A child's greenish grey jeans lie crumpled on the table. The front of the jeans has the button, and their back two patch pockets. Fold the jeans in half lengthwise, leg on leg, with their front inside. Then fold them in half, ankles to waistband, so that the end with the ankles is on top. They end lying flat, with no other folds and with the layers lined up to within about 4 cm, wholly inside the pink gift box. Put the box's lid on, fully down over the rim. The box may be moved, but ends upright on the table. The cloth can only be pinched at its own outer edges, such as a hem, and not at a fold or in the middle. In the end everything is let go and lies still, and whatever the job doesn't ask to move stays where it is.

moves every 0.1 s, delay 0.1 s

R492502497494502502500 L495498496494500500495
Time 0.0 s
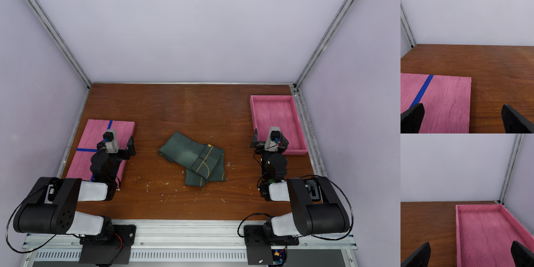C561 R567682351512503599599494488091 L413694349498522597600501502091

R483505495488503504500 L490496492488500500495
R470507490479506508490 L483491485478501500488
R465512488471510511490 L477492481470501500490
R465524484463514512487 L476504474460503500485
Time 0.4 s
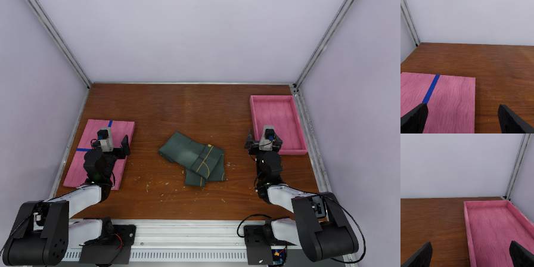C561 R555678350509513599600500491082 L408685347495529596600501504078

R470538479456517511493 L479519466452504499490
R474546473452518509489 L481528459447505497486
R476545469452518508493 L483525455448505496491
R475541466453518508489 L483518454450505496486
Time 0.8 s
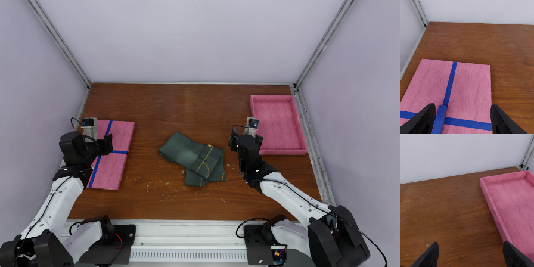C561 R538682348511550586598509483069 L397683342494563577600503505061

R474536464455518508492 L484513453452506496490
R472531462456517509489 L486509453455506496487
R469528460457516510493 L487504454459505496492
R467525460457515510489 L492504459466504496493
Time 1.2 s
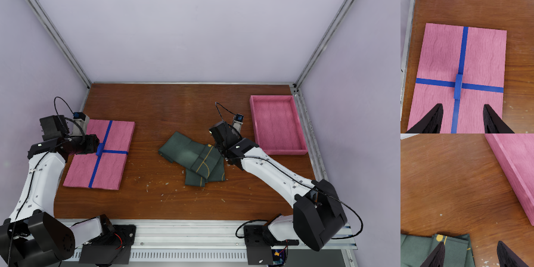C561 R525689343512581558594509467056 L390683334497589546600502502044

R465522459457514510492 L494502464473503497500
R460521458457513510489 L498503472481503498500
R456521456457512511493 L500501479488502499500
R453525456464510508494 L500500486493502500500
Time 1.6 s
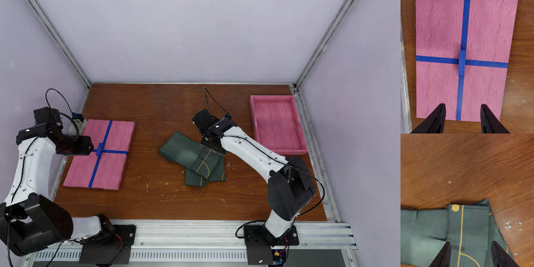C561 R510695338504597524589507455043 L388683328500596528600500500042

R453529456472508505500 L499499491496501500500
R463525462481506501500 L499498494
R472519471488505499500 L498498495
R488509483493505498500 L498497496
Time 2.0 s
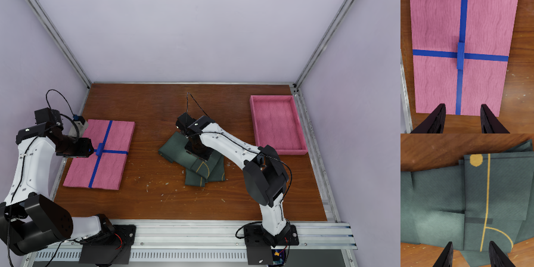C561 R495704328499600503587502451041 L388683326500597525600500499042

R498502491496504498500 L499498498
R503500494497503497500
R504500494497502497500
R504499495497502497500
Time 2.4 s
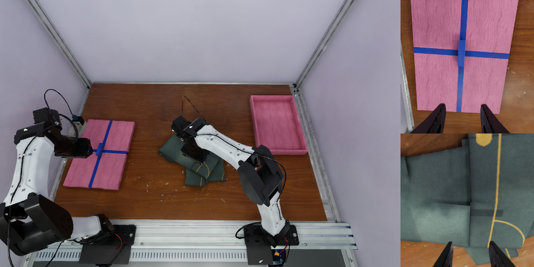C561 R493705327499600502586502449041 L388683325500597524600500499042

R504499495497501497500
R504500495497501497500
R504502495497500497500
R503502496
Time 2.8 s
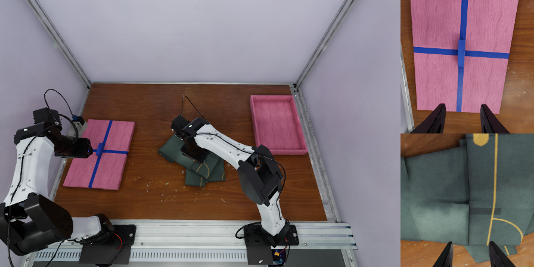C561 R494705327500600500585500448041 L388683325500597524600500499042

R502501497
hold
hold
hold
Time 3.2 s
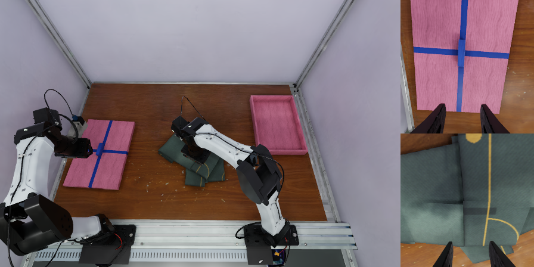C561 R494705326502600499586498448041 L388683325500597524600500499042

hold
R498502500
R497504499
R496507498
R495509498
R496512499
R498515500
R500516500
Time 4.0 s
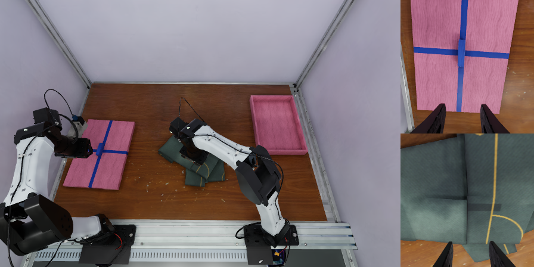C561 R493706325501600499586498449041 L388683325500597524600500499042

R501517500
R500516500
R500516501
R500516501
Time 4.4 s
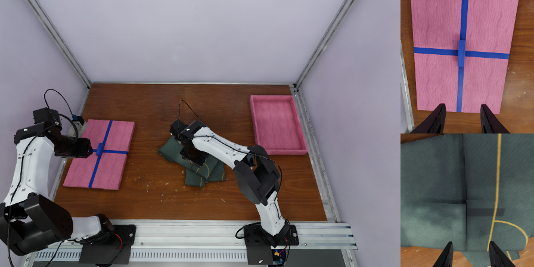C561 R493709325502600499586498448041 L388683325500597524600500499042

R500516501
R501516501
R500516501
R501513500500501500460
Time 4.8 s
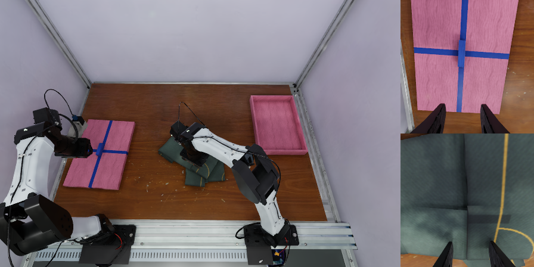C561 R493712325502600499586498448041 L388683325500597524600500499042

R501509501500501500460
R500500500500500500480
R500500500500500500490
R500500500500500500490
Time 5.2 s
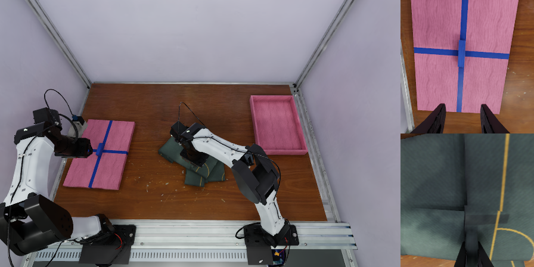C561 R493712325501600499586498448011 L388683325500597524600500499042

R500500500500500500490
hold
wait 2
R503486500500501500490
R506472499500502500490
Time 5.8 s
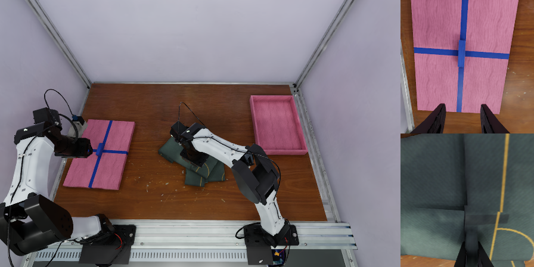C561 R493711325502600499586498448011 L388683325500597524600500499042

R511447499500504500490
R516427499501506501490
R518410499503507503490
R522405499504509505490
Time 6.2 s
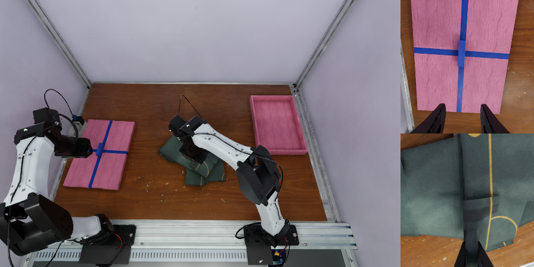C561 R493695326500600500584500446011 L388683325500597524600500499042

R518409504506511510490
R514415507508513515490
R507418512511514520490
R502417516514515524490
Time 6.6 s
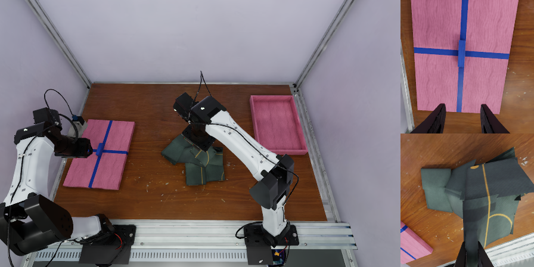C561 R495668329486599510576517438011 L388683325500597524600500499042

R497414519516516527490
R495413522518516529490
R494412524520516530490
R493411526522516530490
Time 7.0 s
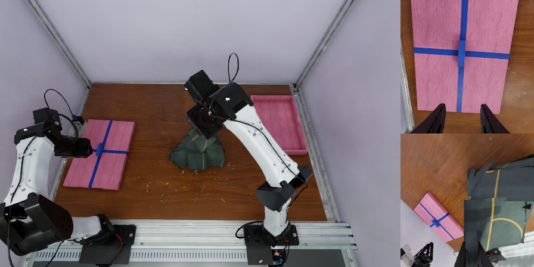C561 R494644335466590528559544432011 L388683325500597524600500499042

R491408528525515531490
R491405530528515532490
R492405533530516532490
R494401535532517532490
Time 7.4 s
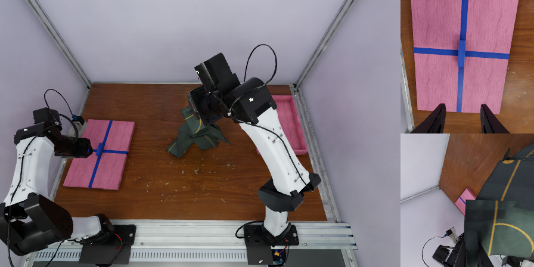C561 R490624341450571548535568436011 L388683325500597524600500499042

R494393535535518533490
R495386534536518534490
R496391533537519534490
R495400534536519533490
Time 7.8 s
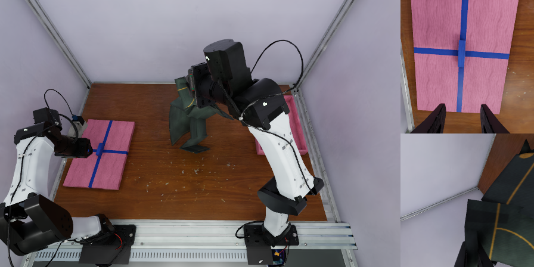C561 R488597350443539573504590456011 L388683325500597524600500499042

R496418535534519531490
R500413532536520533490
R504412527537520533490
R510406519538519533490
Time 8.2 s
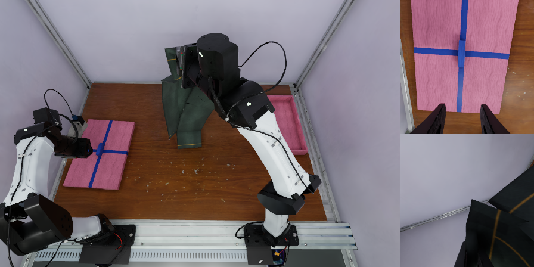C561 R482586361451510586481596478011 L388683325500597524600500499042

R512418514533516529490
R511439512526514523490
R511455506519510516490
R512462498515507511490
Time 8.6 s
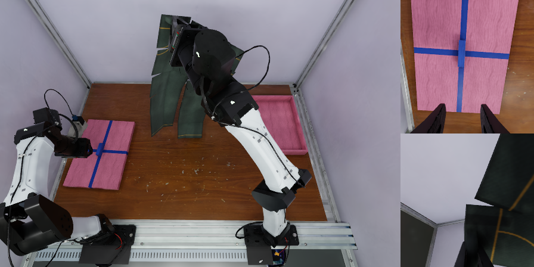C561 R481574367462483591461592501011 L388683325500597524600500499042

R514464493512504509490
R513467492511503507490
R512470492510503506490
R510475494509502505490
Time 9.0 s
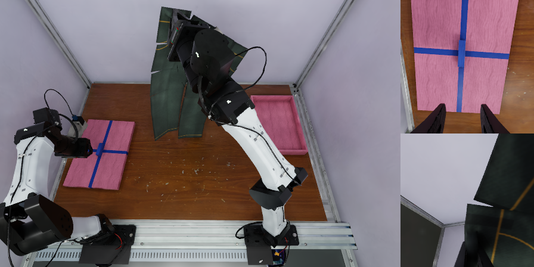C561 R483570366465478591458591505011 L388683325500597524600500499042

R508479495508502504490
R506482495506501504490
R505486496505501503490
R504492497503500502490
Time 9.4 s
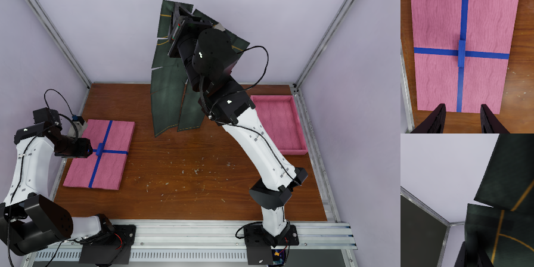C561 R485565365468472590455589512011 L388683325500597524600500499042

R501498499
R499502501
R500503500
R500503500
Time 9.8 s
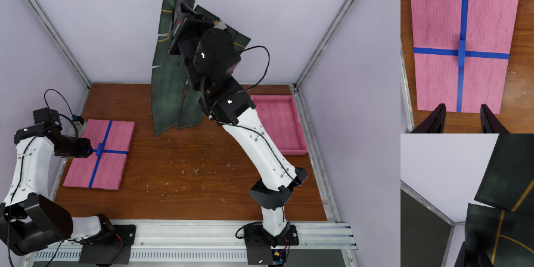C561 R485564365469470590454588513011 L388683325500597524600500499042

R499503500
hold
R502497498
R502497498
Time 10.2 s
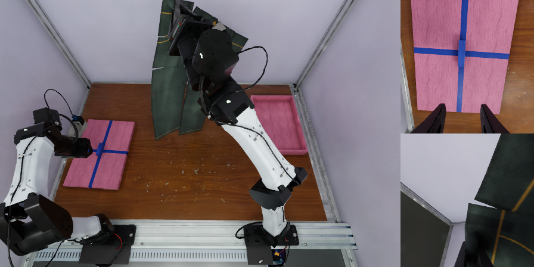C561 R484565366468471590455588513011 L388683325500597524600500499042

R501498497
R501497497
R501497497
R501498498
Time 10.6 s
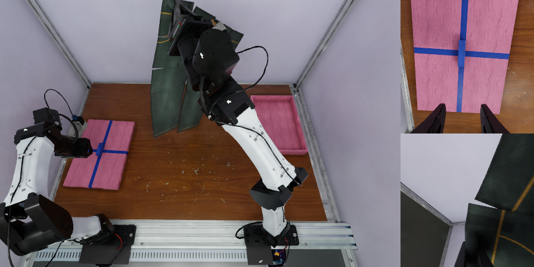C561 R484565365468471590455588512011 L388683325500597524600500499042

R501498499
hold
hold
R500498499
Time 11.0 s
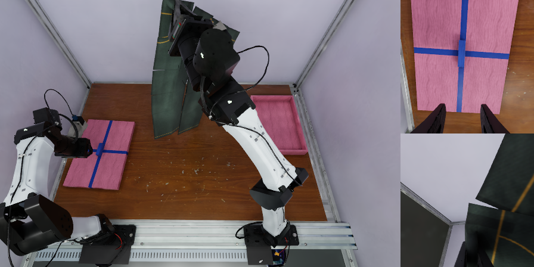C561 R484565365467471590455589512011 L388683325500597524600500499042

hold
hold
hold
hold
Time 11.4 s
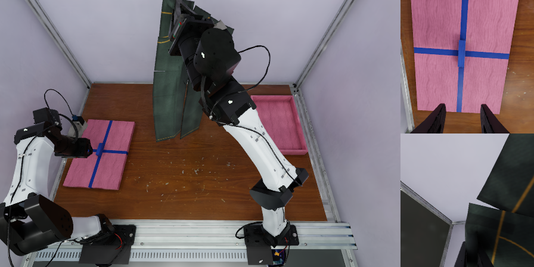C561 R485564365467471590455588512011 L388683325500597524600500499042

hold
hold
hold
hold
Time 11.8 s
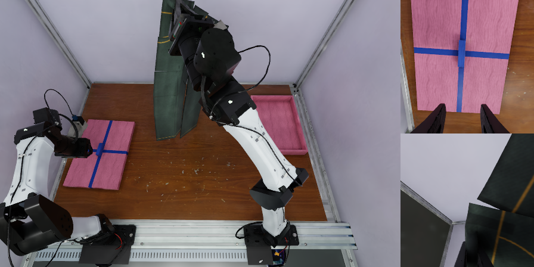C561 R485564365467471590455588512011 L388683325500597524600500499042

hold
hold
hold
hold
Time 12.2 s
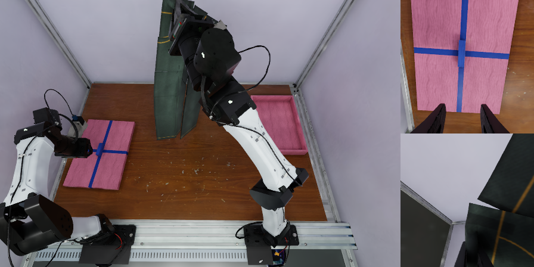C561 R485564365467471590455588512011 L388683325500597524600500499042

hold
hold
hold
hold
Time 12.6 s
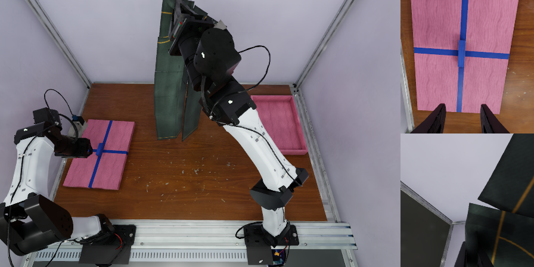C561 R485564365467471590455588512011 L388683325500597524600500499042

hold
hold
hold
hold
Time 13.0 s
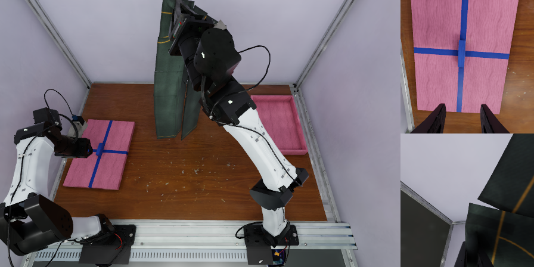C561 R485564365467471590455588512011 L388683325500597524600500499042

hold
hold
hold
hold
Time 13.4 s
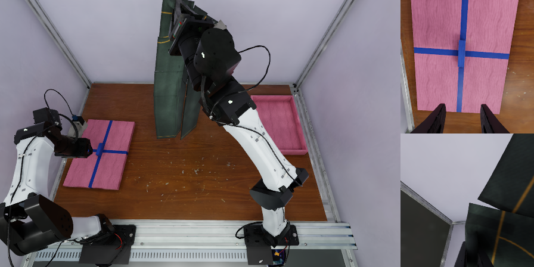C561 R485564365467471590455588512011 L388683325500597524600500499042

hold
hold
hold
hold
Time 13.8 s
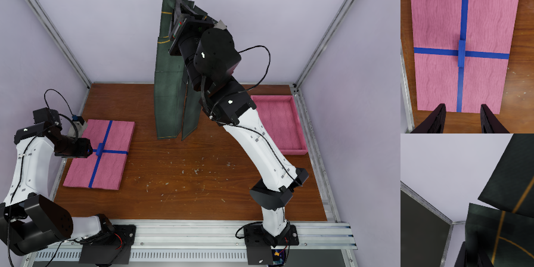C561 R485564365467471590455588512011 L388683325500597524600500499042

hold
hold
hold
hold
hold
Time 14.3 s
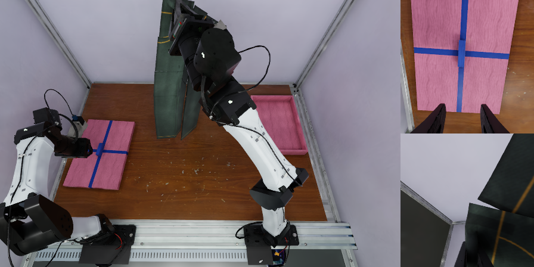C561 R484565365468471590455588512011 L388683325500597524600500499042

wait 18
R494511508498499499490
R487522515496499498490
R475543527494497497490
R466561537491496495490
R464576538490495494490
R466582536490494495490
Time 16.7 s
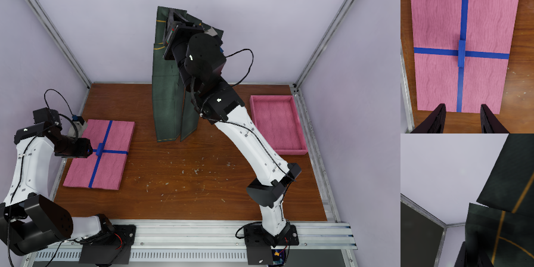C561 R477579374465478591458590506011 L388683325500597524600500499042

R480582511491493495490
R493571488494493497490
R510553458498493498490
R524521438503493502490
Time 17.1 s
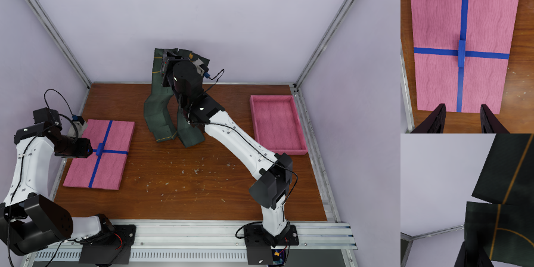C561 R471618378460501592471595487011 L388683325500597524600500499042

R527504427506492505490
R526502427506491504490
R523517432503491501490
R520535437500491497490
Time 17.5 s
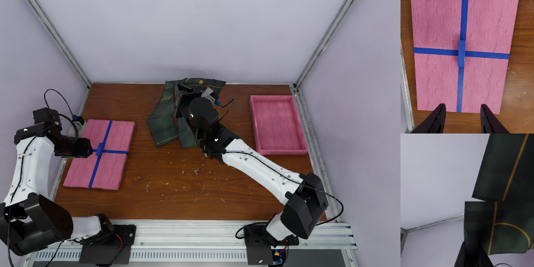C561 R480626355454500589472595485011 L388683325500597524600500499042

R518546439498491494490
R518550439497491493490
R519550441497491491490
R519551443496491489490
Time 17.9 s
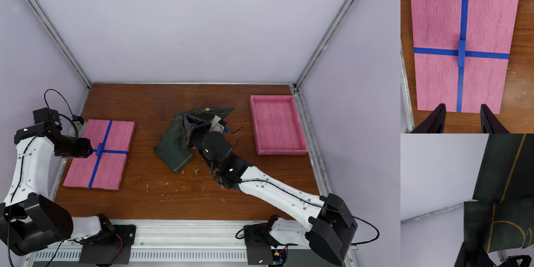C561 R486644336446509584481595477011 L388683325500597524600500499042

R519555446494491486490
R519561447493491484490
R520570449491491481490
R522577450490492478490
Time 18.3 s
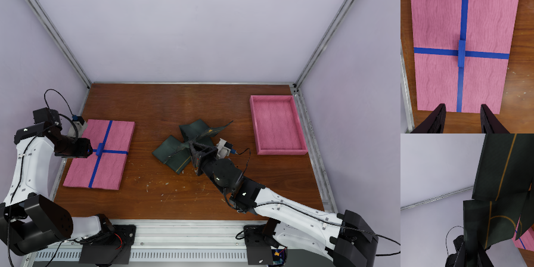C561 R490660319438520576494595470011 L388683325500597524600500499042

R523582455490494475490
R523585458491494473490
R524587464492495471490
R525586468493496471490
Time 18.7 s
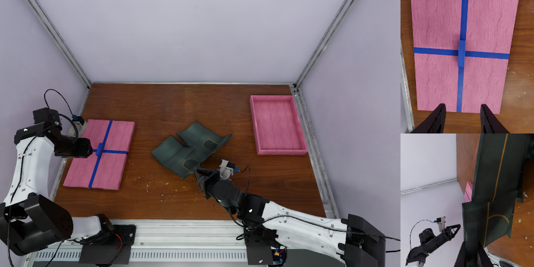C561 R494682304437540567517591461011 L388683325500597524600500499042

R523572476494498475490
R521560482494499480490
R519542489495500487490
R517532491496501490490
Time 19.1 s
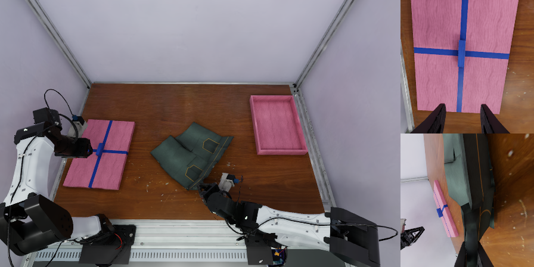C561 R498700297444556561536583457011 L388683325500597524600500499042

R514522494498501493519
R512516495499501495519
R512513497499502495516
R512511498499502496500
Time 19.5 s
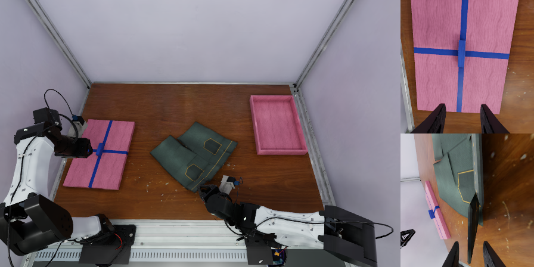C561 R498703296445558560538581456028 L388683325500597524600500499042

R511511498500502496500
R511511499500501495500
R510509499500501496500
R508506500500501497500
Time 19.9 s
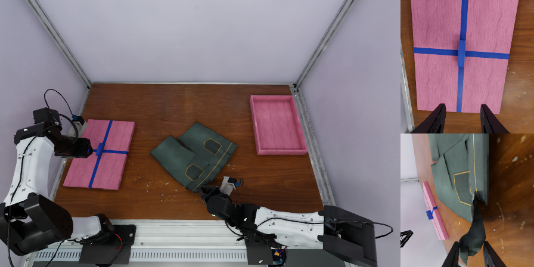C561 R500704296446559560539580455028 L388683325500597524600500499042

R506504500
R504502500
hold
hold
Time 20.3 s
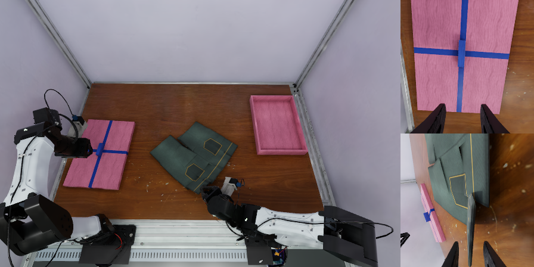C561 R501705296448560560540580455028 L388683325500597524600500499042

hold
hold
hold
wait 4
R501486498
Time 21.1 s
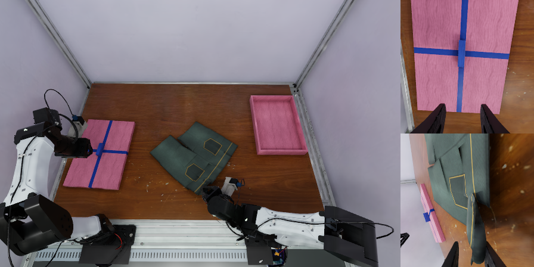C561 R501705296448561560541580455028 L388683325500597524600500499042

R503472495
R506454495497498497500
R507444496494497493500
R511468502487493482500
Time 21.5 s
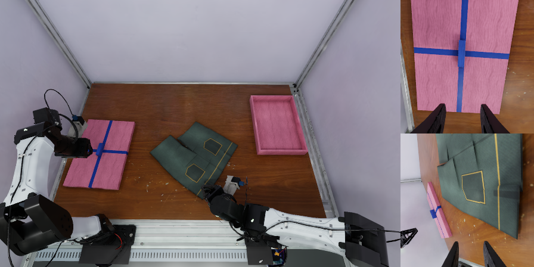C561 R501691295445558560538581456028 L388683325500597524600500499042

R515499505480489471500
R517525506475485464506
R514533500472480463506
R511527498472478468506
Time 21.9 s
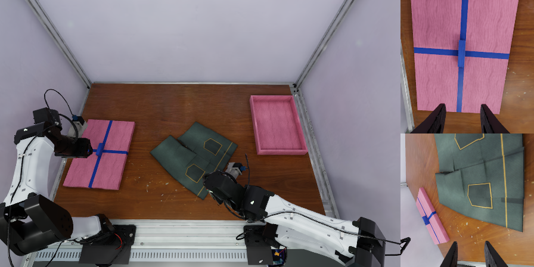C561 R505690303464581545560558444034 L388683325500597524600500499042

R509517500472478471500
R509517503472479472500
R510520504472480472500
R514528507475482475500
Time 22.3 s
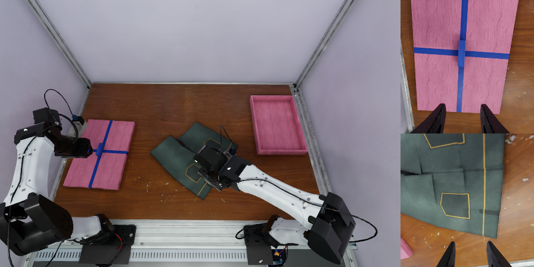C561 R506695309484597520580524445036 L388683325500597524600500499042

R516533511477485479500
R516531509483489486500
R511526507489492493500
R505514501493494498500
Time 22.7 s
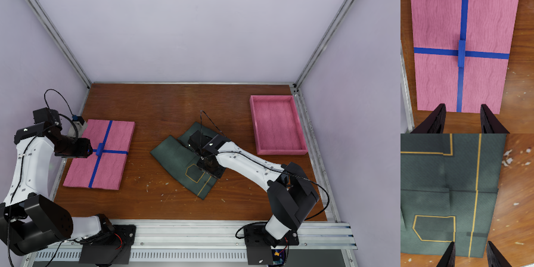C561 R510706314502600503587500451036 L388683325500597524600500499042

R501506498495496500500
R499504497496498501500
R499504497496499501500
R499504497496499501500
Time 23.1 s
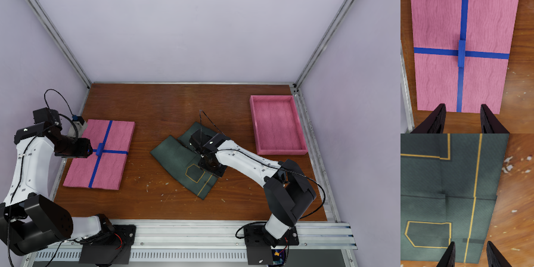C561 R511706315502600503588500453036 L388683325500597524600500499042

R499504496496499501500
R500504497496499500500
R500503497
R500501498
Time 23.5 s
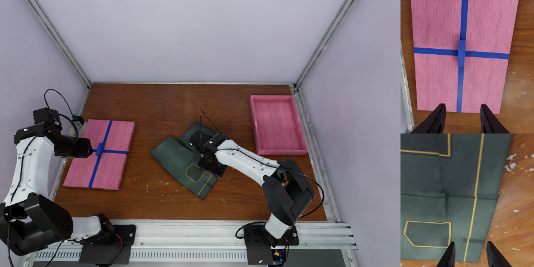C561 R510707314501600500589499454036 L388683325500597524600500499042

hold
hold
hold
hold
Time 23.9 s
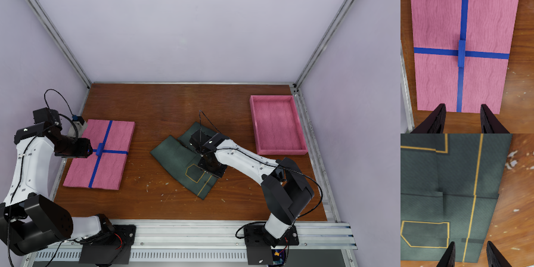C561 R510707314501600499589498454036 L388683325500597524600500499042

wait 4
R502502499501502500500
R503504498501503500500
R504505497501503500500
R506507496501504500500
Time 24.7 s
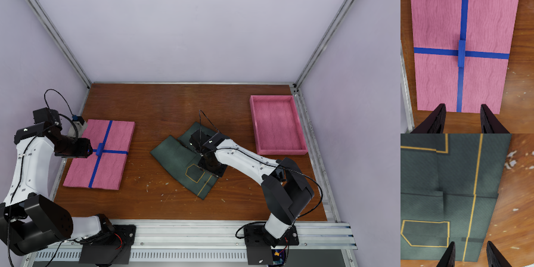C561 R511708313502600499589498454036 L388683325500597524600500499042

R506507495501505500500
R505505496501506501500
R505504497502506501500
R505503497503506502500
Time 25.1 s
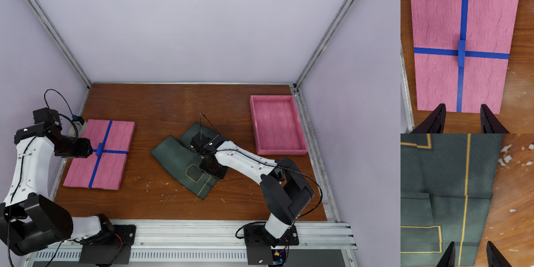C561 R512710312503600497588496452036 L388683325500597524600500499042

R504502498503506502500
R504502498503506502500
R504502499503507502500
R505502498503506502500
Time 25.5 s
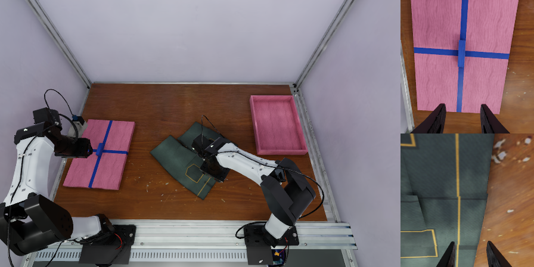C561 R514712310503600497586496449036 L388683325500597524600500499042

R505502498503506502500
R505502498503506502500
R504502498503506502500
R503501499503505502500
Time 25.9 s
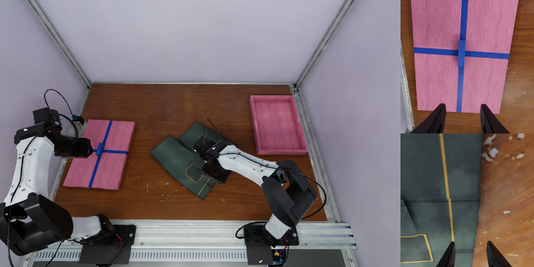C561 R515713309503600497584496446036 L388683325500597524600500499042

R501499500503504502500
R501501501503504502500
R501504501502503502500
R501506500502503501500
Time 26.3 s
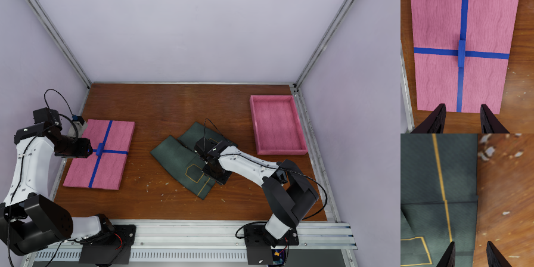C561 R515714309502600498583497445036 L388683325500597524600500499042

R501507501502503501500
R501509500502502501500
R502511499
R502513499
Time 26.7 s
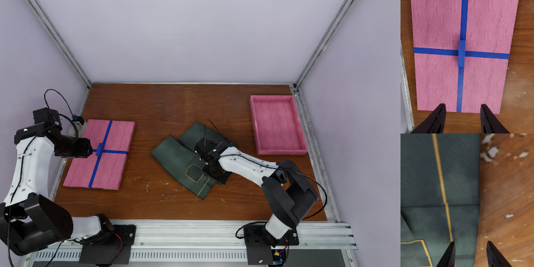C561 R515715309501600499583498445036 L388683325500597524600500499042

R502513500
R502514500
R502514499
R503512499500502500464
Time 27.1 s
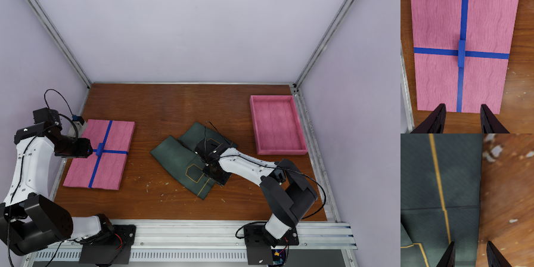C561 R515717309501600499583499445036 L388683325500597524600500499042

R500500500500500500464
R500500500500500500481
R498500502501500501490
R498500502501500501490
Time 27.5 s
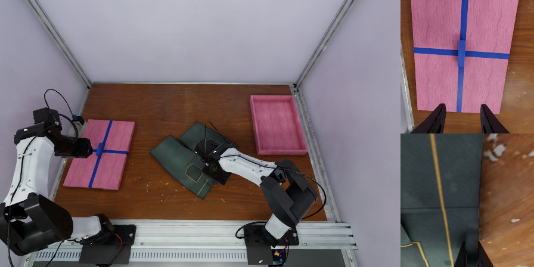C561 R514717310500600499583500445011 L388683325500597524600500499042

R498500502501500501490
R498500502
R498486504501495500490
R497472507501489500490
R496447511501480500490
R498431512501473499490
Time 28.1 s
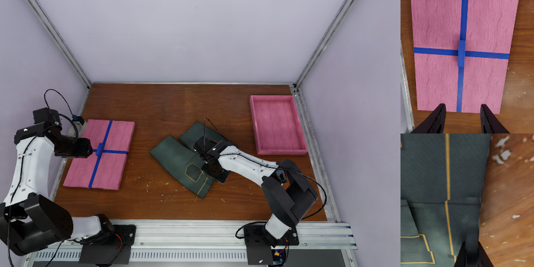C561 R512710312499600500587501451011 L388683325500597524600500499042

R505422509501467496490
R512422503501464492490
R524433495503462486490
R532443492505462481490
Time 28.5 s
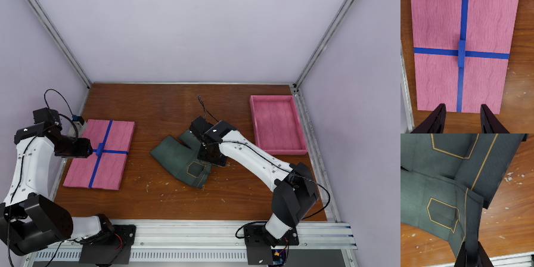C561 R509686319498600506598503481011 L388683325500597524600500499042

R536452490507461478490
R535453492509461478490
R533451494510461478490
R533449496512462479490
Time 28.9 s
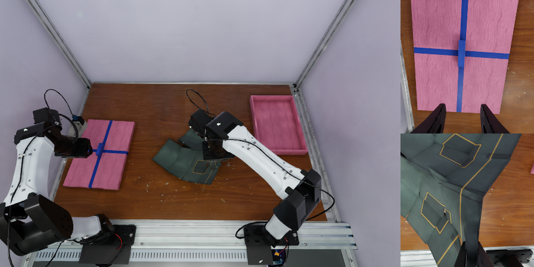C561 R517673318512598515598485516011 L388683325500597524600500499042

R532449499515461479490
R532449499519460480490
R531448501521460480490
R529447503522461480490
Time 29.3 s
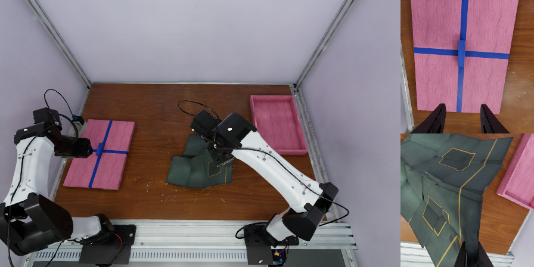C561 R524658317517592536581466547011 L388683325500597524600500499042

R530448505520464478490
R530448506519466477490
R530443507520470480490
R531434507523473485490
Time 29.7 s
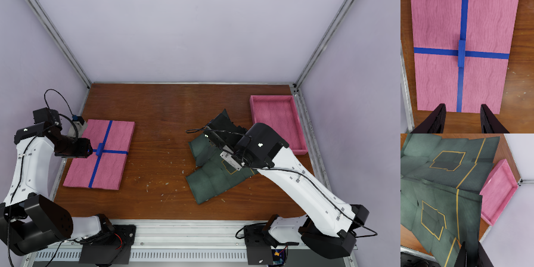C561 R532644317517581556553445565011 L388683325500597524600500499042

R532426507529475491490
R533423508533476495490
R530423509536476497490
R526424511538475497490
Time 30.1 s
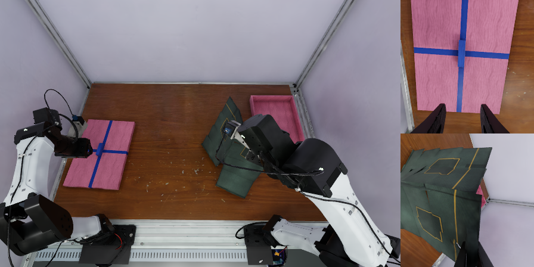C561 R545623317505563578535426557011 L388683325500597524600500499042

R518426513537473498490
R511422514538470499490
R509417514539467503490
R506413512540462505490
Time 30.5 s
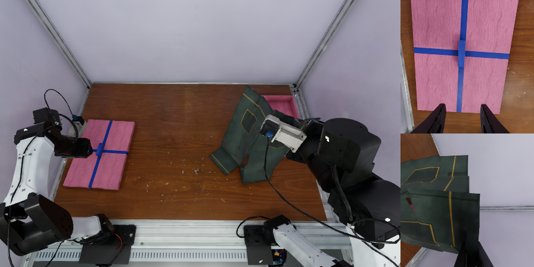C561 R562605318498538593530412537011 L388683325500597524600500499042

R502414509539458508490
R504411504540456511490
R504416498537459510490
R500425492533462507490
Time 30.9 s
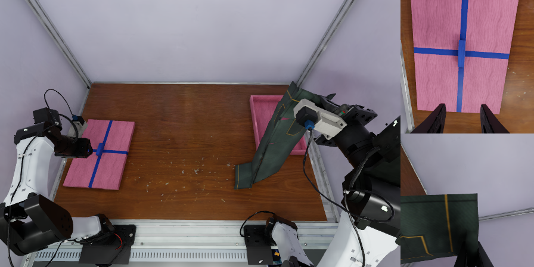C561 R571590324480512597536409518011 L388683325500597524600500499042

R488447487523467502490
R476467486514473498490
R472480486508481496490
R479487488506489496490
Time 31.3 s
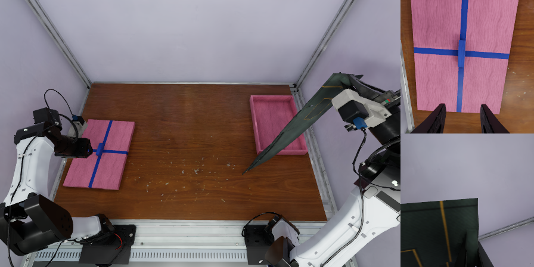C561 R572578324458494590537408511011 L388683325500597524600500499041

R486492491504493498490
R491496494502496499490
R494497496
R497498498
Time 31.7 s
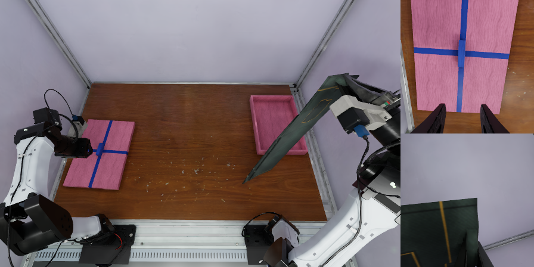C561 R568577322452493587535407511011 L388683325500597524600500499041

hold
hold
R502500501
R502501501
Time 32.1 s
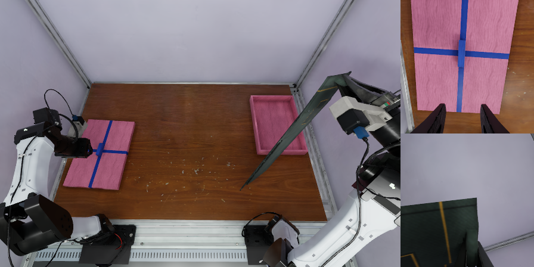C561 R568576321452492587534407511011 L388683325500597524600500499041

R502501501
R502501501
R502501501
hold
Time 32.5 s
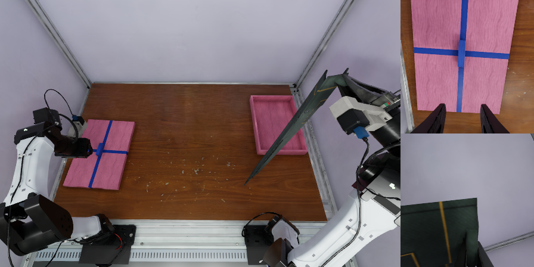C561 R568576321452492587534407511011 L388683325500597524600500499041

hold
hold
hold
hold
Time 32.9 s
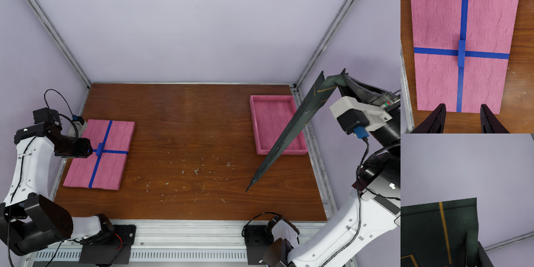C561 R568576321452492587534407511011 L388683325500597524600500499041

hold
hold
hold
hold
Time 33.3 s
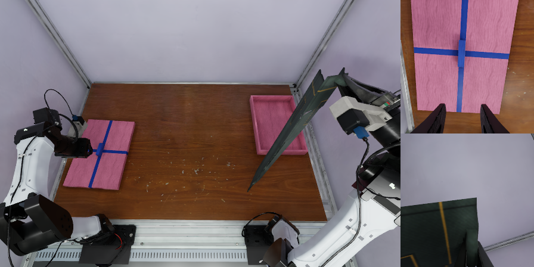C561 R568576322452492587535407511011 L388683325500597524600500499041

hold
hold
hold
hold
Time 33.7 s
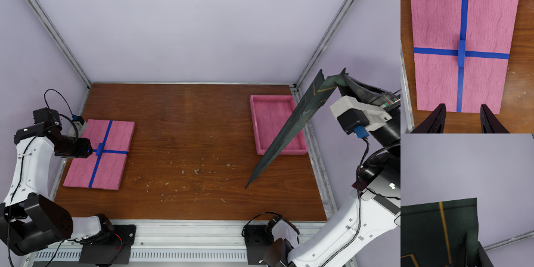C561 R568577322452492588535407511011 L388683325500597524600500499041

hold
hold
hold
hold
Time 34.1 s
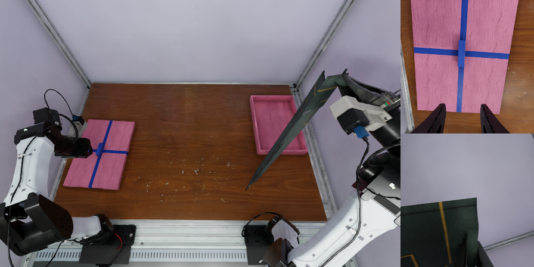C561 R568577322452492588535407511011 L388683325500597524600500499041

hold
hold
hold
hold
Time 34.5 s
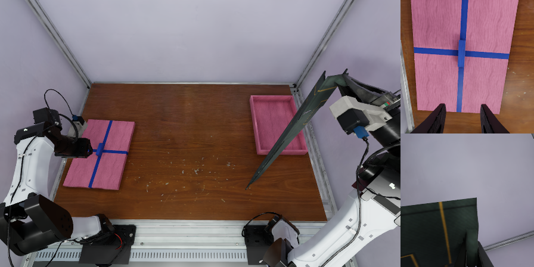C561 R568577322452492588535407511011 L388683325500597524600500499041

hold
hold
hold
hold
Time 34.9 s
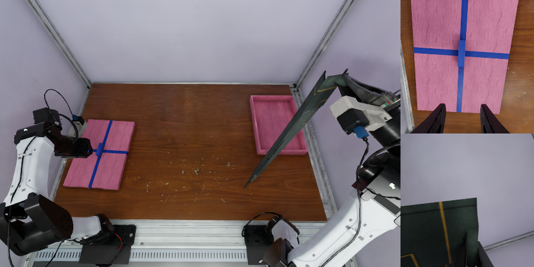C561 R568577322452492588535407511011 L388683325500597524600500499041

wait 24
R492510509499495498490
R484519518497491496490
R470536531494483493490
R464550540491479491490
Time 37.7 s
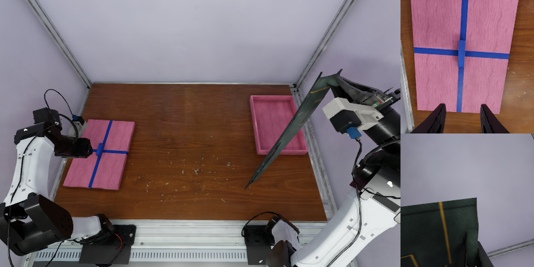C561 R562580325443495582530406515011 L388683325500597524600500499041

R457559539490476488490
R452562532491475485490
R447561521493474483490
R441555511496473482490
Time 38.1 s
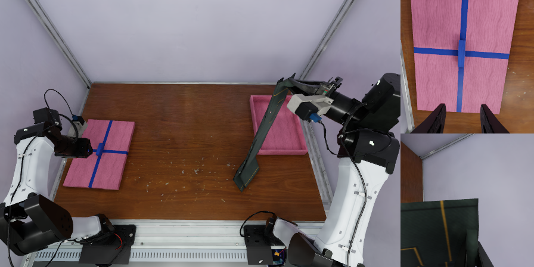C561 R548602340424513563514408536011 L388683325500597524600500499041

R438553502497473482490
R437554497497474481490
R437553491497476481490
R437552489497477480490
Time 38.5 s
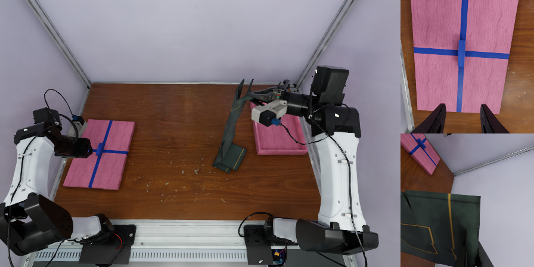C561 R527620341413532538486411543011 L388683325500597524600500499041

R438552489499480482490
R438551490500482485490
R440552489500484485490
R439553490500484484490
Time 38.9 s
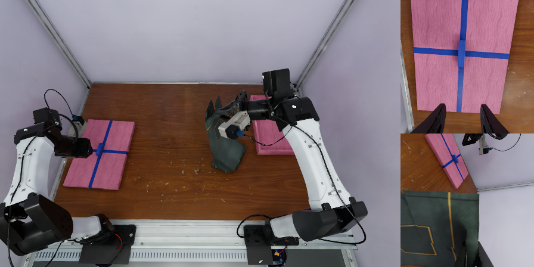C561 R506638336415550517460418540011 L388683325500597524600500499041

R438554490502486484490
R439554488504488485490
R439551486505488485490
R439551487505488484490
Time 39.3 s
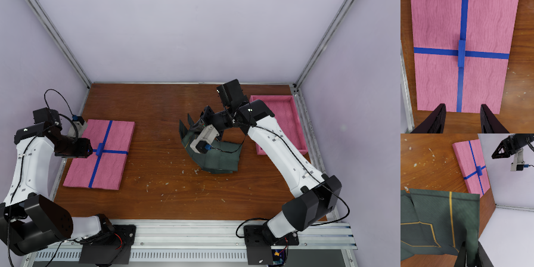C561 R485656330424565504439427532011 L388683325500597524600500499041

R438552489504488484490
R438550489505488485490
R439547488506489486490
R440548486506489487490
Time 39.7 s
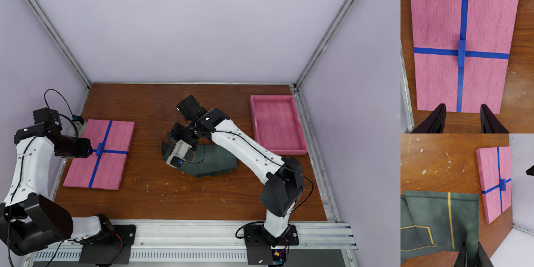C561 R466676325439579495422441521011 L388683325500597524600500499041

R441550484506490486490
R443554482505490485490
R447553482505492486490
R452552482505494488490
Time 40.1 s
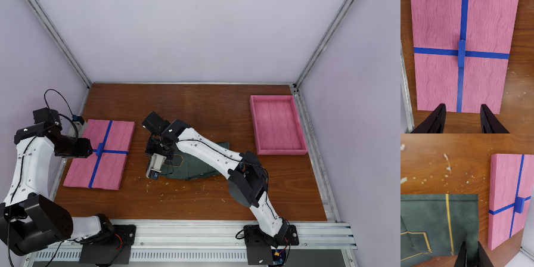C561 R445693320451587495413452507011 L388683325500597524600500499041

R463545484504497491490
R470538487503499494490
R476532490502500496490
R477529491
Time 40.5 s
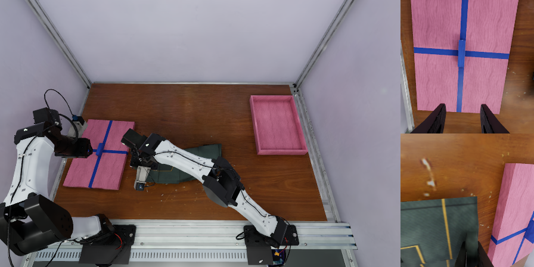C561 R435707317459591499409459501011 L388683325500597524600500499041

R480524492
R483520491499501499490
R488512492
R492506492
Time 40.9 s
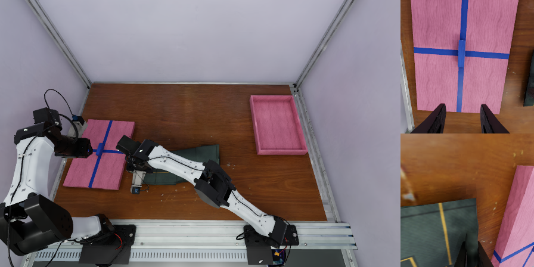C561 R430713316461592501408461501011 L388683325500597524600500499041

R495503492
R495503492
R496504492
R496504491
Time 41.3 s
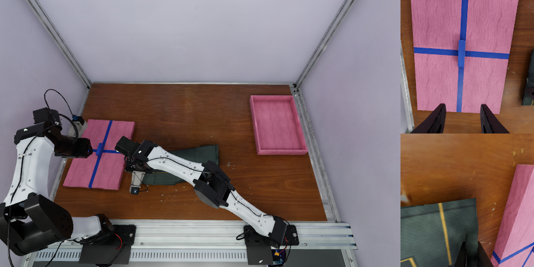C561 R430713317460592502408460501011 L388683325500597524600500499041

R497504492
R498503493
R499502495
R499500496
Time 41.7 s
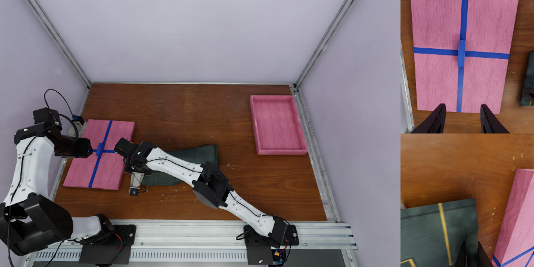C561 R429714315461592501408461501011 L388683325500597524600500499041

R499499497
R499500498
hold
hold
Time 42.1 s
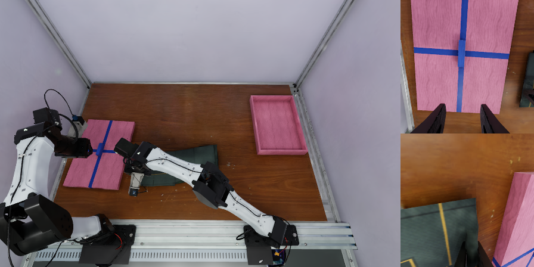C561 R429714315460592499408460502011 L388683325500597524600500499041

hold
hold
hold
hold
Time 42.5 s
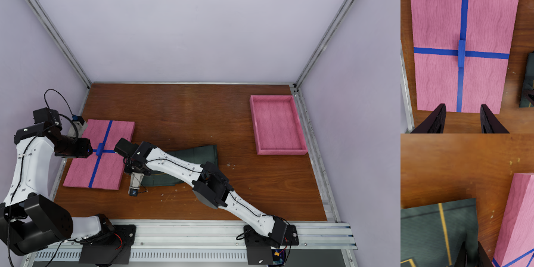C561 R429714314460592499408460502011 L388683325500597524600500499041

hold
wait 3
R508490502
R516480503499499501490
R530463506497500503490
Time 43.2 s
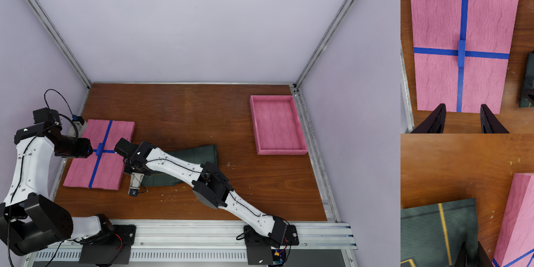C561 R430715314461592498408461502011 L388683325500597524600500499041

R539441510496500506490
R544426519496502510490
R544419525497503512490
R547425522498504514490
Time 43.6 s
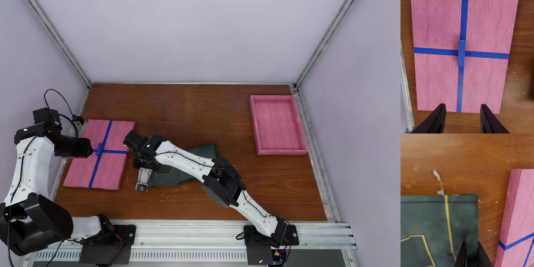C561 R442700318456590495410457508011 L388683325500597524600500499041

R547434517498504515490
R548439513498504517490
R544436516499505519490
R543433518499505519490
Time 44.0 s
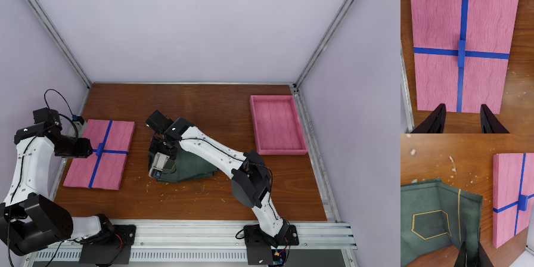C561 R458684323446584494416448517011 L388683325500597524600500499041

R543432518499505518490
R545435515499505518490
R549439510498506518490
R551441507498506518490
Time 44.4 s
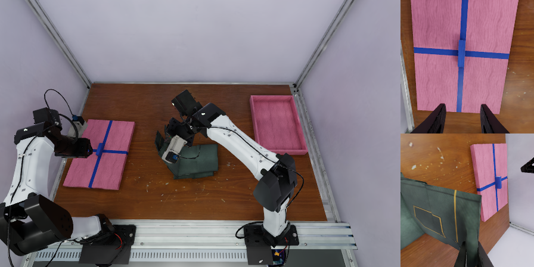C561 R471665331432573499429435525011 L388683325500597524600500499041

R550439507499507519490
R549439506499506517490
R549440504498506515490
R549440503499508515490
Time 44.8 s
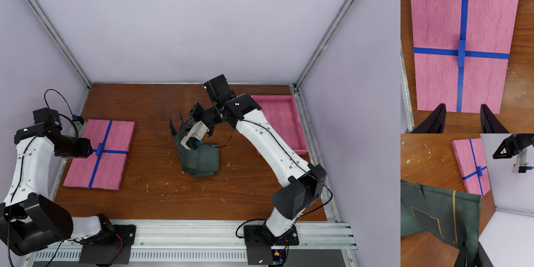C561 R487650337422562505443425534011 L388683325500597524600500499041

R549436502502510517490
R550432499504512519490
R549430498505513520490
R549433499506514520490
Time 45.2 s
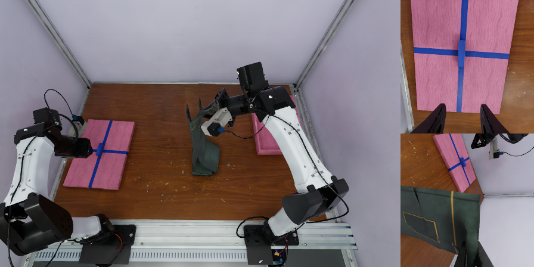C561 R503633341415550518460417540011 L388683325500597524600500499041

R548436500506514520490
R550440499507515519490
R552442496508516518490
R553444493509517517490
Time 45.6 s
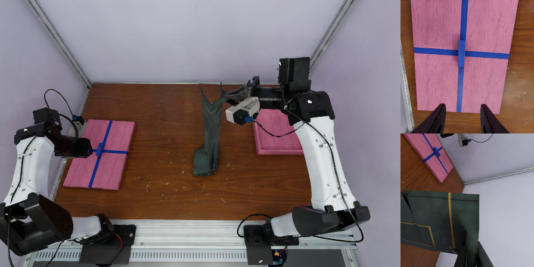C561 R520617344413534536483411541011 L388683325500597524600500499041

R554443492510518516490
R554446487511519515490
R556449483511520514490
R556456474511521513490
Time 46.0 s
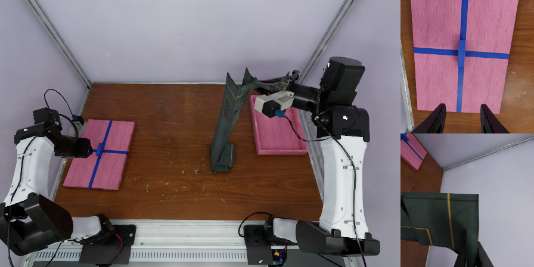C561 R539603343420518558505407537011 L388683325500597524600500499041

R556459468511521512490
R553458463511521511490
R549455462511521510490
R538452463510518508490
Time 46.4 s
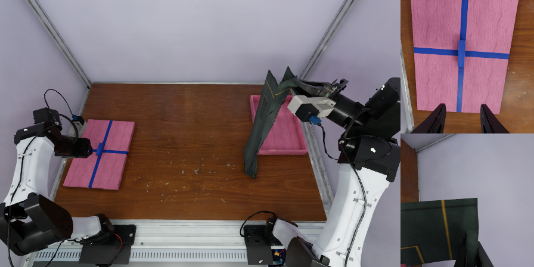C561 R559592334437504578525406525011 L388683325500597524600500499041

R529453465508516507490
R518460472507512505490
R511464476506510503490
R503475483505506501490
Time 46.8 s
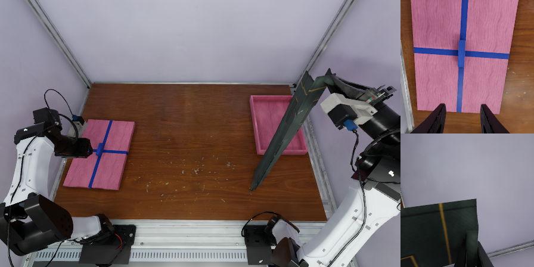C561 R568581326449496586534407516011 L388683325500597524600500499041

R499483487504504499490
R498490491504503499490
R499492493504503499490
R500493494504504498490
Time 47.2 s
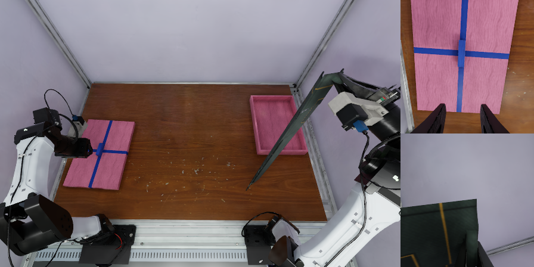C561 R568578324449495586535408515011 L388683325500597524600500499041

R500494494504504498490
R501496495503504498490
R502498498502503499490
R504500502
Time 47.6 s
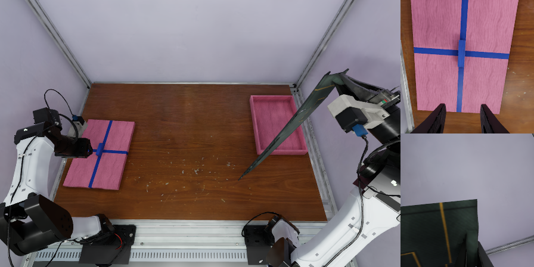C561 R567576322450493586533406512011 L388683325500597524600500499041

R505501504
R505501504
R503501502
hold
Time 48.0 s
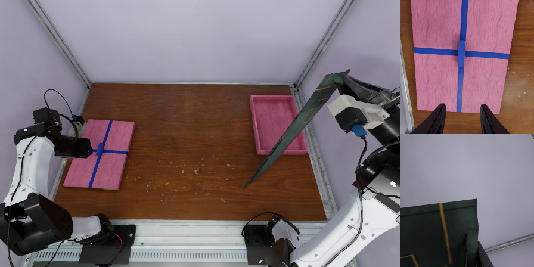C561 R567576322451493587533406511011 L388683325500597524600500499041

hold
hold
hold
hold
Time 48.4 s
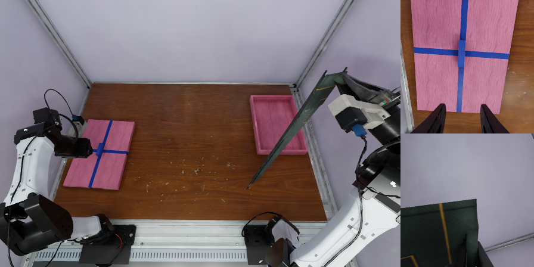C561 R568576322452493587534406511011 L388683325500597524600500499041

hold
hold
hold
hold
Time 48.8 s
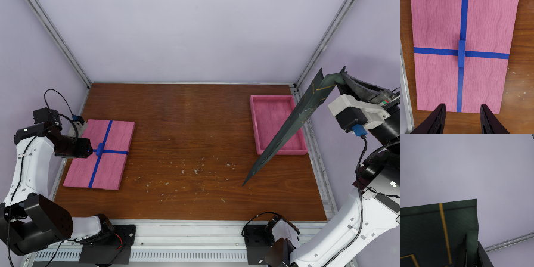C561 R568576322452493587534406511011 L388683325500597524600500499041

hold
hold
hold
hold
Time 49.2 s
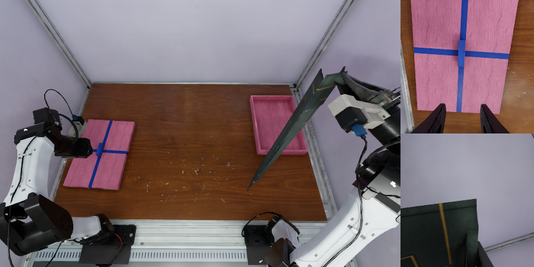C561 R568576323452493587534406511011 L388683325500597524600500499041

hold
hold
hold
hold
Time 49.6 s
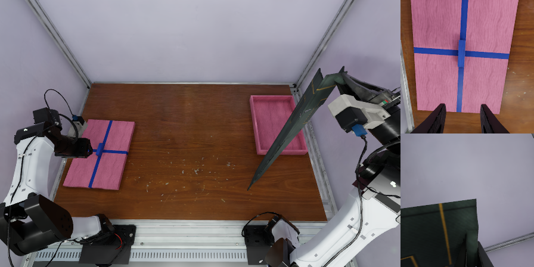C561 R568576323452493587534406511011 L388683325500597524600500499041

hold
hold
hold
hold
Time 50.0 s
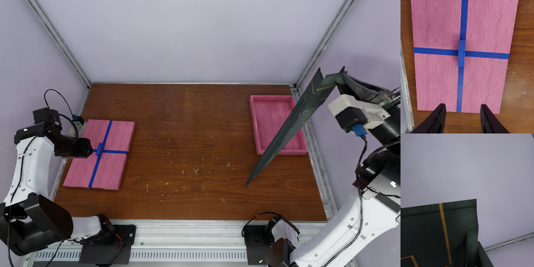C561 R568576323452493587534406511011 L388683325500597524600500499041

hold
hold
hold
hold
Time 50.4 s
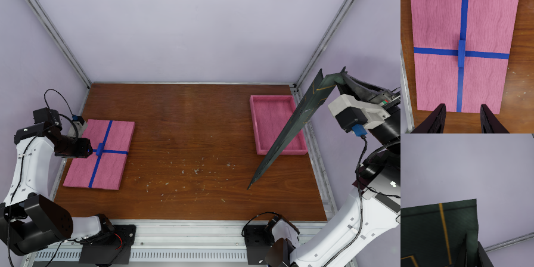C561 R568576323452493587534406511011 L388683325500597524600500499041

hold
hold
hold
hold
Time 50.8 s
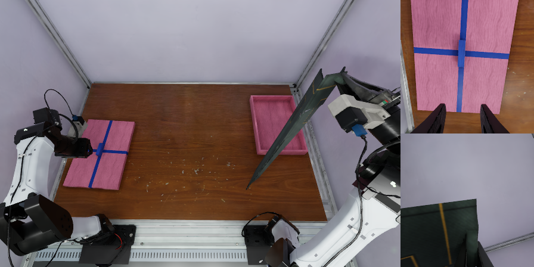C561 R568576323452493587534406511011 L388683325500597524600500499041

hold
hold
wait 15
R493511507499496499490
R486523515498492498490
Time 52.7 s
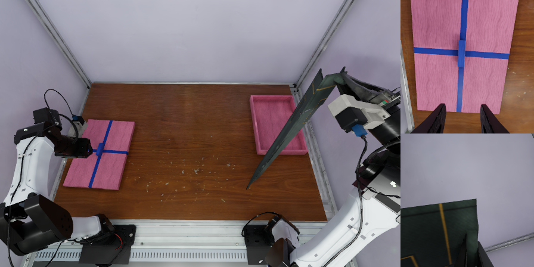C561 R568577323451493587534407511011 L388683325500597524600500499041

R469538527496484494490
R458546535495480491490
R447544539495478488490
R442542541495478486490
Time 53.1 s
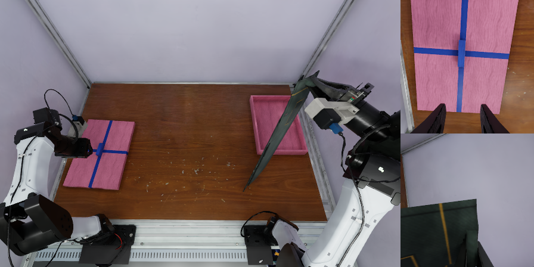C561 R553589331430500572526407525011 L388683325500597524600500499041

R437541533495478484490
R434539523497478482490
R434541507499478481490
R435546499499477480490
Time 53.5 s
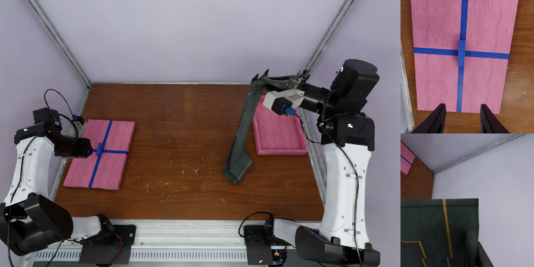C561 R531603343415517550505408539011 L388683325500597524600500499041

R437553495498478480490
R438556493498478480490
R441559488498479479490
R444560485500480478490
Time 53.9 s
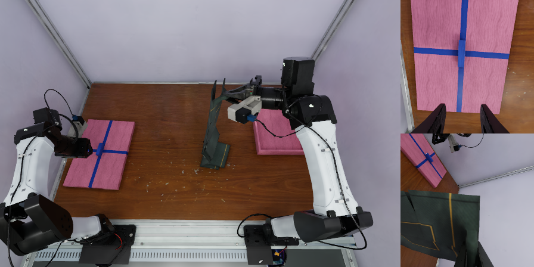C561 R509622341410535526478412543011 L388683325500597524600500499041

R446560483501480478490
R447559483501480478490
R447559483503483480490
R447559483505486483490
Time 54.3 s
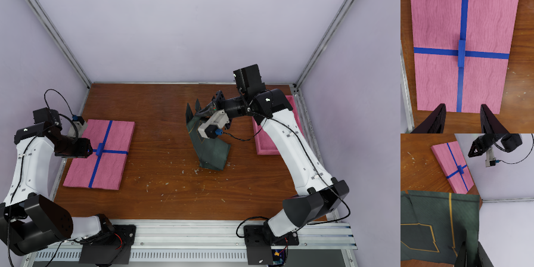C561 R491642336417555505451422538011 L388683325500597524600500499041

R447560480507487483490
R446560483507487482490
R444562486509488482490
R445563487509489483490
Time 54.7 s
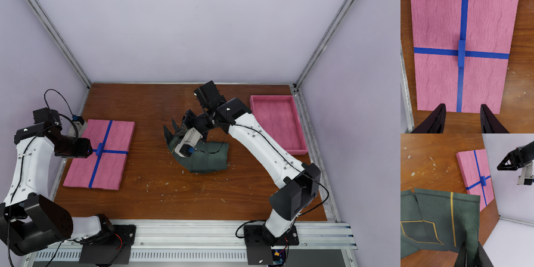C561 R473662328429570495432433528011 L388683325500597524600500499041

R445558487510489484490
R445553487510489484490
R444553487510489484490
R446557484509489483490
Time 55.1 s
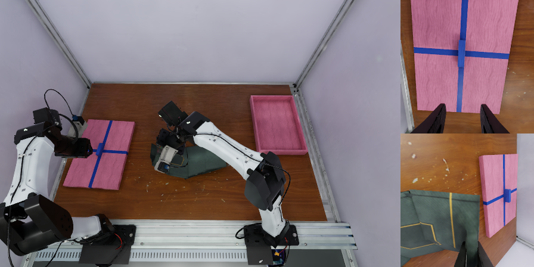C561 R454682322443582492418444516011 L388683325500597524600500499041

R452559481508491484490
R457559481508493486490
R466550484508495489490
R471541488507497492490
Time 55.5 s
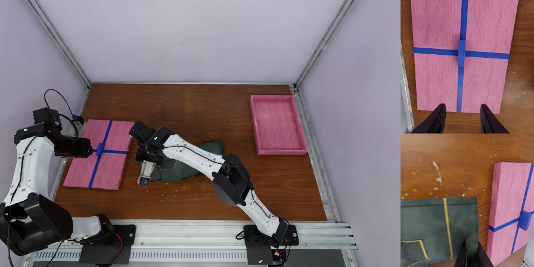C561 R438702316455589494411455504011 L388683325500597524600500499041

R475532492505499495490
R477528493504500497490
R482523493503500497490
R485520493503499498490
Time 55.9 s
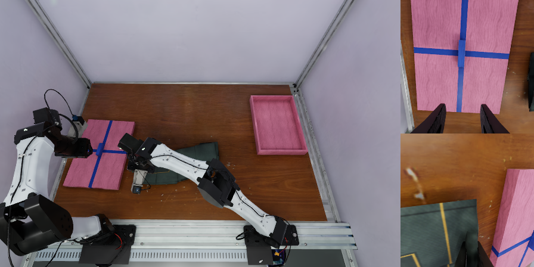C561 R432711315459591498409459502011 L388683325500597524600500499041

R490512494
R494506494
R495503495
R495503495
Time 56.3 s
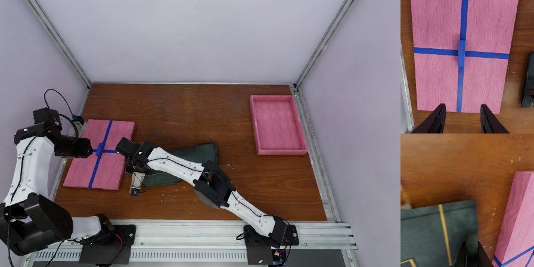C561 R430713315460592500408460502011 L388683325500597524600500499041

R496503494
R496503494
R496503494
R497503496
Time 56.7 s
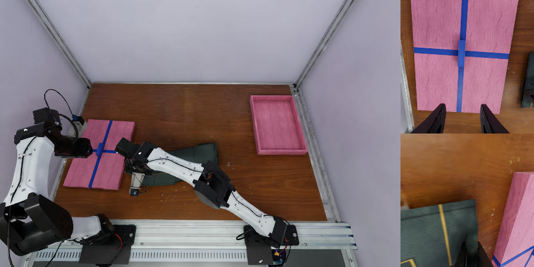C561 R429713314460591500409460501011 L388683325500597524600500499041

R499502498
hold
hold
hold
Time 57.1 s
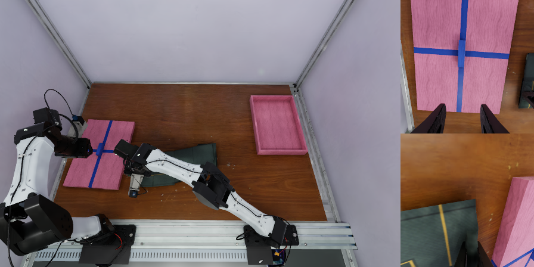C561 R429714313459591500409459501011 L388683325500597524600500499041

hold
hold
hold
hold
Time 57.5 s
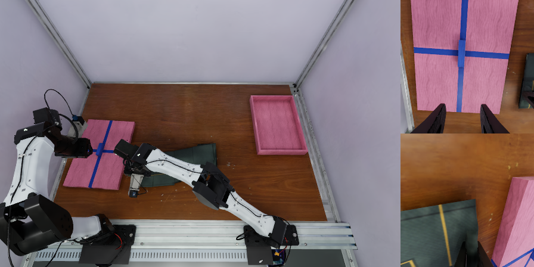C561 R429714313460592500408460501011 L388683325500597524600500499041

hold
hold
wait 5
R508490502499500500490
R515480504498500501490
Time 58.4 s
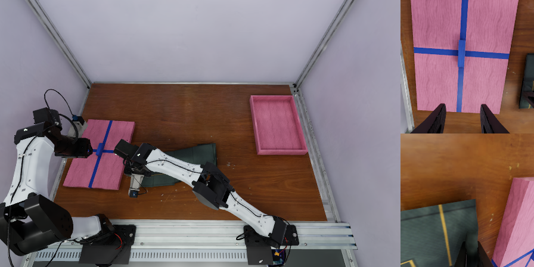C561 R429714313460592499408460500011 L388683325500597524600500499041

R528463507496500502490
R539444511495501505490
R543426516494503509490
R544420516494503512490
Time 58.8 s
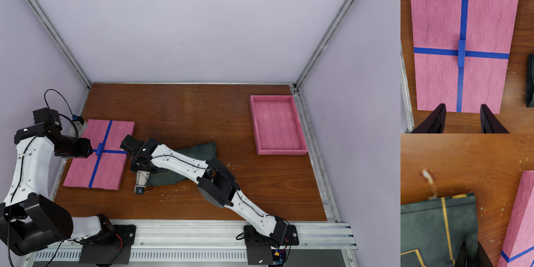C561 R439706317460592496408460504011 L388683325500597524600500499041

R544425514495504515490
R545435509495504516490
R544439507495505518490
R540436510497505520490
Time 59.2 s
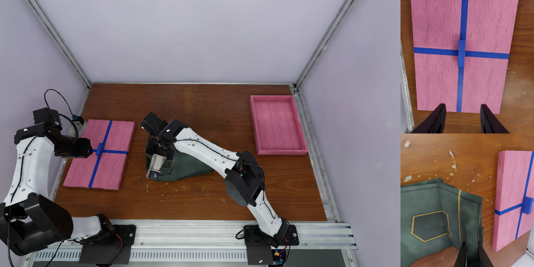C561 R455687323450587495414451514011 L388683325500597524600500499041

R539433512497505520490
R540432511496505519490
R541435509496505519490
R545439504495505519490
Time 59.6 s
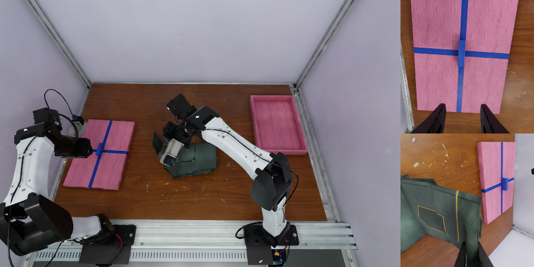C561 R468669331435576500425437522011 L388683325500597524600500499041

R546441502495506519490
R545439501496506520490
R544438501496506519490
R545439499495505517490
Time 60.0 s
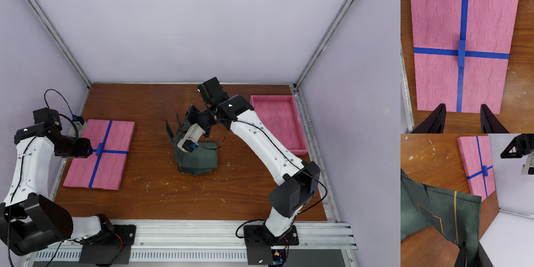C561 R484652337424565506440426530011 L388683325500597524600500499041

R545439498497507517490
R545435497500509519490
R545432494502511521490
R544430494502512522490
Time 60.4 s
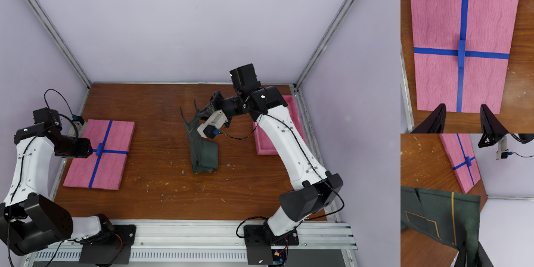C561 R500637342417553516455419537011 L388683325500597524600500499041

R544434496503513522490
R544439498503513521490
R546442496504514520490
R548442493506515520490
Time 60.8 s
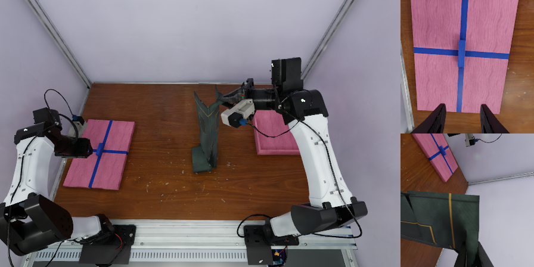C561 R517620344414538534477411540011 L388683325500597524600500499041

R549442489507516519490
R549441488508516518490
R549443484509516517490
R550447480509516516490
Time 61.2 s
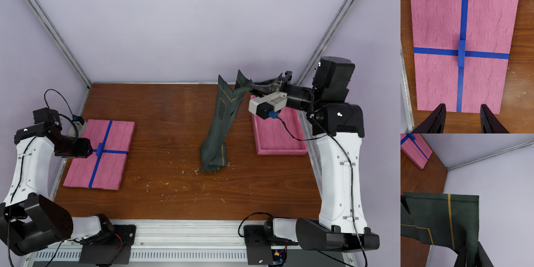C561 R536605344420522555500407536011 L388683325500597524600500499041

R550452473509517514490
R549452467510517512490
R547454463510517511490
R546456462509516510490
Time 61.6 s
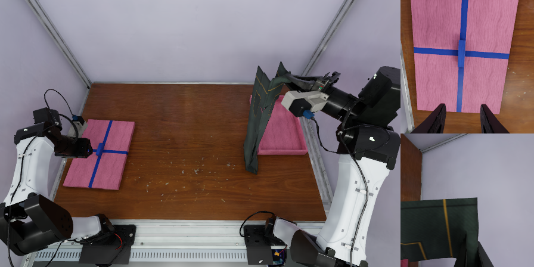C561 R556592337434507575518405525011 L388683325500597524600500499041

R542461465508515509490
R538465468507513509490
R526473474506509507490
R517478479505506506490
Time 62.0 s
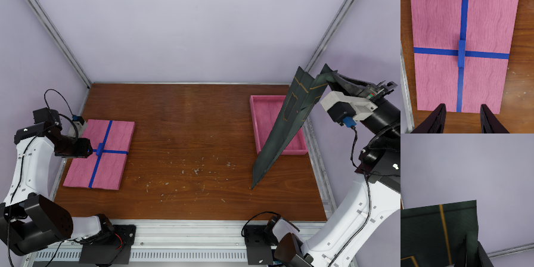C561 R573582329451497587530406514011 L388683325500597524600500499041

R504484486503502503490
R498489490
R494493492
R494494493
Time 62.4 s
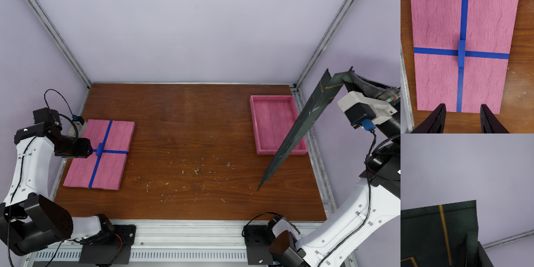C561 R574579326451494587533406513011 L388683325500597524600500499041

R495494494
R495494494
R496495494
R497496495
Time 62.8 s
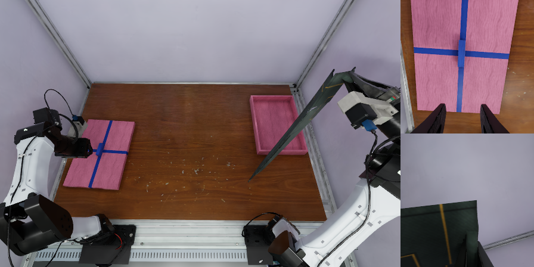C561 R574578325451494587533406512011 L388683325500597524600500499041

R499499498
R501502501
R503503503
R503504503
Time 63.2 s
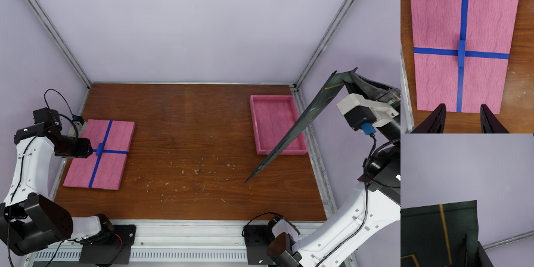C561 R573577324452493587532406510011 L388683325500597524600500499041

R502503503
R502503502
R502502502
hold
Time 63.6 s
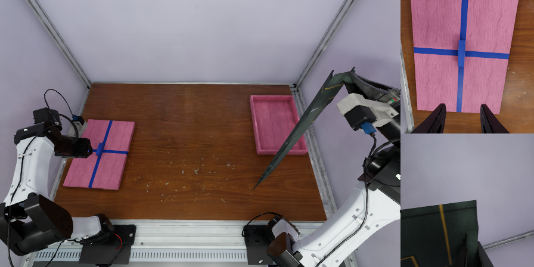C561 R573578324452493587533406511011 L388683325500597524600500499041

hold
hold
hold
hold
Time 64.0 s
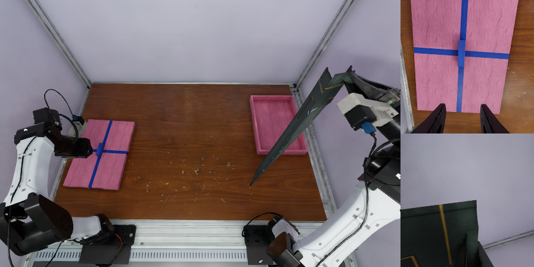C561 R573578325452493587533406511011 L388683325500597524600500499041

hold
hold
hold
hold
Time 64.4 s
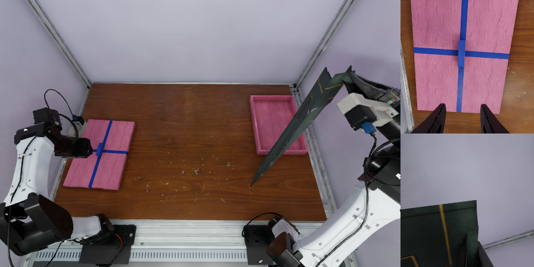C561 R573578325452493587533406511011 L388683325500597524600500499041

hold
hold
hold
hold
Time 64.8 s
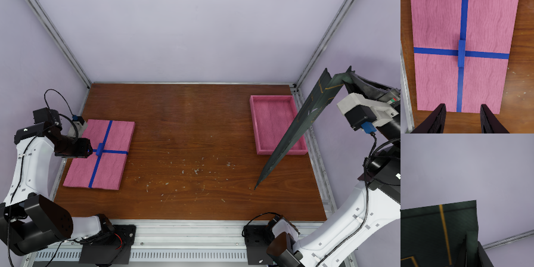C561 R573578325452493587533406511011 L388683325500597524600500499041

hold
hold
hold
hold
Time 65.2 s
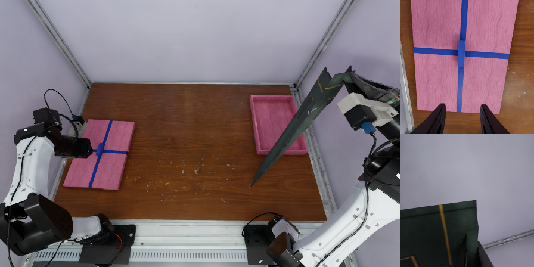C561 R573578325452493587533406511011 L388683325500597524600500499041

hold
hold
hold
hold
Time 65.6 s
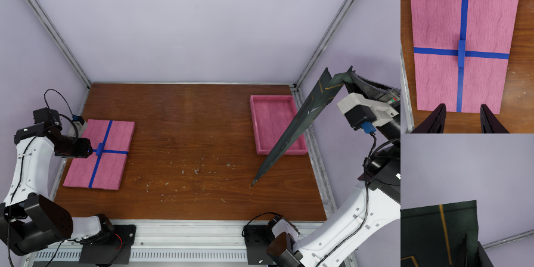C561 R573578325452493587533406511011 L388683325500597524600500499041

hold
hold
hold
hold
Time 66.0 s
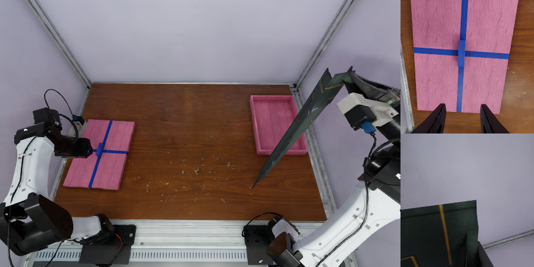C561 R573578325452493587533406511011 L388683325500597524600500499041

hold
hold
hold
hold
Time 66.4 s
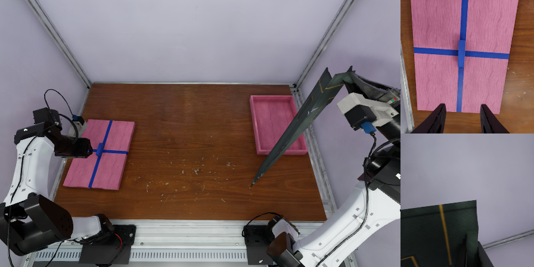C561 R573578325452493587533406511011 L388683325500597524600500499041

hold
hold
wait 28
R495513503499496498490
R491527506498493496490
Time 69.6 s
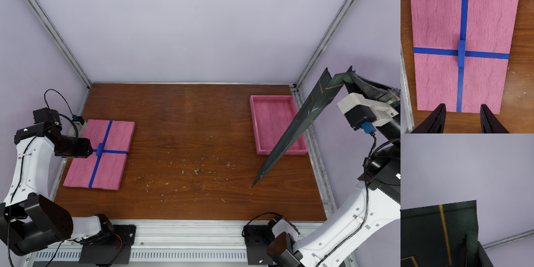C561 R574579325452493587533406511011 L388683325500597524600500499041

R476543514496487493490
R462551520495483490490
R447547526495481488490
R443544532494483488490
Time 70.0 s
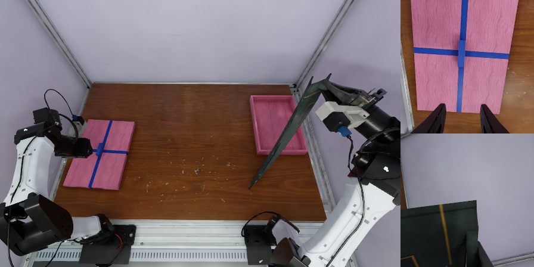C561 R562591330436501577524405520011 L388683325500597524600500499041

R442543535494485488490
R443540533494487487490
R443539528496489486490
R443538524497489485490
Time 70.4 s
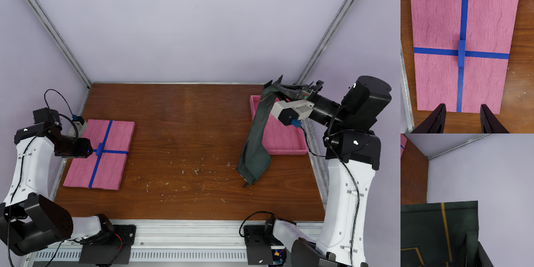C561 R540607341423516562508406534011 L388683325500597524600500499041

R443538521498489485490
R443539521498489486490
R443539520498489486490
R442538519499490486490
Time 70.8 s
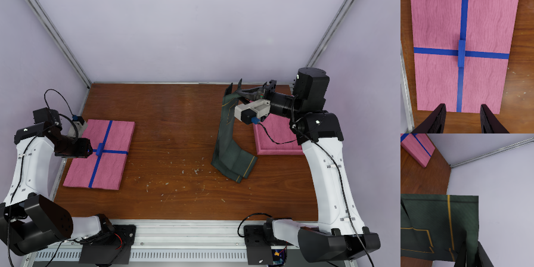C561 R520623348419532549489410541011 L388683325500597524600500499041

R442538516500490487490
R443539513501491487490
R443540512502492487490
R443540513503492488490
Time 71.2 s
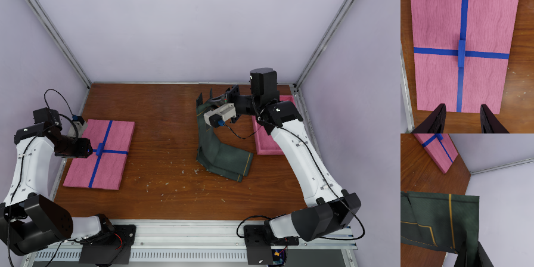C561 R500640351420547537471416545011 L388683325500597524600500499041

R442539514503492489490
R442539515503492489490
R442540514504493490490
R442542512505494491490
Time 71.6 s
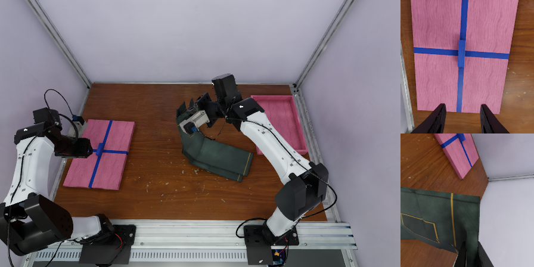C561 R482658353425560528454423544011 L388683325500597524600500499041

R443545509505494491490
R442545510505495491490
R441545510505495492490
R442546510505495492490
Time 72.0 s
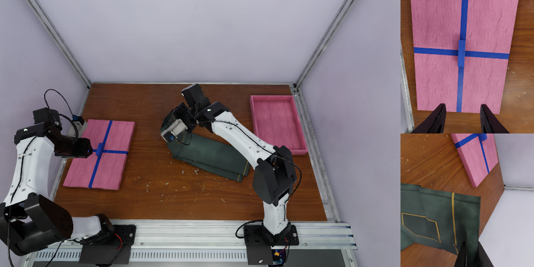C561 R464676354432569524442429541011 L388683325500597524600500499041

R443549508505496492490
R445552507504497492490
R449554504504498492490
R452554502503499493490
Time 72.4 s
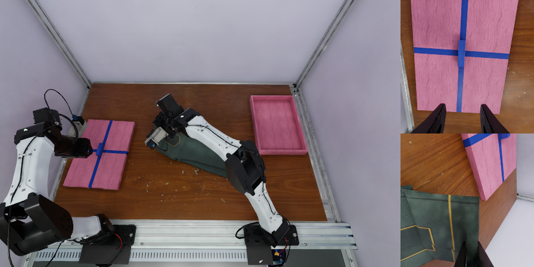C561 R446694356439575524434434536011 L388683325500597524600500499041

R463546501502499494490
R472536501501500495490
R482523500500500496490
R487515500
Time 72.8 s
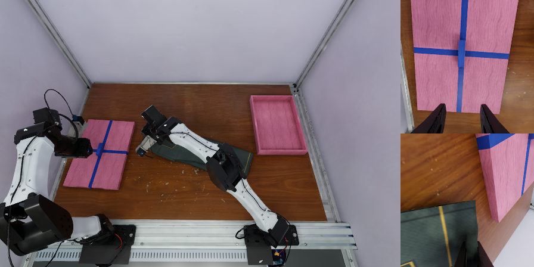C561 R436708357444578526429438533011 L388683325500597524600500499041

R492509498
R494508496
R495506495
R494505495
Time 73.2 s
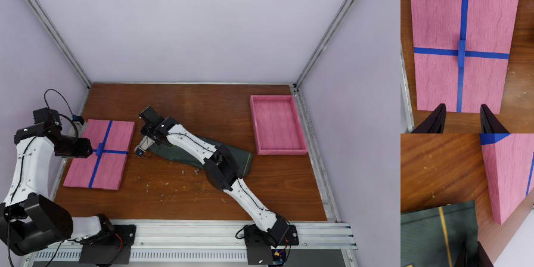C561 R436709357445579527428439533011 L388683325500597524600500499041

R493505495
R493505495
R494505495
R496504495
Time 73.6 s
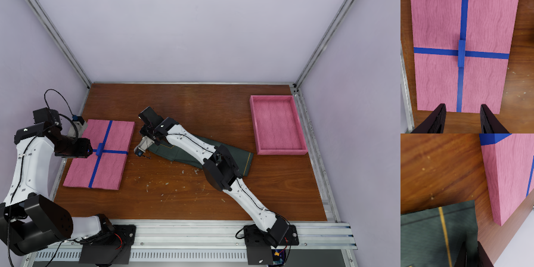C561 R435710357445579527428439533011 L388683325500597524600500499041

R497501497
R498499498
R498498499
hold
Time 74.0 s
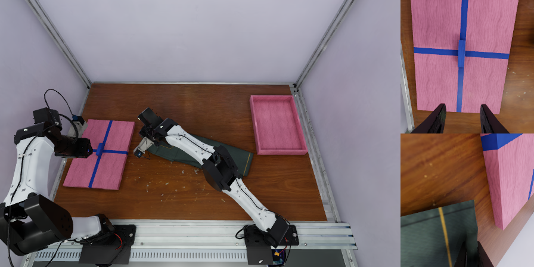C561 R434710356445579526428439534011 L388683325500597524600500499041

hold
hold
hold
hold
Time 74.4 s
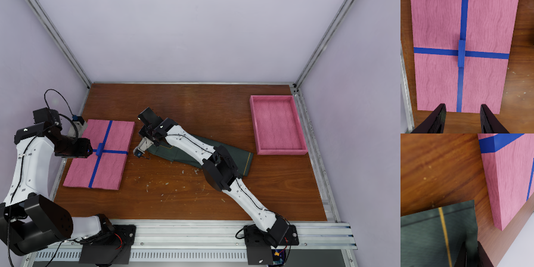C561 R434710356444579525428439534011 L388683325500597524600500499041

R501500500500500499519
R501500500500500499519
R501500500500500499516
R501502500
R502503500
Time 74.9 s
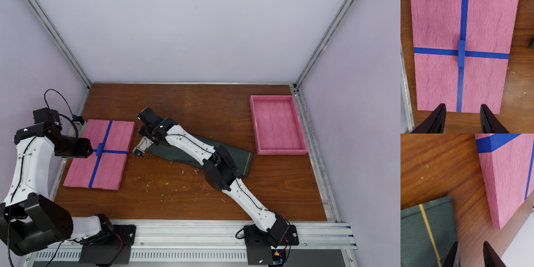C561 R434709356444579525429439534028 L388683325500597524600500499041

R501503500
R501502500
hold
R506486497
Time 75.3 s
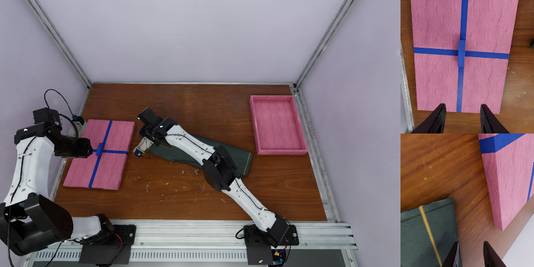C561 R434710356445580525428440534028 L388683325500597524600500499041

R511472493
R523450487499503500500
R531422483500505503500
R537420487497516506500
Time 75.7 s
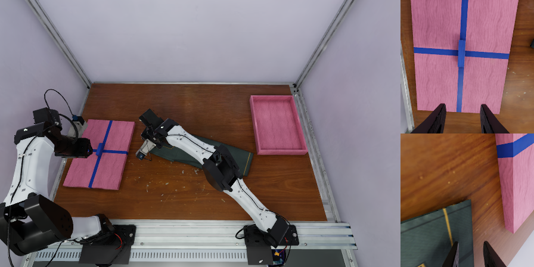C561 R440708351449583521425445537028 L388683325500597524600500499041

R541436491493527507500
R544466494488535506500
R546491497485539504500
R548498500483541503500
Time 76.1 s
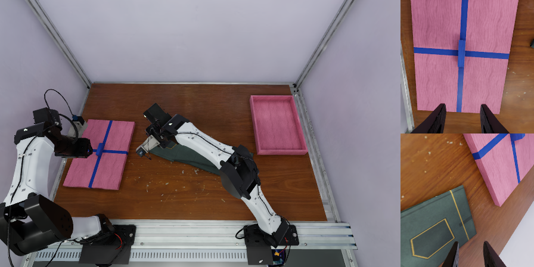C561 R451695345452584524439448560028 L388683325500597524600500499041

R547491502485542504500
R546481502486543506500
R548479499486543506500
R549481497486543505500
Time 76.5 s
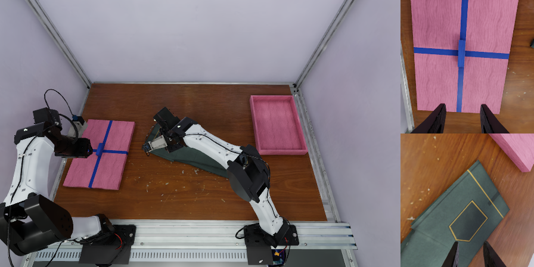C561 R464697344461588526469461586028 L388683325500597524600500499041

R550486495486543504500
R551490494486543504500
R551491493486543503500
R551491493486544503500
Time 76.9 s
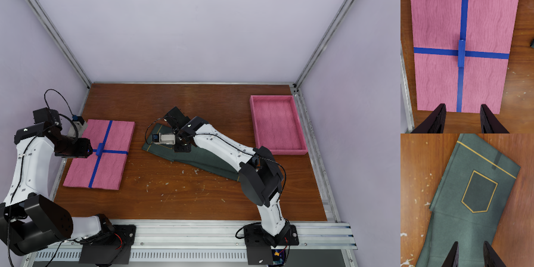C561 R477696341470592525506476597028 L388683325500597524600500499041

R550490493487544503500
R551491491488544503506
R551492490488544502506
R551492490489544502506
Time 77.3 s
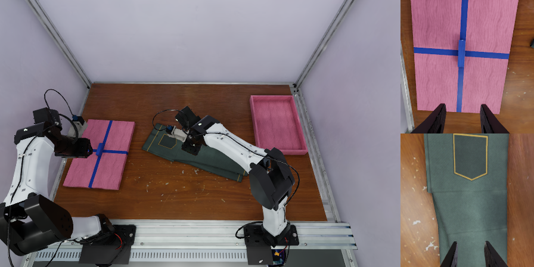C561 R490697339478595521545490589033 L388683325500597524600500499041

R550492490490544501500
R551494489490544500505
R551494489491544500500
R552495489492544499506
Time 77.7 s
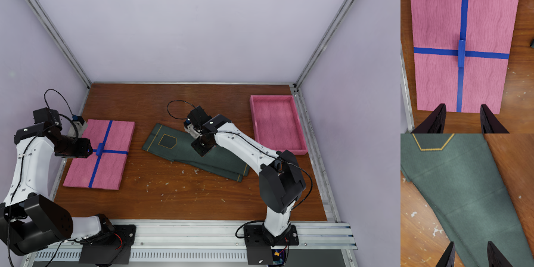C561 R503697336486598516577500564039 L388683325500597524600500499041

R553495488492544498505
R552495488492544498507
R551495487492544498505
R551496486492544497506
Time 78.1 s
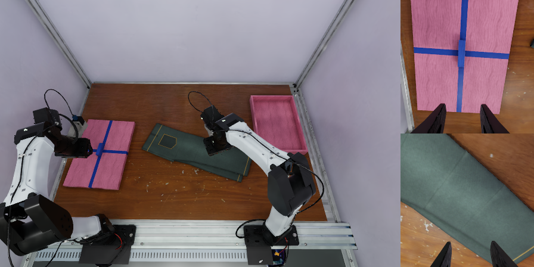C561 R517697334493599511596504526046 L388683325500597524600500499041

R551496485492543497500
R554500483492543497506
R558504481492543497500
R560515479493534497500
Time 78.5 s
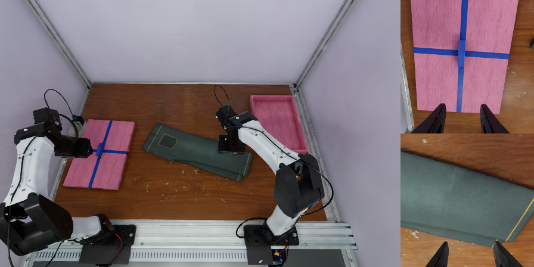C561 R532699332498600503599502483053 L388683325500597524600500499041

R558524480495524498500
R545524484498513499500
R533520491502506500500
R517507499505501501500
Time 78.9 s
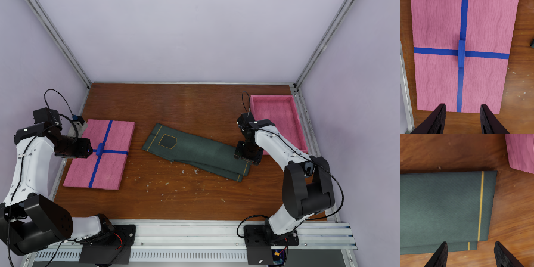C561 R548708325501600494592497461053 L388683325500597524600500499041

R508499502506498501500
R504494503506498500500
R504495501504498500500
R504495498503498500500
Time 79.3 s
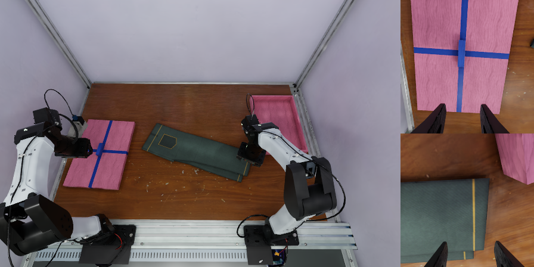C561 R549709327500600497592499461053 L388683325500597524600500499041

R505495497
R505496497
R504497499
R502500499
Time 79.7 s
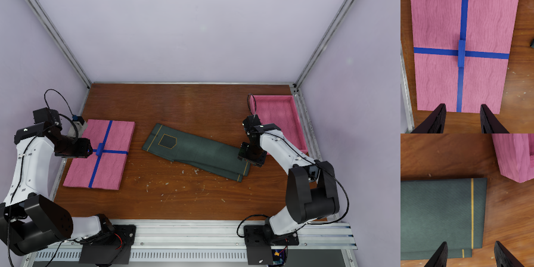C561 R549708326499600500593500463053 L388683325500597524600500499041

R501501499
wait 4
R504504501
R508509503500499498500
R507510503
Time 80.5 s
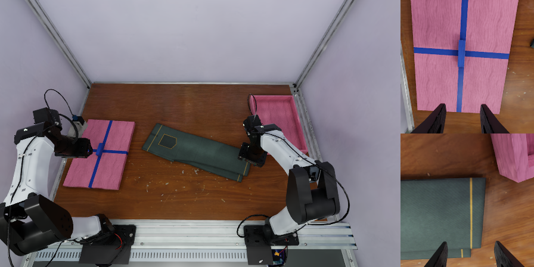C561 R550709326500600499593500463053 L388683325500597524600500499041

R508513504
R507515504
R508517503499498499500
R506516502
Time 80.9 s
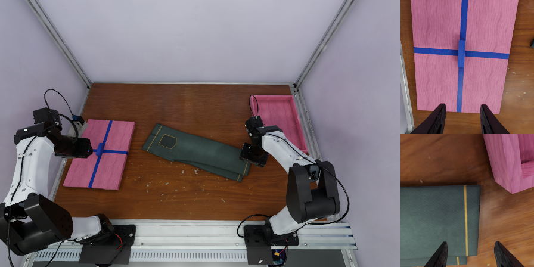C561 R552711327500600500593500463053 L388683325500597524600500499041

R504516502
R503517503
R503519502
R503518502
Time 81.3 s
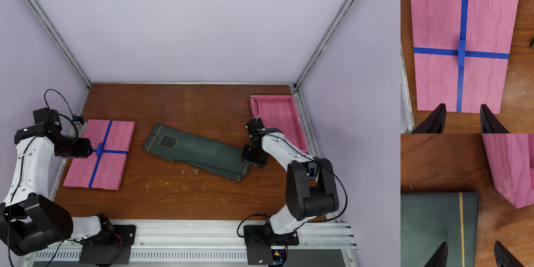C561 R553715327500600500594500465053 L388683325500597524600500499041

R502515502
R502512501
R502513500
R502513499
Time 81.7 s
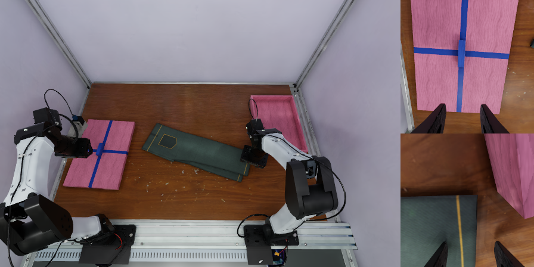C561 R553716327500600501594500466053 L388683325500597524600500499041

R502513499
R502513499498501499500
R502512499498501499500
R502512499498501499500
R502512499498501498500
R502512499498501498500
R502512499498501499500
R502512499498501499500
R502511499498501498500
R502511499498501498500
R500500500500500500500
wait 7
R500497501499500500500
R500493500498501499500
R500493501
R500493501
R500495500
R500496499
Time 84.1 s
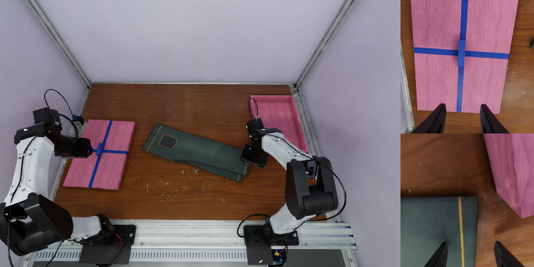C561 R553715327500600501594500466053 L388683325500597524600500499041

R500496500
R500496500
R500497500
hold
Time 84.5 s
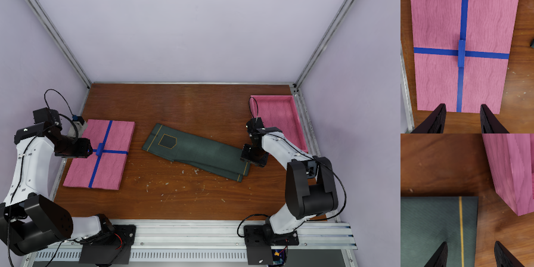C561 R553714328501600501594500466053 L388683325500597524600500499041

hold
hold
hold
hold
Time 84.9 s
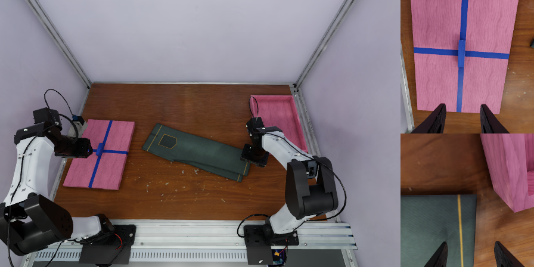C561 R553714327501600500594499465053 L388683325500597524600500499041

hold
R499501501500500500460
R499500501500500500460
R500500501500500500464
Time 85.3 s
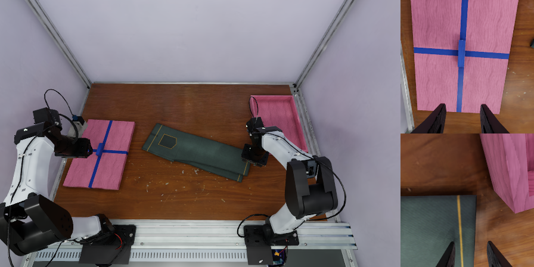C561 R553714327501600500594499465015 L388683325500597524600500499041

R500500500500500500485
R500500500500500500489
R500500500500500500489
R500500500500500500489
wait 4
R498489500
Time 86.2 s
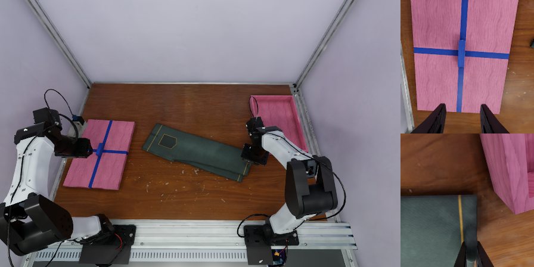C561 R553714328501600500594499465011 L388683325500597524600500499041

R495478501
R491459503
R488445502
R485436498
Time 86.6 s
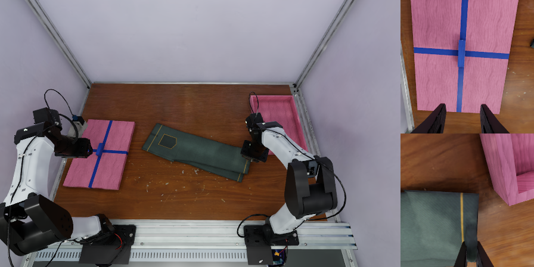C561 R551705331501600500594499465011 L388683325500597524600500499041

R485434492
R483462477
R483490465496500500490
R492519465495501499490
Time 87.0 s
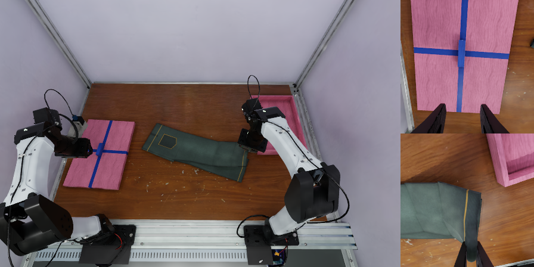C561 R545691330500600503594501466011 L388683325500597524600500499041

R501533474497501500490
R506539489
R507538498504501502490
R506534505506501502490
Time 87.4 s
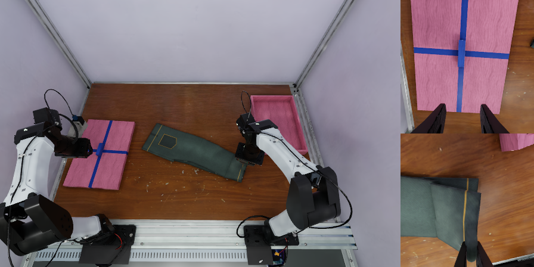C561 R546703320503600495594496466011 L388683325500597524600500499041

R506532506506500502490
R504526507505499502490
R504522506504499502490
R502514505503498501540
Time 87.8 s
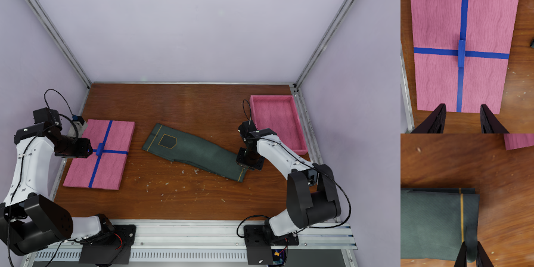C561 R548711321502600498593497464011 L388683325500597524600500499041

R501509503503498501540
R500505501502498501529
R501505499
R501504498
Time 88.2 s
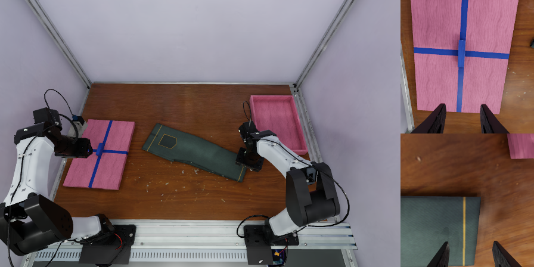C561 R548713322501600500593499463049 L388683325500597524600500499041

R501504498
R501503498
hold
hold
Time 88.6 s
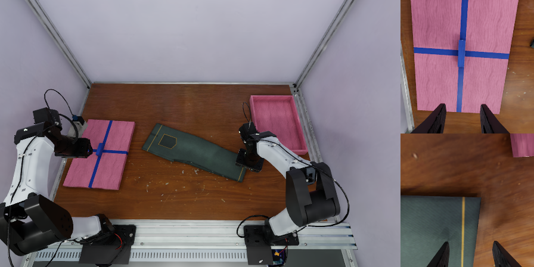C561 R548714322501600500594499465049 L388683325500597524600500499041

R500493500
R500487500
R499487500
R499487501
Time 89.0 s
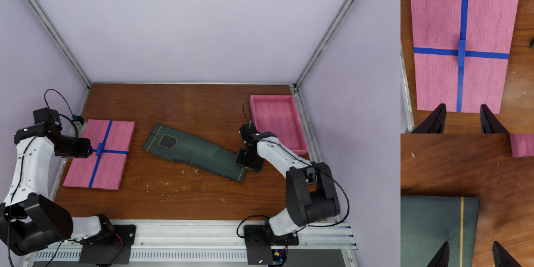C561 R548713321501600499594498465049 L388683325500597524600500499041

R498489502
R498490502
R498490502
R498490503
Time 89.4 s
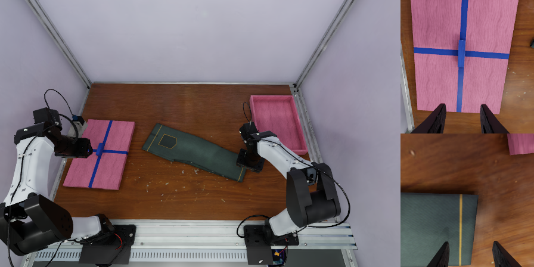C561 R548713321501600499594498465049 L388683325500597524600500499041

R498492503
R499495502
hold
hold
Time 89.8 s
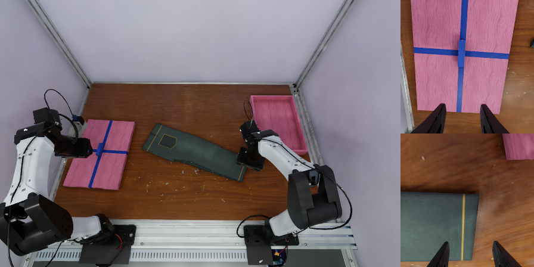C561 R548711322501600500594499465049 L388683325500597524600500499041

hold
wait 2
R498503500500502500500
R498506500500503500500
R498507500500504500500
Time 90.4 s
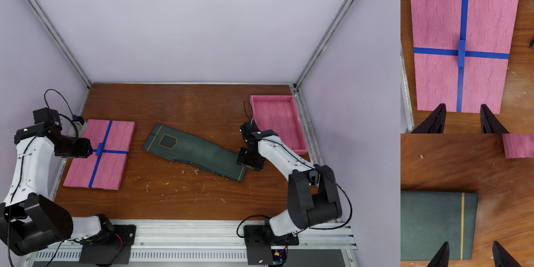C561 R548710322501600500594499465049 L388683325500597524600500499041

R499510500500503500500
R499513499
R500516498
R500518496
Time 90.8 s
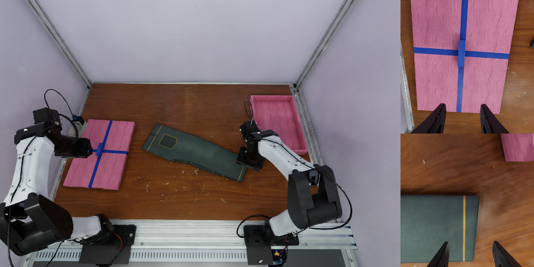C561 R548711323501600502593500463049 L388683325500597524600500499041

R500519496
R500520496
R500520496
R500520496
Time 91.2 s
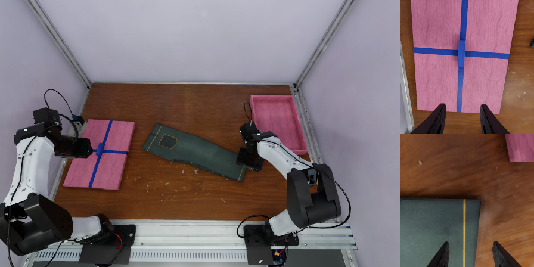C561 R548713323501600502593500463049 L388683325500597524600500499041

R500520496
R500520496
R500517495498501500460
R500513495498501500460
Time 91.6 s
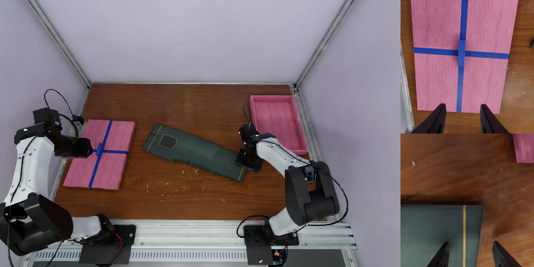C561 R547716323500600503593501463032 L388683325500597524600500499041

R500500500500500500468
R500500500500500500488
R500500500500500500489
R500501500500500500489
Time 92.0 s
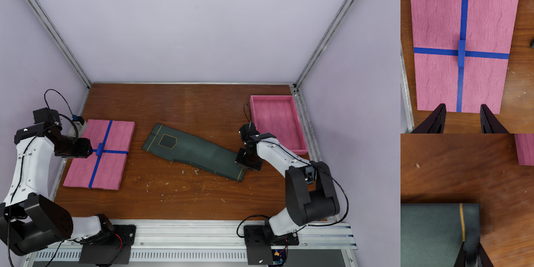C561 R548715323500600503593501463011 L388683325500597524600500499041

R495487501500496500489
R491473503499491500490
R484449506499484499490
R478434506498478499490
R478426501497473496490
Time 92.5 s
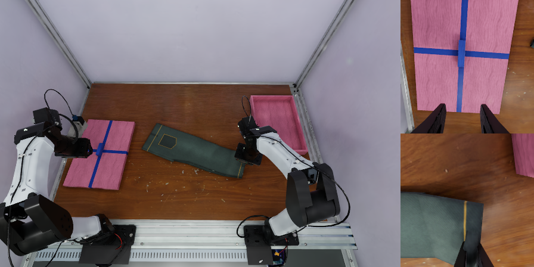C561 R543702329498600506596503473011 L388683325500597524600500499041

R483426494495471493490
R493436487496468486490
R501447485497467480490
R508459485499466474490
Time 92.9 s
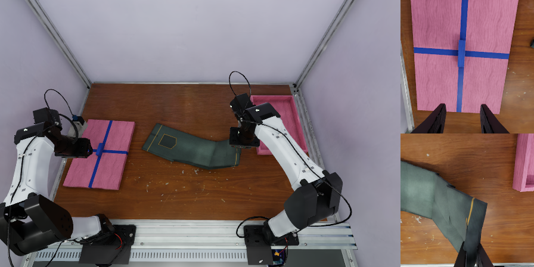C561 R535675331500599513600500502011 L388683325500597524600500499041

R511462489502466472490
R513461494508465472490
R513459498513465472490
R512455501516465473490
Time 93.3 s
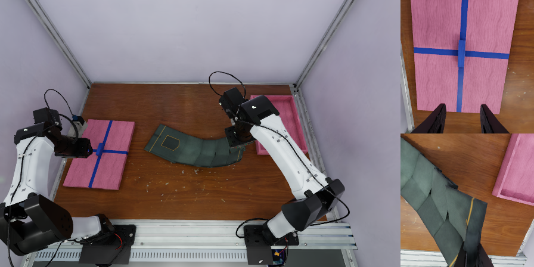C561 R534662329515596524591477534011 L388683325500597524600500499041

R511448503519464473490
R509441506521466474490
R509440507521467473490
R507437509522472474490
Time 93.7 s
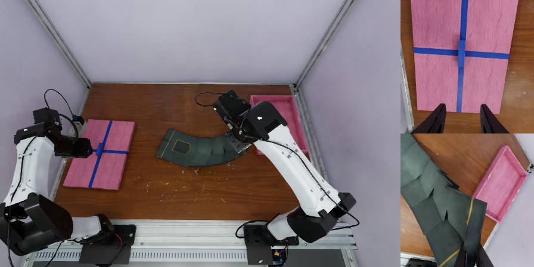C561 R535646328521585548567452556011 L388683325500597524600500499041

R506434510523475476490
R504429510525479480490
R504426509526482483490
R502423509530482486490
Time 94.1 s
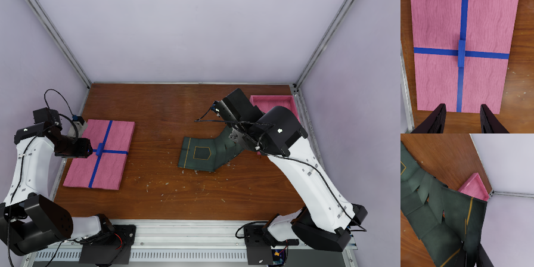C561 R535626329518569570542430558011 L388683325500597524600500499041

R500422510534482488490
R497420511537481490490
R494417513539481492490
R488415516540482496490
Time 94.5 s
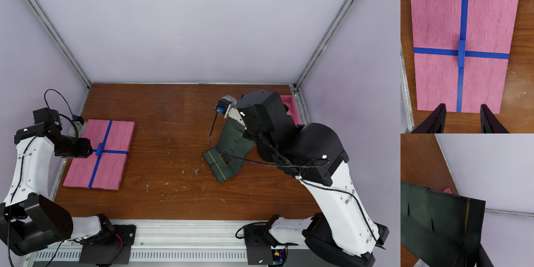C561 R537605328506544590524412541011 L388683325500597524600500499041

R483413517540481499490
R483411518540481505490
R484409516540479510490
R505425511533484510490
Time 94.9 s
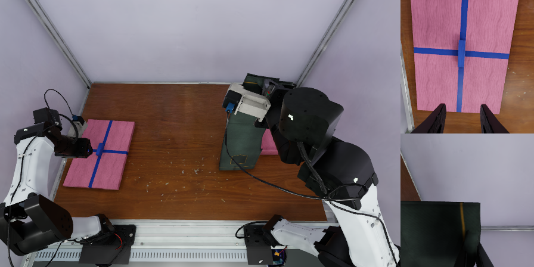C561 R536584332490513599520403515011 L388683325500597524600500499041

R525442505527489508490
R539461501519494505490
R541473498514496503490
R537481499510495502490
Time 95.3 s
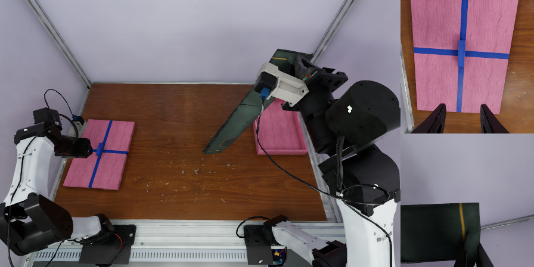C561 R553573333492495600525403498011 L388683325500597524600500499041

R536488502507495502490
R537491504506495502490
R537492505505495502490
R537491504506494502490
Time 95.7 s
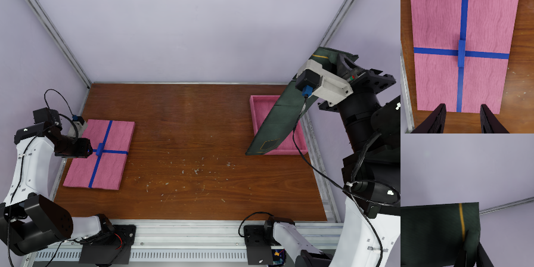C561 R572573332500494600525403495011 L388683325500597524600500499041

R538490505506494501490
R541491506506494500490
R543492508505495500490
R542493507505495499490
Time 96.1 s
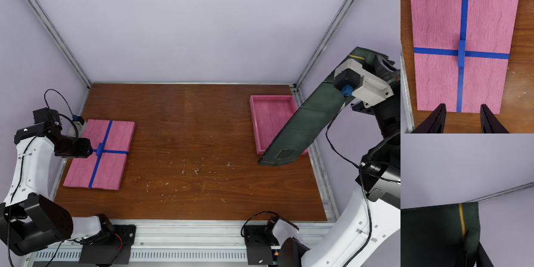C561 R590572331504493600527404492011 L388683325500597524600500499041

R539494507504496499490
R529492504505496498490
R521491504505496498490
R509489503505496497490
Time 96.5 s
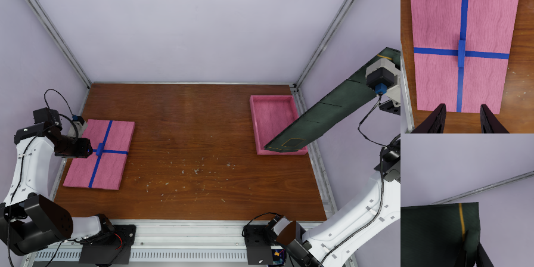C561 R602573332505492600529405491011 L388683325500597524600500499041

R503490502504497497490
R501491502504498497490
R502491502504499498490
R503491502504500498490
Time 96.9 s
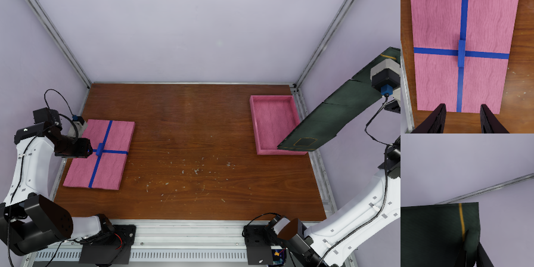C561 R602573332502492600528404492011 L388683325500597524600500499041

R503492502504500498490
R504493502503500498490
R503496502
R503499502
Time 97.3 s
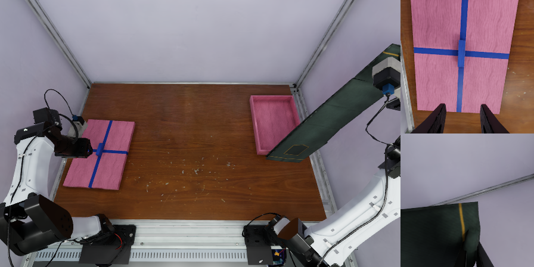C561 R602571332501489599527404489011 L388683325500597524600500499041

hold
hold
hold
hold
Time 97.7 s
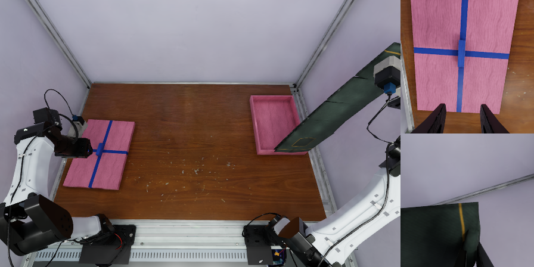C561 R603570333501488599526404488011 L388683325500597524600500499041

hold
hold
hold
hold
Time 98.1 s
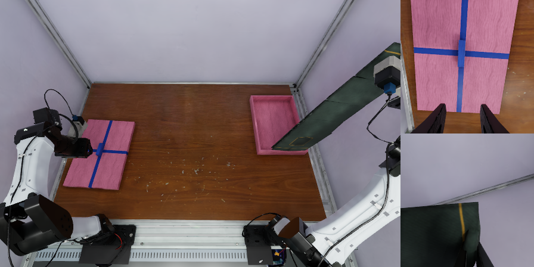C561 R603570333501488599526404488011 L388683325500597524600500499041

hold
hold
hold
hold
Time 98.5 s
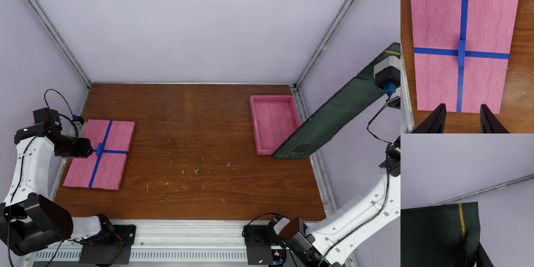C561 R603570333501488599526404488011 L388683325500597524600500499041

hold
hold
hold
hold
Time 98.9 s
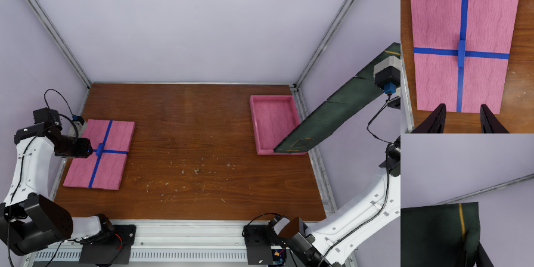C561 R603570333501488599527404489011 L388683325500597524600500499041

hold
hold
hold
hold
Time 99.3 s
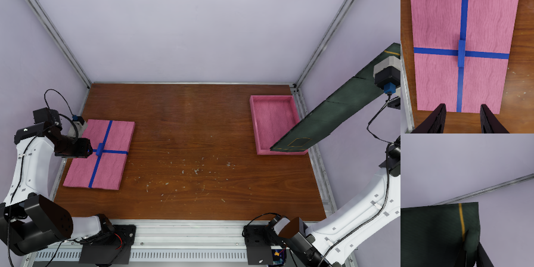C561 R603571333501489599527404489011 L388683325500597524600500499041

hold
hold
hold
hold
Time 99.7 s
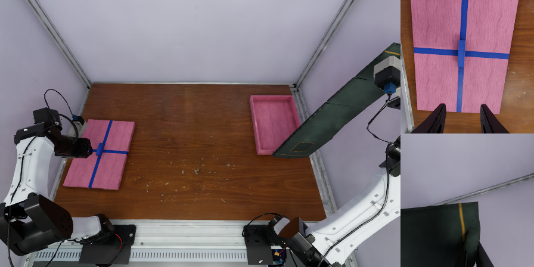C561 R603571333501489599527404489011 L388683325500597524600500499041

hold
hold
hold
hold
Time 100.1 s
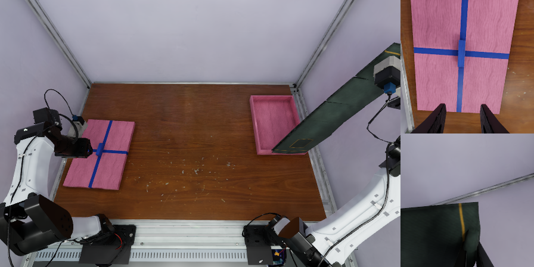C561 R603571333501489599527404489011 L388683325500597524600500499041

hold
hold
hold
hold
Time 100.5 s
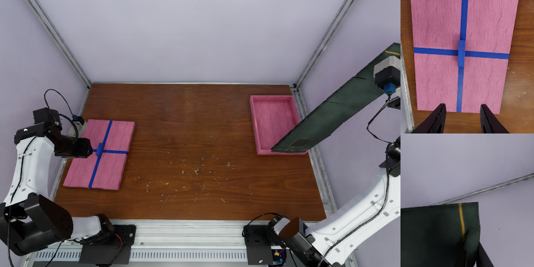C561 R603570333501489599527404489011 L388683325500597524600500499041

hold
hold
hold
hold
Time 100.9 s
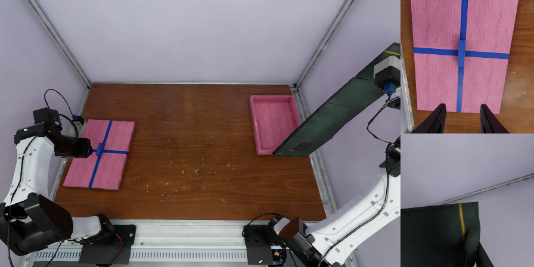C561 R603570333501489599527404489011 L388683325500597524600500499041

hold
hold
hold
hold
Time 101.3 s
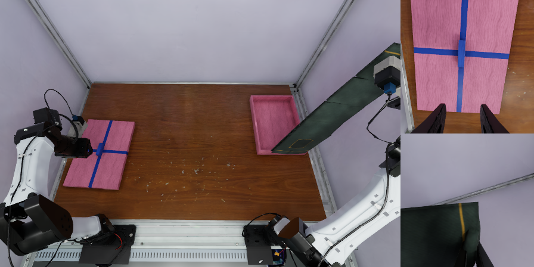C561 R603570333501489599527404489011 L388683325500597524600500499041

hold
hold
hold
hold
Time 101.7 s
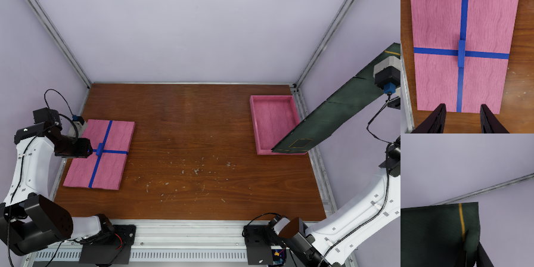C561 R603570333501489599527404489011 L388683325500597524600500499041

hold
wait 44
R500510502
R499521505499499500490
R498534515497499500490
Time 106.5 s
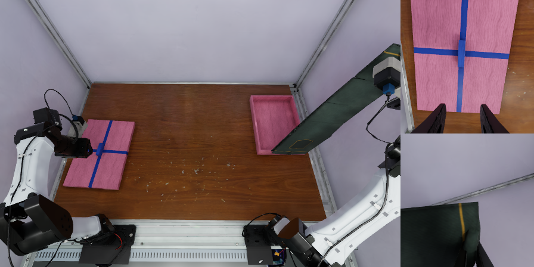C561 R603574333502490599528404490011 L388683325500597524600500499041

R496539525497499498490
R494531544497499496490
R496522558497501495490
R497516567497502493490
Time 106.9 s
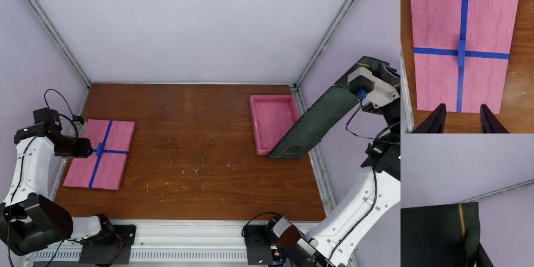C561 R598586345496496600529404497011 L388683325500597524600500499041

R501517570496503492490
R500523567494504490490
R497527564494503489490
R494532562493502489490
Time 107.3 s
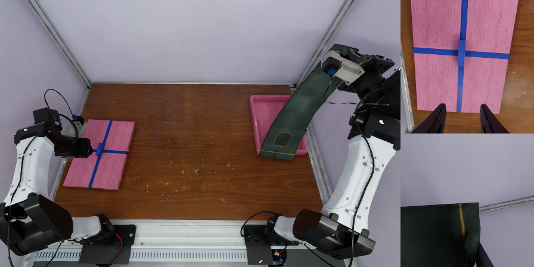C561 R596597368495505600523403506011 L388683325500597524600500499041

R494536562493502490490
R494541559492501490490
R494546554491501490490
R494550546490500491490
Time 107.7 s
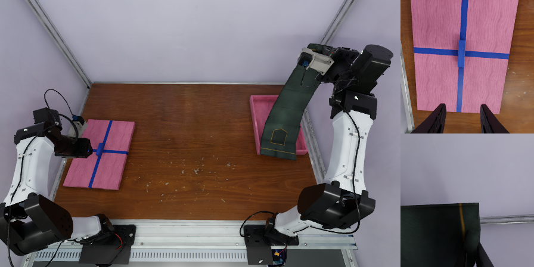C561 R593613388495518598515403519011 L388683325500597524600500499041

R494553541489500492490
R493556537488499492490
R492559536487498492490
R492563532488498493490
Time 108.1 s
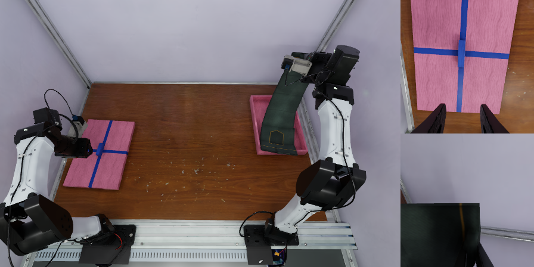C561 R591633400496532595509406532011 L388683325500597524600500499041

R492567529488498493490
R493565523490499494490
R494564521491499494490
R496554517493499496490
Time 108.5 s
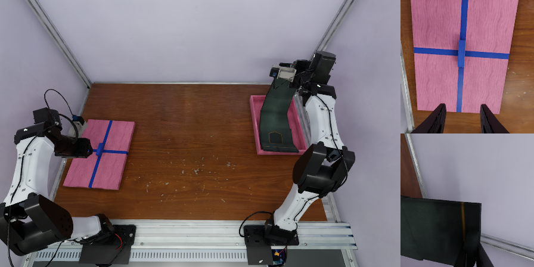C561 R589652406498544590503410544011 L388683325500597524600500499041

R496542514495499496490
R497525510498499498490
R497514507
R497509505
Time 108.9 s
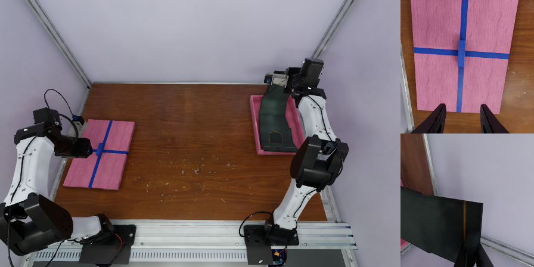C561 R589661409500548588501412548011 L388683325500597524600500499041

R496509505
R496511504
R496511503
R497510502
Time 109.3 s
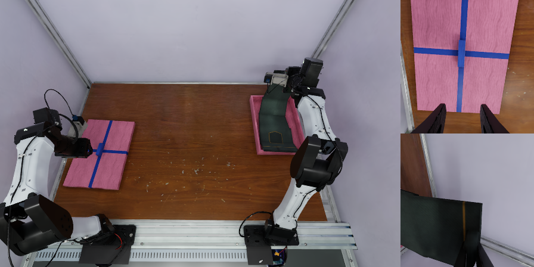C561 R589662410500547588500412547011 L388683325500597524600500499041

R498505501
hold
R499498500
R499498500
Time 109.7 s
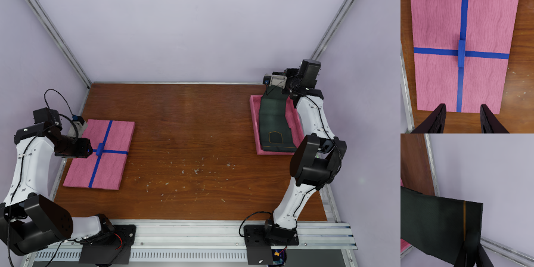C561 R588663410499548588500412548011 L388683325500597524600500499041

R499498500
R499498500
R499498500
hold
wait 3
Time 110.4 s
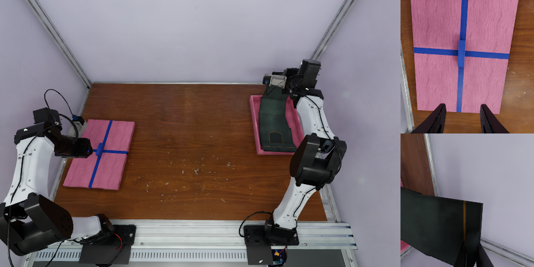C561 R588663410499548588500412548011 L388683325500597524600500499041

hold
R501491499
R501484498502500500490
R502470497504500501490
R503459495505500501490
R503448493507500502490
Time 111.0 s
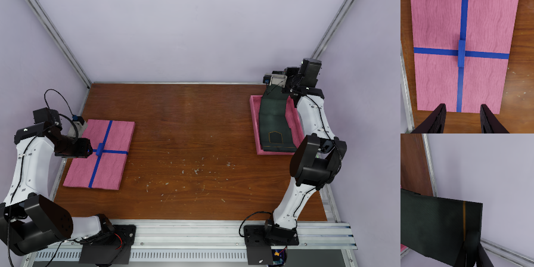C561 R588660410498547588500412547011 L388683325500597524600500499041

R503442491507501502490
R504440487507501502490
R506437484508502503490
R507435480508502503490
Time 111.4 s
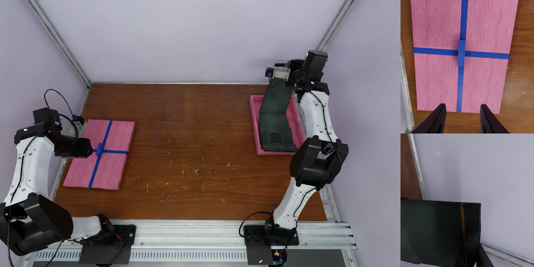C561 R587649410497542591500409542011 L388683325500597524600500499041

R507436478508502504490
R506439477508502503490
R505444477507502503490
R504453479506502503490
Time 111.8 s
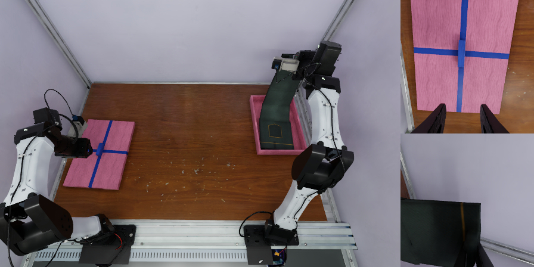C561 R589635407496536593501407537011 L388683325500597524600500499041

R504460482505502503490
R504469485504502503490
R503475487503502502490
R503477488503502502490
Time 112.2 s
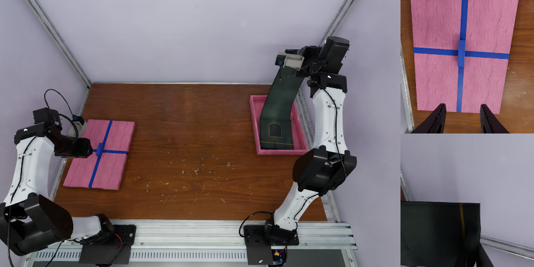C561 R589631405496535594502406535011 L388683325500597524600500499041

R503477489503502502490
R503476489504502502490
R504475490504502501490
R503478491504502501490
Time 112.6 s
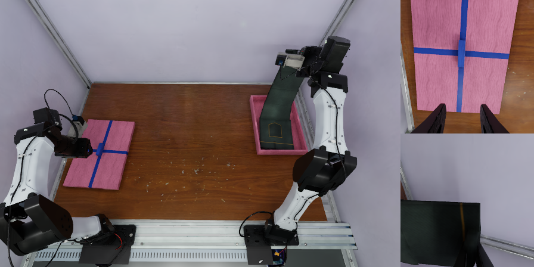C561 R589629404496535594504406535011 L388683325500597524600500499041

R502483493503501501490
R501492496
hold
R501506502
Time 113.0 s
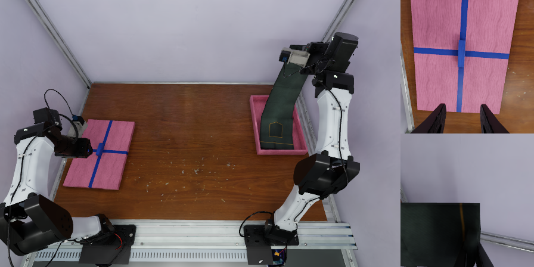C561 R590623402497531595505405531011 L388683325500597524600500499041

R500507502
R500506503
R500506503
R500505502
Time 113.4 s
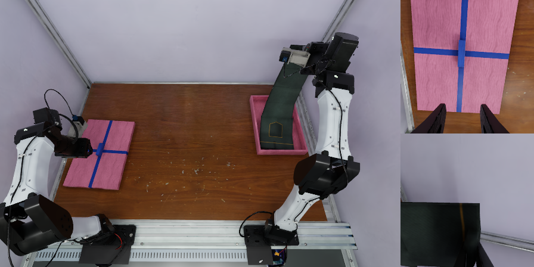C561 R590624402497532595505405532011 L388683325500597524600500499041

R500505502
R500505502
R500505502
R500505502
R500505502
R500505502
R500505502
R500505502
R500504502
R500503501
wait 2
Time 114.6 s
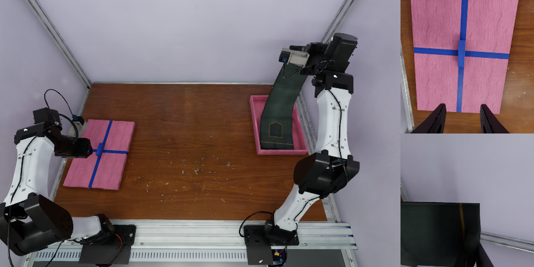C561 R590625402497532595505406533011 L388683325500597524600500499041

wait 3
R499508503499500499490
R499517507
R499531513497500498490
R500540517496500498490
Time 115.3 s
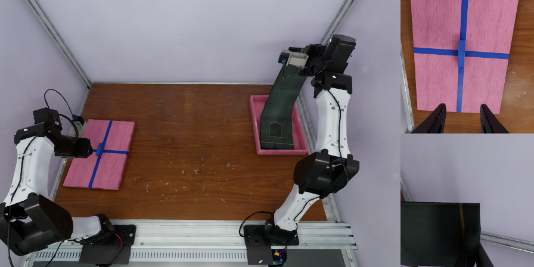C561 R590630403497535594506407535011 L388683325500597524600500499041

R499545519496500496490
R497548518496501496490
R497548514496501495490
R499545511496501494490
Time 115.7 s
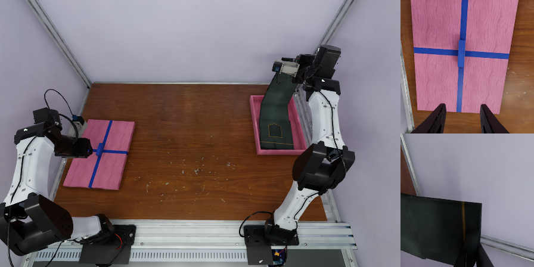C561 R589647408496542590505410543011 L388683325500597524600500499041

R500541508497501494490
R501538507497501494490
R500530506498501495490
R500523505498501495490
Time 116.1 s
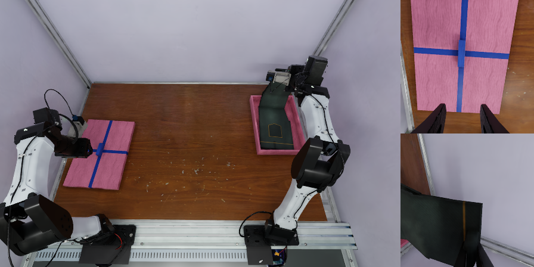C561 R589660409497547588503412548011 L388683325500597524600500499041

R500513504499501496490
R500505503500501496490
R500503503501501497490
R500503502500500497490
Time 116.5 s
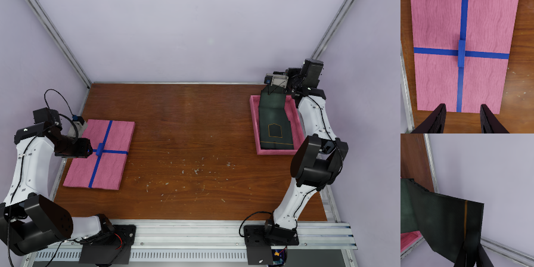C561 R589662409498548588502412548011 L388683325500597524600500499041

R500504502
R500504501
R500504501
R500503501
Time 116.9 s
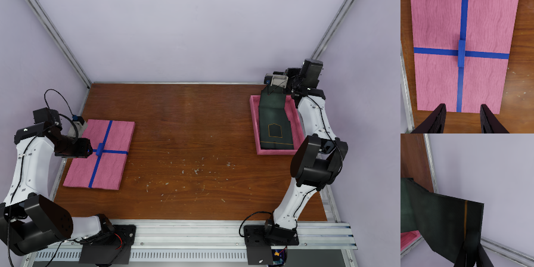C561 R589663409499548588500412548011 L388683325500597524600500499041

hold
hold
hold
hold
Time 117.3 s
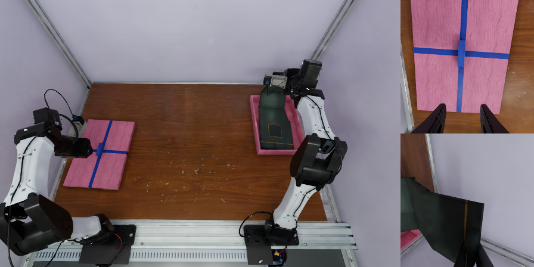C561 R589663410499548588499412548011 L388683325500597524600500499041

hold
R497499488
R494499475
R489496453
R485478440504500499490
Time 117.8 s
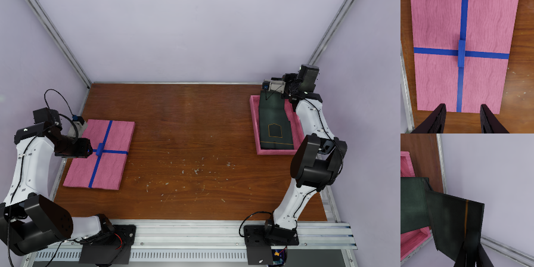C561 R587673403499555584501416555011 L388683325500597524600500499041

R486470435509500499490
R489474437511500498490
R493494441509500499490
R497511444506500499490
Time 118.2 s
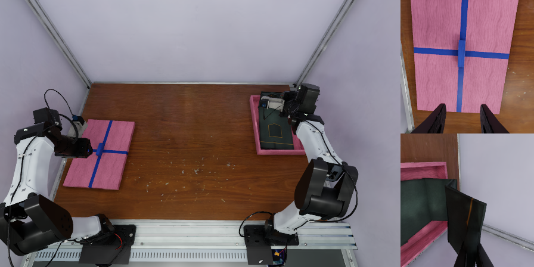C561 R583671380499552585500415552011 L388683325500597524600500499041

R499521448506500499490
R502523450507499500490
R501525456508499500490
R500526463510498499490
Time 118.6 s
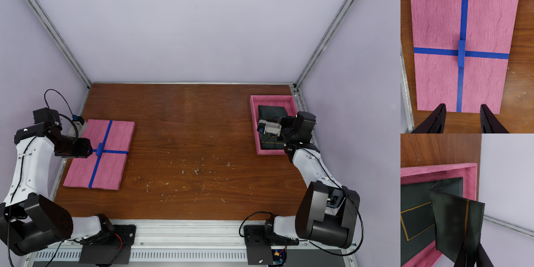C561 R582687361500554584501416554011 L388683325500597524600500499041

R499525471511498499490
R500523477511498499490
R500511487512498499490
R500506494511498499490
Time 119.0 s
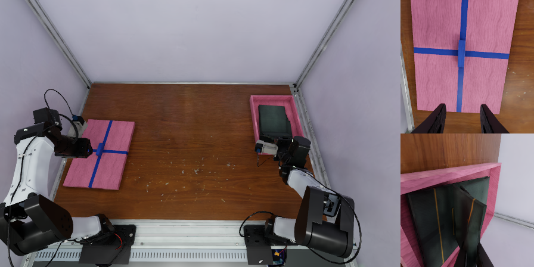C561 R582701350500552585501415552011 L388683325500597524600500499041

R501502499509498499490
R501503498506498500490
R501502498504498500514
R500501498502498501514
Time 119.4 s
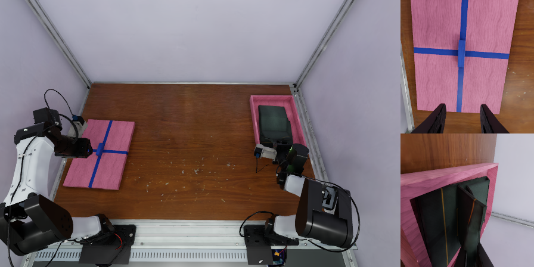C561 R582703350500545589499411545012 L388683325500597524600500499041

R499500498501499501512
R499497499
R500497499
R499498499
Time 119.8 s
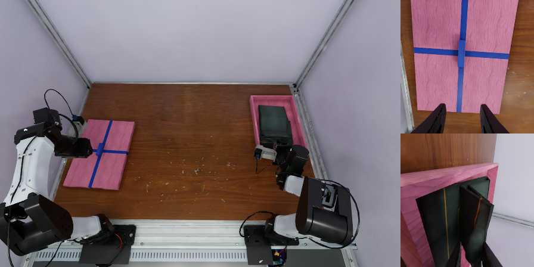C561 R582703349500545589499411545023 L388683325500597524600500499041

R499498499
R500498499
R500498499
R500497500
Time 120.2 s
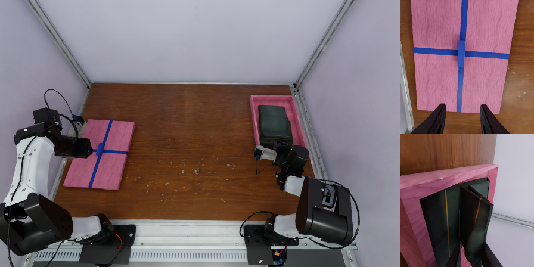C561 R582703349499545589499411545023 L388683325500597524600500499041

R500497500
R500497500
hold
hold
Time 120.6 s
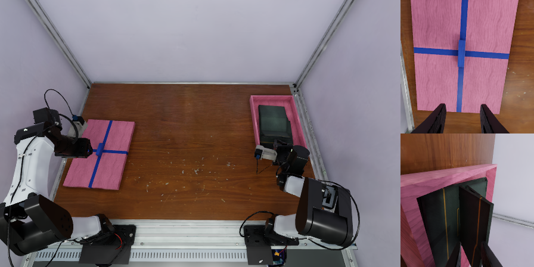C561 R582702349499544590499410544023 L388683325500597524600500499041

hold
hold
hold
hold
R500492489 L498511511497502500500
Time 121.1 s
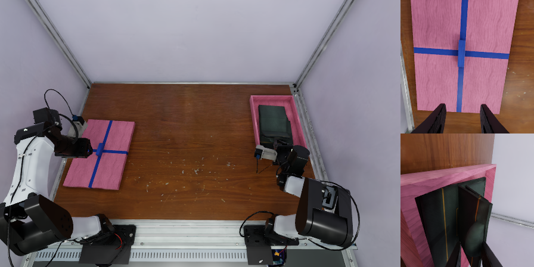C561 R582702349499544590499410544023 L388683325500597524600500499041

R500484478499500500500 L497522521494503500500
R502464483491502502500 L496532530493504500500
R502453495482503504500 L495534535495504502500
R498466507475510511500 L493533533498503503500
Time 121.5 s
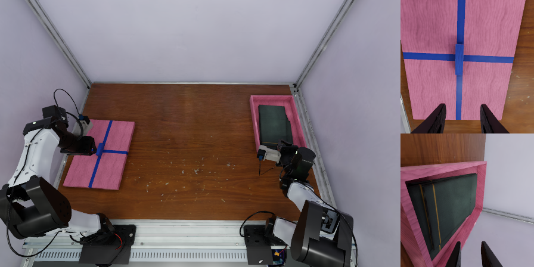C561 R583688346501542591500409542023 L388693331503599515600497496041

R495489508471518517500 L492532533501502503500
R490523501468525523500 L493521524502500503500
R492535499468530524500 L494510517503500503500
R496527502473534522500 L496501510503500502500
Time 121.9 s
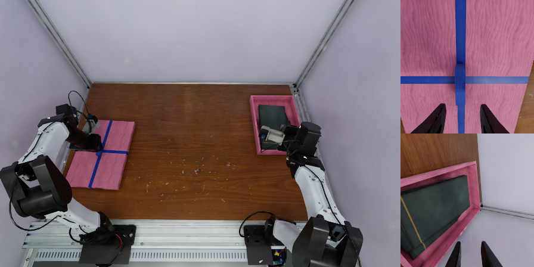C561 R580681352504561579523422559023 L387701338503599514600498494041

R498516507478536521500 L497499506
R497511509481536520500 L498500504
R496511509482536520500 L498500503
R495512507482536520500 L498500502
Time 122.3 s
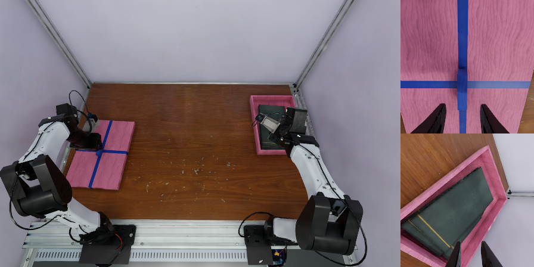C561 R577684358511576564556442559023 L387701339502599516600499494041

R494512507482536520500 L499500502
R492512507481535520500 L499500502
R490513507481535519500
R488515506481534519500
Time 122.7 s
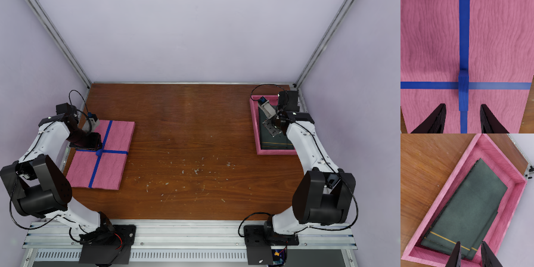C561 R575684364512587548583465543023 L386701339501599516600500494041

R487517505480534520500
R485521508480533520500
R482525511480533521500
R479537515483526517505
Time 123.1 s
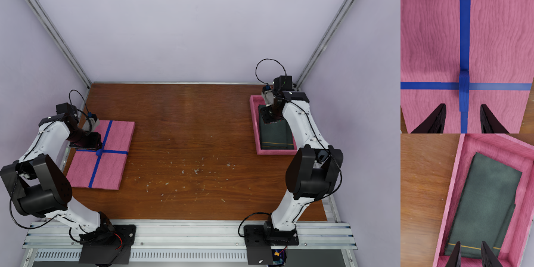C561 R572688371507594533598487516023 L386701339501599516600500494041

R477547517486519513505
R479546514489511507500
R483538512492505504500
R489521507496502502500
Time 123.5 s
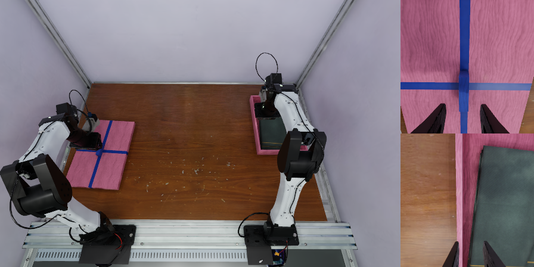C561 R567701377502598521600498501028 L386701339501599516600500494041

R493509504
R495504503
R496503503
R496503502
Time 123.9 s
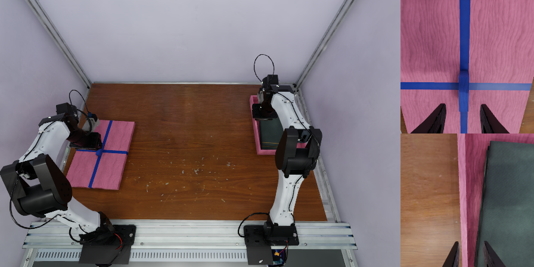C561 R566702378501598521600499499028 L386701339501599516600500494041

R496504502
R496505501
R497506500
R498505498
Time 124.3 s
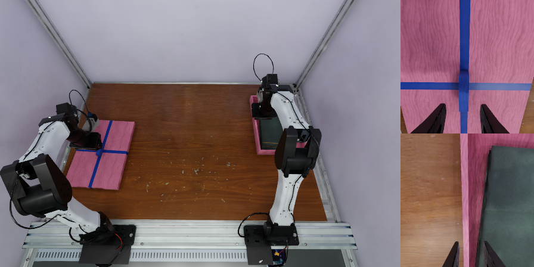C561 R565703379501598521600499500028 L386701339501599516600500494041

R500503497
R501500498
R501500498
hold
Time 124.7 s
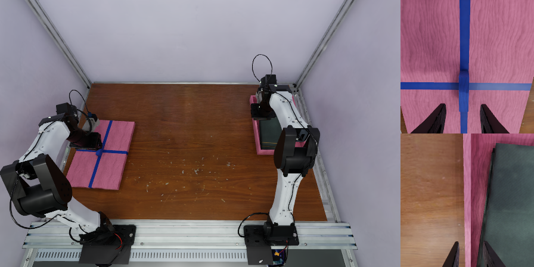C561 R565703378501598520600499500028 L386701339501599516600500494041

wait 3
R499507499500499499500 L500509500
R497515499500498500500 L500518501
R497521499 L499523501
R497523499 L500525498
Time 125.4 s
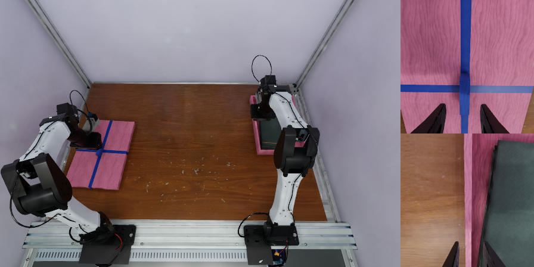C561 R565706378501598519600499501028 L386704340501599516600500494041

R498522501 L501524498
R499522502 L500522499
R499517502501498499496 L500516499500501501489
R499512501 L500511498500501500489
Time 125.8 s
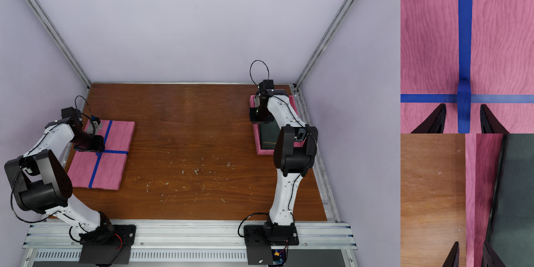C561 R565711377501598519600499501027 L386709340501599516600500494037

R499507502 L501506498500501500494
R499506500 L501506496
R500506499 L501506495
R500506499 L501506495
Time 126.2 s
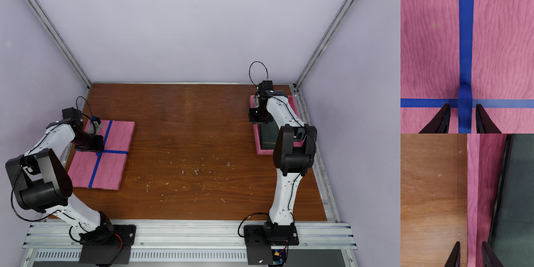C561 R564711378501598520600499501025 L386710341501599517600500494031

R499505499499499500475 L501505495499500500470
R499503500500499500475 L501502498500500500470
R500502500500500500491 L500501499500500500487
R500502500500499500493 L500501499500500500487
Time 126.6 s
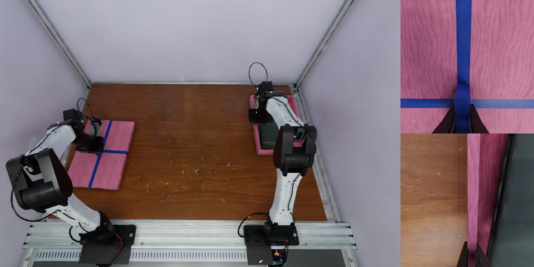C561 R564712378501598520600499501008 L386711340501599516600500494014

R500502500500499500493 L500500499500500500487
R500502500500499500493
R500502500
R500502500
R500502500
R500502500
R500502500
R500502500
R500502500
R500502500
R500502500
R500502500
R496495500 L501493499
R493489500 L501486499
R478483498 L501473499
R463478496 L500460501
R444479495 L509454498
R435479494 L517452498503498501490
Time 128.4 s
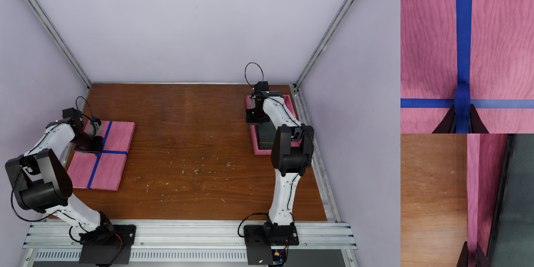C561 R555712377500598519600499505008 L387707339502599513600498494014

R435480492502504500493 L528461495503497501490
R440480491502506500493 L534471492502495501490
R444481489503508499493 L535480491502493501490
R446481487503509499493 L534486488502491501490
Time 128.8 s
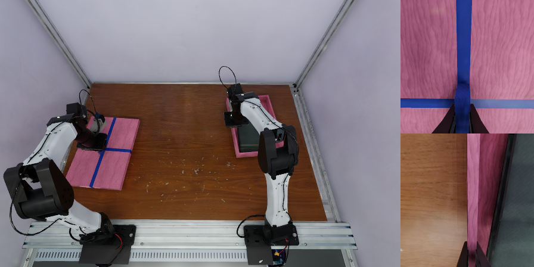C561 R531712372498598518599500510008 L398699337502599514600499492014

R447481484503509499493 L531488488502490501490
R446481483503509499493 L528487491502490501490
R448481480503509499493 L520486495503491501490
R449481478503509499493 L514487497503491501490
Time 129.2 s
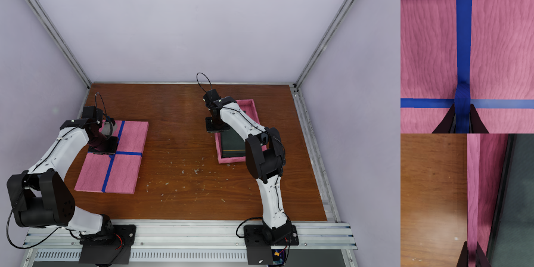C561 R511712364498599517599500511008 L409699333502599513600499496014

R451481474503509499493 L506488499503493501490
R452481473504509499493 L501489500503494501490
R454481470504509499493 L498489501503495501490
R455481468504509499493 L497489502503496501490
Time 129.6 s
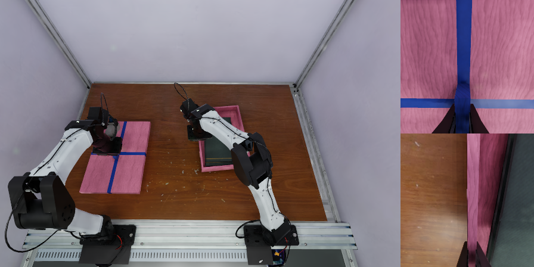C561 R492712353498599517599500511008 L411699332501599513600499500014

R457481466504510499493 L497488502503497501490
R459481464504510499493 L498488502503498501490
R465482467504510499493 L498489503503498501490
R470484470504510499493 L499491503503499501490
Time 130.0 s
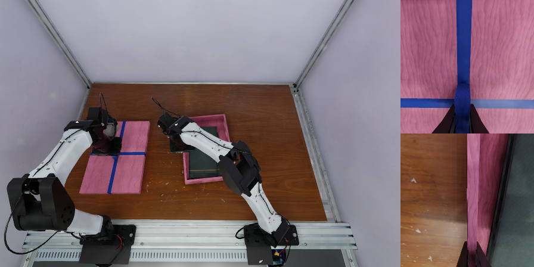C561 R476712338499599517599499512008 L411697331500599514600500502014

R482490481504510499493 L499494504
R491495490504510499493 L499495504
R498498498504510499493 L500497504
R500500501503509499493 L500498503
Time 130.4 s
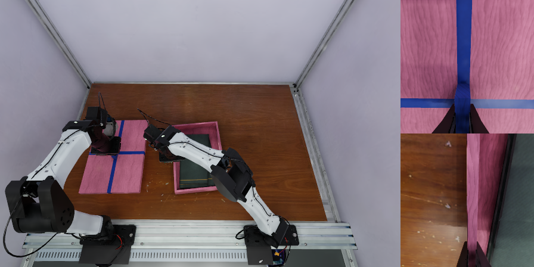C561 R470712331499598517599499511008 L410696332499599515600500502014

R501500501503509499493
R502500501503509499493
R502500501502509499523
R502500501502509499523
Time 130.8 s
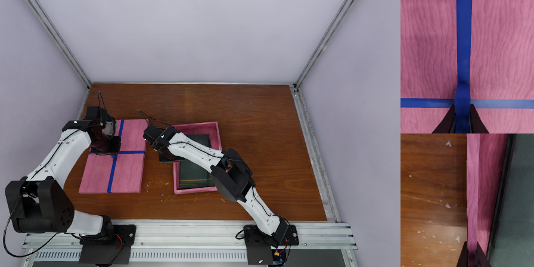C561 R469712331499598518600499510011 L410696332499599515600500502014

R502500501502508499518
R504498502502507498500
R505497503502505498500
R503497503502503499500
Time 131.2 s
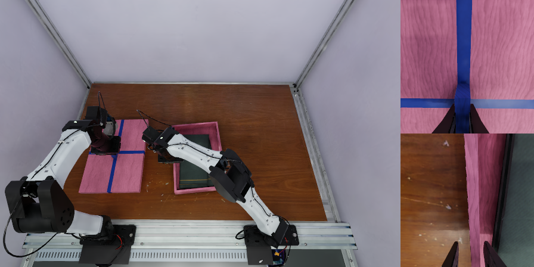C561 R469713331500598520600499504029 L410696332499599515600500502014

R502497502
R501497500
R501481500
R500465499
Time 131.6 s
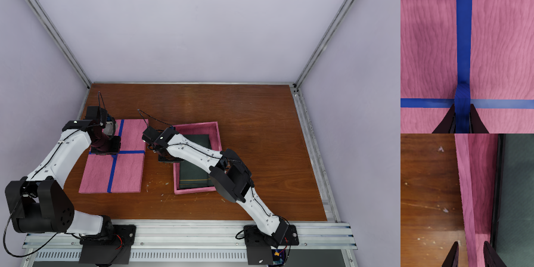C561 R470713332502598520600498502029 L410696332499599516600500502014

R514446500
R530437499
R562448497499500499500
R583454499
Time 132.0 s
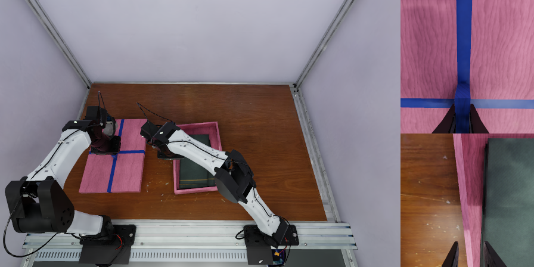C561 R475700331502598520600497502029 L410696332499599516600500502014

R595465501
R588471505501499504500
R580476505502496505500
R578479503502495505500
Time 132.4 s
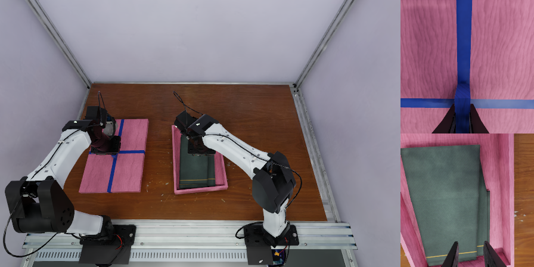C561 R508691332507598518600494495029 L410696332499599516600500502014

R578480501502494505500
R579479501502493505500
R573481501502492505500
R567483499502491505500
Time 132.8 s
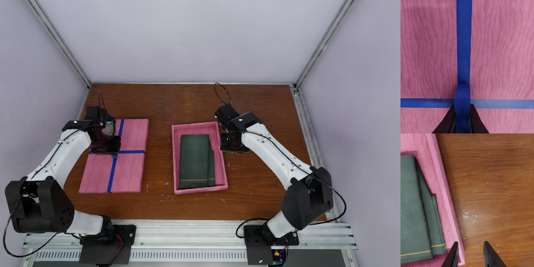C561 R538686333507598519599494491029 L410696332499599516600500502014

R549487497501490504500
R534490496501490504500
R514493496501490504500
R502496496501491504500
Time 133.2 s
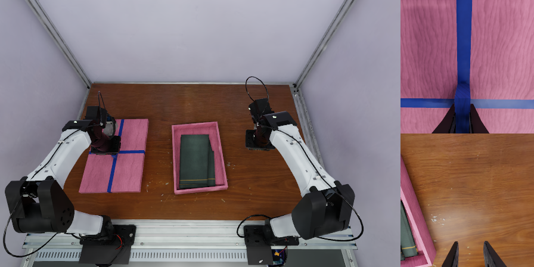C561 R554683334507598520600495493029 L410696332499599516600500502014

R496496496501493504500
R496496496501495504500
R496496496501496504500
R496496496501496504500
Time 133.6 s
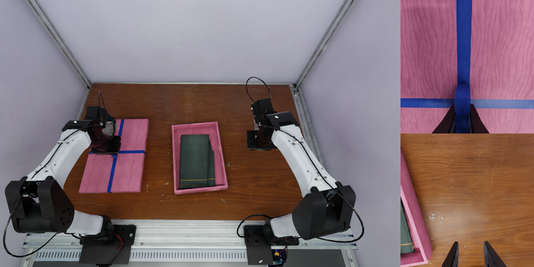C561 R553684333505598519600495497029 L410696332499599516600500502014

R497496497501497504500
R498496499501499503500
hold
hold
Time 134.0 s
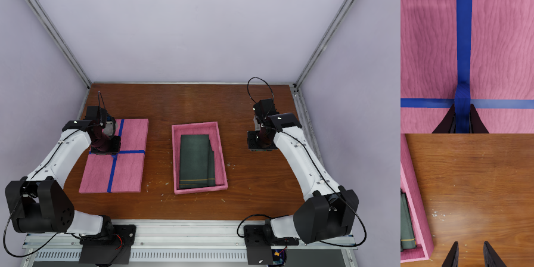C561 R553682332502598520600498499029 L410696332499599516600500502014

hold
hold
hold
L512500501
L524500501
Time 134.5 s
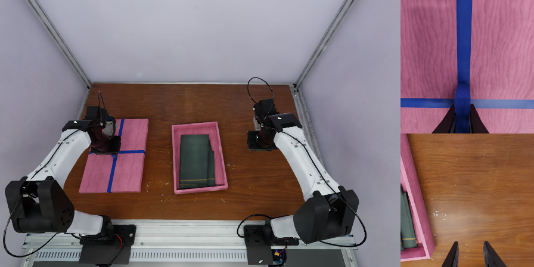C561 R553682332501598520600499499029 L411696332499599516600500502014

L544500502499498500490
L556501502499496500490
L562502502499493500490
L561507500497491500490
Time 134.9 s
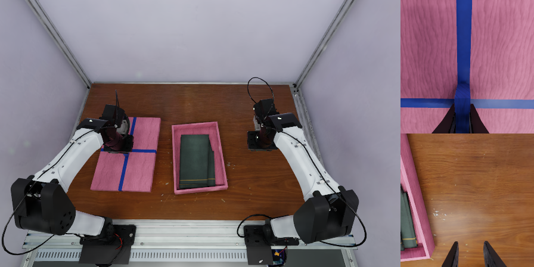C561 R553682332501598520600499499029 L429693334501598519600499496014

L558509499496490501490
L557509500496489502490
L557508500497489503490
L557509500497489503490
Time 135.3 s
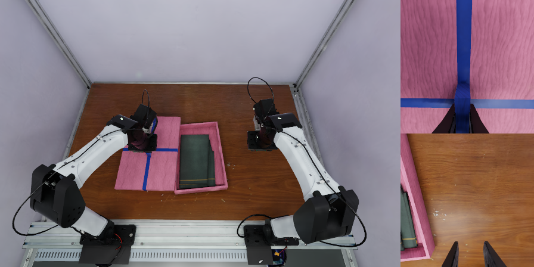C561 R553682332501598520600499499029 L452694335502598518600498499014

L556509499497489504490
L555510499496490504490
L554510499497490504490
L553511498496491505490
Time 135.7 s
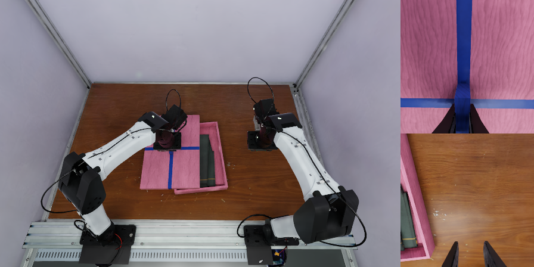C561 R553682332501598520600499499029 L474693336503598518600496502014

L548512498496491506490
L544512498496492506490
L529513496496492507490
L516513495496493507490
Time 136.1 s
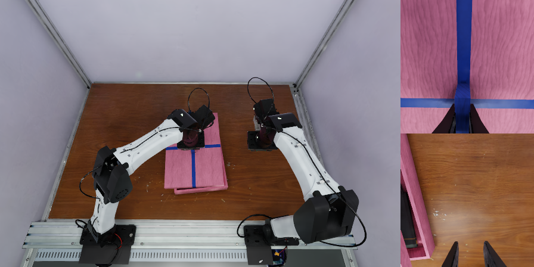C561 R553682332501598520600499499029 L495693338504598519600494505014

L501513494496494508490
L493514495497495508490
L489514496497496508490
L489514497498497507490
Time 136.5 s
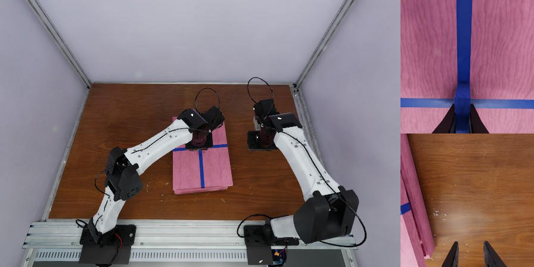C561 R553682332501598520600499499029 L497693336503598517600496508014

L490514498498497507490
L491514499498498506490
L492513499498498506490
L494510498498499504490
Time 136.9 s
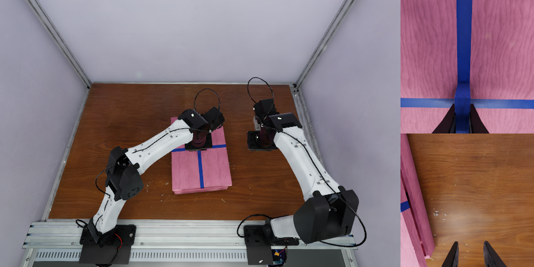C561 R553682332501598520600499499029 L496695337499599517600499509014

L496506498
L498501499
L498501499
L499501499
hold
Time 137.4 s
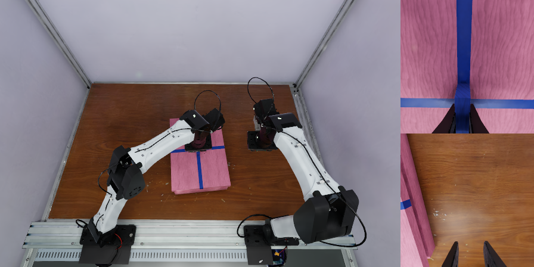C561 R553682332501598520600499499029 L496696336497599516599501510014

hold
hold
L500501498
L501502498
L501504498
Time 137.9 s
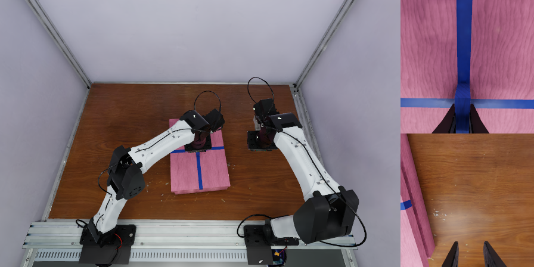C561 R553682332501598520600499499029 L495697336496599515599503510014

L502504500501499499490
L503505501
L504503502502499498490
L504502503502499498490
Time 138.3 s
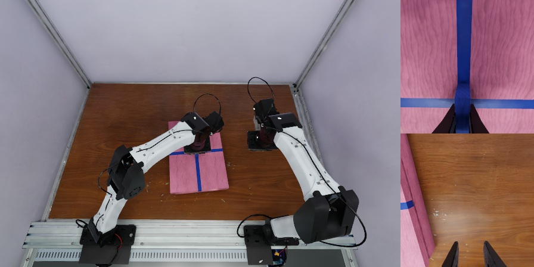C561 R553682332501598520600499499029 L494700335495599514599503511014

L504503502
L503505501
L502505500
L501507499
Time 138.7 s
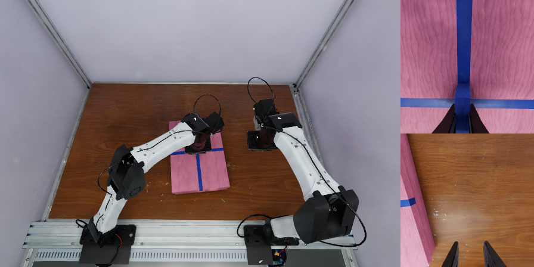C561 R553682332501598520600499499029 L495702336496599516599502511014

L501507500
L501505500
L501504500
L501505500
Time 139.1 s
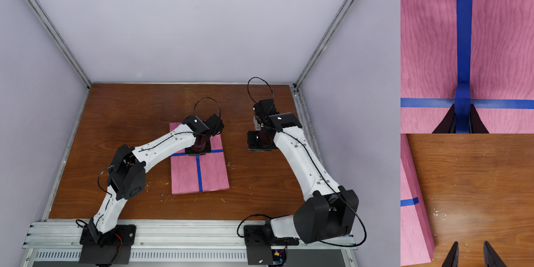C561 R553682332501598520600499499029 L495704336496599515599503511014

L501504500
L501505500
L501508500
L501509500
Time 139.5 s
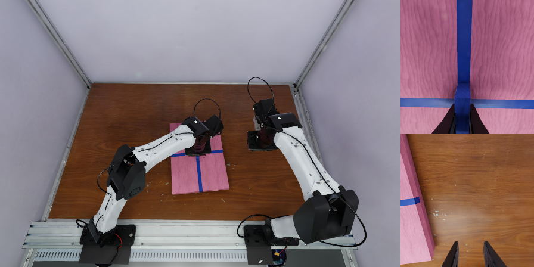C561 R553682332501598520600499499029 L495705336496599515599502511014

L500500500
hold
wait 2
L501500501500500500528
L501500501500500500528
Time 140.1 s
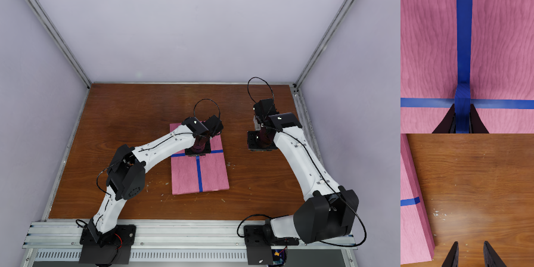C561 R553682332501598520600499499029 L495705336497599516599502511018

L501500501500500499522
hold
hold
L502500500
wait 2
L502490500
L502479500
L501461500
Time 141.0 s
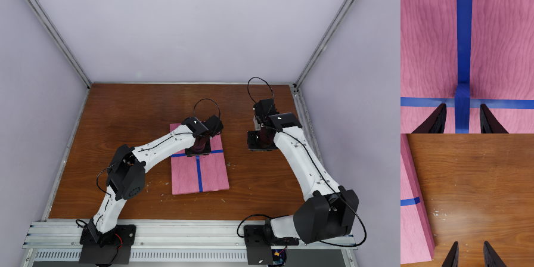C561 R553682332501598520600499499029 L496703336497599517599501511040

L498449498
L475456503499500502500
L452469508499501505500
L428484516499501507500
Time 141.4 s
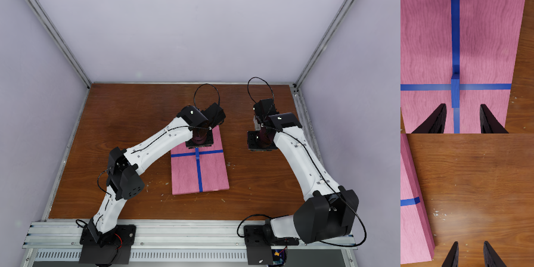C561 R553682332501598520600499499029 L494689339500598519599498512040

L418480526502501504500
L424476529505503501500
L435476530508505500500
L454482523507507500500
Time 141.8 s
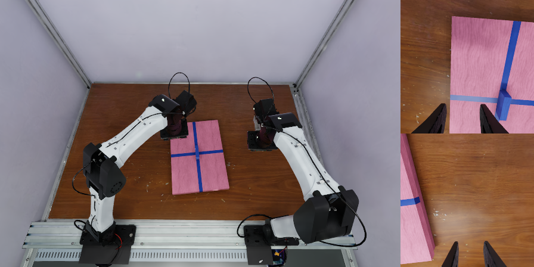C561 R553682332501598520600499499029 L468685348495598519599502517040

L467487517506507500500
L483491509504506500500
L492492504503505500500
L497492501503504499500
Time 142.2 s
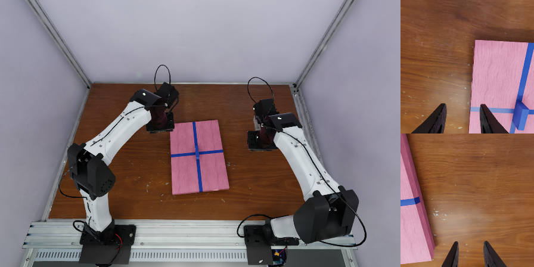C561 R553682332501598520600499499029 L460684352495598522599502513040

L498492500503503499500
L498492499502503499500
L498491499502502499500
L498492499
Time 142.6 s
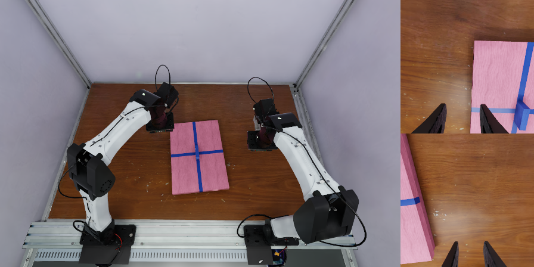C561 R553682332501598520600499499029 L460683352496597523599502511040

L498495499
hold
hold
L500502500
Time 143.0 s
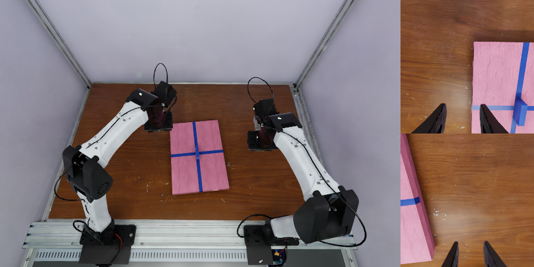C561 R553682332501598520600499499029 L459681352497597524599501511040

hold
hold
hold
hold
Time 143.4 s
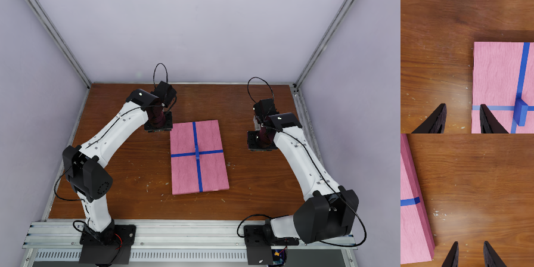C561 R553682332501598520600499499029 L459681352497597524599501511040

hold
hold
hold
hold
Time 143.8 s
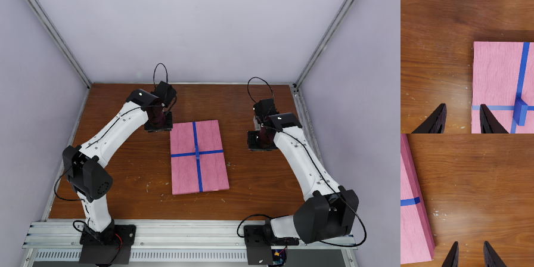C561 R553682332501598520600499499029 L459681352497597524599501511040

hold
hold
hold
hold
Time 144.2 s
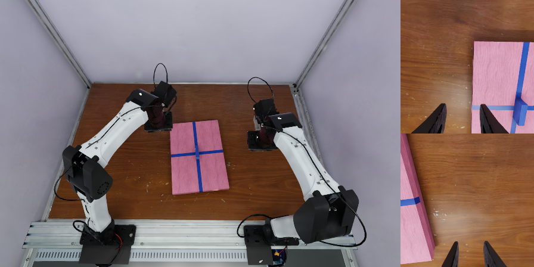C561 R553682332501598520600499499029 L459681352497597524599501511040

done
